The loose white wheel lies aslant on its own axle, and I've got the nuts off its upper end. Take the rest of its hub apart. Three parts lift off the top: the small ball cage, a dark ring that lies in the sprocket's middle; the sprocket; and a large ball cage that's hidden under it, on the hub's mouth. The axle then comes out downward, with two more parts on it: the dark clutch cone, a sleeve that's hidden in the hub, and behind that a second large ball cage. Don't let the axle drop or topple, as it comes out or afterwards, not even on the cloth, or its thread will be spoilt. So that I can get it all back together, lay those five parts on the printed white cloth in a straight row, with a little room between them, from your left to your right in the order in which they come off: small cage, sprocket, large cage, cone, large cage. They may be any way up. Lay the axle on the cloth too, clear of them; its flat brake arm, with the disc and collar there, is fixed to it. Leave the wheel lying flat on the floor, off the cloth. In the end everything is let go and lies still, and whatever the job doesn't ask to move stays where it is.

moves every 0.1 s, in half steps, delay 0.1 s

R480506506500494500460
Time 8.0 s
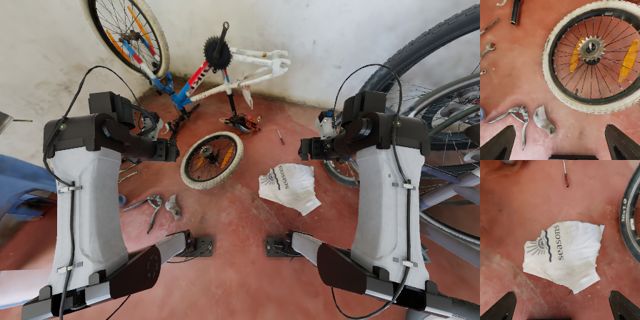C557 R569601320502588547600498500092 L439601318499588547600500502092

R459512514502490500460
R420522527502480498463
R393528533504476498481
R375532537504474498491
R373538539502474498500
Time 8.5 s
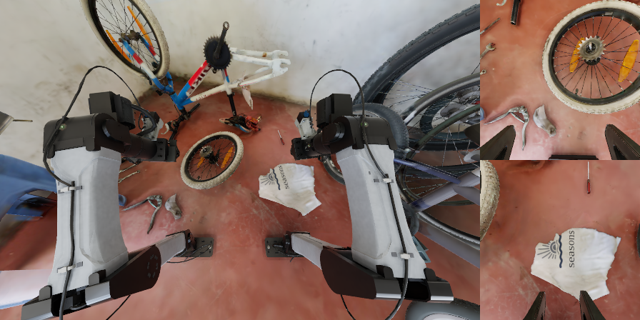C557 R554605325494588548599497517035 L439601318499588547600500502092

R371542541502474496500
R369546544502474496500
R367546544502474496500
R369544544502474496500
R367544544501472494500
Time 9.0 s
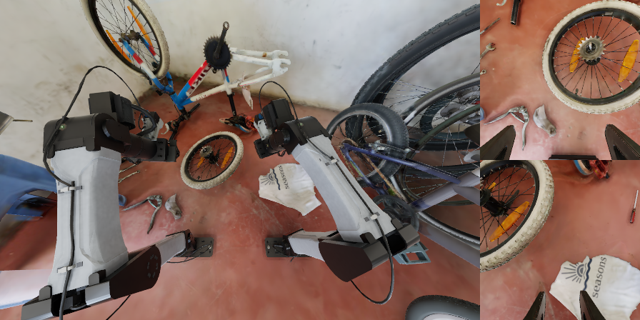C557 R524614334484587547591494542035 L439601318499588547600500502092

R366536548504470496500
R360522552508468499500
R358512555512466499500
R354512553512462499500
R352516553512462499500
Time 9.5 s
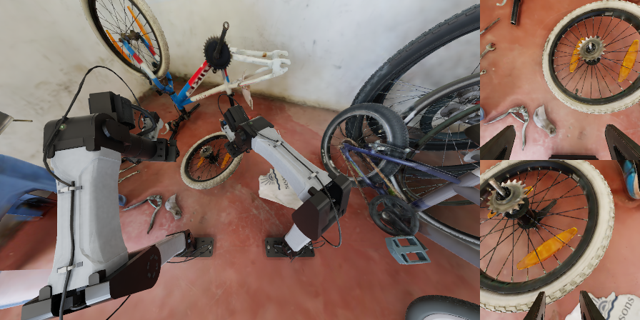C557 R498626342478588541580493559035 L439601318499588547600500502092

R358516551510462501500
R363514546510462501500
R395504535508470501500
R420498521506474503500
R451488510504484504500
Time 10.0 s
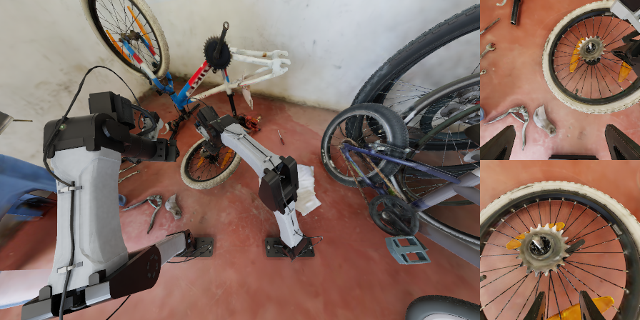C557 R471634353471588539563487576035 L439601318499588547600500502092

R470482505505490506500
R478482500503494506500
R480484498503494506500
R480484498503494506500
R482484498503494506500
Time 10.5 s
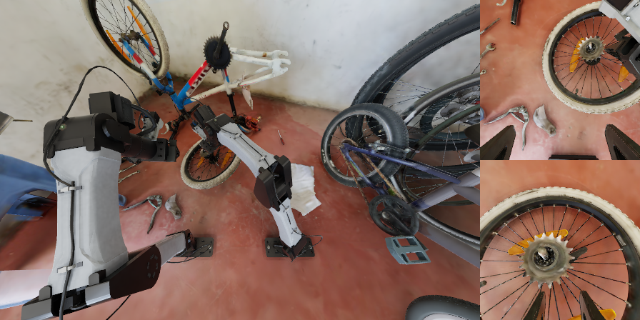C557 R468634354470587538561486578035 L439601318499588547600500502092

R484488497500496504500
R490494499
R496500500
hold
hold
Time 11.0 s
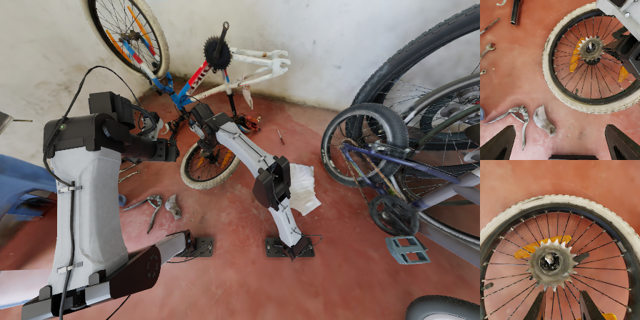C557 R466632354467586538559487580035 L439601318499588547600500502092

hold
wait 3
R488512503502498502500
R476528504502496502500
R464548505502494500500
R462570499498494496500
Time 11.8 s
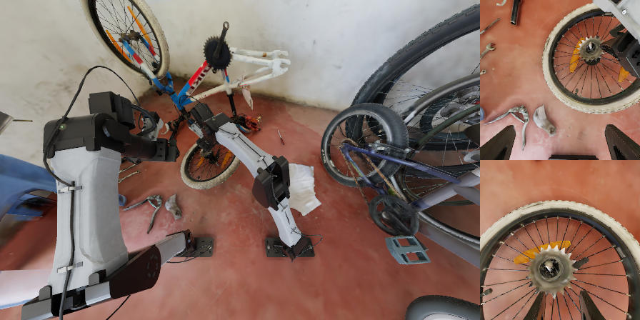C557 R464632355465585540559487580035 L439601318499588547600500502092

R474570500495494494500
R486560501495498494500
R496546502
R496540504
R500536500
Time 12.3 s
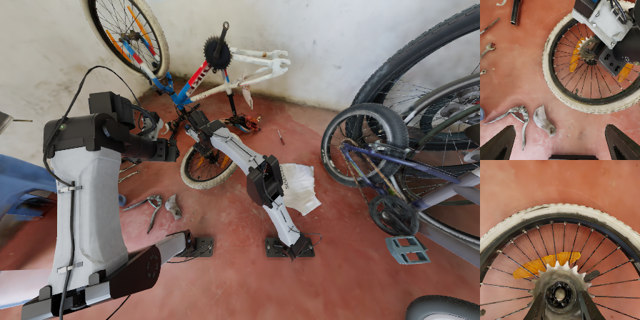C557 R458640357464585539557486581035 L439601318499588547600500502092

R504534498495500494500
R504524496
R504518496
R504518496
R504518496
R504518496
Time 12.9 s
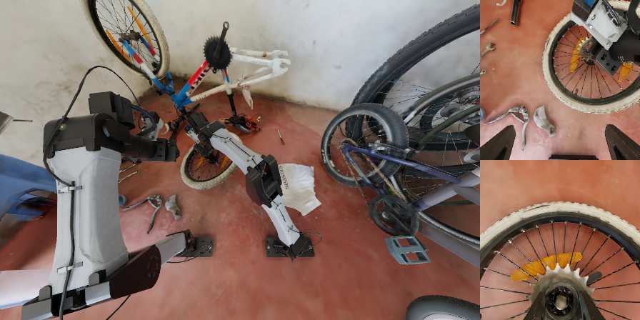C557 R457642357465585539556486581035 L439601318499588547600500502092

R504514498
R502508498
hold
hold
hold
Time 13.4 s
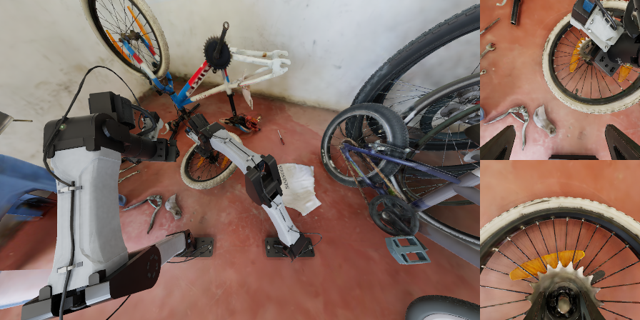C557 R458644357466586537556487582035 L439601318499588547600500502092

hold
hold
R502498502500500500479
R502498504500500500479
R502498504500500500482
R502498504500500500482
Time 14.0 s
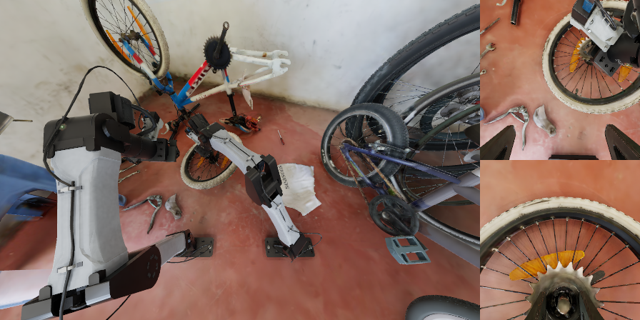C557 R458644357466586538556487582033 L439601318499588547600500502092

R499490506500500500482
R493480507
R487464509
R483448510
R479436510506500505490
R477422510509500509490
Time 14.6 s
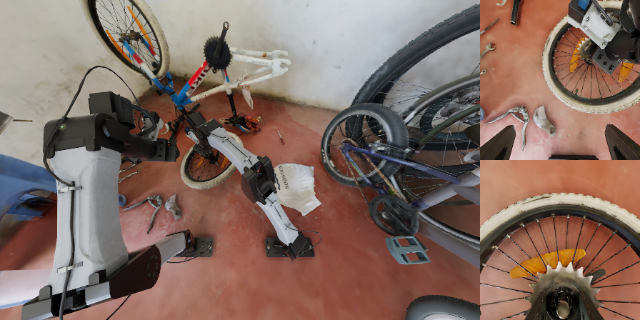C557 R457644357469589534555488582033 L439601318499588547600500502092

R479430510511500511490
R485448509509502511490
R493464507507502507490
R496470504505502506490
R496470504505502506490
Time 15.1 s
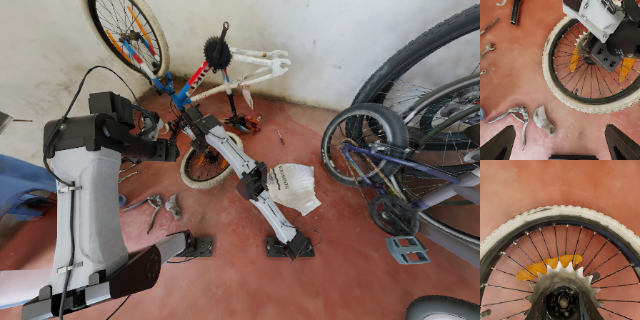C557 R455639358467587536555487583033 L439601318499588547600500502092

R496470502505502506490
R498474502
R498484500
R500490500
R500492500
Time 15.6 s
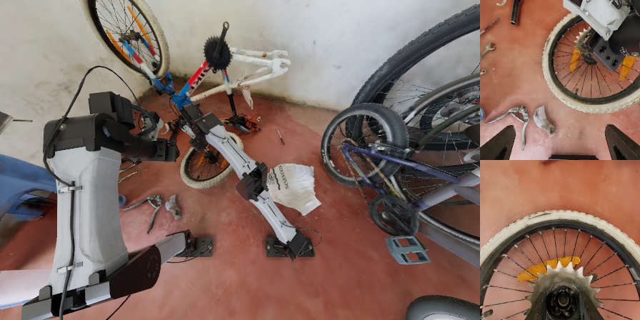C557 R454636358465586538555486582033 L439601318499588547600500502092

R500494500
R500494500
R500494500
R500494500
R500496500
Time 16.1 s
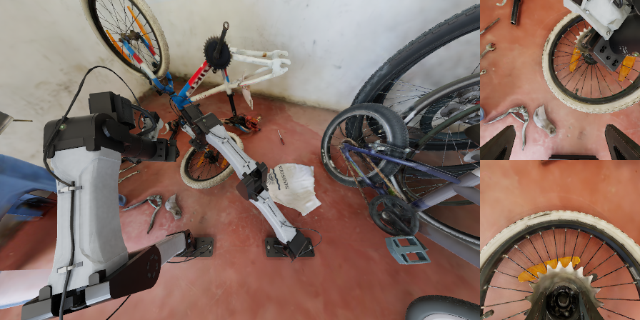C557 R454636358465586538556487582033 L439601318499588547600500502092

R500496500
R500496500
R500496500
R500496500
R500496500
R500496500
R500496500
R506510497
R510524497
R516536495
R529540483
R533542483493500493490
R527538490495500494490
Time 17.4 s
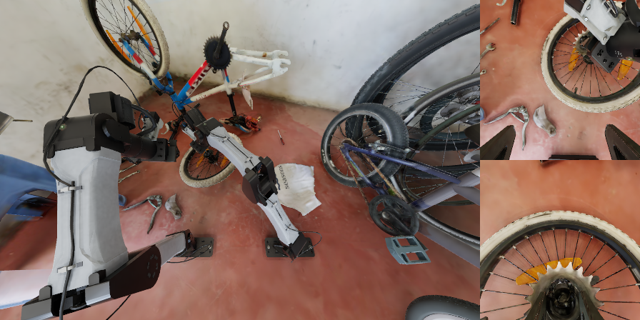C557 R454640358464585539556486582033 L439601318499588547600500502092

R524520494
R520506494
R518496496
R518496494
R518496494
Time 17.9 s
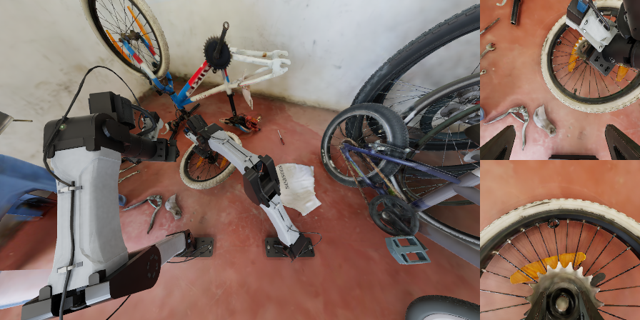C557 R456645357465585539556486582033 L439601318499588547600500502092

R518496494
R518496494
R518496494
R516496497
R514498501
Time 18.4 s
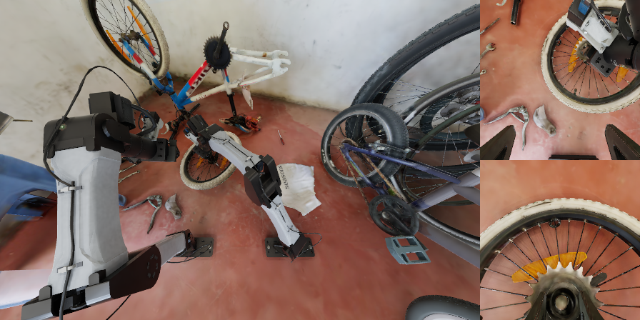C557 R456645356464585538556487582033 L439601318499588547600500502092

R510498503
R510498505
R508500505
R506500505
R506500503
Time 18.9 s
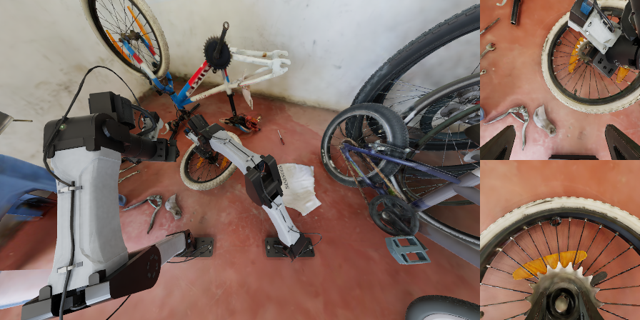C557 R457645356464585537555487583033 L439601318499588547600500502092

R504500504
R504500504
R504500504
R504500504
R504500504
R504500504
R504500504
R502500504
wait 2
R502500502500502498540
R502500502500502500540
R496500504502500502540
R482504496500496504521
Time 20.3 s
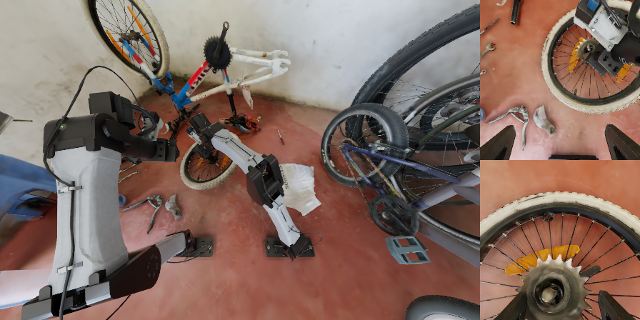C557 R460644357467586539557486581075 L439601318499588547600500502092

R475504488498494504513
R479506488496494504500
R481506490498494504500
R483504489
R487508489
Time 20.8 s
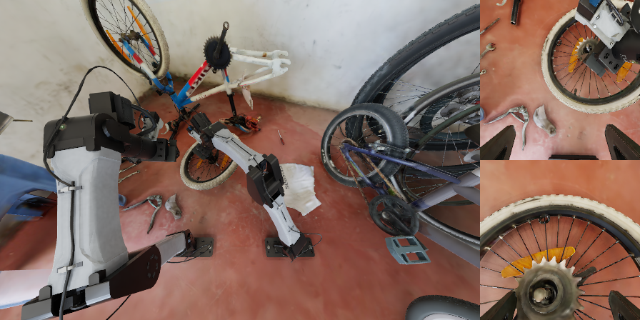C557 R460644358467585540558485580091 L439601318499588547600500502092

R491510489
R497510492
R500510496
R502508498
R500504500
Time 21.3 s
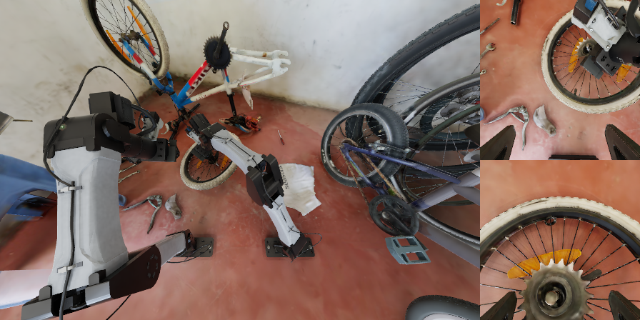C557 R458644357465585539556486582091 L439601318499588547600500502092

R502504500
R502504500
R502504500
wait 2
R496506496500498498500
R491510491500496496500
R493518491500496496500
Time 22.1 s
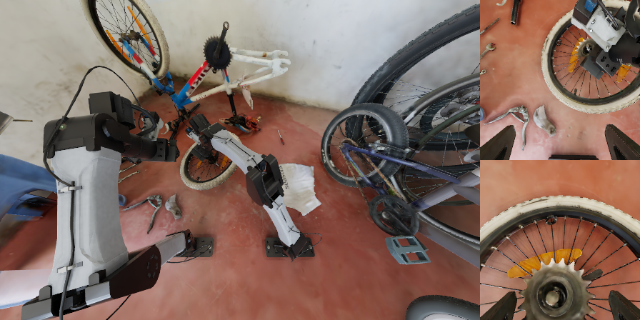C557 R458644357465585538556486582091 L439601318499589547600500502092

R495524494
R502530498
R506526501
R506516501
R504504502
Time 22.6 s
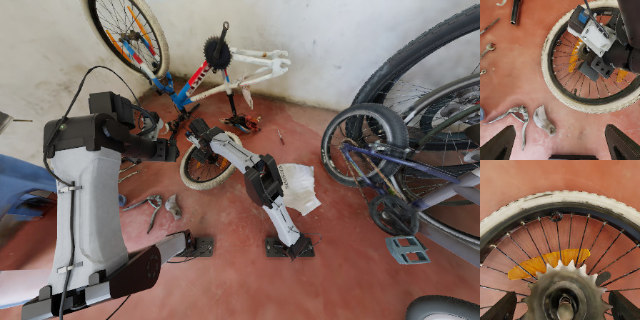C557 R457648356465586537554486583091 L439601318499589547600500502092

R502496504
R502496504
R502496504
R502496504
R502496504
R502496504
R502496504
R502496504
R502496504
R502496502
R502496502
R502496502
hold
R502496502500500500495
R502496504500500500495
R502496504500500500492
R500496504500500500492
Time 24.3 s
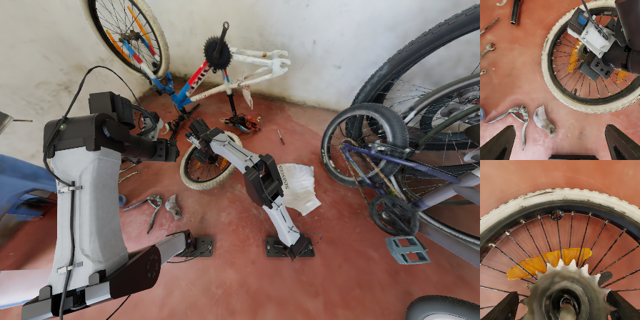C557 R457650355465586537554486583086 L439601318499589547600500502092

R500496504500500500492
R500496504500500500492
R494488505503500516492
R489480507505500532492
R490470501502500526495
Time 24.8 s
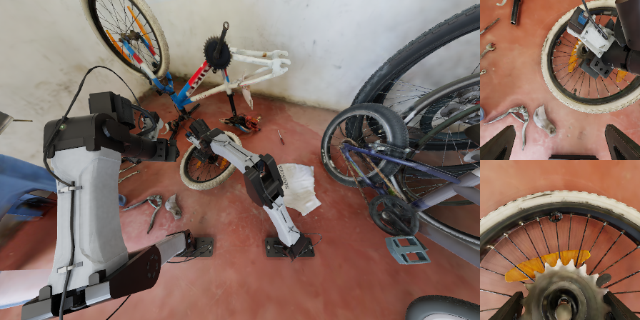C557 R457650356462584539554485583078 L439601318499589547600500502092

R494458497495500516495
R488448495497500510506
R482436498499502512500
R476428506503502514500
R473426510503502512500
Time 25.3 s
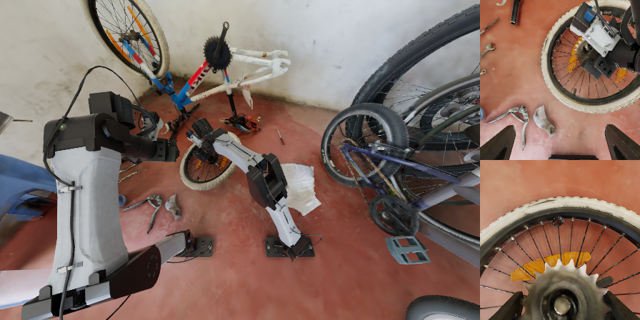C557 R456646356458583538554489584078 L439601318499589547600500502092

R475434510503502510500
R473448512503504510500
R475470510499504506500
R477482508
R478498506
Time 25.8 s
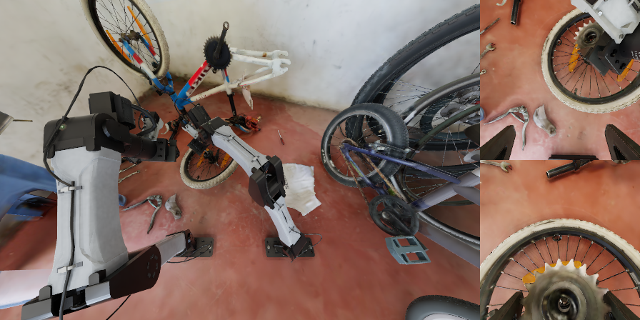C557 R454632357454580540554489583078 L439601318499589547600500502092

R482512504
R484518501
R484518501
R484518501
R484518501
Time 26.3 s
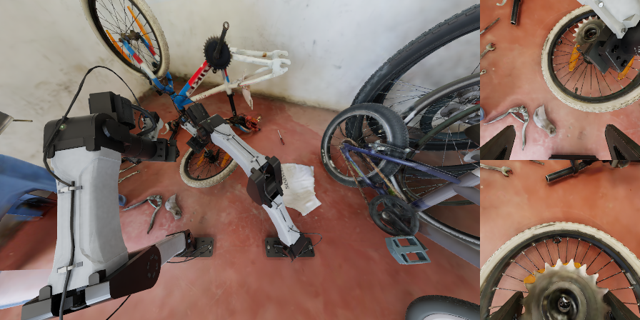C557 R453631358454579540555490583078 L439601318499589547600500502092

R488516499
R492508499
hold
R498494502
hold
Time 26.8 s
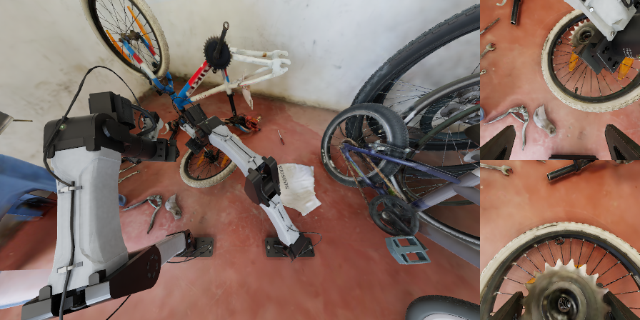C557 R452633358454580539556491583078 L439601318499589547600500502092

hold
R502504500
R502504500
R502504500
R502504500
R502504500
R502504500
R515486491 L500500500500500500460
R530468481 L500500500500500500460
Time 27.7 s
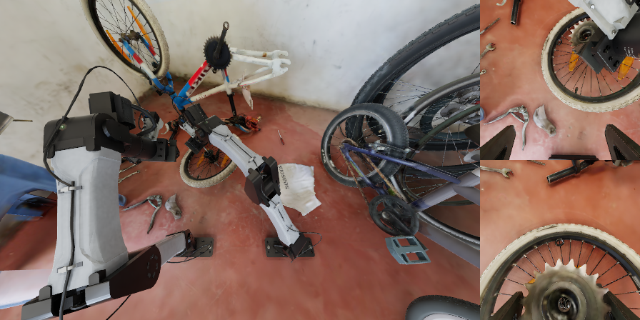C557 R451632358454579539556491583078 L439601318499589547600500502092

R562450471500504500500 L498516518498488498465
R591420464504506504500 L495530537494476497483
R622400469513514511500 L490558565489456493492
R643400482519522516500 L485580582483442489500
R667430481515528515500 L482590590481430488500
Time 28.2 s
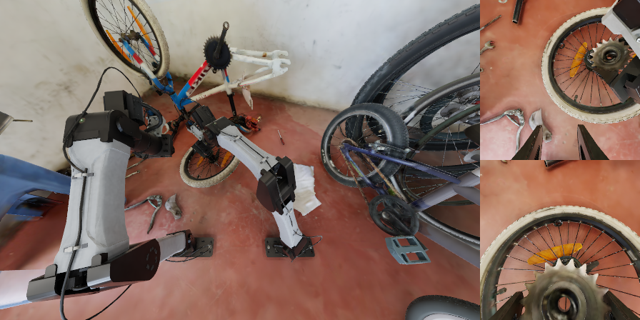C557 R464629352457581540559492581078 L439606326496590544599498513037

R675462479511532513500 L480590590483424487500
R677480477509534511500 L480584592487422489500
R676484475509534513500 L480572596491422491500
R670492471511536515500 L484568598495426494500
R666500467512536517500 L488570597495428494500
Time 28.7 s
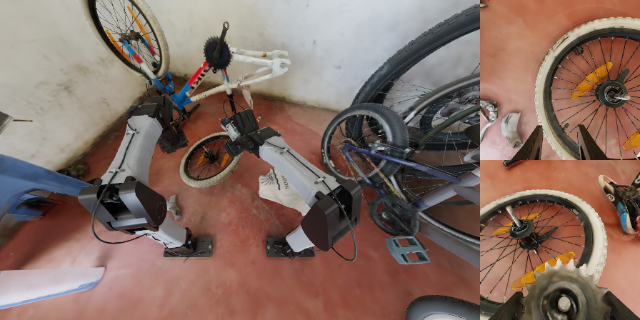C557 R500624349462574556576490564078 L436627344488596525585497553037

R657526460512536517500 L494576593498434496500
R649546457510538519500 L498582589498438496500
R636574450508538519500 L503586582498444496500
R624590447508538519500 L507586582498448498500
R610606444508538519500 L508568566498458498500
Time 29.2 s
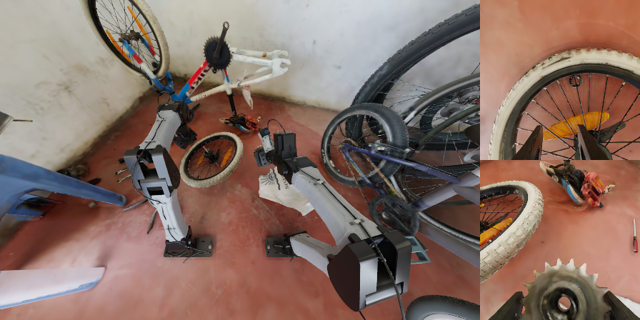C557 R530631344473566571591493541078 L436645360485598513562499578037

R599618443508538519500 L506552550500466500500
R587624444508538519500 L501522530502478502500
R580626445506536520500 L497502516504486504500
R556614455501528516500 L499492508502492504500
R537610463495518512500 L499494506502494504500
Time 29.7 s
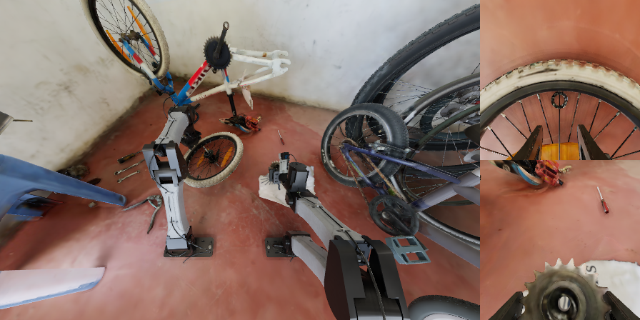C557 R553656335490554584599500512078 L438656369485599509546499589037

R517594470493510509500 L499494508
R510576475493506507500 L499498506
R504562478493502507500 L499498506
R504554480494502505500
R502538480496500504500
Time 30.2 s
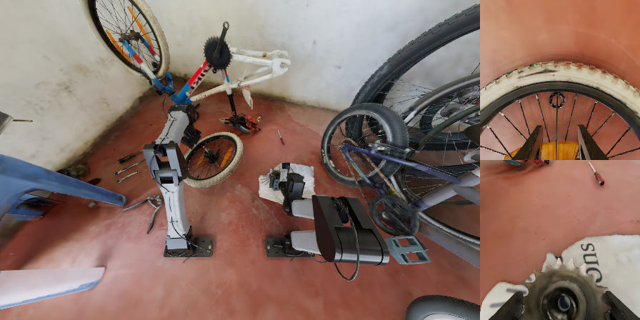C557 R557671333494554584600503506078 L437655370484598510544498590037

R500524480494500505500
R500510482
R499504484
R499504484
R501502486
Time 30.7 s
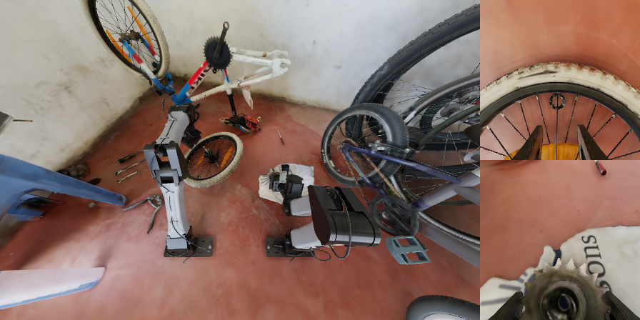C557 R557674333493556583600504505078 L437656370483598510544499590037

R501500488
R499498492
R498498496
hold
hold
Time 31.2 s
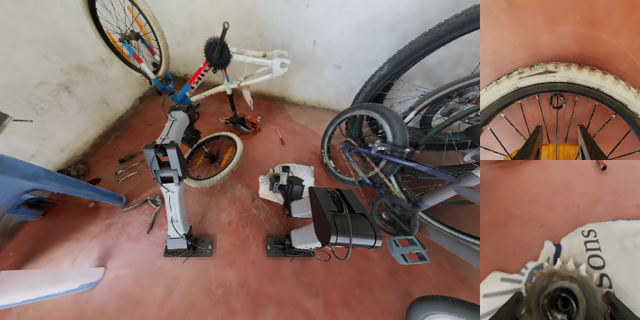C557 R557675331493556582600505505078 L437656370483598510544499590037

hold
R500496500502500500515 L494520499504500498500
R500496500502500500515 L486540497508500495500
R500494500502500500509 L485554487506500495500
R500494498 L488536483505500494500
R500476496 L487504491509500493500
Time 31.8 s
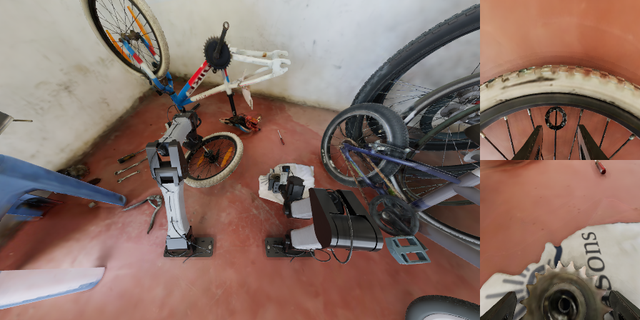C557 R557673331493555583600505505091 L437667370484598509544499590037

R501460492 L490488497510500495500
R502426496 L492482499510502495500
R504398502 L496484498508502495500
R516378503510496495500 L496482496508502495500
R528368498509492493500 L494478499508500497500
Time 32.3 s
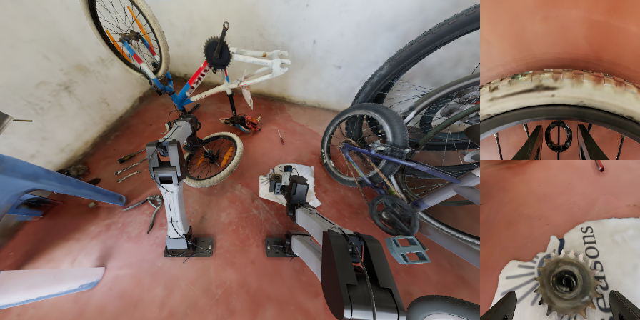C557 R556668326492561579600507505091 L437671370485598510544498590037

R539362483507486489500 L494476497508500497500
R540352472505478488500 L494476497508500497500
R538348473509474485500 L494476497508500497500
R532352473511470485500 L494476497506500497500
R521386482511470485500 L494476499
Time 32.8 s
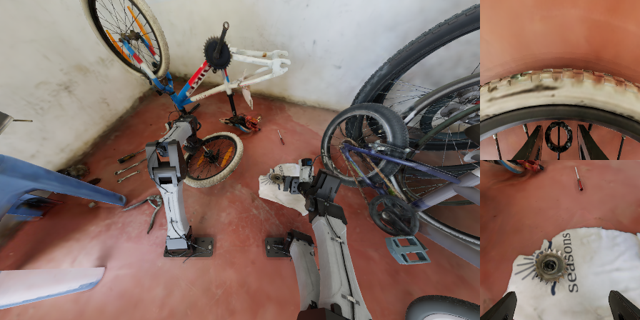C557 R567642317492565576600507505091 L437671370485598511544496590037

R511412491511472485500 L494482501
R500446500509478489500 L498490498
R497466506505484492500
R497480508503488494500
R501484508502492496500
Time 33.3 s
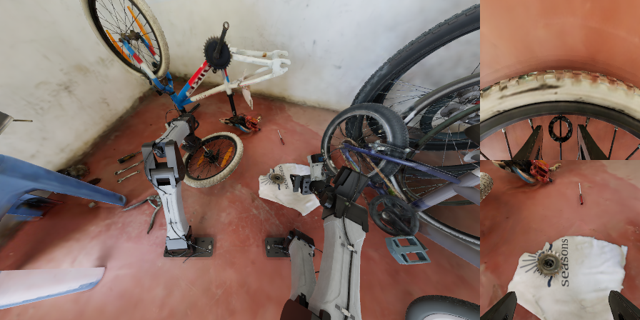C557 R569630314487562577599502515091 L436669370486598513544494589037

R501484508502494496500
R503482508502494496500
R503486506
R500494502
hold
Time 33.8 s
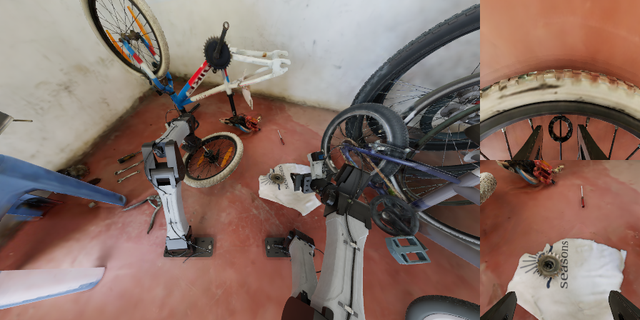C557 R569629315486562577598500518091 L436669370486598513544494589037

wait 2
L496504502
L492506505
L492506505
L494506505
L496506504
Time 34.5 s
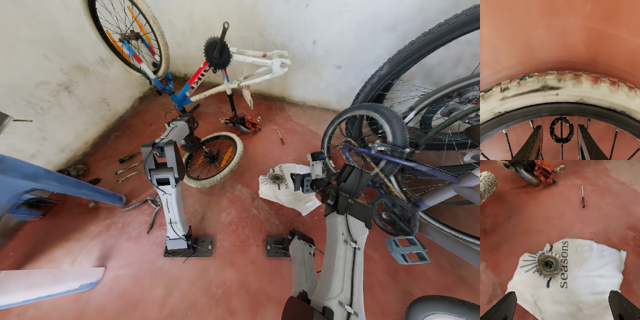C557 R569629315486562577598500518091 L435669370486598513544494589037

L498506504
L498506504
L498506504
L498506504
L498506504
L498506504
L498504504
L498504504
L500506504
L500508502
L500506500
hold
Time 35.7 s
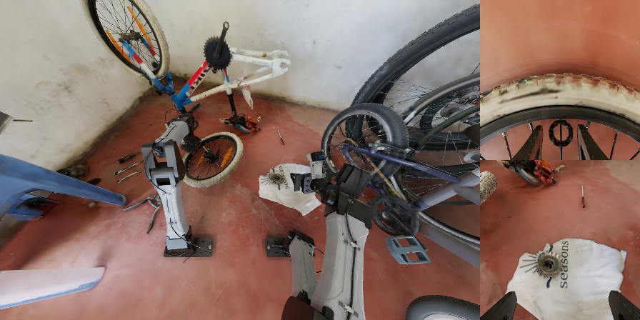C557 R569629315486562577598500518091 L435669370486598513544494589037

hold
hold
L500498502502500500495
L500498502502500500495
L500498500500500500490
L500500498500500500490
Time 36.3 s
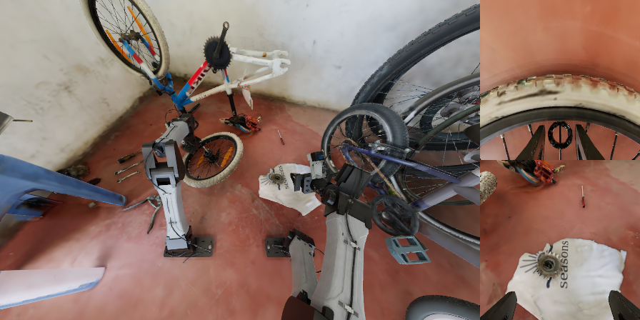C557 R569629315486562577598500518091 L435669371486598514544494589030

L500500500500500500490
L500500498500500500490
L500500498500500500495
L500500498500500500495
L500500498500500500495
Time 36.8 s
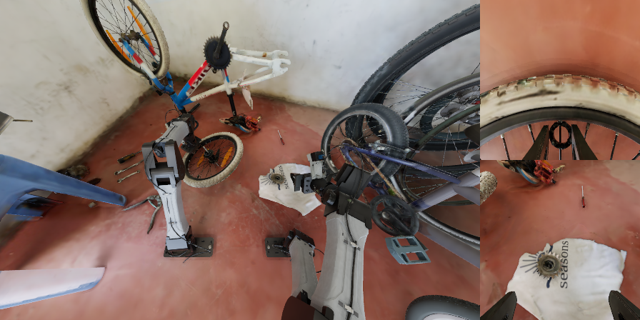C557 R569629315486562577598500518091 L435669371486598514544494589024

L500500498500500500505
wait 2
L502490496
L504482496
L503462494
L505442494
L506420501
L505402510508500501500
L505402512510500501500
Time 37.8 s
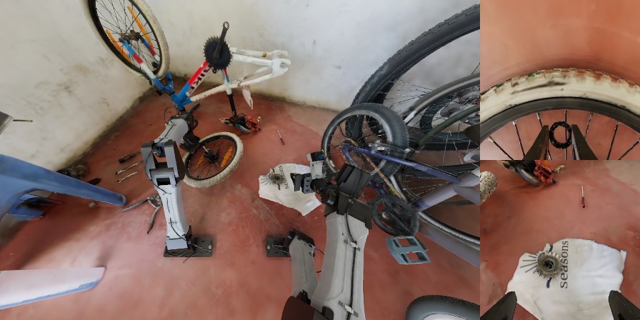C557 R569629315486562577598500518091 L435666369487599510544497590024

L505412510510500501500
L507436507508500501500
L506454505508500501500
L506468503
L506472501
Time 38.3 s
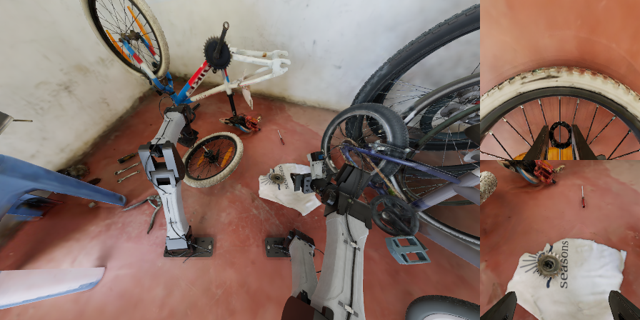C557 R569629315486562577598500518091 L435655370486598512544495590024

L506472499
L506472499
L506472501
L502474504
L500478504
L500486502
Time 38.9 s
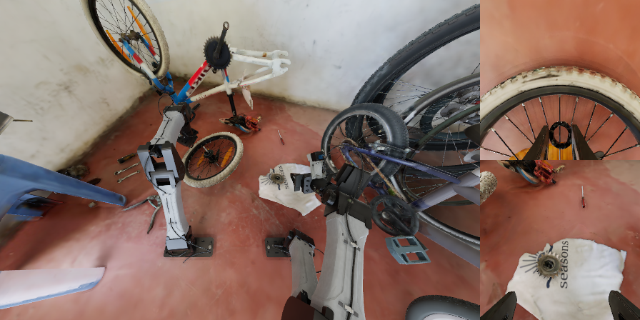C557 R569629315486562577598500518091 L435653370486598514544494589024

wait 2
L502504498
L500504498
L500504498
L500504498
L500504498
L500504498
L500504498
L502504498
L503486488500508500500
L508466475504518502500
L516430454510536503500
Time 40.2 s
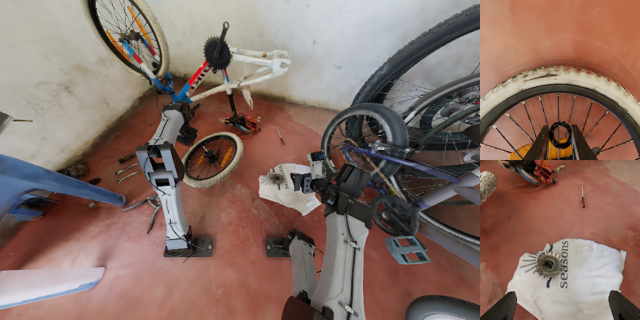C557 R569629315486562577598500518091 L435651369486598515545493589024

L523400442516550503500
L543394440520562502500
L559408443520570502500
L588444448516574503500
L604472453514576503500
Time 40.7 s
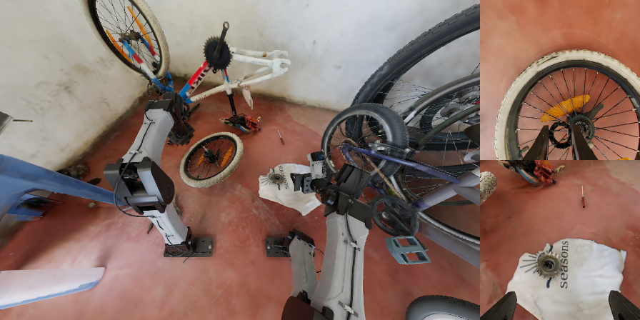C557 R569629315486562577598500518091 L441629357489594532569485571024

L631496454514578503500
L645506455514578503500
L657512454514578505500
L657516454514576505500
L654518452516574505500
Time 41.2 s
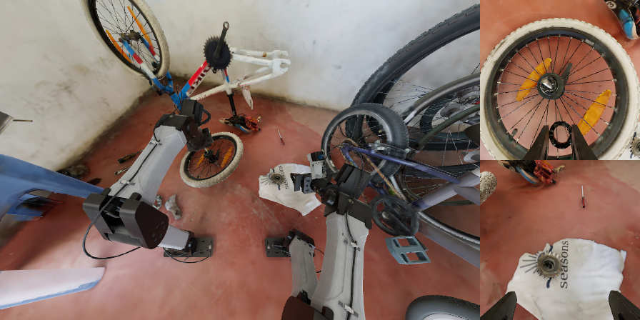C557 R569629315486562577598500518091 L465625348502589546592481533024

L652516453516574505500
L652520453517574507500
L652526453517574507500
L649546455517574509500
L645564455517574509500
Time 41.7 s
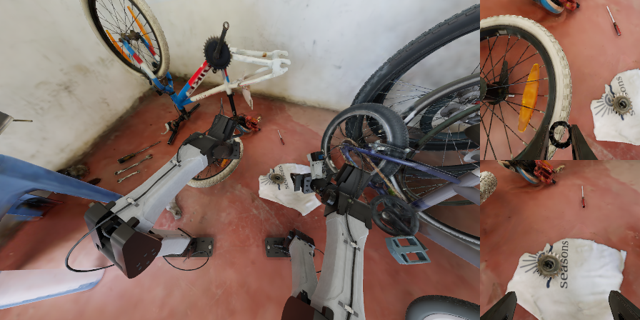C557 R569629315486562577598500518091 L501625338527580554596483478024

L633590460515572511500
L625616465513570513500
L610652472509566515500
L596674472506562518500
L578676473504556518500
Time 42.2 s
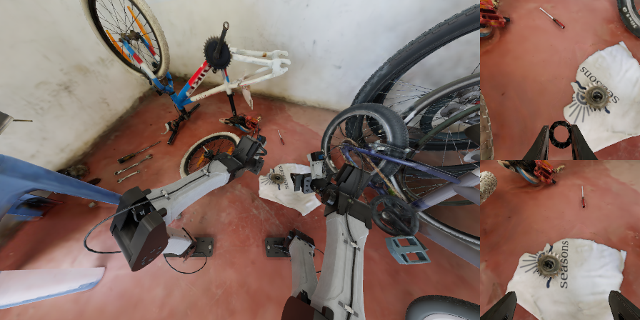C557 R569629315486562577598500518091 L528639334548571552578492438024

L566672474503552516500
L544648476501540512500
L526632476497530512500
L512608477495520508500
L508594481495516506500
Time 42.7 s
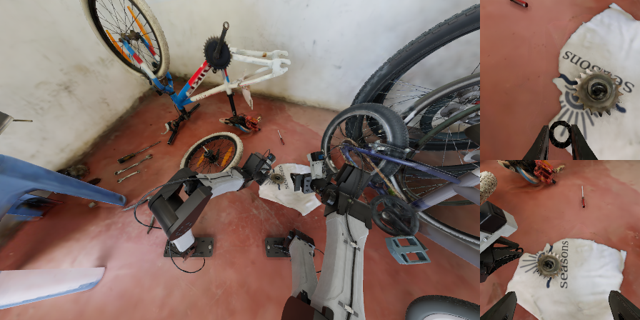C557 R569629315486562577598500518091 L539663333555571545563500422024

L502586480493512507500
L500584480491510507500
L498568480490510505500
L498554480492510505500
L498544480492508505500
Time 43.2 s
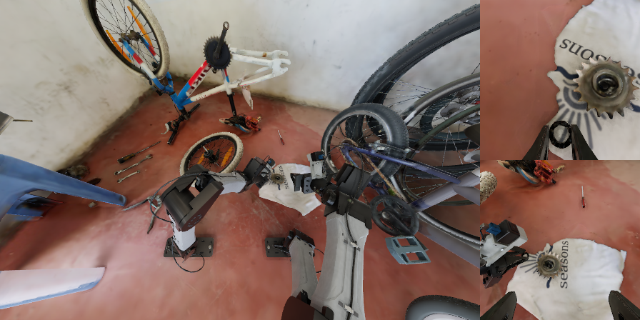C557 R569629315486562577598500518091 L539671332555572543561501421024

L500542482492508505500
L500542482492508505500
L499542484492508503500
L499534484494508503500
L499522488496506502500
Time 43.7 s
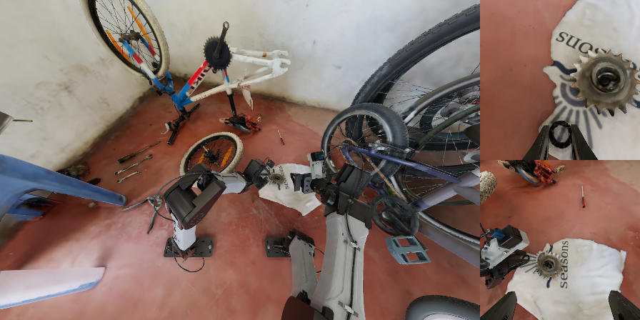C557 R569629315486562577598500518091 L539675331555573541560500420024

L502506496
hold
hold
hold
hold
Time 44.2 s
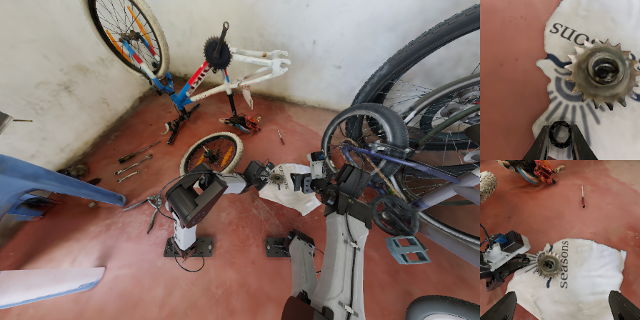C557 R569629315486562577598500518091 L539676330555574539558499419024

hold
R500500502500500500460 L500498502500498500514
R500500500500500500460 L500498502500498500510
R500500500500500500471 L500494502
R500500500500500500490 L500490502
R500500500500500500495 L498466500
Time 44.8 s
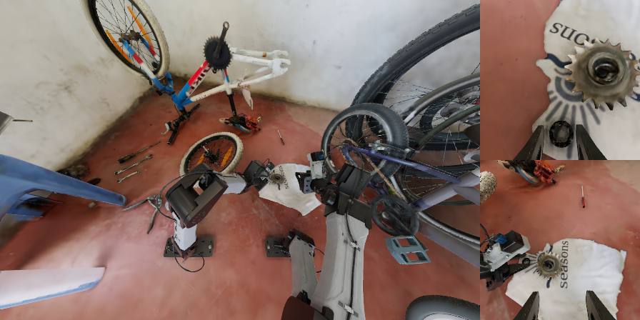C557 R569629315486562577598500518045 L539676330555574539558499419034

L496442500
L496398502
L503358508507498491500
L495330512513496483500
L481324510514492479500
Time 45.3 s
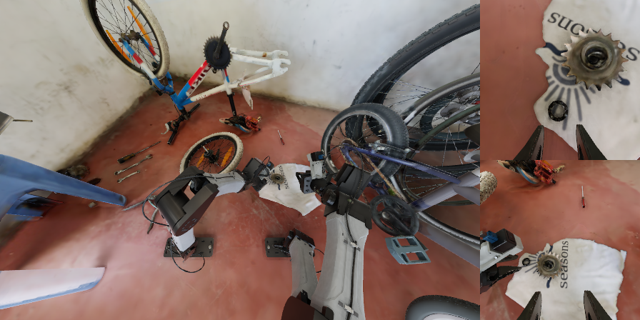C557 R569629315486562577598500518043 L535669326551579535558498419034

R481496510498496498500 L452326498510488479500
R459494518496490496500 L429326496506484477500
R423488535491480491500 L406334502506480475500
R402486549489476487500 L394346503506480471500
R387486558486476483500 L376378509504480472500
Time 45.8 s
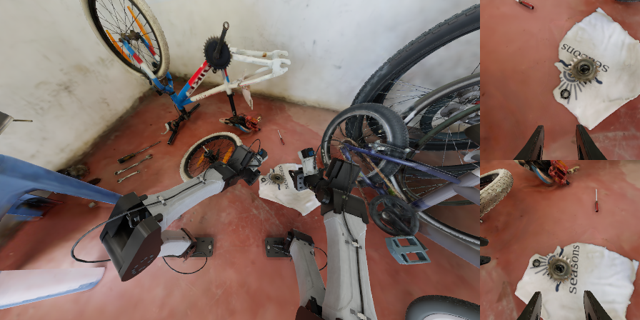C557 R558627318478564573595498530043 L522641324555573541564495423034

R385490562484478481500 L362408508502480474500
R383496562484482479500 L352448507500484476500
R381496563486482479500 L350478503498488478500
R379504561488482481500 L352490503498492480500
R377512561488482481500 L356490503500496480500
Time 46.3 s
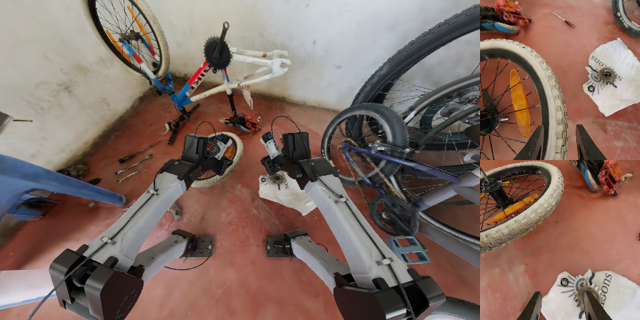C557 R529624330467574559584494554043 L490628330556565552577484438034

R372520557488484483500 L360486502504498478500
R368524556490482483500 L362484506506500477500
R366530554491484485500 L365480512508500477500
R364534552493484485500 L361466522516500481500
R364540550493484487500 L366458528523500484500
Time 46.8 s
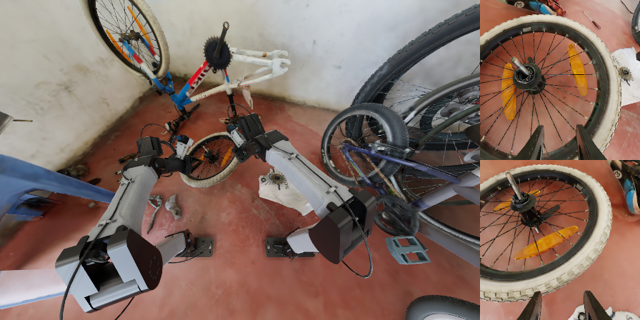C557 R500628342465582546572492569043 L456632331557562554581467452034

R364544548493484487500 L370458527523498486500
R369544546493486489500 L400462523521500490500
R375544543495486488500 L425464519522502496500
R404536532497488490500 L463464511518504500500
R430530524499492492500 L483468508516504501500
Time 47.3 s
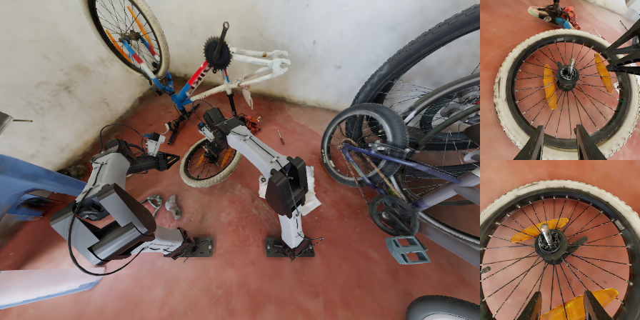C557 R472635352466587536562492578043 L433631336559554560580462454034

R463520511499496494500 L494470505512502501500
R480514506 L494474503510500499500
R490516501 L494476501506500497500
R492518499 L494476501506500497500
R494522499499498494500 L494478503506500499500
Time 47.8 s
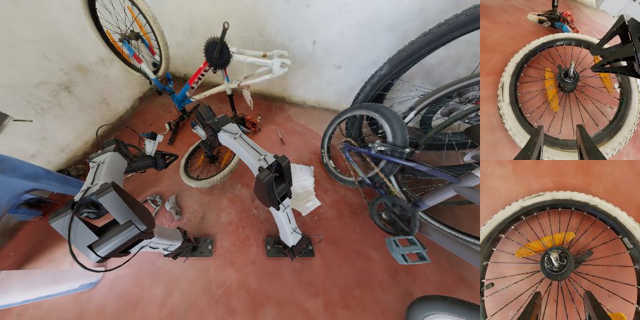C557 R466635354465587536561492579043 L432629336560552561580464452034

R494524497499498494500 L496488502
R496522498499498494500 L498494500
R498516498
R500510500
hold
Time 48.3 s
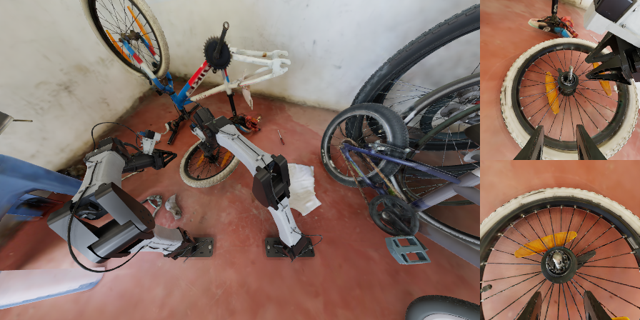C557 R465637354467588535560491579043 L432627337560551562580465451034

hold
hold
R490518503
R479534508502500500500
R471554511
R473568510500500498500
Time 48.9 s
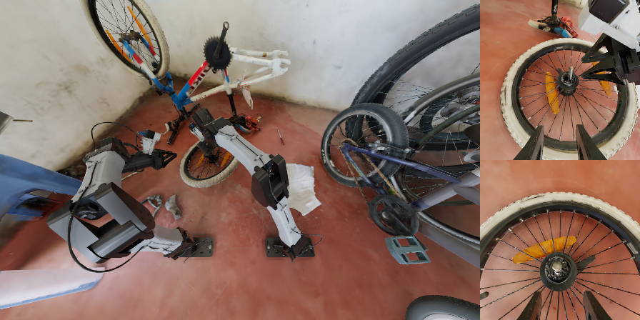C557 R464638355466586537560490579043 L432627337560550562580465451034

R483564508
R495554506496502496500
R498540504
R498534504
R500524502
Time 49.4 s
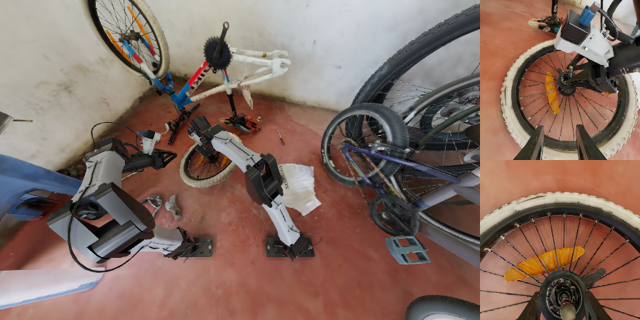C557 R459648358466586538559489580043 L432627337560550562580465451034

R502520500
R504516498
R504512498
R504510498
R504510498
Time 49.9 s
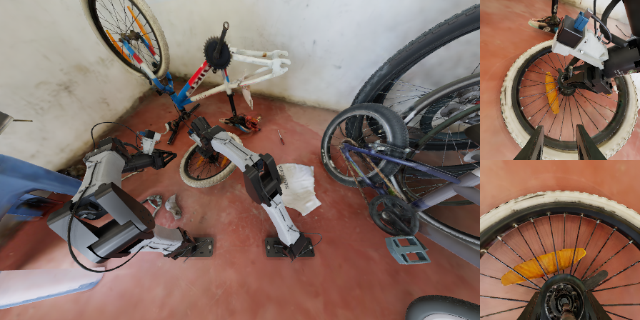C557 R458650358466586537559489580043 L432627337560550562580465451034

R504510498
R502508498
R502504500
hold
hold
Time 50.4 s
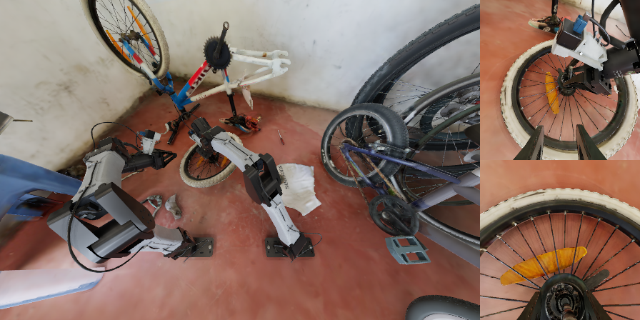C557 R459650358466587537559489580043 L432627337560550562580465451034

R500502500500502500478
R500502498500500500478
R502502500500500498490
R504502500500500498491
R502502500500500498491
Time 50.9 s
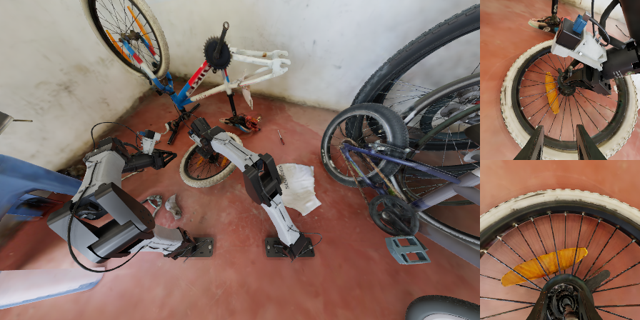C557 R458650358466586537560489580031 L432627337560550562580465451034

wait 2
R502494500
R500486502
R496470502504500504490
R489454509509498511490
R485442509511498515490
R483428510516496519490
R482418506516496523490
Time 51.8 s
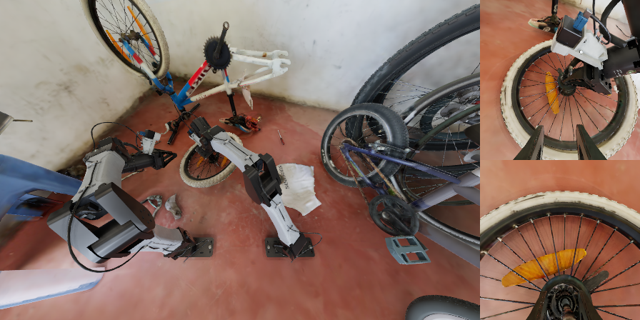C557 R458650359466586538560489579031 L432627337560551562580465451034

R482402504518496525490
R484388501518496527490
R482380502520496526490
R486398497516496523490
R490418495510496519490
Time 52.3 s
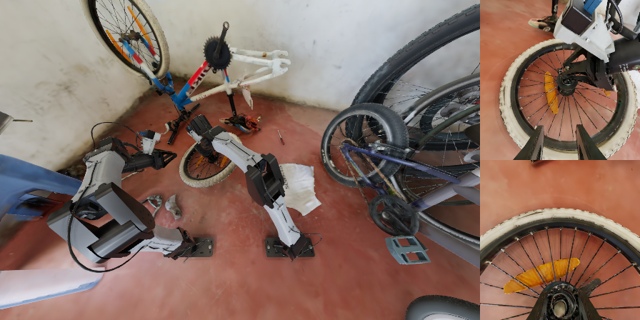C557 R456644361460580544561487578031 L431627336560551562580465451034

R491432493507494515490
R491436493505494514490
R491436493507496513490
R491434493507496513490
R494440495507496513490
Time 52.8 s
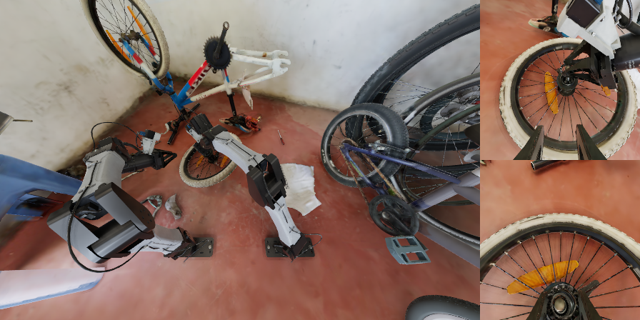C557 R455641361458579545560487579031 L431627336560551562580465451034

R494454497505496510490
R498478496
hold
R500508502
R500508502
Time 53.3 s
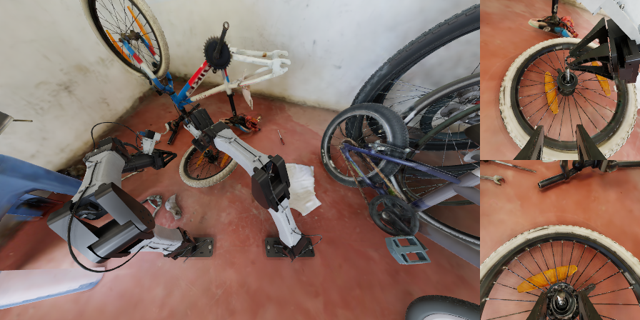C557 R454633360452575547560489579031 L431627336560551562580465451034

R500506502
R500506504
R500506504
R498504504
R498504502
R498504504
R498504504
R498506502
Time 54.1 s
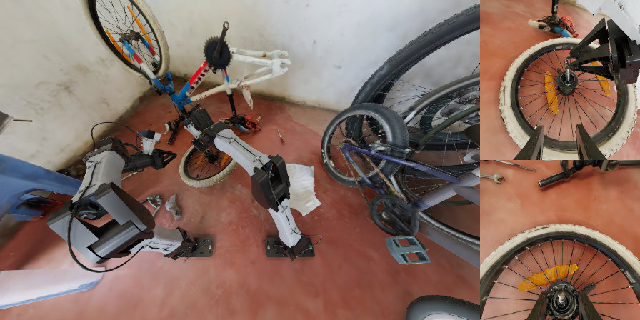C557 R454633360453575546560489579031 L431627336560551562580465451034

R498510502
R500510502
R500510502
R500508500
hold
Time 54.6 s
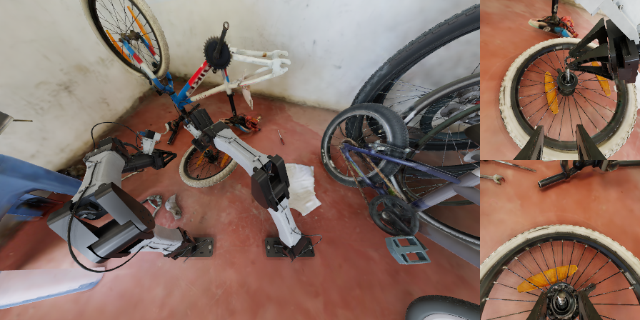C557 R454634360453575546560489579031 L431627336560551562580465451034

hold
hold
R515484493 L500500500500500500526
R529466483 L500500500500500500526
R558446471502502502490 L500500500500500500513
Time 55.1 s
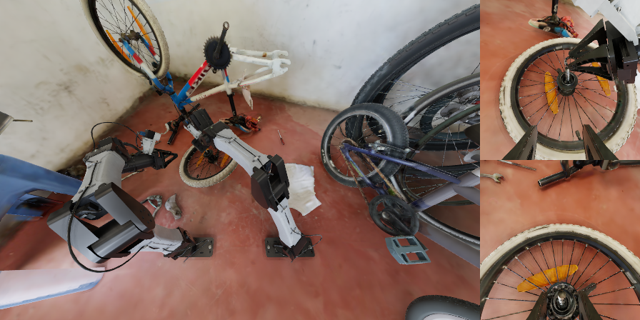C557 R454634360453575546560489580031 L431627336560551562580465451047

R585424462504504504490
R619416463507508509490
R638422470509510511490
R654450470505510512490
R662474468503510510490
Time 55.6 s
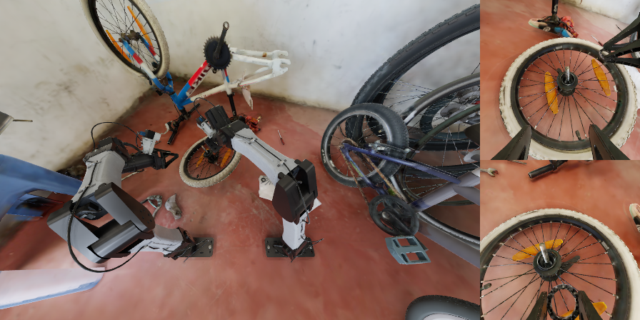C557 R475626354455575549564489576031 L431627336560551562580465451060

R662488466503510510490
R659488462503508510490
R655494458505508510490
R651504457505506512490
R644522453505506512490 L517514509
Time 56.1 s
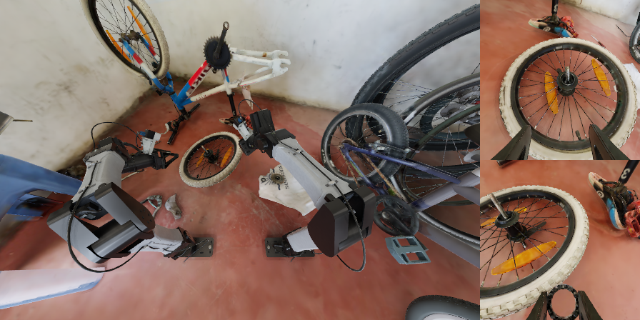C557 R507625351459573554573491567031 L431627336560551562580465451060

R640536452505504512490 L532528519
R630554449505504510490 L561554529498498496500
R624564447505504512490 L591572532493498491500
R614578444505502512490 L603574531489496489500
R608586444505502512490 L601574529485494487500
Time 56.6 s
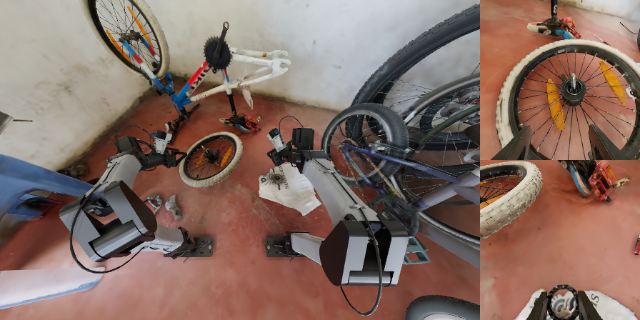C557 R544636344463570562583495555031 L439635345559548564580472447060

R597592443507500509490 L580562519483492487500
R594594446507500509490 L561554511483490489500
R582598449505500512490 L534542499483492491500
R572602452503498512490 L519536492485494493500
R543594458503496510490 L511528489490496495500
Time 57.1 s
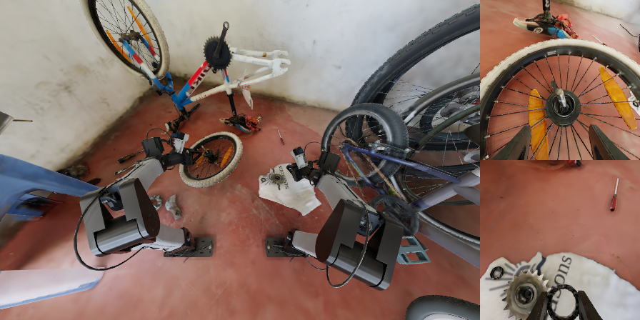C557 R571655337468567567589497546031 L451642351560548564580468449060

R519586468503492508490 L511526489492498497500
R496572474503492508490 L511524489492498499500
R486562477501492508490 L511522489494500499500
R480552480501494508490 L509518491
R480546482501496508490 L506510495
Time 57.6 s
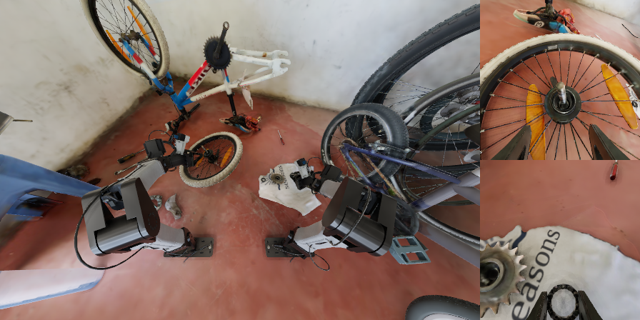C557 R577671334466565568589498546031 L452644350560549563580465452060

R480532480499496508490 L504504498
R480520478499496508490
R482508481501498506490
R484506481501498506490
R484508481499498506490
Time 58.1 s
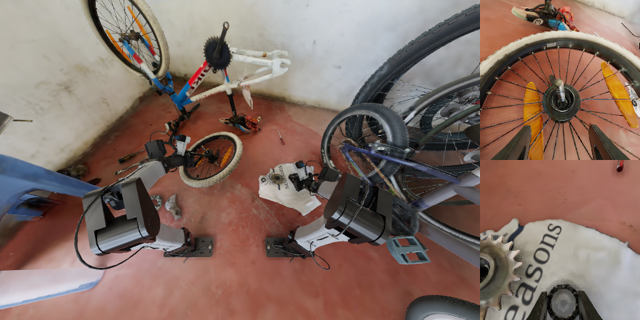C557 R577675334466565568588498547031 L453645349560549563580464452060

R484506481499498506490
R487504487
R491500493
R498496498
R500494500
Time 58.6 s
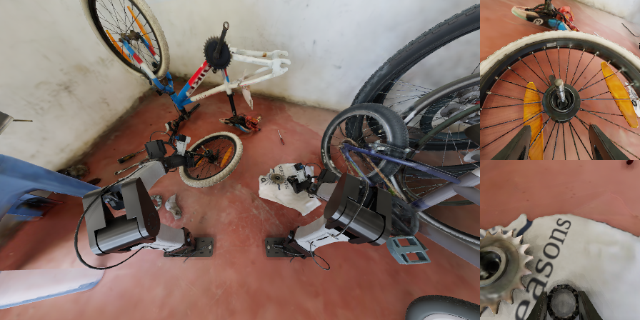C557 R575676332463565567588501547031 L453645349560549563580464452060

R502494502
R500496502
R500496502
R500496502
R500496502
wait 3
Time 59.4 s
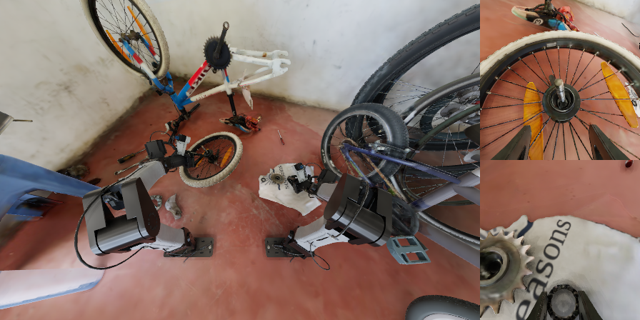C557 R575676332463564567588501548031 L453645349560549563580464452060

hold
R500500500500500500514 L514502519
R500498500500500500509 L527502538
R500494500500500500505 L537510551498498498500
R500490500 L533506559
R502476496 L518502551500492500500
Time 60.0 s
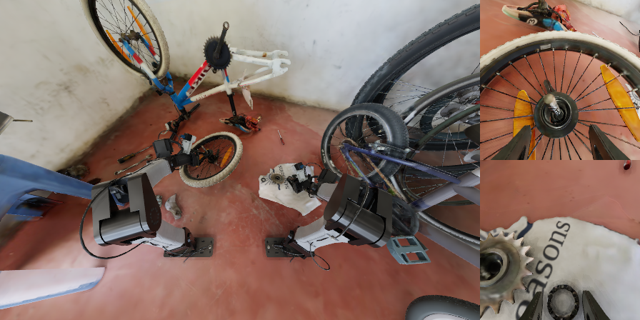C557 R575675332464564568588500548040 L459648353562549561579464449060

R501462494 L507500538502492500500
R508436499 L500502524502492500500
R516414505 L499506516
R521414512508500495500 L501512510
R521424516511500493500 L502518504
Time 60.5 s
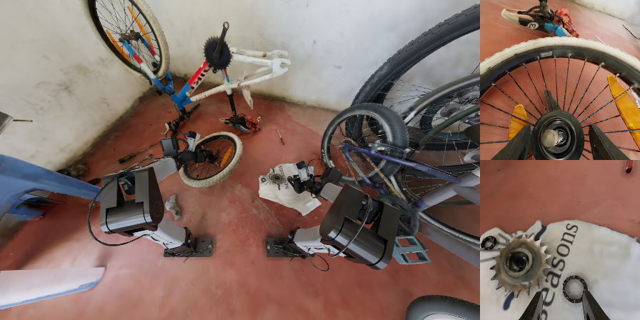C557 R574667328462566565588504547040 L461649358561548564580465450060

R515456515508500495500 L500516500
R513474513 L498512500
R513484511 L496506502
R513484513 L496506502
R513484513 L496506502
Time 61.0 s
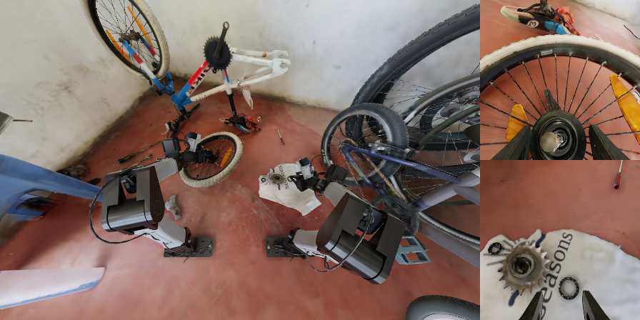C557 R574661329463565566588502547040 L462651359560548564580465451060

R513484513 L496506502
R509488509 L498504502
R504496504
R500500502
hold
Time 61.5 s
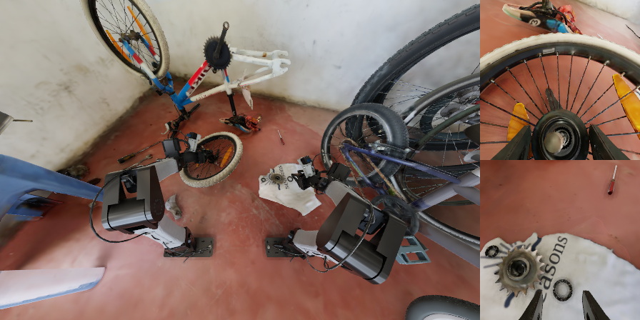C557 R576659330464564568588500547040 L462651359560549564580464452060

hold
hold
hold
L500500500500502500460
L500500500500500500460
L500500500500500500461
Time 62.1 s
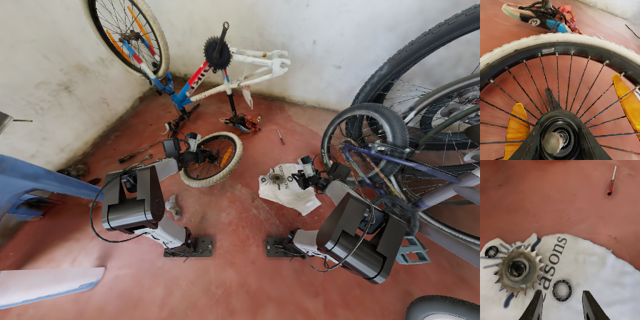C557 R576659330464564568588500547040 L462651359560549564580464452040

L500502500500500500460
L498502500500500500460
hold
L506500501499502506490
L512498505495502512490
L519496508494504519490
L525492510494506525490
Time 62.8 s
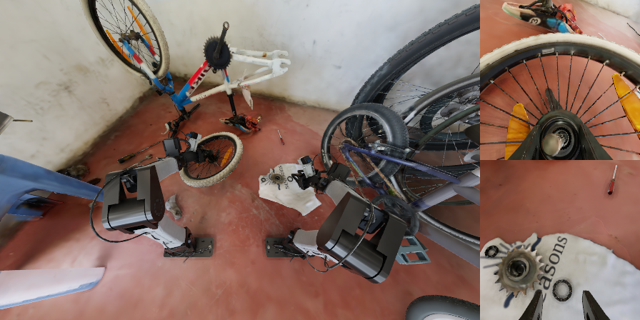C557 R576659330464564568588500547040 L462651359558551563581465453041

L531492507496510526490
L533490507498514528490
L533490507498514528490
L533490507498516528490
L533490509498514526490
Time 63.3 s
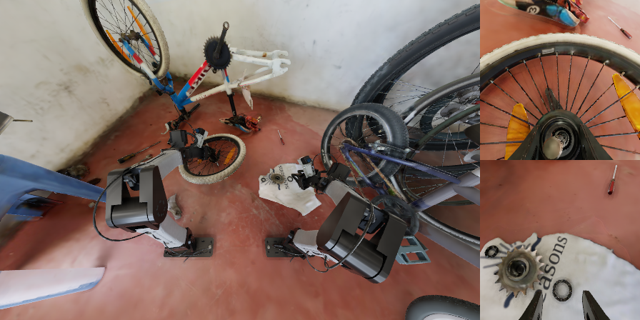C557 R576659330464564568588500547040 L466651361552563558585473454041

L529490512498514524490
L523488514496512522490
L522486518494512519490
L516474523495510514490
L510464523499508508490
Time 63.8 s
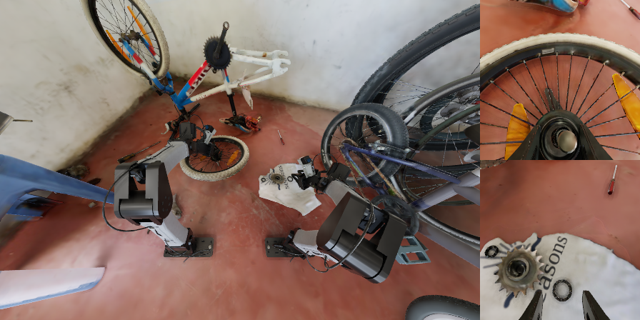C557 R576659330464564568588500547040 L471651363546574550585481451041

L506452526502508504490
L504442528504506502490
L499432530506506497490
L495424533507504493490
R480496496500498502500 L491416537511504487490
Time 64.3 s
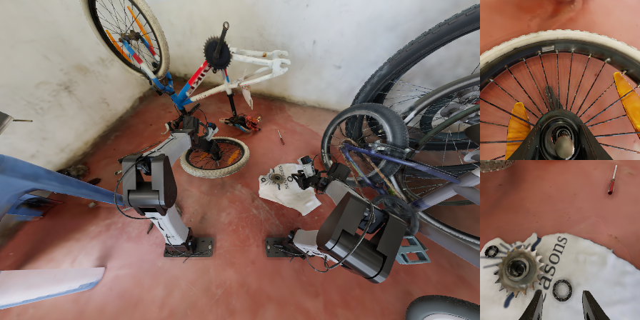C557 R576659330464564568588500547040 L472652365543581540585479451041

R457490494502494502500 L490408541514502481490
R419482487502492502500 L484402546516502475490
R390476478502490504500 L480398550517500470490
R377480473500494504500 L475396554519498468490
R383484472498498504500 L475394554519496468490
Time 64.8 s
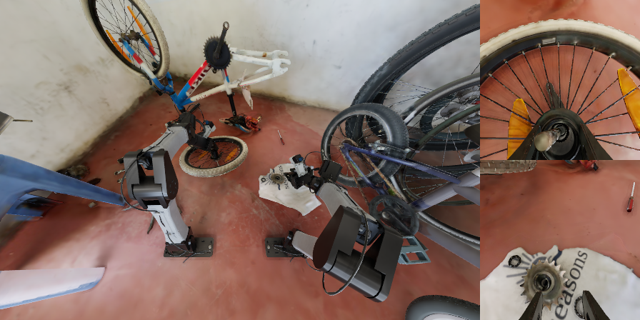C557 R562654330457561567583498555040 L469651366547581534583471453041

R387490470495500506500 L472390551519496466490
R391492471492502505500 L470392549517494464490
R393496471492504505500 L466396547517494462490
R397496473494506505500 L462400547517492462490
R404496476494508503500 L460406544515492465490
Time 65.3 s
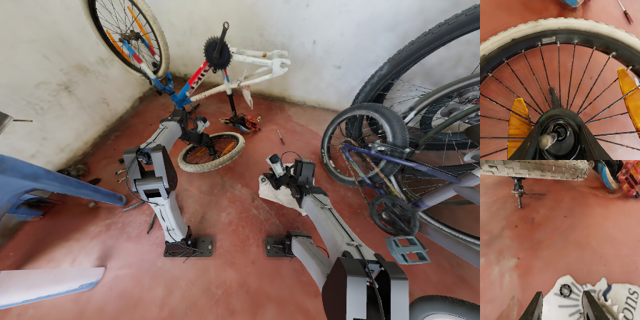C557 R537648326448558563576498565040 L464648370556577532580460456041

R406496478494510503500 L457412542513492465490
R407500488496510502500 L455418540513490465490
R405496498500510502500 L451424538513490463490
R409512520498512500500 L449432537511490465490
R409518540500514500500 L447440537511490465490
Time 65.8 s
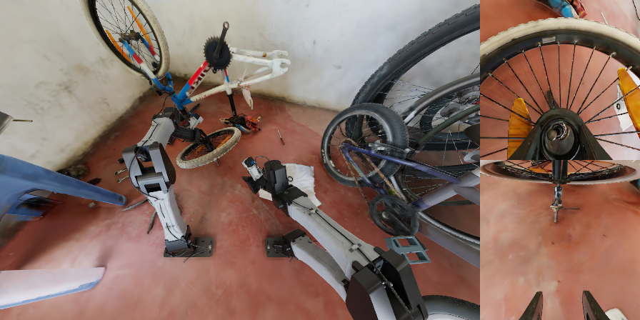C557 R509646321441557557569500572040 L459644374566568530574445461041

R421532561502516500500 L451448532512490471490
R432544568502516500500 L454454530512492475490
R455542562500516498500 L462460527512492481490
R470534549500514498500 L468464525515494487490
R487510533504512500500 L470468523515494489490
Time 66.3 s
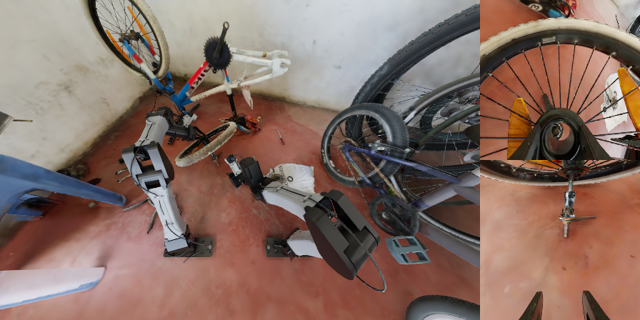C557 R492655331442559557570501571040 L455641375573561531569436465041

R496498520504510502500 L472468523515494489490
R501492512504508502500 L472468523515494489490
R501490510504508502500 L472468523515494489490
R501490510504508502500 L472468523515494489490
R501490510504506502500 L472468523515494489490
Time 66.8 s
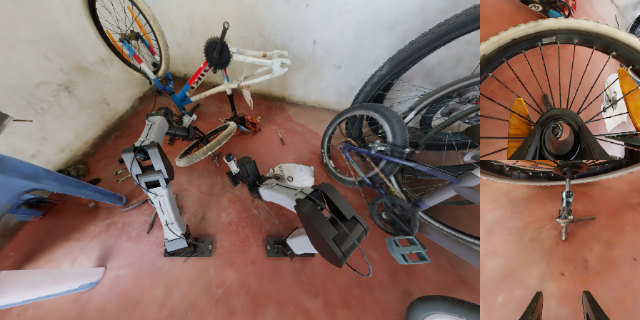C557 R491656333443559558571501570040 L455641375573561531568436465041

R501494508504506500500 L472468523515494489490
R500496504 L472468523515494489490
L472468523515494489490
L472468523515494489490
L472468523515494489490
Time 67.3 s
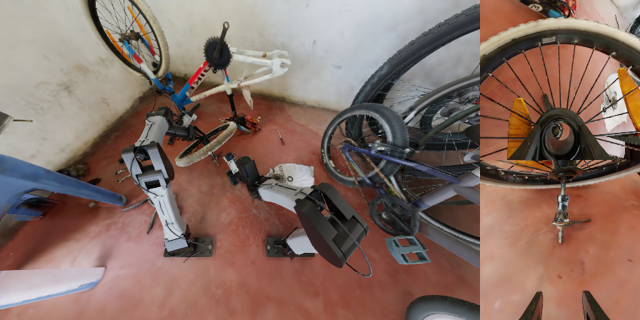C557 R491656334445558560573499568040 L455641375573561531568436465041

L472468523515494491490
L472468523515494491490
R500500500 L500500500500500500490
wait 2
L494496503
L492496503
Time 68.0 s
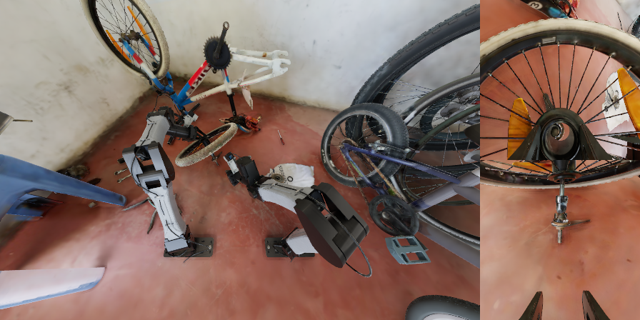C557 R491655334445557561574499568040 L456641375572563530569437465041

L492494503501498494490
L492494503501496494490
R489512511500502500500 L492494503501496494490
R476524524 L492494503501496494490
R461542538498506500500 L492494503501496494490
R454552544498510498500 L492494503501496494490
R452554548498512500500 L492494503501496494490
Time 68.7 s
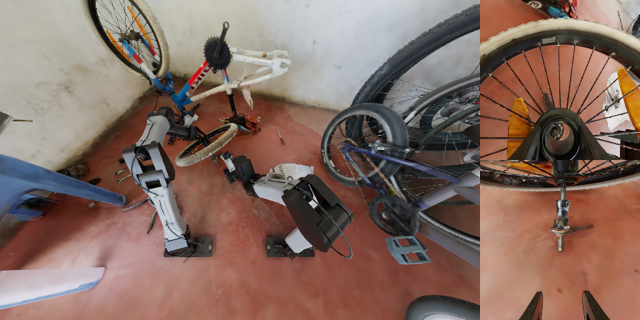C557 R485659339445556561574499567040 L456641375572563530569438464041

R452554550498514500500 L492494503501496494490
R456552550498514500500 L492494503501496494490
R456552550498514500500 L492494505501496494490
R466544543500512500500 L492494503501496494490
R473538536500510498500 L490494505501496494490
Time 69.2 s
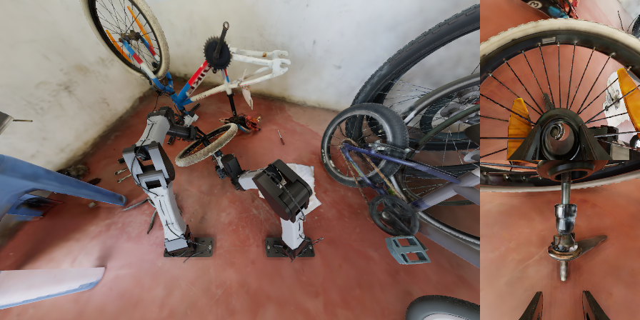C557 R474669349448556564577499563040 L456641375572563530569438464041

R482530528498506498500 L492494503499496494490
R486526523 L492494505501496494490
R490524519 L490494505501496494490
R491528515 L492494505501496494490
R497524508 L492494505501496494490
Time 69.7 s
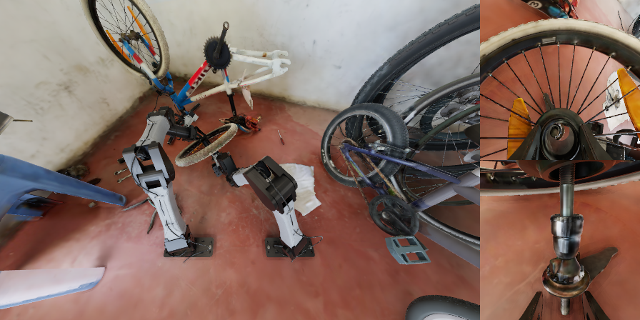C557 R469673355449555566579499562040 L456641375572563530570438464041

R502518504 L492494505501496494490
R506514499 L490494505501496494490
R506512499 L490494505501496494490
R506514499 L490494505501496494490
R506514499 L492494505501496494490
R506512499 L492494505501496494490
R504510500 L490494505501496494490
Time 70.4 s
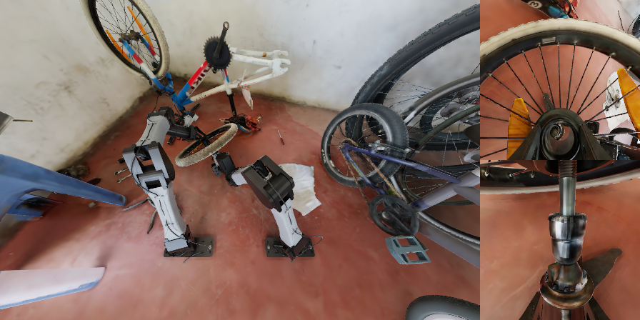C557 R469675356449556566579500561040 L456641375572563530570438464041

R504504500 L490494505501496494490
L490494505501496494490
L490494505501496494490
L492494505501496494490
L490494505501496494490
R500500502500500500460 L490494505501496494490
R500502502500500500460 L490494505501496494490
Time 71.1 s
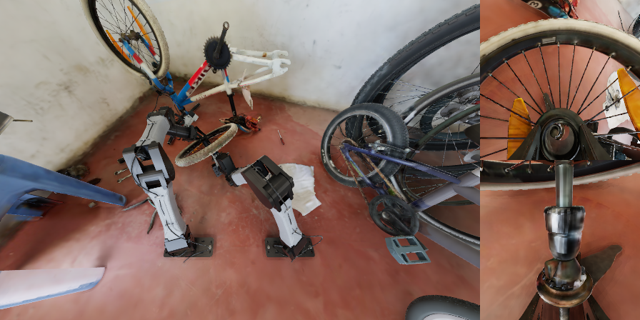C557 R469676356450557566579499561040 L456641375572563530570438464041

R500500502500500500486 L492494505501496494490
R500500502500500500492 L492494505501496494490
R500500502500500500492 L490494505501496494490
R500500502500500500492 L490494505501496494490
L490492505501496494490
L490492505501496494490
L490494505501496494490
L490494505501496494490
L490492505501496494490
L490494505501496494490
L490492505501496494490
L490492505501496494490
L490492505501496494490
L487482509504496496490
L483472516506496499490
L480460522508496501490
L474448526510496503490
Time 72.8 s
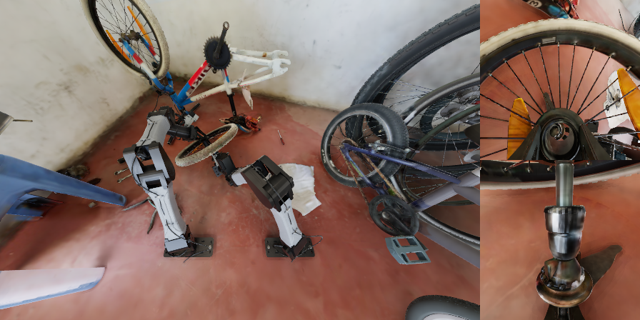C557 R469676356450557566580499561009 L457642375571564529570439464041

L471438531514494503490
L465426535520492504490
L461416538524492504490
L459406538527492506490
L467390531528494502490
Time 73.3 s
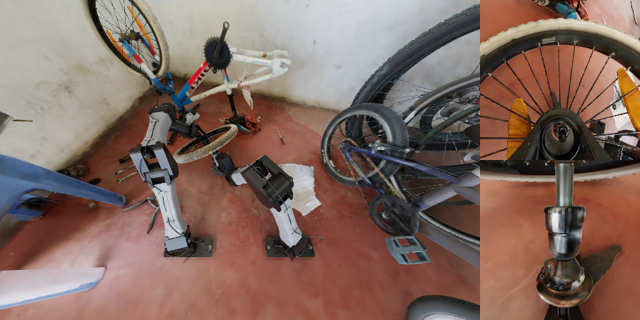C557 R469676356451557566580499560009 L455642379566570527574443464041

L472378527530494497490
L474378524534494495490
L478380522536494495490
R502502498 L480380520536494493490
R502502498 L480380520536494493490
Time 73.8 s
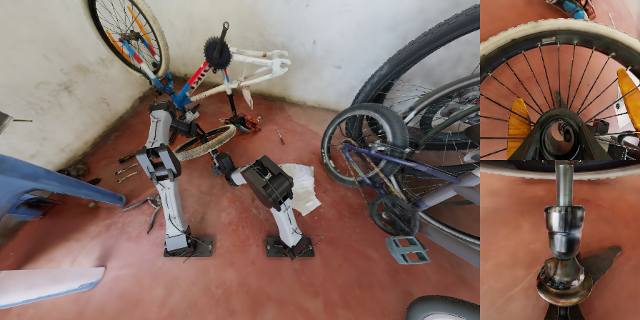C557 R469676357450556566580499561009 L453642380564573525576445466041

R502502498 L480380520538494493490
R502502498 L479382518538494493490
R502502498 L479382518536494493490
R502502498 L481384516536496493490
R502502496 L481384516536496493490
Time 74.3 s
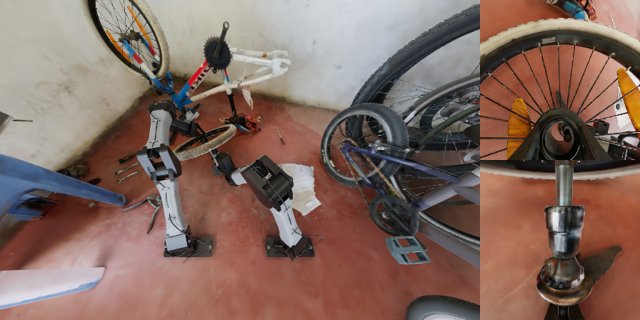C557 R469676357451556566580499561009 L453642380564573525576445467041

R502502496 L483384516538498493490
R504504496 L491390513535500491490
R506506495 L505402506529502491490
R506506495 L516412499523504492490
R505508494 L523422492517506492490
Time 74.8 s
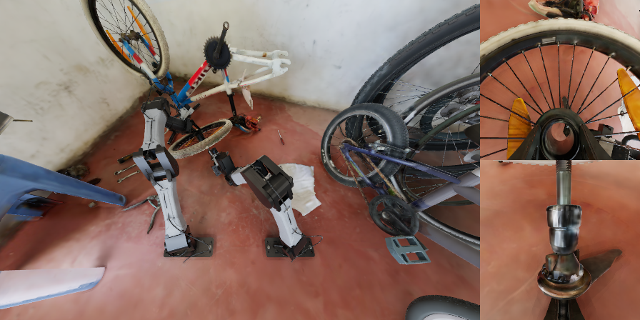C557 R468675357450555566579498562010 L448638383562571533578448466041

R503508494 L529434489513508491490
R505508494 L537452487507508489490
R506508495 L539476489501508488490
R506508495 L531500491495506488490
R503508494 L524520494491504491490
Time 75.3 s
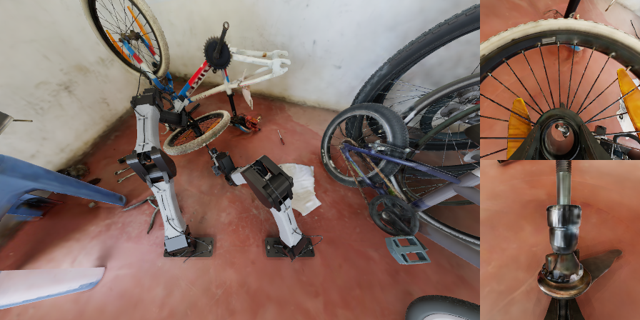C557 R468675357450555566579498561009 L447625384562567542578453459041

R503508494 L518532496487504493490
R504506496 L510528499490502495490
R504506498 L502520504496500496490
R502506498 L497516514
R502506498 L497518510
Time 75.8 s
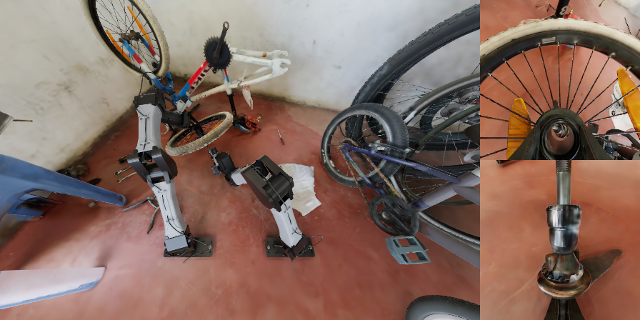C557 R469675357450555566579499561009 L450626382564566539577450459041

R502504498 L500520498492500497490
R502506498 L500520498492500497490
R502504498 L498518502494500497490
R502504500 L497512510
R502504498 L499504506
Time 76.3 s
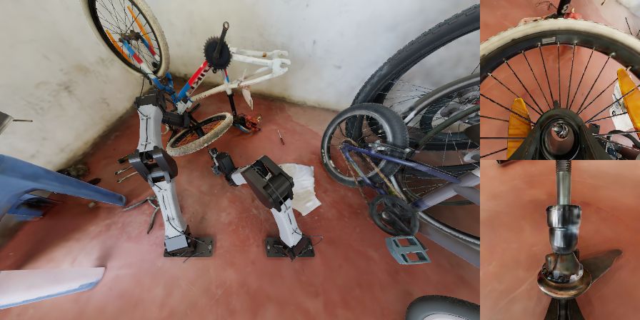C557 R469675357450555566579499561009 L450628382564567537576449460041

R500504500 L502496502
R502504498 L502490500
R502504500 L502490500
R500504500 L502492500
R500504498 L502496500
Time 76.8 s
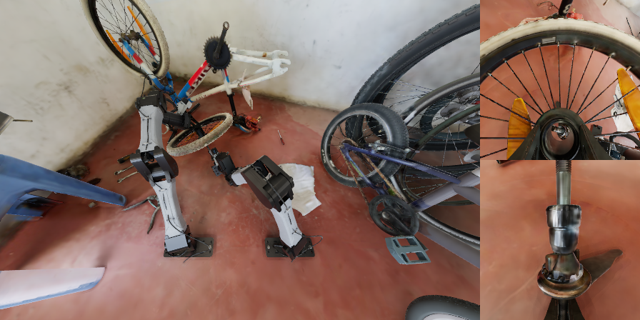C557 R469675357450555566579499561009 L449628383564567537576449460041

hold
R502504500
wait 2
R511492485
R522482472
R543462444
R556440427
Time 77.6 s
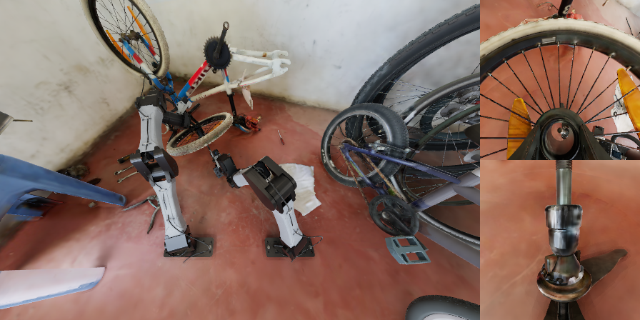C557 R471676354450557565579499561010 L449628383564567538576449460041

R566416410508500505491
R566398406515498507491
R567378412521496510491
R564360426527496514491
R570352456536496519491 L509510487506500503490
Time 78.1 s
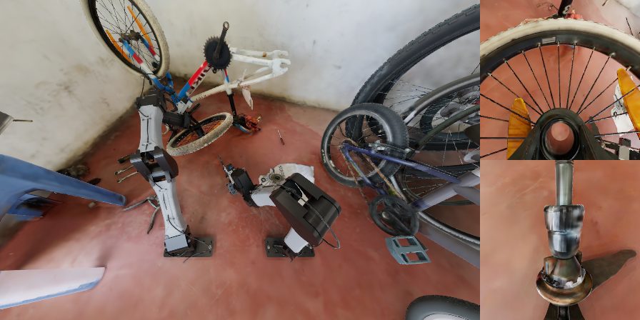C557 R492675328456568558581502559010 L449628383564567538576449460041

R580356479540496521491 L516520477511500509490
R601378507540494521491 L525532446514500521490
R614396522540490517491 L539516416517498529490
R616406536543482514491 L547496414527500534490
R610410543547474512491 L547484420533500535490
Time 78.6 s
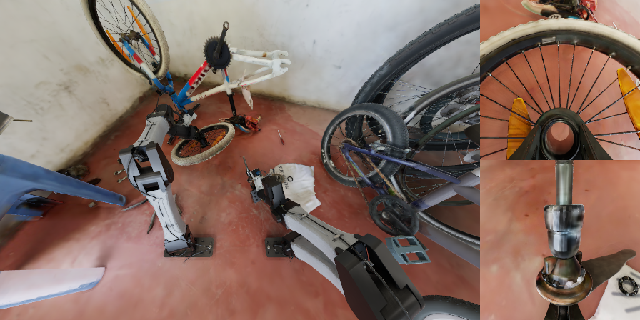C557 R523665317459563566587507548009 L452644378558570541580458458041

R608412545551468510491 L542490424535500535490
R608414543553464505491 L532508427533496537490
R610416543554460501491 L518532434527492538490
R615402556562458497491 L507550441523490538490
R631384575574460492491 L494556458519488534490
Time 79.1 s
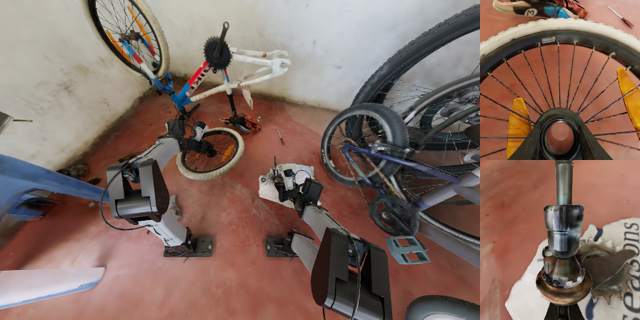C557 R551667318457558569590520540009 L464646365551568552582479447041

R643386578577464485491 L483552471517486533490
R647394572576468479491 L475538486517486529490
R649402569576472475491 L472526496516486527490
R626406563574474469491 L470518505516486523490
R603412557571478466491 L473518508516488521490
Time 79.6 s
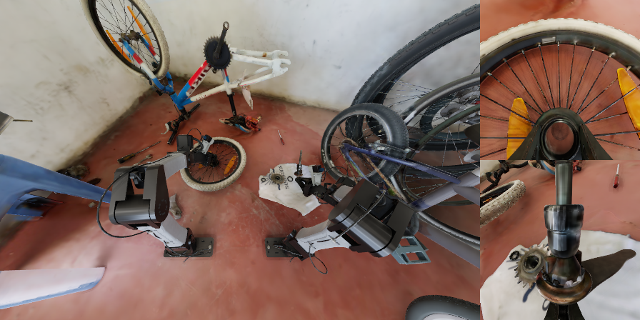C557 R580663325446544572584529546009 L467660357545571554584488447041

R566416548565482464491 L474526506512488519490
R546422542559486465491 L474536502508488519490
R533426537552488471491 L476536500506488518490
R531430535546490476491 L474534500504488518490
R533430535544492476491 L474530500502488518490
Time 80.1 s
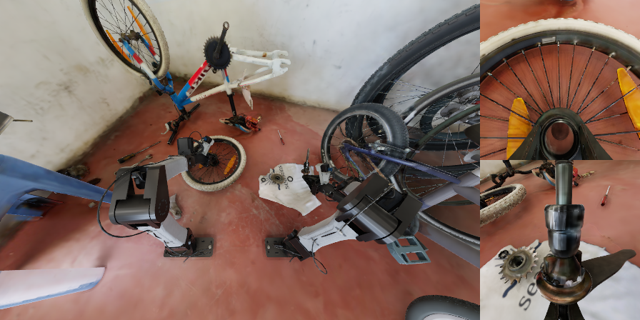C557 R587661327444538574583520553009 L467661358545568558584491446041

R533432535542492476491 L474528502502488518490
R527438530536492481491 L474528502502488518490
R516452521529494485491 L474528502502488518490
R509466513521496490491 L474526502502488518490
R511472511513498493491 L476520502499490516490
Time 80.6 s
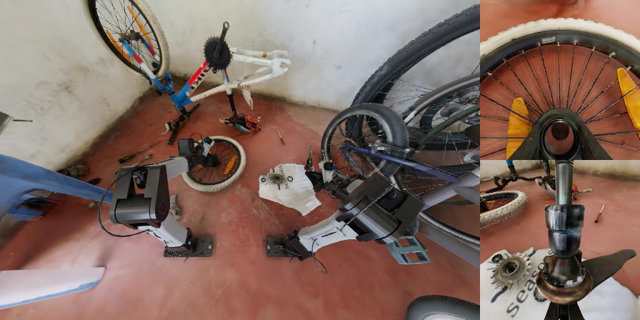C557 R589655330444532576582508557009 L467662358544568559584493447041

R511476511511500491491 L476520500499490514490
R513480511509500491491 L476518500499490514490
R513482509507500491491 L474518500499490514490
R513482509505500494491 L474518500497490514490
R513482509505500492491 L474518500497490514490
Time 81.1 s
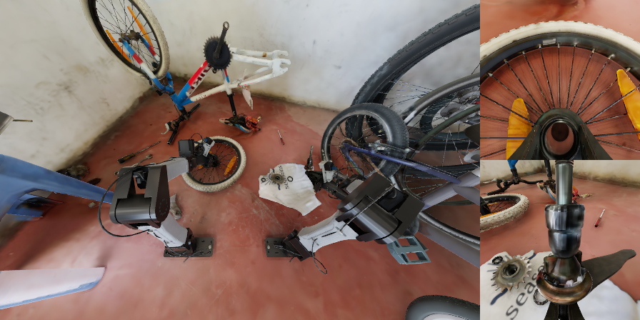C557 R589654330443530577581506558009 L467663358543567560584493447041

R513482509505500494491 L474518500497490514490
R513482509505502494491 L474518500497490514490
R513484509505502494491 L474518500497490514490
R513484509503502494491 L474518500497490514490
R513484509503502494491 L474518500497490514490
R513484509503500494491 L474518500497490514490
R513484509503500494491 L474518500497490514490
R513484509505500494491 L474518500497490514490
R513484509505500494491 L474516500497490514514
R513484509505500494491 L474516500497490514513
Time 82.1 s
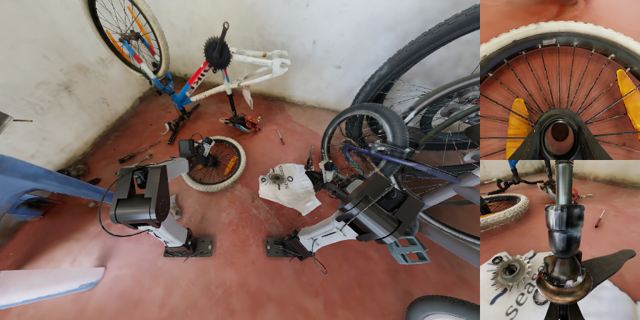C557 R589654330443529577581505558009 L467663358543567560584493447041

R513484509503500494491 L474512500497490512511
R513486509505500494491 L479526486487490509500
R513486509505500492491 L484508481484492505500
R513486509505500492491 L486484479484494503500
R513486509505500492491 L486452481488496503500
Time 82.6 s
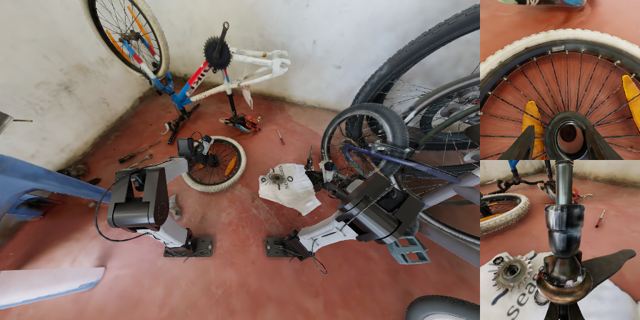C557 R589654330443529577581506558009 L465659359539567564586499448053

R513486509505500492491 L489436485492496503500
R513486509505500492491 L504456482492498501500
R513486509505500492491 L518478478490500497500
R513486509505502492491 L557504463483504489500
R513486509505500492491 L594514452482510483500
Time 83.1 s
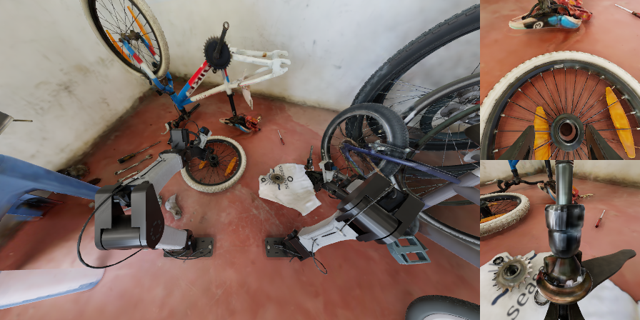C557 R589654330443529577581506558009 L465643358539564566585502448053

R513486509505500492491 L629512439482514477500
R513486509505500492491 L640518430480514474500
R513486509505500492491 L646530421473514470500
R513486509505500492491 L644534421469514471500
R513486509505500492491 L642536421468512473500
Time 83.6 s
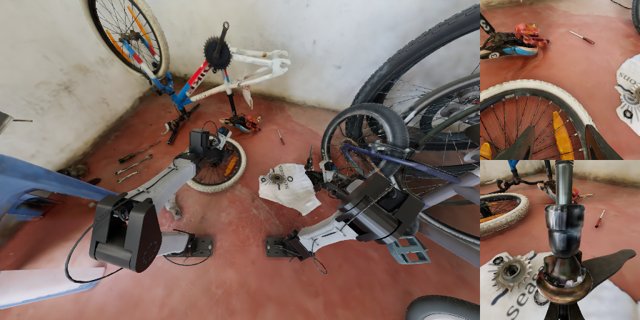C557 R589654330443529577581506558009 L496634350558554561575494434053

R513486509505500492491 L642536425470512475500
R513486509505500492491 L638536428470512477500
R513486509505500492491 L633544432468510481500
R513486509505500492491 L631554438467508485500
R513486509505500492491 L634560448467508487500
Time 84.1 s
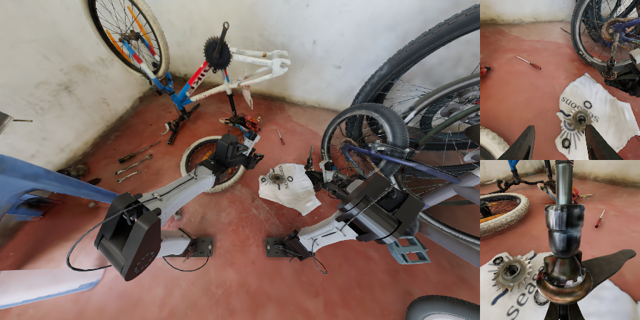C557 R589654330443529577581506558009 L530626336579539547557479421053

R513486509505500492491 L639558462471506488500
R513486509505500492491 L642548476475506490500
R513488509505500492491 L640558494476502496500
R513486509505500492491 L635570508476498500500
R513486509505500492491 L602578521478494506500
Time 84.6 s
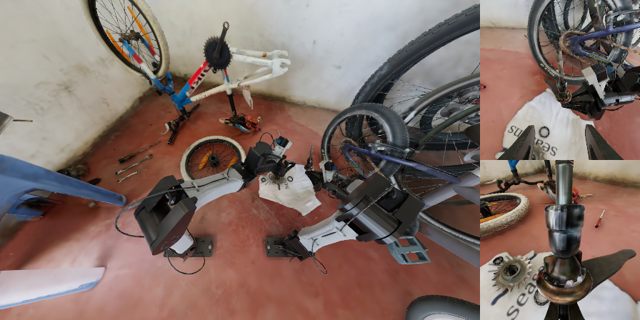C557 R589654330443529577581506558009 L562624327590528533542467415053

R513488509505500492491 L570584524481492510500
R513486509505500492491 L532576523483490512500
R513486509505500492491 L514570519485490511500
R513486509505500492491 L503568514485490513500
R513486509505500492491 L503570510485492513500
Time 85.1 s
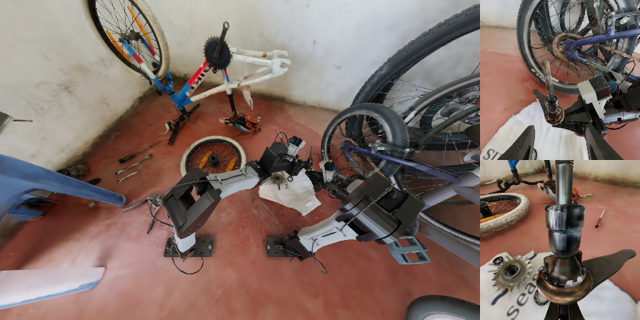C557 R589654330443529577581506558009 L573626329591526533541464416053

R513486509505500492491 L503572510485492513500
R513486509505500492491 L503574508485494515500
R513486509505500492491 L501566506487494513500
R513486509505500492491 L498544504491496509500
R513486509505500492491 L498518502
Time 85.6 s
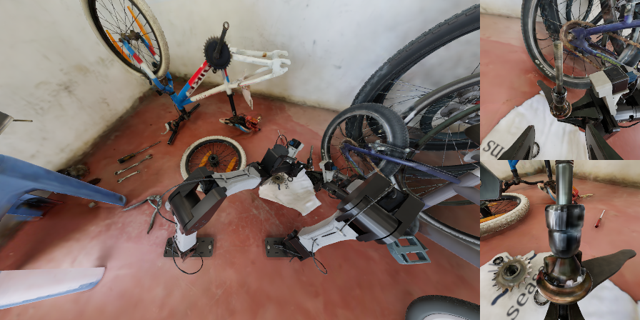C557 R589654330443529577581506558009 L574633330589532534544462419053

R513486509505500492491 L498508500
R513488509505500492491 L498506498
R513486509505500492491 L500504498
R513486509505500492491
R513486509505500492491
R513486509505500492491 L516504505502502498488
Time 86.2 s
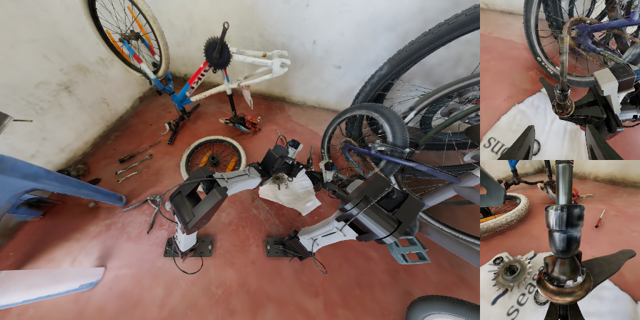C557 R589654330443529577581506558009 L574634330588533534546461420053

R513486509505500492491 L535504511505504494488
R513488509505500492491 L556504517507506487494
R513486509505500492491 L564498521509506485500
R513486509505500492491 L554494517505504488500
R513486509505500492491 L541492512503504492500
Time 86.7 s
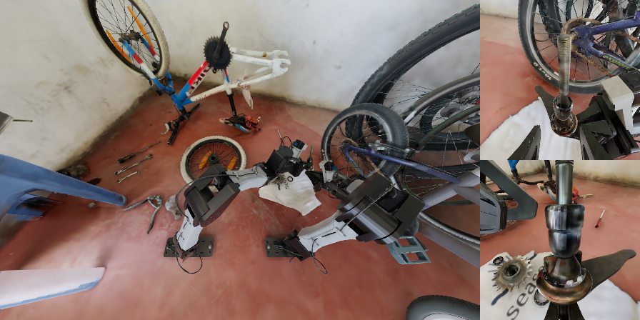C557 R589654330443529577581506558009 L581637333589529534543462418041

R513486509505500492491 L529488512503502494500
R513488509505500492491 L527488512503502494500
R513486509505500492491 L523492510
R513486509505500492491 L521496508
R513486509505500492491 L514496505
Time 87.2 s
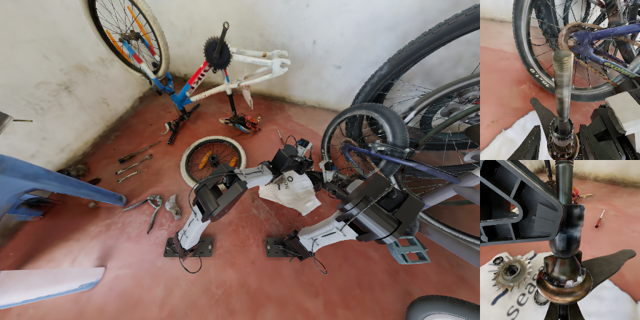C557 R589654330443529577581506558009 L587637336591526533541462417041

R513486509505500492491 L508494501
R513488509505500492491 L504494500
R513486509505500492491 L504496500
R513486509505500492491 L504496500
R513486509505500492491 L504496500
R513486509505500492491 L502496500
R513488509505500492491
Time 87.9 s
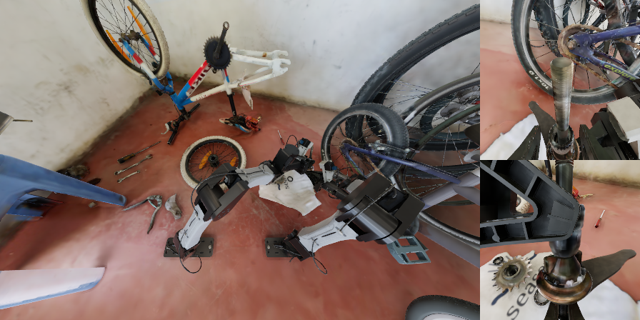C557 R589654330443529577581506558009 L589637336591525533541462417041

R513486509505500492491
R513486509505500492491
R513488509505500492491
R513488509505500492491
R513486509505500492491
R513486509505500492491 L502500498500502500495
R513488509505500492491 L504498496500502500495
R513488509505500492491 L502498496500500500494
R513488509505500492491 L502500496500500500494
R513486509505500492491 L502500496500500500494
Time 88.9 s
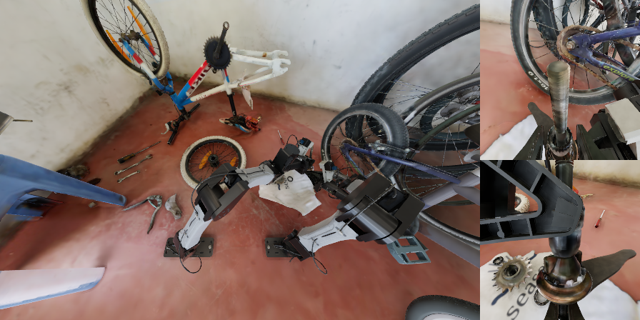C557 R589654330443529577581506558009 L589637336591525533541462417035

R513486509505500492491 L500500498500500500494
R513486509505500492491 L498492500502498496494
R513486509505500492491 L496484504503496494494
R513488509505500492491 L495472506505496492494
R513488509505500492491 L491462509505494490494
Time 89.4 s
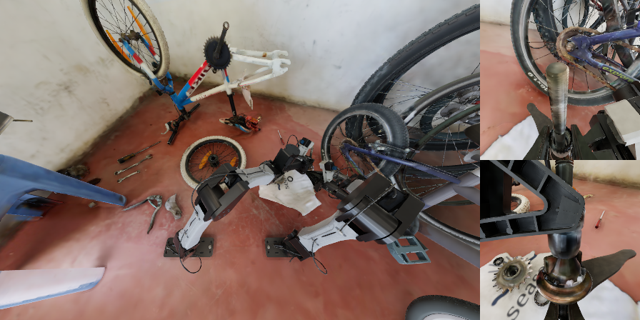C557 R589654330443529577581506558009 L589636336591524533541461417023

R513490509503500492491 L487442515505496490495
R513490509503500492491 L482422522505496490495
R513490509505500490491 L480400526507496489507
R513490509505500490491 L477378530509496487500
R513490509503500490491 L473358534511496485500
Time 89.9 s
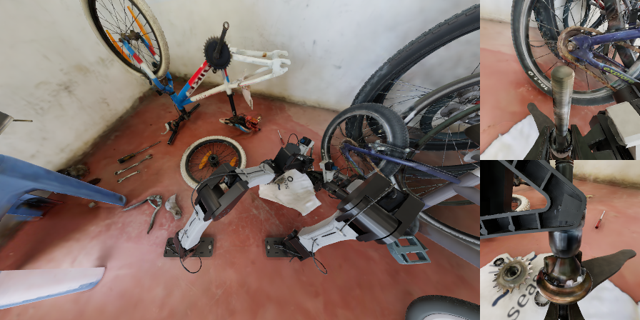C557 R589654330443529577581507558009 L589636337591527533541460418023

R513490509505500490491 L467340541513496483500
R513490509505500490491 L466328543514494481500
R513490509505500490491 L463328541516494481500
R513490507505500488491 L465340537517494482500
R513492507505500488491 L467354531515494483500
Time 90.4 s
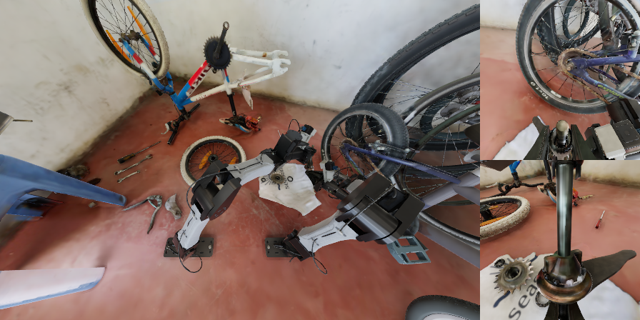C557 R589654330443528577581508558009 L588625341591527532541459418023

R513492509507500487491 L472380521513496485500
R513492507505500488491 L473398512513496487500
R513492507505500488491 L475410510513496487500
R513492507505500488491 L477414508513496487500
R511492507505500488491 L477416508513496487500
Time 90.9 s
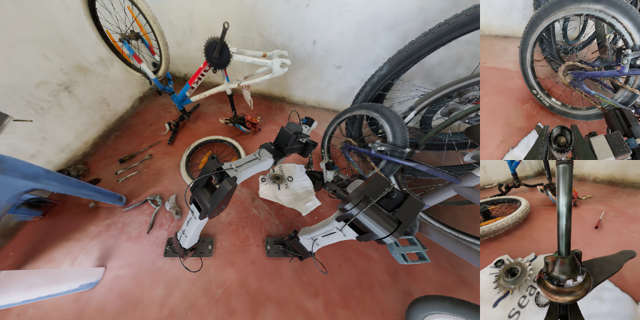C557 R589653331443528577581508558009 L587617344591525533541459418023

R513492507505500488491 L477414508513496487500
R511492507505500488491 L478422506511496489500
R513492507503500490491 L486442503509498491500
R513494507503500490491 L494470499506500495500
R513494507503500490491
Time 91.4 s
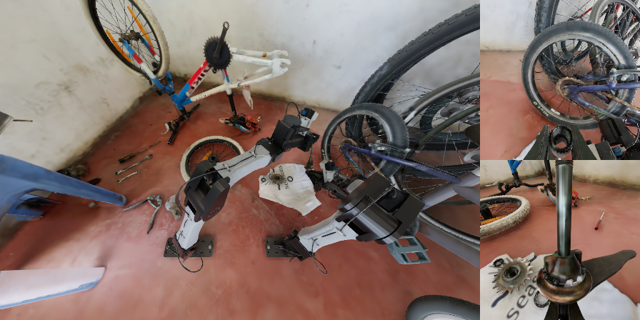C557 R589653331443528577581506558009 L583605346592517536540461417023

R513494507501500490491 L504522500
R513494507501502492491 L504524502
R513492507501502492491 L504524502
R513494507501502492491 L504524502
R513494507501502492491 L504522502
R513494507501502492491 L504522502
R513494507501502492491 L504522502
R513494507501502492491 L504522502
R513494507501502492491 L504520502
R513494507501502492491 L483526491499496506500
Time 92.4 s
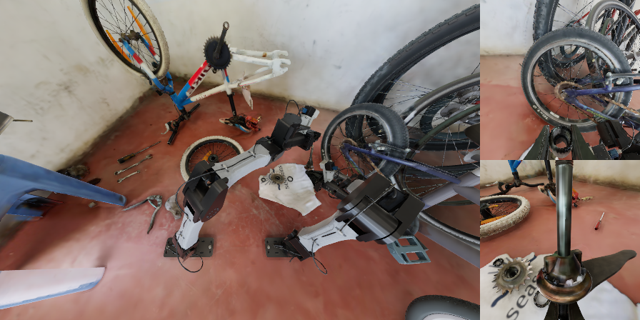C557 R589653331443528577581506558009 L583603345592516536539462416023

R513494507501502492491 L462528481501492506500
R495492508501502492491 L418534463503482510500
R477492510501502492491 L383506448511474509500
R449480509 L375504443517470511500
R500500500 L500500500500500500500
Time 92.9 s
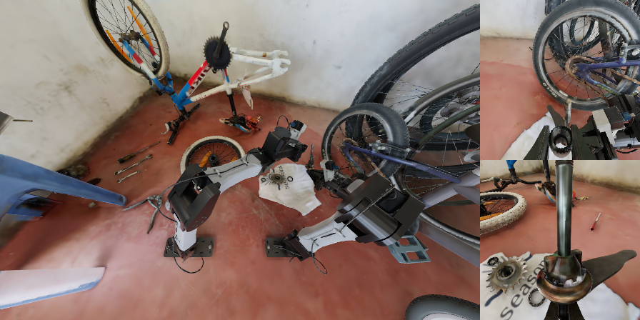C557 R590653331445529578582502557009 L574616340588525540547463420023

R500500500500500500491 L500500500500500500500
R500516496 L506508497
R498516496 L486506483
R498518496 L491480487
R496518496 L493474489503500494500
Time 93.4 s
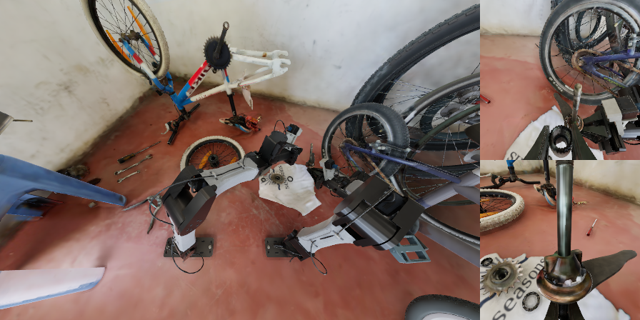C557 R590650333446528579582493557009 L570620339586528543551466421023

R494518495494500505491 L493474489503500494500
R493518493494500505491 L493474489
R501522492495500506491 L493476489
R511526491495500506491 L495476492
R509526491496500504491 L496484496
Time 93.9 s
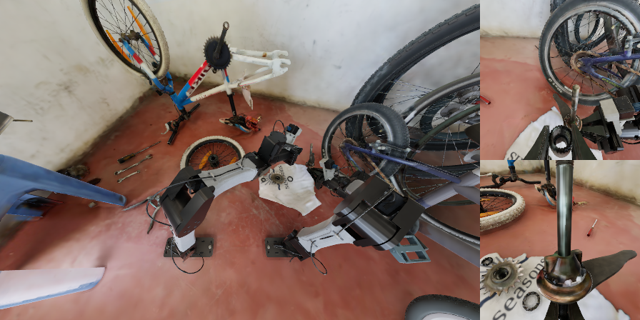C557 R590650332446529579581493558009 L569618338586526543550466420023

R509530493496502504491
R509532493495502506491 L500506500
R507532491493504509491 L500506500
R507532491493504509491 L500504502
R507532491493504509491 L500504502
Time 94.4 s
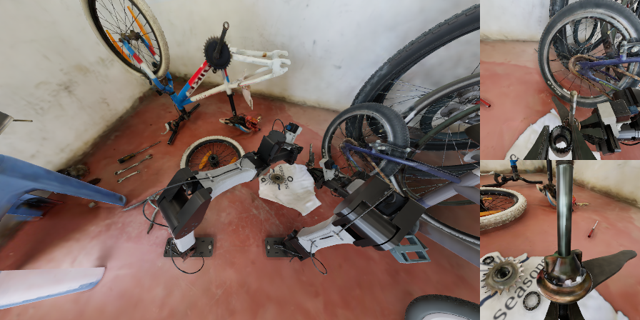C557 R590649332445528579580491559009 L569616338587525544550466420023

R507532491493504509491 L481508494500494504500
R507532491493504509491 L463514487503490506500
R499532490493504509491 L444524481509482509500
R493532487493504509491 L436526481513474509500
R486534483493504509491 L445546487515470513500
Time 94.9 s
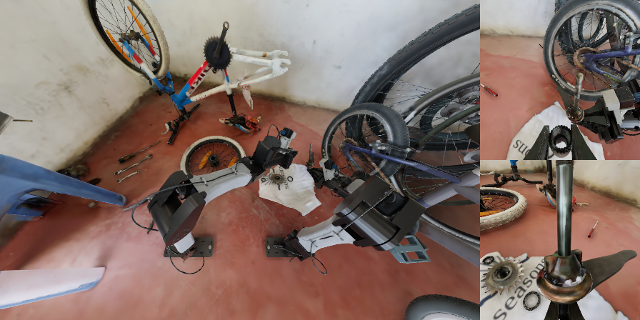C557 R590649332445528579580491559009 L562620335584527548554467423023

R480534482493504511491 L459568492516468517500
R472534478491504513491 L474586500514468519500
R464534475489502515491 L482596504514468519500
R455532470487502515491 L491590511512472519500
R449534468485502517491 L493602511506476522500
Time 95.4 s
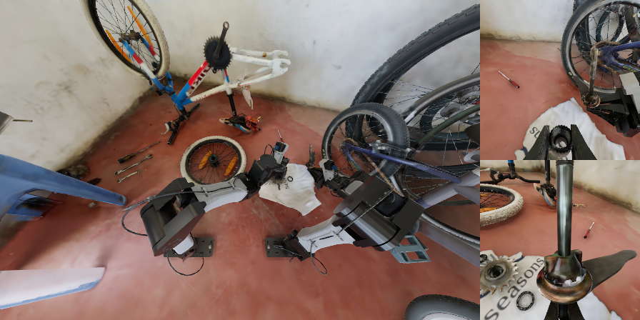C557 R591650333447527581581486557009 L556629331574524563567477430023

R443540465484500519491 L491580511502482520500
R500500500500500500491 L500500500500500500500
R500500500 L500500500500500500500
R508502503
R508504503
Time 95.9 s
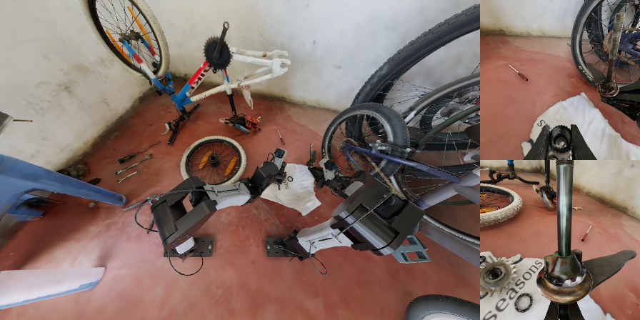C557 R590648333448527581580483557009 L556636332569526568573480434023

R506504503
R506506503
R517506507
R525504510
R523506508
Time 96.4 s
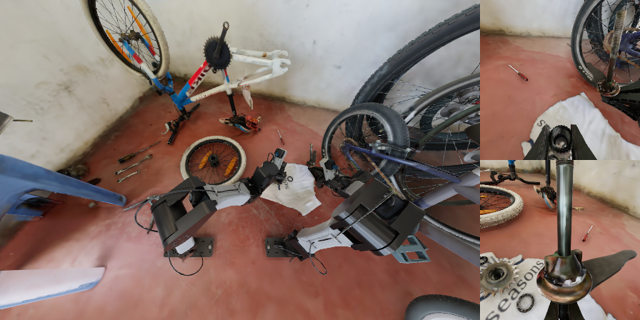C557 R590647333448527581580484557009 L556636332569526568573480434023

R523508508
R521508508
R521508506
R519508506
R516508505
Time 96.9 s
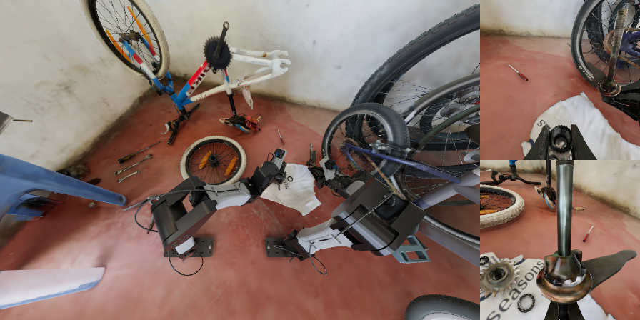C557 R590647332447527581580484558009 L556636332569526568573480434023

R512508503
R508508501
R504508500
R500508498
R496510498
R494510497
R494510497
R492508495
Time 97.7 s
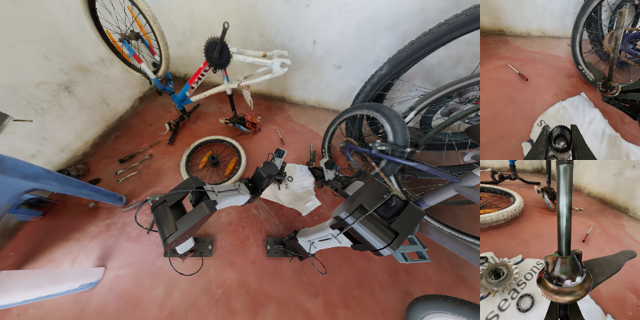C557 R590647333448527581580483557009 L556636332569526568573480434023

R492508495
R492508495
R492508495
R492508495
R492508495
R492508495
R492508495
R492508495
R492508495
R492508495
R492508495
R496512496
R500516498
R502520500
R506524499
R508526501
R510530503
R514532503
R516536505
R514534503
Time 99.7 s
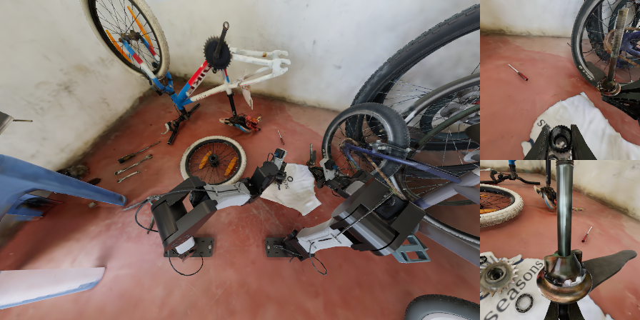C557 R590647333448526581580482557009 L556636332569526568573481434023

R514534503
R514534503
R514534503
R514534503496502504491
R514534503496502504491
R514534503496502504491
R514534503496502504491
R514534503496502504491
R514534503496502504491
R514534503496502504491
R514534503495502506491
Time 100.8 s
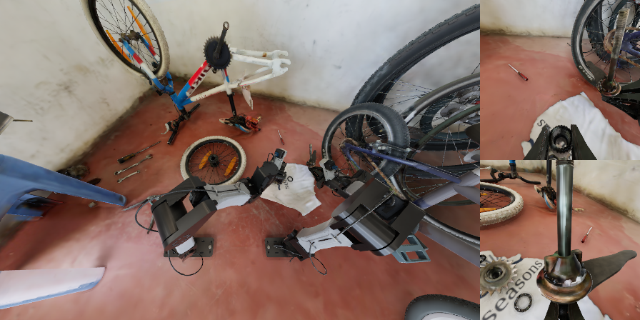C557 R590647333448526581579481558009 L556636332569526568573481434023

R514534503495502506491
R514526503495502506491
R514518503495502506491
R514512503495502506491
R514504503495502506491
R514496503495502506491
R514488503495502506491
R514482503495502506491
R514476503495502506491
R514476503495502506491
R514476503495502506491
R514476503495502506491
R514476503495502506491
R514476503495502506491
R514476503495502506491
R514476503495502506491
R514476503495502506491
R514476503495502506491
R514476503495502506491
R514476503495502506491
R514476503495502506491
R514476503495502506491
R514482503493502507491
R512488503493502509491
R512494503491502511491
R510500501489502513491
R510506501487502515491
R508512501485502515491
R506518499483500518491
R506524499482500520491
R504530500480500522491
R504536500480500524491
R502542498478500524491
R502546498476500526491
R502546498476500526491
R502546498476500526491
R502546498476500526491
R502546498476500526491
R502546498476500526491
R502546498476500526491
R502546498476500526491
R502546498476500526491
R502546498476500526491
R502546498476500526491
R502546498476500526491
R502546498476500526491
R502546498476500526491
R500500500500500500491
hold
R500502498
R500492500
R492492503500498500491
R484494505500494500491
R477494508502492498491
R471496511502490498491
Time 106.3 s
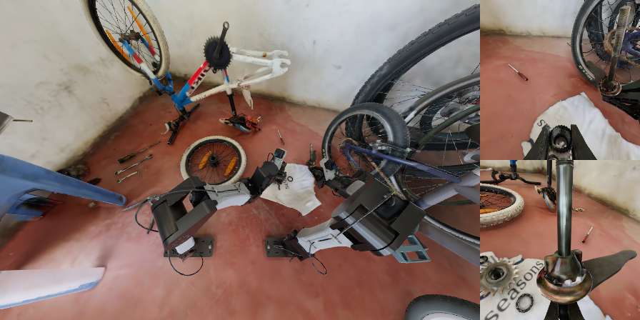C557 R590646332447526581579482558009 L556636332569526568573481434023

R465496513502488498491
R457496516502484498491
R449498518502482498491
R446500521502482496491
R500500500500500500491
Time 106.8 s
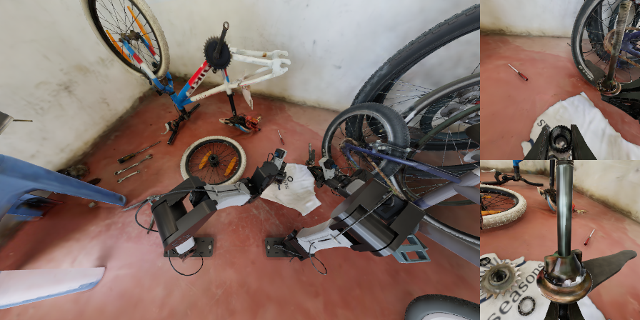C557 R589645333446526580578482559009 L556636332569526568573481434023

R500500500500500500491
R504500500
R504500500
R516502497
R516506497
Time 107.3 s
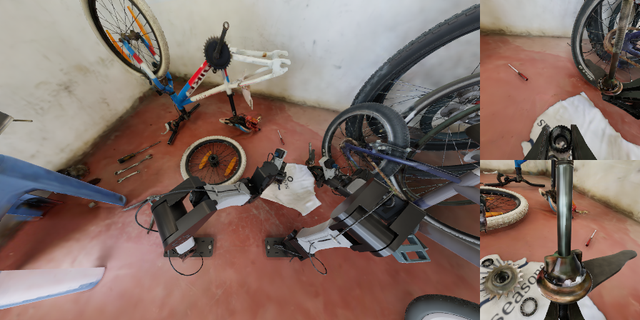C557 R588644332445526579578483560009 L556636332569526568573481434023

R514510499
R514516499
R524516496
R533516491
R532516493
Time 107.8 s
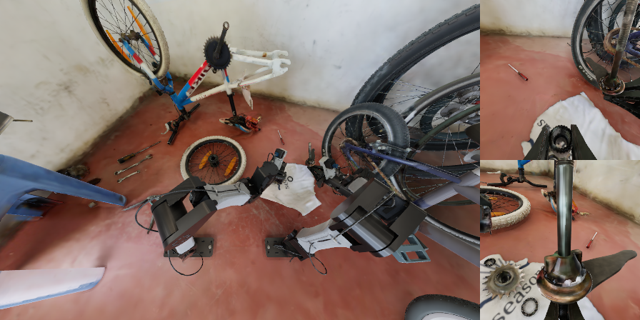C557 R587643332443526578576481562009 L556636332569526568573481434023

R532520493
R532526493500506502491
R530528493498508502491
R530528493496508504491
R530530493497508506491
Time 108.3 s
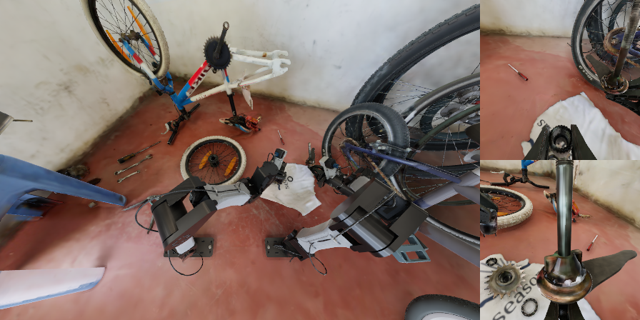C557 R587642332442526577575478563009 L556636332569526568573481434023

R530530493497508506491
R497520494496502504491
R437508487496488502491
R408502482498482502491
R414508479494484505491
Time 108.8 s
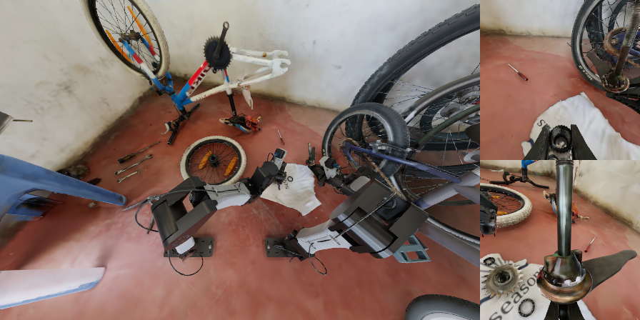C557 R587641332443526578574475563009 L556636332569526568573481434023

R427550470480490522491
R449584468469496531491
R453588468467496531491
R453588468467496533491
R453588468467496531491
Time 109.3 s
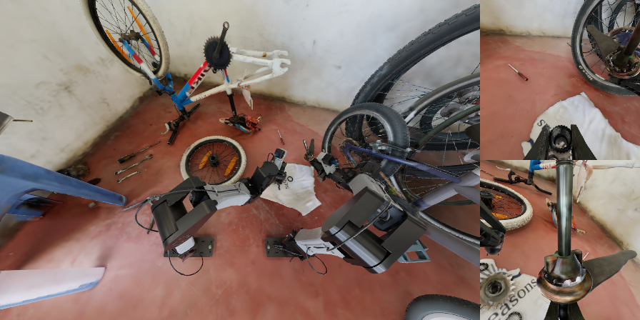C557 R582631333441524577566460563009 L556636332569526568573481434023

R457584472470498529491
R463572471474498522491
R472554474479500518491
R482534483487500511491
R489522489493500507491
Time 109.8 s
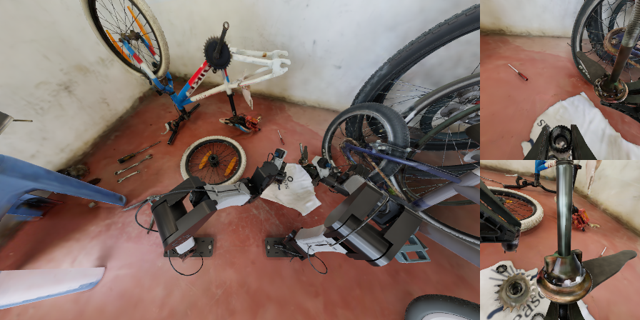C557 R578638331437525574569473568009 L556636332569526568573481434023

R494512495
R498508496
R498504498
hold
hold
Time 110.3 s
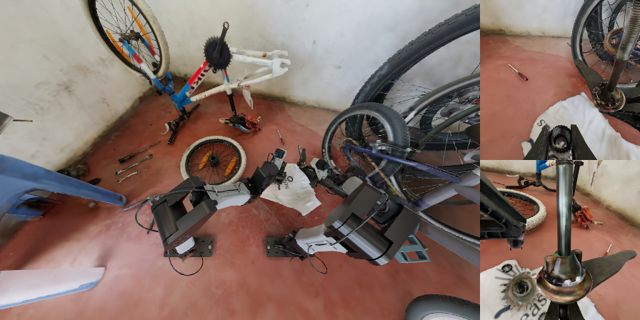C557 R576641330436526573569477568009 L556636332569526568573481434023

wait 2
R495480512498500500491
R488460527496502500491
R484432548492502501491 L498524502502494504500
R481404558490504503491 L498548504505488508500
R478390568488504503491 L503590506507478515500
R474386575486506503491 L504624504510470523500
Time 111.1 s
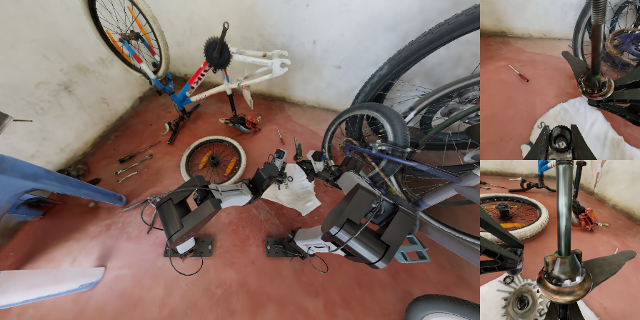C557 R571635336434529569568483572009 L557639332567524570574481435023

R460396574480508506491 L520624504510468525500
R452404572476510506491 L535604509510466523500
R457420560476512504491 L567554514511470515500
R466432549480512502491 L592522514513474509500
R489454533488512501491 L603508509511478507500
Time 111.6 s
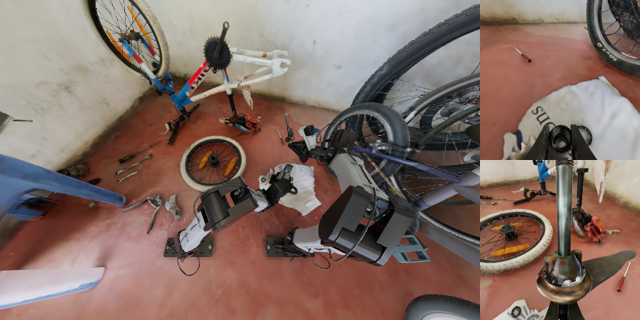C557 R560622348431535563567497574009 L566661332554529579583494445023

R504466524496510498491 L603512505509480507500
R516472517502510496491 L579520503506484505500
R514472517505506494491 L555528505504486504500
R514470517507504493491 L525540506502488504500
R511468515509504493491 L506550505500490504500
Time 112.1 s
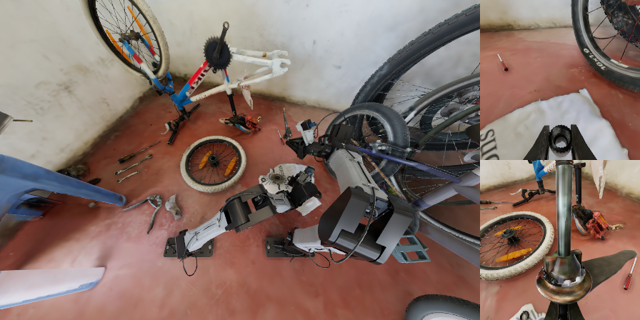C557 R558620351433539563570505572009 L589663333547526584587499452023

R509474511508504495491 L496552502500492504500
R506486505 L496548498
R504488504 L496528498
R502488502 L498514496
R502492500 L498504498
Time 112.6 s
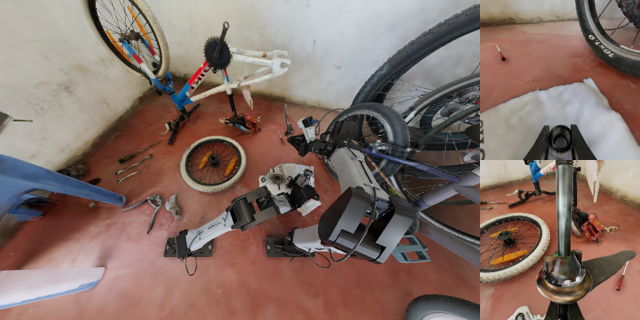C557 R559618352434539565571502571009 L589672334544527586589502454023

R500492500 L498504496
R500494500 L500504496
R500494498 L500504496
R500494498 L500506498
R500494498 L498504498
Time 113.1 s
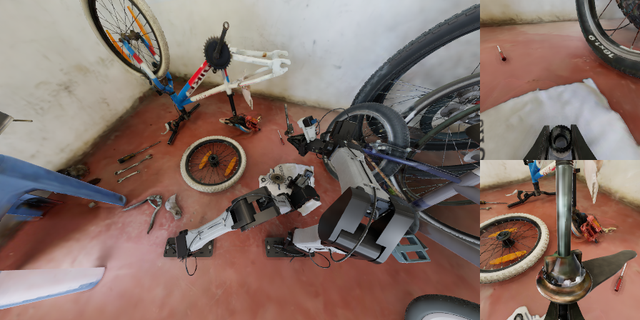C557 R559618352435539565571502570009 L589672333544526586589502454023

R500494498 L498504500
R500494498 L498504500
R500496498 L498504500
L498504500
L498504500
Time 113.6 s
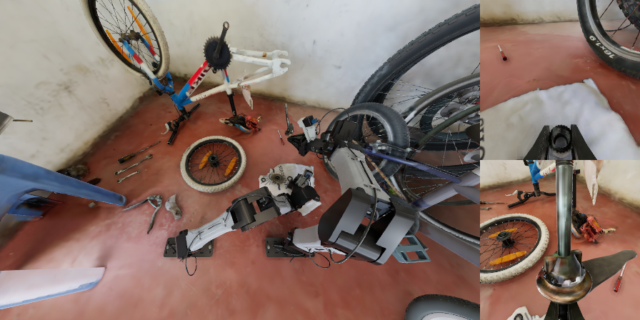C557 R559617352435539565571501570009 L589672333543526586589501455023

L498504500
hold
L498502500500500502526
L498502500500500502526
L500498500498500502513
L500494500
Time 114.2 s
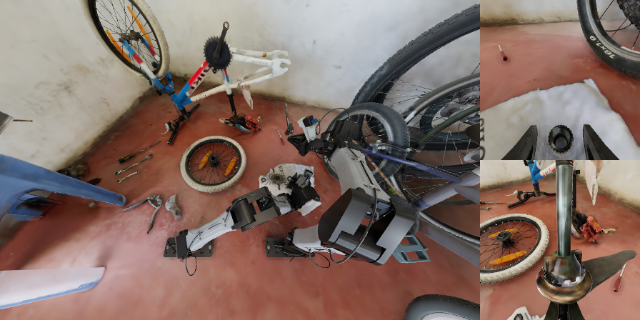C557 R559617352435539565571501570009 L589672333543526586589501455048

L497474494
L495450490
L487432487
L481412486501502494500
L457410492501504490500
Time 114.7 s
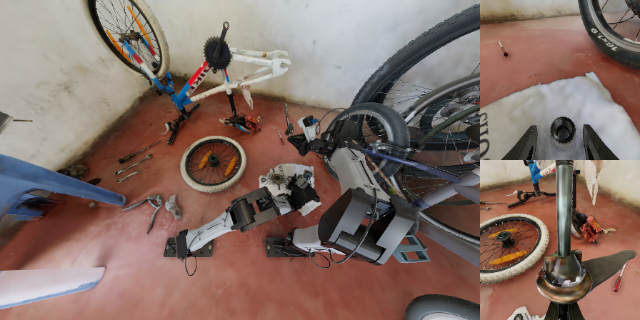C557 R559617352435539565571501570009 L588673332542529586589504455048

L435424496501506488500
L402444499497510486500
L374456505495512488500
L361448514493514487500
L367436516490518483500
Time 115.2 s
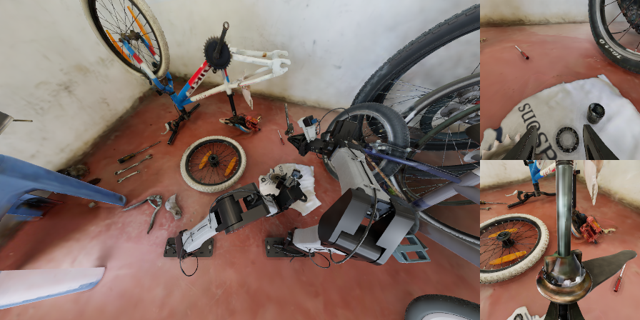C557 R559617352435539565571501570009 L573665330546527585588499453048

L389410512490526479500
L406394506490530475500
L426368506487534469500
L438354503485538467500
L450346504485542467500
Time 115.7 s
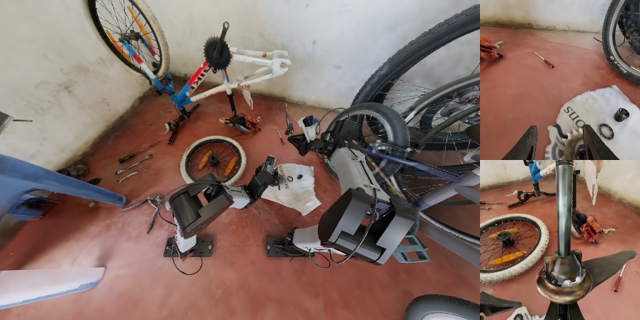C557 R559617352435539565571501570009 L545648337555527579583484447048

L458344500485544465500
L484350501485544465500
L509338509489544463500
L537336515491542463500
L550344516493538466500
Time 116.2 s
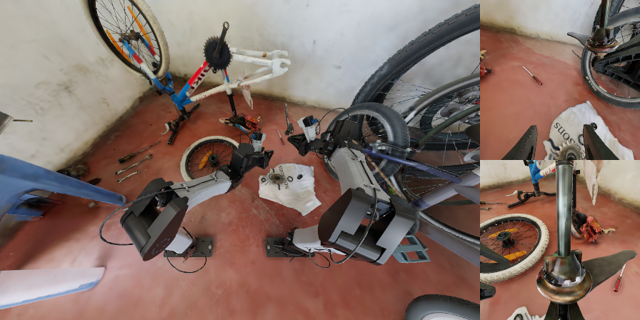C557 R559617352435539565571501570009 L538624344573525564568463437048

L549378510494532474500
L541424506492524483500
L522472500491516493500
L508488497494510495500
L499486494498508496500
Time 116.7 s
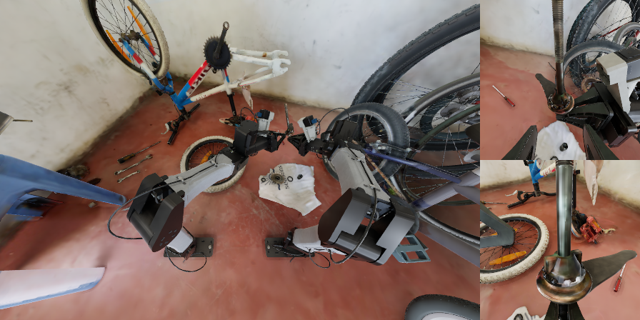C557 R559617352435539565571501570009 L547606347583516553554453430048

L497484494500506498500
L496484496502506498500
L496484496502506498500
L496484496
L498486496
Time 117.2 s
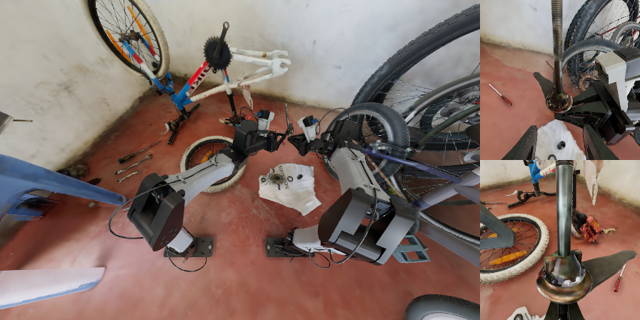C557 R559617352435539565571501570009 L547606347584516552552452430048

L498488496
L498490498
L496492498
L496492498
L496492498
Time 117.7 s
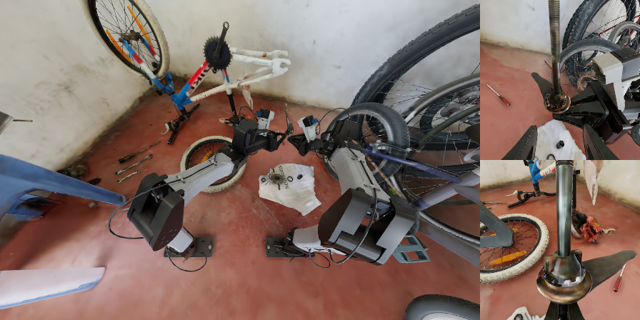C557 R559617352435539565571501570009 L547605347585516550551451429048

L498492498
L498492498
L498492498
L498492498
L498494498
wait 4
L513502515
L527500528
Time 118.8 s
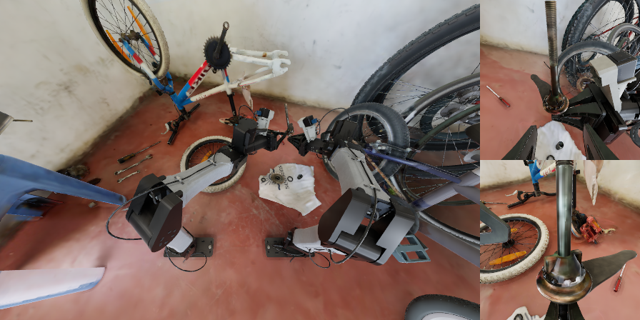C557 R559617352435538565571501570009 L547604347585515550551452429048

L542502543502498500500
L553526552
L550550544495498506500
L543552532493498507500
L536546523494498505500
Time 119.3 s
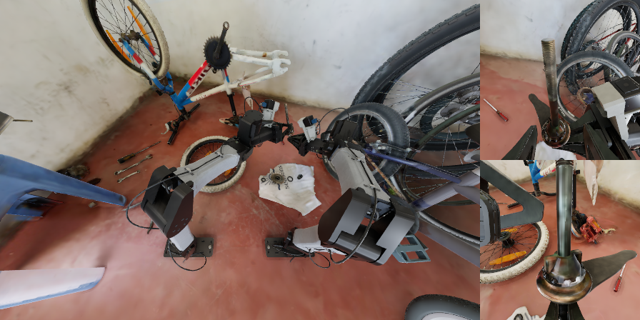C557 R559617352435538565571501570009 L552599353585511551550453427048

L538540517
L537542515
L535542515
L529538512
L523536510
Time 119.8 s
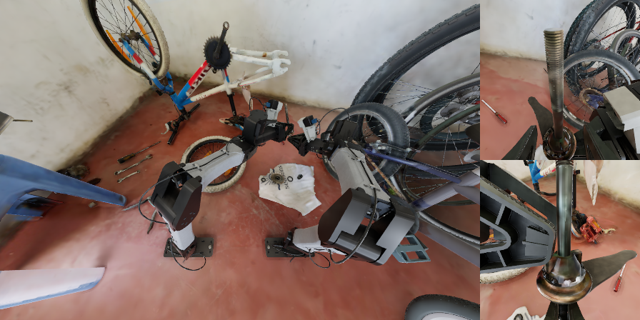C557 R559617352435538565571501570009 L556602356585512551550453428048

L521532506
L521532506
L521534506
L520536504
L516532503
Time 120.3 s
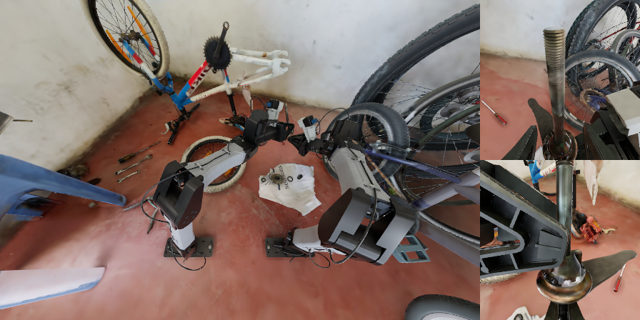C557 R559617352435538565571501570009 L557603357585513551551453428048

L508518503
L502504502
hold
hold
hold
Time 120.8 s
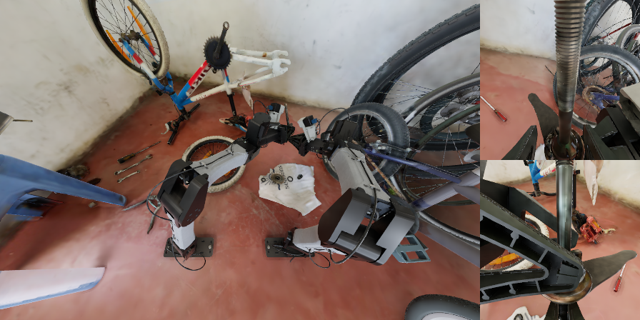C557 R559617352435538565571501570009 L558606357584515552552452429048

hold
L502502498500500500495
L504502496500500500495
L502504496500500500491
L502504498500500502491
L498506500498500502491
L498506500498500502491
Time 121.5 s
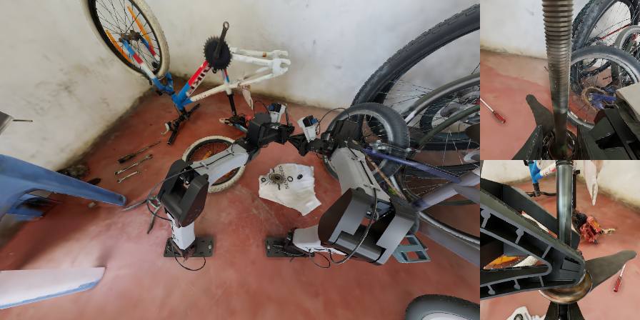C557 R559617352435538565571501570009 L559606357585514552551452429036

L500506498498500502491
L500506498498500502491
L498506500498500502491
L498504500498500500491
L498504500500500500491
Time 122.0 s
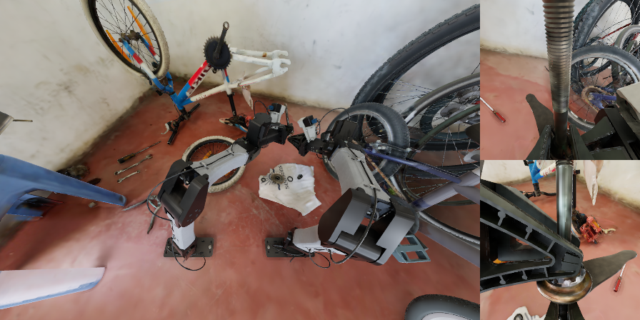C557 R559617352435539565571501570009 L559606357585514552551452429020

L498504500500500500495
L498504500500500500495
L498504500500500500495
L498504500500500500506
L498504500
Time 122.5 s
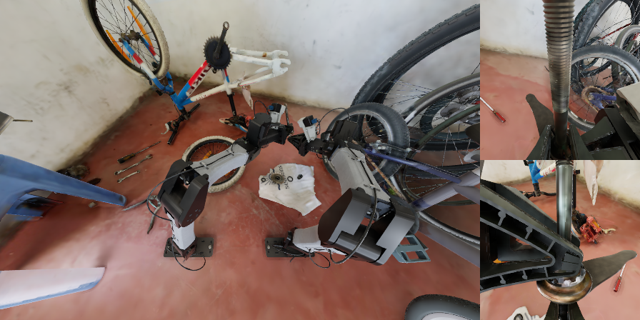C557 R559617352435539565571501570009 L559606357585514552551452429020

L498504500
hold
L500504498500500500529
L500504498500500500529
L500504498498500502515
hold
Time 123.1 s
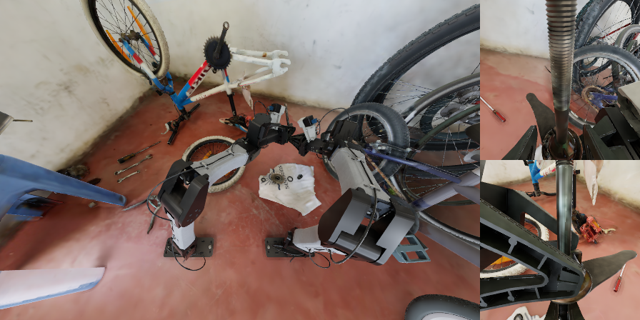C557 R559617352435539565571501570009 L559606357585514552551452429048

hold
hold
hold
hold
L500498500
L502498498
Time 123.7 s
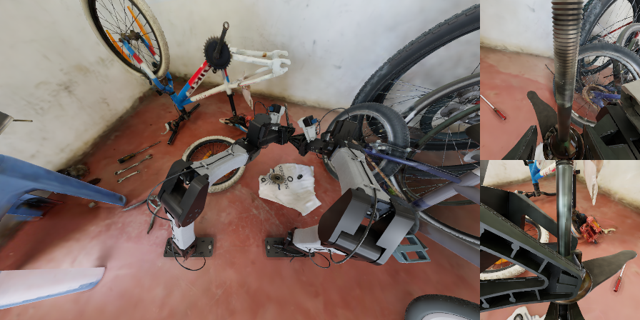C557 R559617352435539565571501570009 L559607357584515551552452429048

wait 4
L502500498502500498495
L504502498502502498495
L502502498502502500491
L502506498500500500491
L502504498500500500491
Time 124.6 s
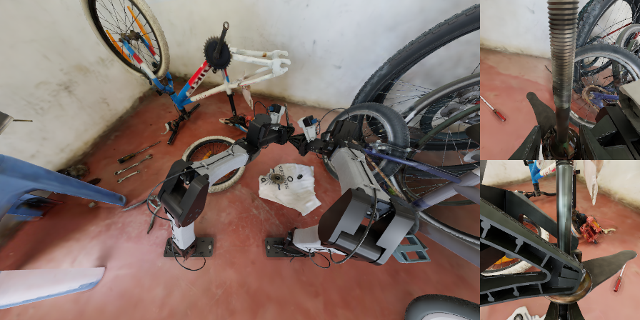C557 R559617352435539565571501570009 L559607357584514552552452429038

L502504498500502500491
L500502500500502500491
L500502500500500500491
L500502500500500500495
L498496502500500500495
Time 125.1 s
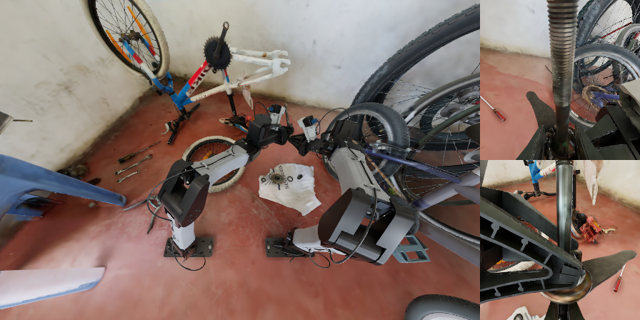C557 R559617352435539565571501570009 L559607357584514552552452429031

L496488504500500498495
L495482506502498498506
L493476509
L491470509
L491462511504498496500
L487446513504498496500
L482430520503498494500
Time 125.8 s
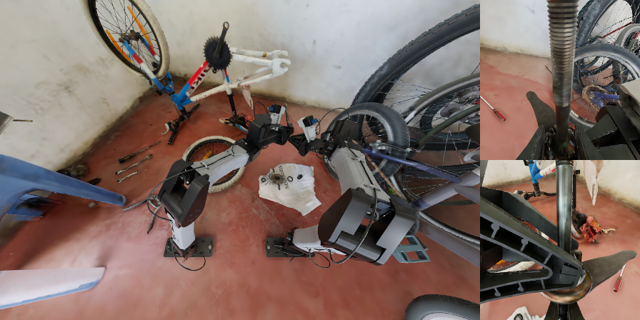C557 R559617352435539565571501570009 L559607357584515552552452429031

L472406529505498494500
L465386535507498491500
L461376536507500491500
L461376536507500491500
L466380529507502493500
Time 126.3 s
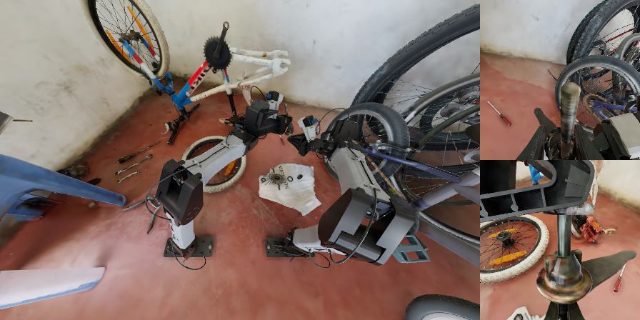C557 R559617352435538565571501570009 L555598361583516553553451431031

L468390529507504493500
L474412526506504495500
L476434526
L485458517
L491472511
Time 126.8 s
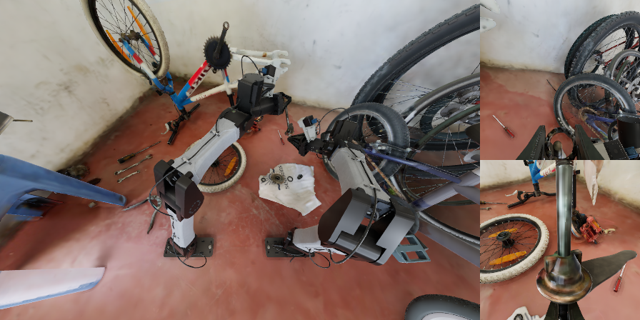C557 R559617352435538565571501570009 L549579367583513554553451430031

L494482505
L494484505
L494484505
L494486505
L494490503
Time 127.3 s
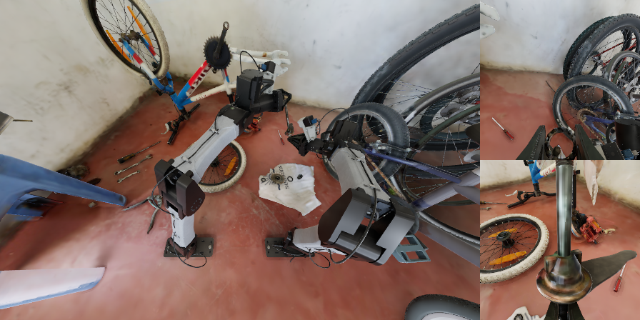C557 R559617352435538565571501570009 L549577368584512553551452429031

L498496502
hold
hold
hold
hold
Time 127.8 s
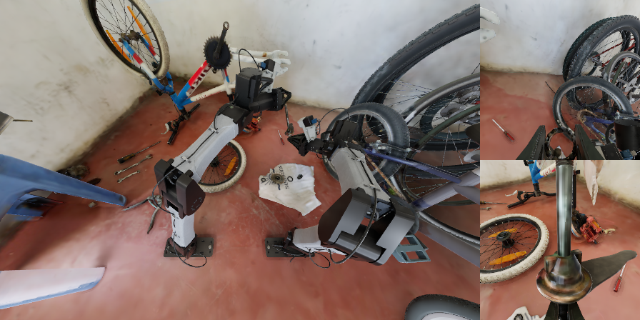C557 R559617352435538565571501570009 L549576368584511553551452429031

hold
L481500486
L459500471
L437508449
L421494429504498500500
L432502416508496501500
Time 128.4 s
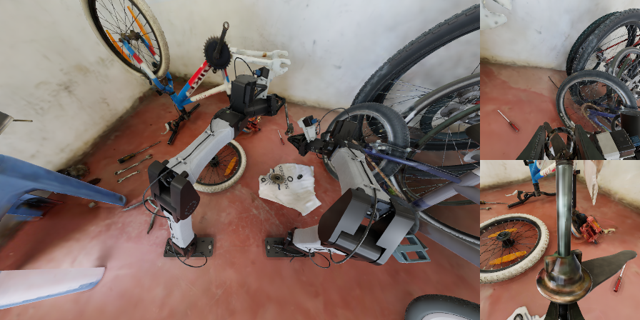C557 R559617352435539565571501571009 L543582366583515553553451431031

L451522416508496505500
L467572417505492512500
L477612420504486518500
L491636422504484524500
L502640428508482527500
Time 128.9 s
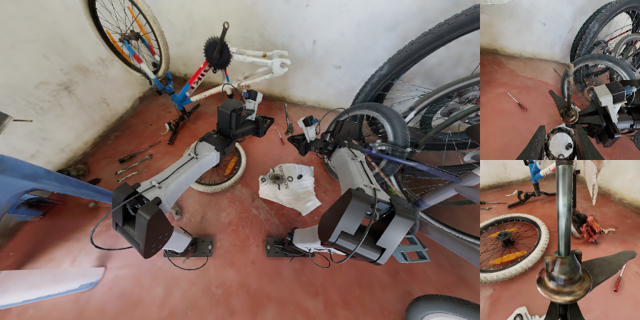C557 R559617352435539565571501571009 L534591352581517555557455431031

L513638441515482529500
L520640452517482529500
L529642463517482531500
L536658473515482535500
L538678475511482539500
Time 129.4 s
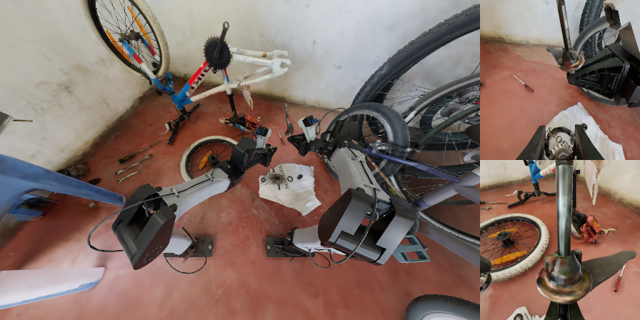C557 R559617352435539565571501571009 L542620339575525562566472431031

L536680475511482539500
L544658476511478537500
L552642477509474535500
L573606484505466530500
L594558496504458522500
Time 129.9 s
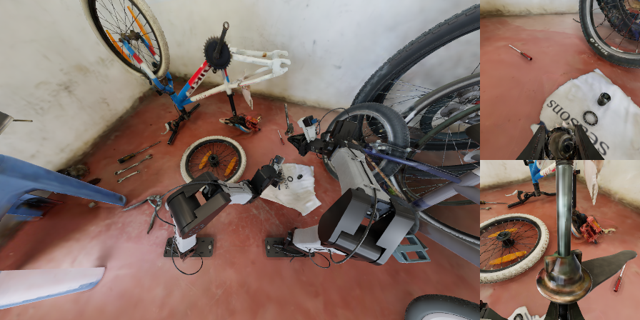C557 R559617352435539565571501571009 L556656332563540567575493434031

L607516505501452512500
L609498509500446504500
L605492511500450496500
L603492509501456492500
L599494505503468490500
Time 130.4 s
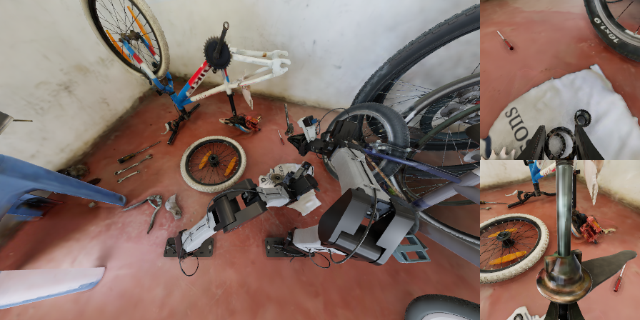C557 R559617352435539565571501571009 L583663332541550576587504450031

L599496503505476490500
L582506501505484492500
L570516496505488492500
L542532494504490496500
L522544494504490496500
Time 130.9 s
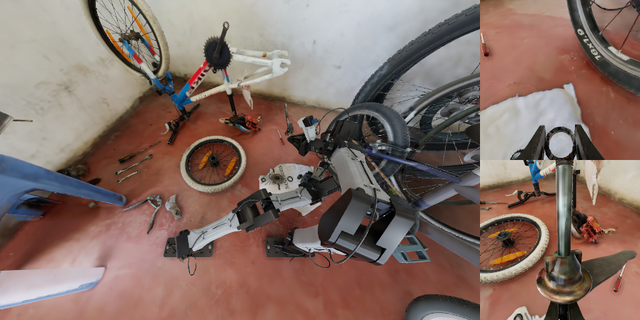C557 R559617352435539565571501571009 L602666333536549579591502458031

L505544492504492498500
L499540492504492498500
L501530490504494498500
L497530490504494498500
L497524490502494498500
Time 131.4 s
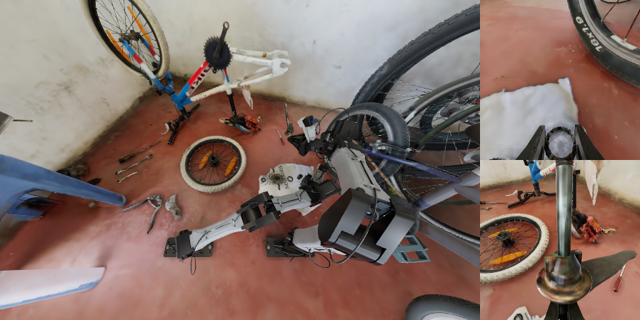C557 R559617352435539565571501571009 L604672334536548580591501459031

L495522488502494500500
L493522487502494502500
L493522489502494502500
L493522487500494504500
L493522487500494502500
L495520488
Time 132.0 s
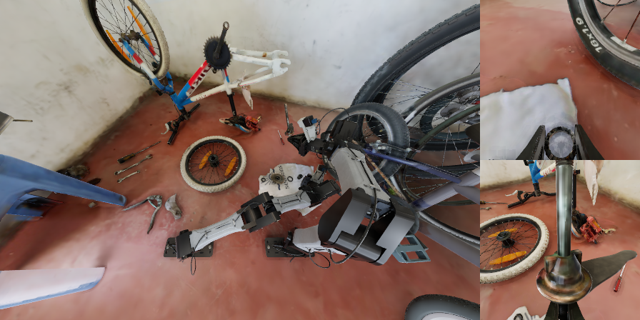C557 R559617352435539565571501571009 L605673334535547581592500460031

L495514492
L494510499
L494508501
L496506502
hold
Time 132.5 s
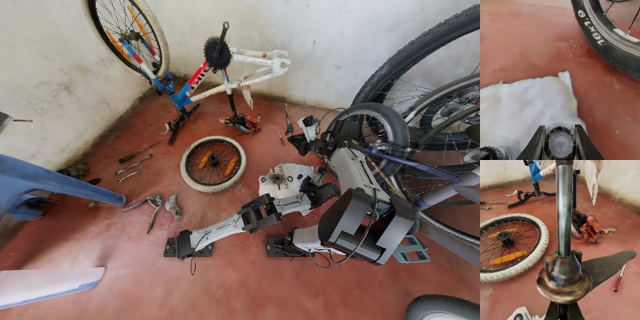C557 R559617352435539565571501571009 L604675332534547581592501461031

hold
hold
L500500502500500502514
L500498502500500502510
L500492502500500500505
L502482502
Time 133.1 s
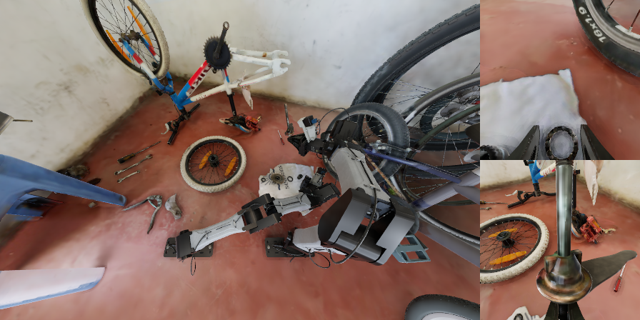C557 R559617352435539565571501571009 L604676332533548581592501462043

L502458498
L501438494
L499410492
L497384490
L487382491503502492500
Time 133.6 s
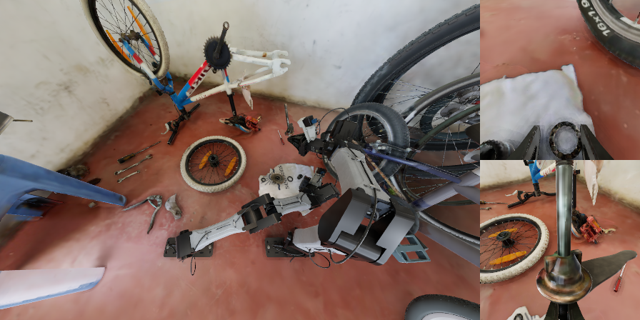C557 R559617352435539565571501571009 L602677332531550581592504462042

L477382494505502488500
L444400499505502486500
L416420503505502490500
L384434502503506494500
L365440512502510496500
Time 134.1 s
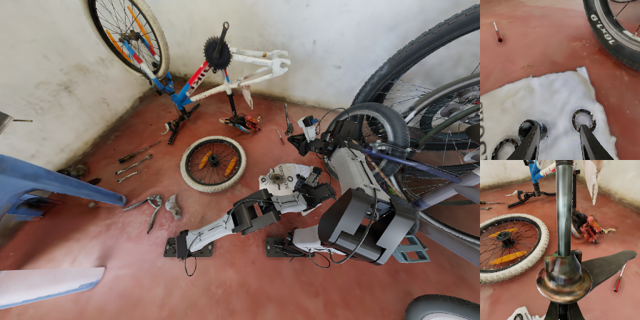C557 R559617352435539565571501571009 L591669329532549581592503462042

L355438515500518498500
L358432510498526498500
R510514481497498488491 L365428500498542498500
R519526464494496478491 L373426491498552498500
R537542439494492454491 L382422484496566500500
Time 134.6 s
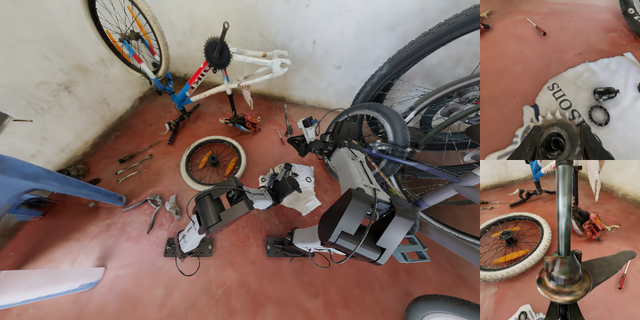C557 R558619350434541563570505571009 L557664331539551577589502454042

R557550423500488434491 L392418477496578500500
R569554414503482419491 L409412472498586498500
R572560409504478413491 L422412461498594498500
R572574401498478412491 L438418453500594496500
R571588393489478415491 L445418449503594492500
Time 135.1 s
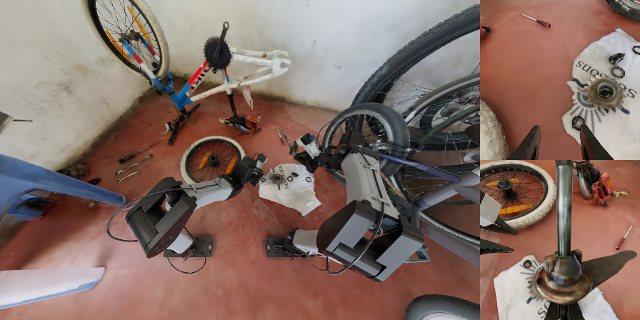C557 R566628334446563555567492574009 L530655332557559558571501429042

R573592389481480417491 L468424453507580487500
R574592385477480418491 L489418465513566483500
R574592383475480420491 L512414481518548480500
R574590381473482420491 L517418488521532482500
R569594398476484428491 L517430492519522484500
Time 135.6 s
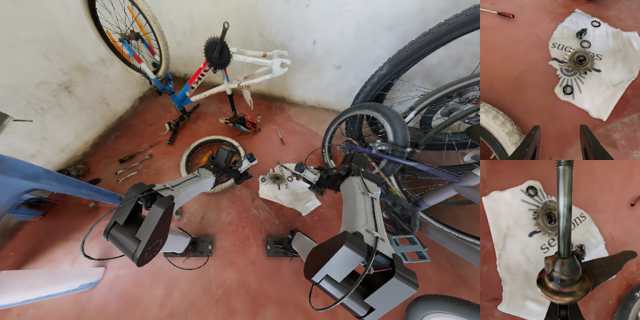C557 R578644311480587545547468582009 L519652326573563527539494408042

R562600408475486438491 L514436497515516487500
R546602430476490456491 L512440501513512487500
R532598447477492470491 L510440503513510487500
R521580464482496481491 L508450501511506489500
R514564473485498489491 L506470499507504493500
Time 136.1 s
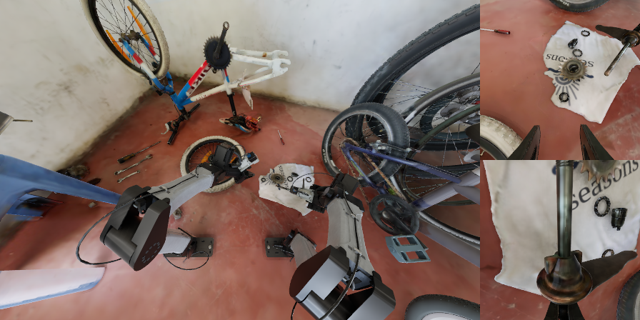C557 R585660300504592539532462587009 L520647326577559525533496406042

R510554475485500493491 L502490500
R508550477486500497491
R508546477488500497491
R506544479488500497491
R504542480488500497491
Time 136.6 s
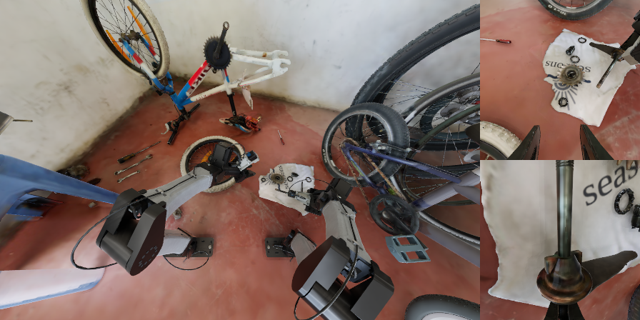C557 R586669299507592539530461587009 L521644325579556525531498405042

R504540480488500497491
R502532480488500497491
R502526480488500497491
R504520480488500497491
R504518482488500497491
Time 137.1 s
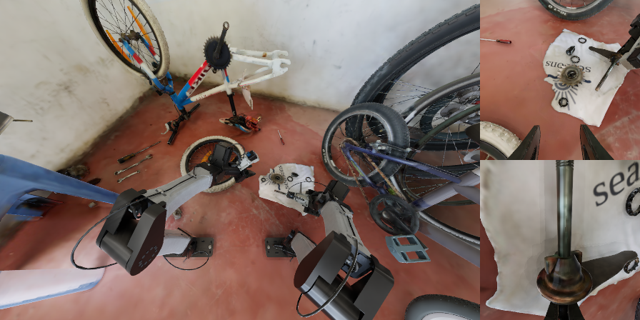C557 R586672299507592538529461587009 L521643325579556525531498405042

R504518482488500497491
R504518482488500497491
R505516484490500497491
R503510488492500499491
R501506492
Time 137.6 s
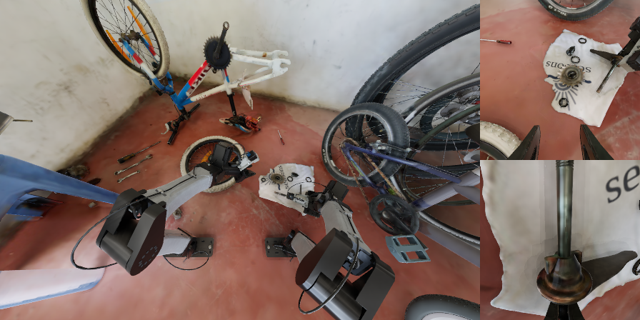C557 R587674297508593535529465589009 L521643325579556525531498405042

R502502496
hold
hold
hold
hold
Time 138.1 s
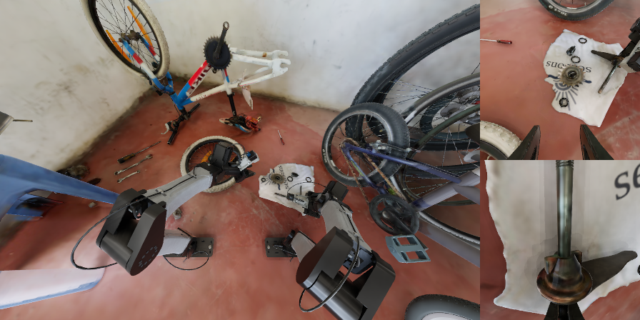C557 R587675296508594533529466589009 L521643326579556525531499405042

hold
R500498502502500500529
R500498502502500500529
R500498502502500500520
hold
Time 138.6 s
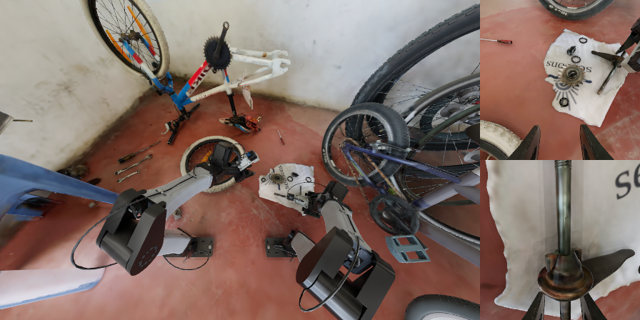C557 R587675296508594533529466589037 L521643326579556525531499405042

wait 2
R500498504
R501496508
R501494508
R503490510
R503482508
R503474508
R505466510
R509462511
R509454509506500495500
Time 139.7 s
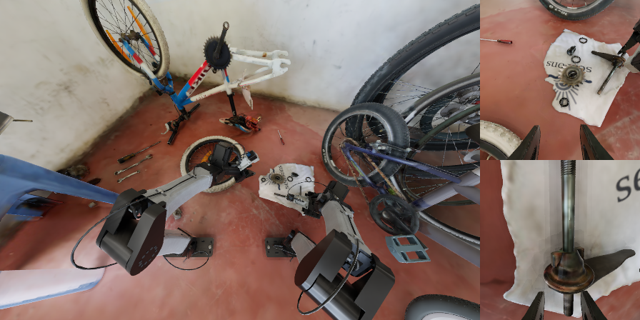C557 R586673295507595532530468590037 L521643326579556525531499405042

R509448507
R508434521500498496500
R509424533496496496500
R509414555492496497500
R506418564484498497500
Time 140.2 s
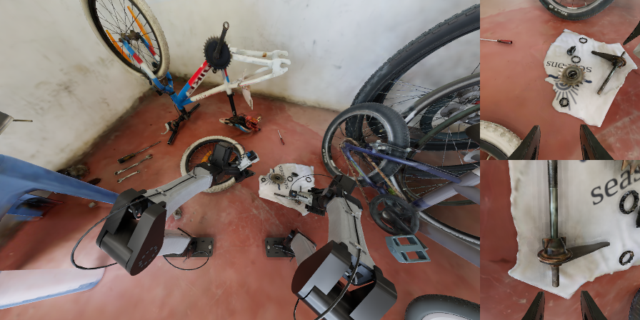C557 R585662297505595530528470591037 L521643326579556525531499405042

R505436582480500498500
R506452596478502498500
R506476612474502498500
R503490622474502496500
R502502620476502496500
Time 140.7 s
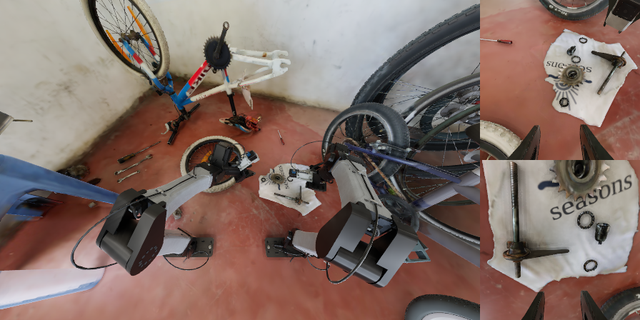C557 R584652313500599517523484596037 L521643326579556525531499405042

R502508610476502496500
R503522586482502496500
R502538570487502493500
R501544538491502493500
R502542524493502493500
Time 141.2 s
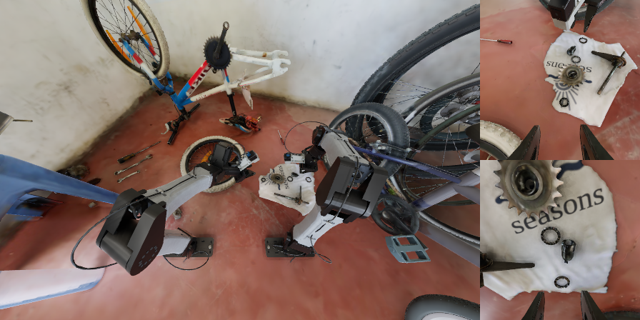C557 R583657334497600500521500598037 L521643326579556525531499405042

R503526516497502492500
R503518508497502494500
R500514504495502494500
R500512502495500494500
R500512500495500494500
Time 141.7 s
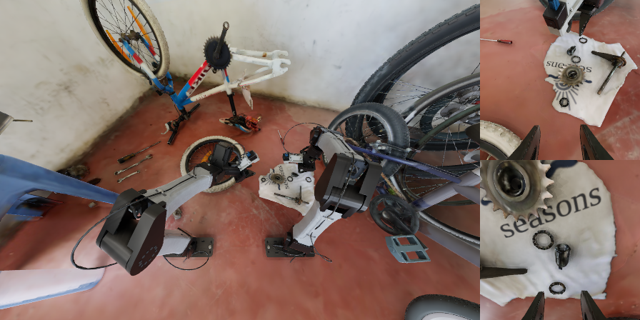C557 R584660336498600501521500598037 L521643326579556525531499405042

R500512500496500496500
R498512500
R500510500
R500504500
hold
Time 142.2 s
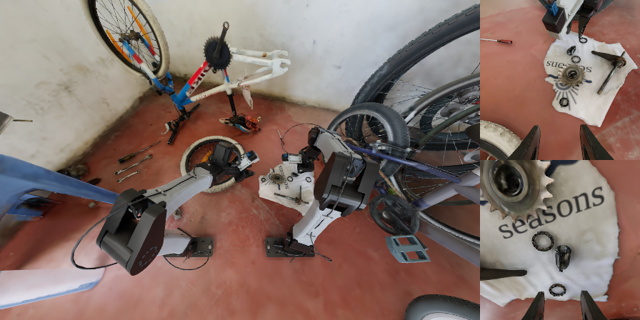C557 R583661336499600499521501598037 L521644326579556525531499405042

hold
hold
R498520500500502500500
R498540502
R496560496
R495568490494504501500
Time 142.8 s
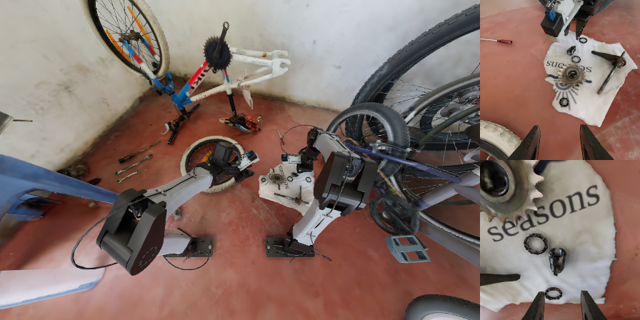C557 R584665338500600501522499598037 L521644326579556525531499405042

R495556488494502501500
R497542488
R497530492
R497528492
R497520492
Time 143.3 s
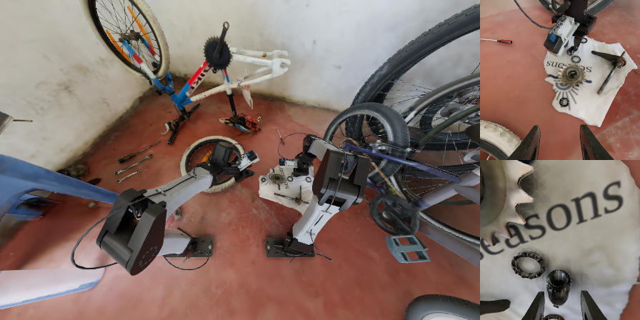C557 R584674337501600500523500597037 L521644326579556525531499405042

R497512492
R497506494
R497504494
R497504494
R497504494
R498504496
hold
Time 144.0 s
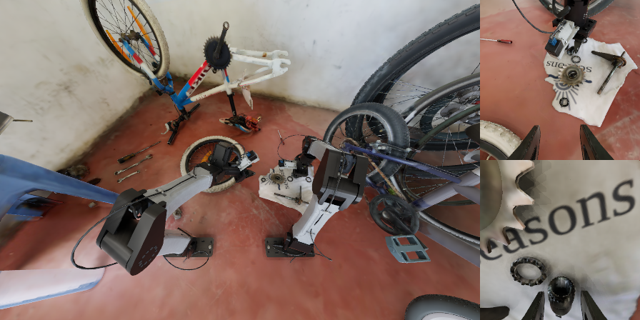C557 R583676336500600499523501597037 L521644326579556525531499405042

hold
R500502498498500502495
R500500498500500502495
R500500500500500500491
R500498500500500500491
R500498500500500500491
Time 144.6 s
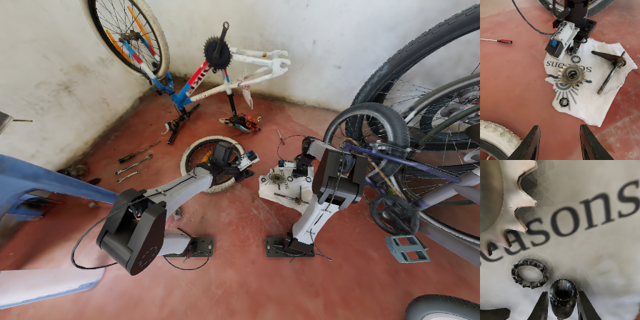C557 R583677336500600498523502597028 L521644326579556525531499405042

R500498500500500500491
R500498500500500500491
R500498502500500500495
R500498502502500500495
R502498502502500500495
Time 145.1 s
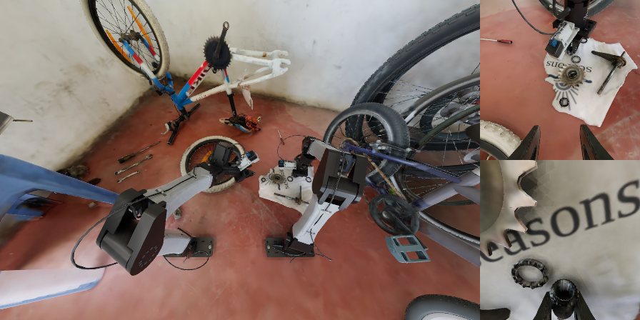C557 R583677336500600498523502597023 L521644326579556525531499405042

R500498500500500500506
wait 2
R502486502
R504472500
R515470491502492500500
R527468488506486499500
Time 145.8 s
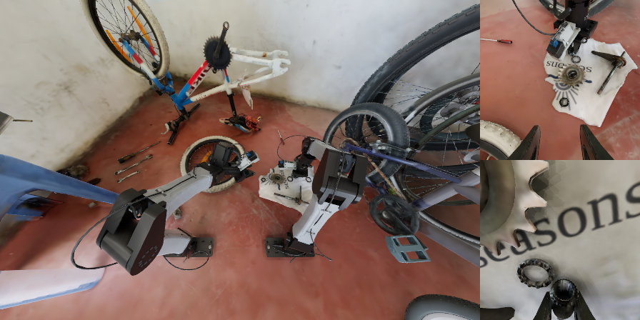C557 R583677335500600496523504597023 L521644326579556525531499405042

R535472485508480499500
R538476477508478499500
R526488480506480499500
R515496489506484499500
R508498499508490497500
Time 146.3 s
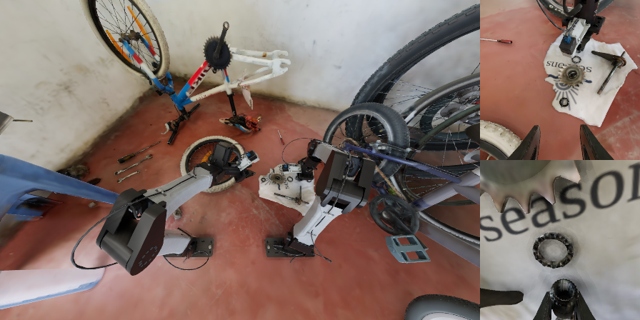C557 R587676330499600495516505599023 L521644326579556525531499405042

R506500501508494497500
R506498501506496499500
R506498501504496500500
R506498501
R506498501
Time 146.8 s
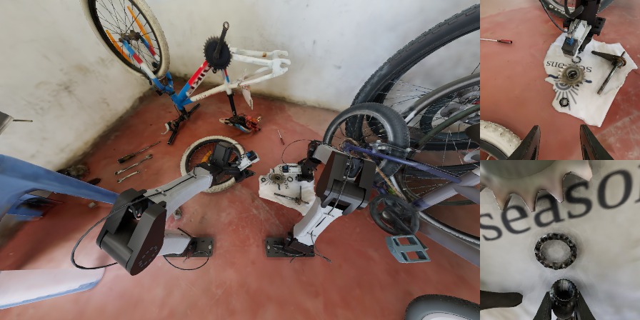C557 R587677330500600497513503599023 L521644326579556525531499405042

R506498501
R506498501
R506498501
R506498501
R506498501
R506498501
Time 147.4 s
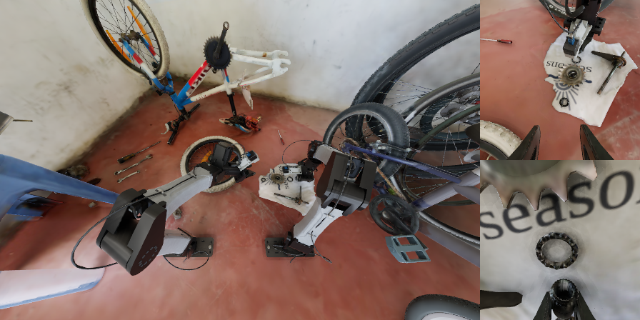C557 R587677330499600498511502599023 L521644326579556525531499405042

R504498502
hold
hold
hold
R502498500500500498514
R502500500500500498512
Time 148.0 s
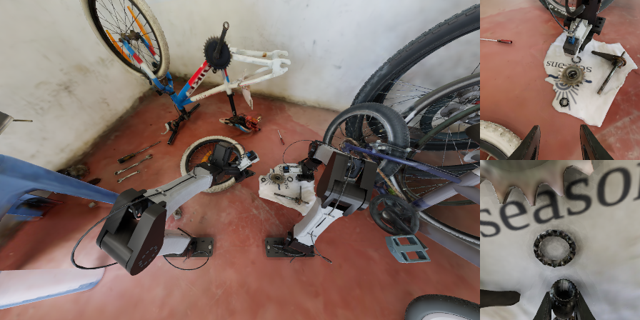C557 R588677330499600499511501599023 L521644326579556525531499405042

R500498496498500500506
R496498496
R496500496
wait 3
R498496500
R498494500
R498480500
R498466502
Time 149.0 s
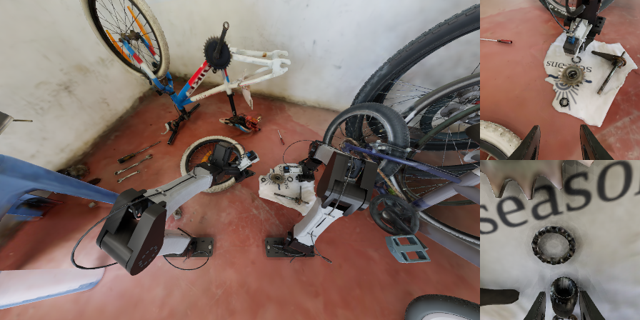C557 R589677330500600499511501599034 L521644326579556525531499405042

R501444510
R506422522508500497500
R509396531512500495500
R509380533514500495500
R509376533514500495500
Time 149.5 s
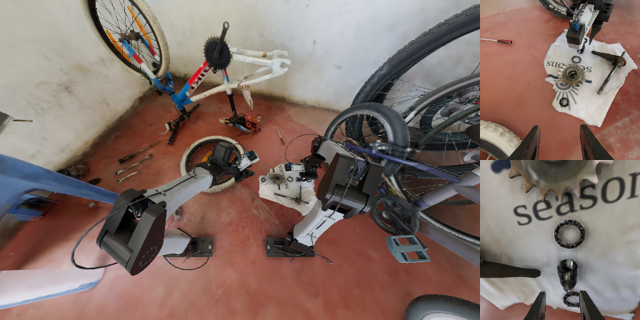C557 R587669327498600493511507599034 L521644326579556525531499405042

R509378533514500495500
R507402530514500495500
R506422526512500495500
R504450518510500497500
R504468518510500497500
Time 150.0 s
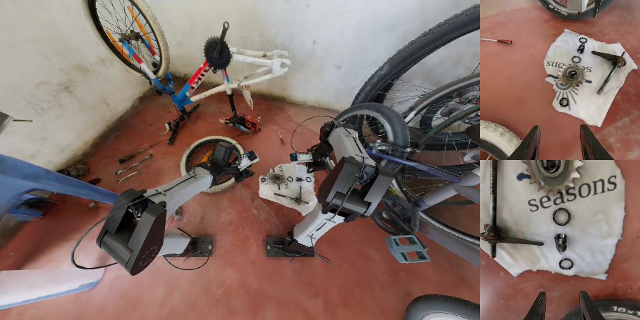C557 R589649330499600496511505599034 L521644326579556525531499405042

R501478514508500497500
R501480514508500497500
R501480514508500497500
R501480514508500497500
R501482512506500497500
R501486506
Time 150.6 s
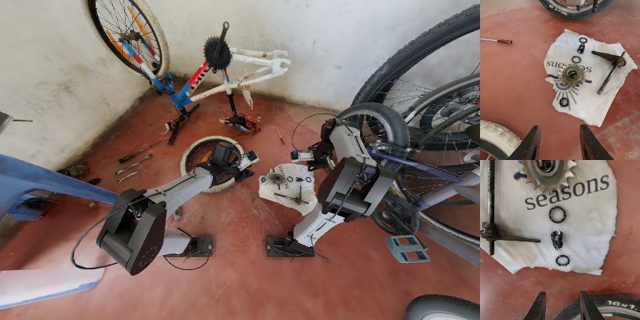C557 R589647332500600498511502599034 L521644326579556525531499405042

R498492502
R498496500
hold
hold
hold
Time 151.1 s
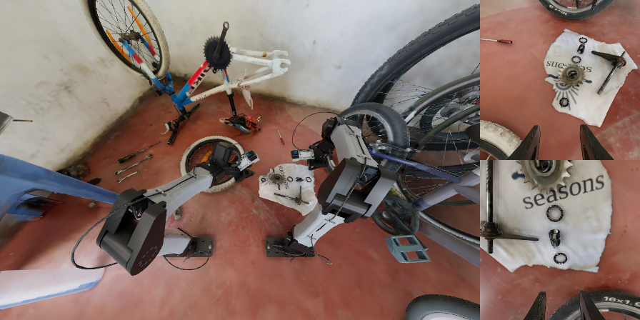C557 R589646332500600499511501599034 L521644326579556525531499405042

hold
hold
hold
hold
hold
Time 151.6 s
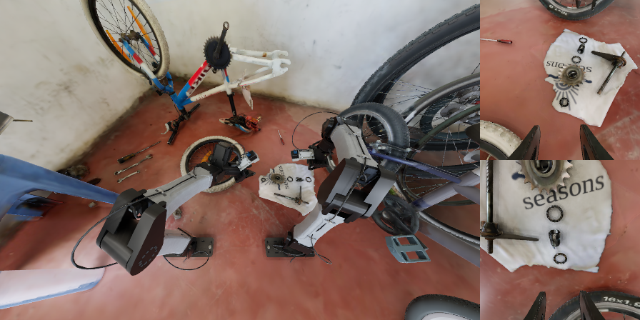C557 R589645332500600499511501599034 L521644326579556525531499405042

hold
hold
hold
hold
hold
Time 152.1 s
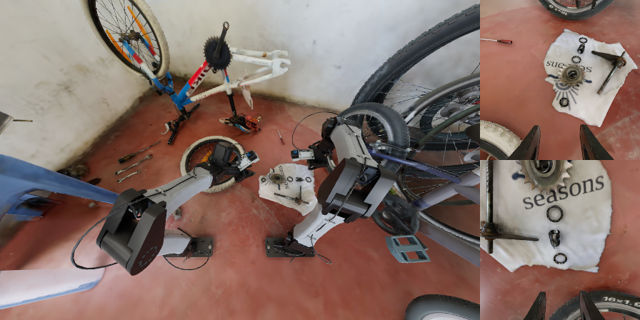C557 R589645332500600499511501599034 L521644326579556525531499405042

done
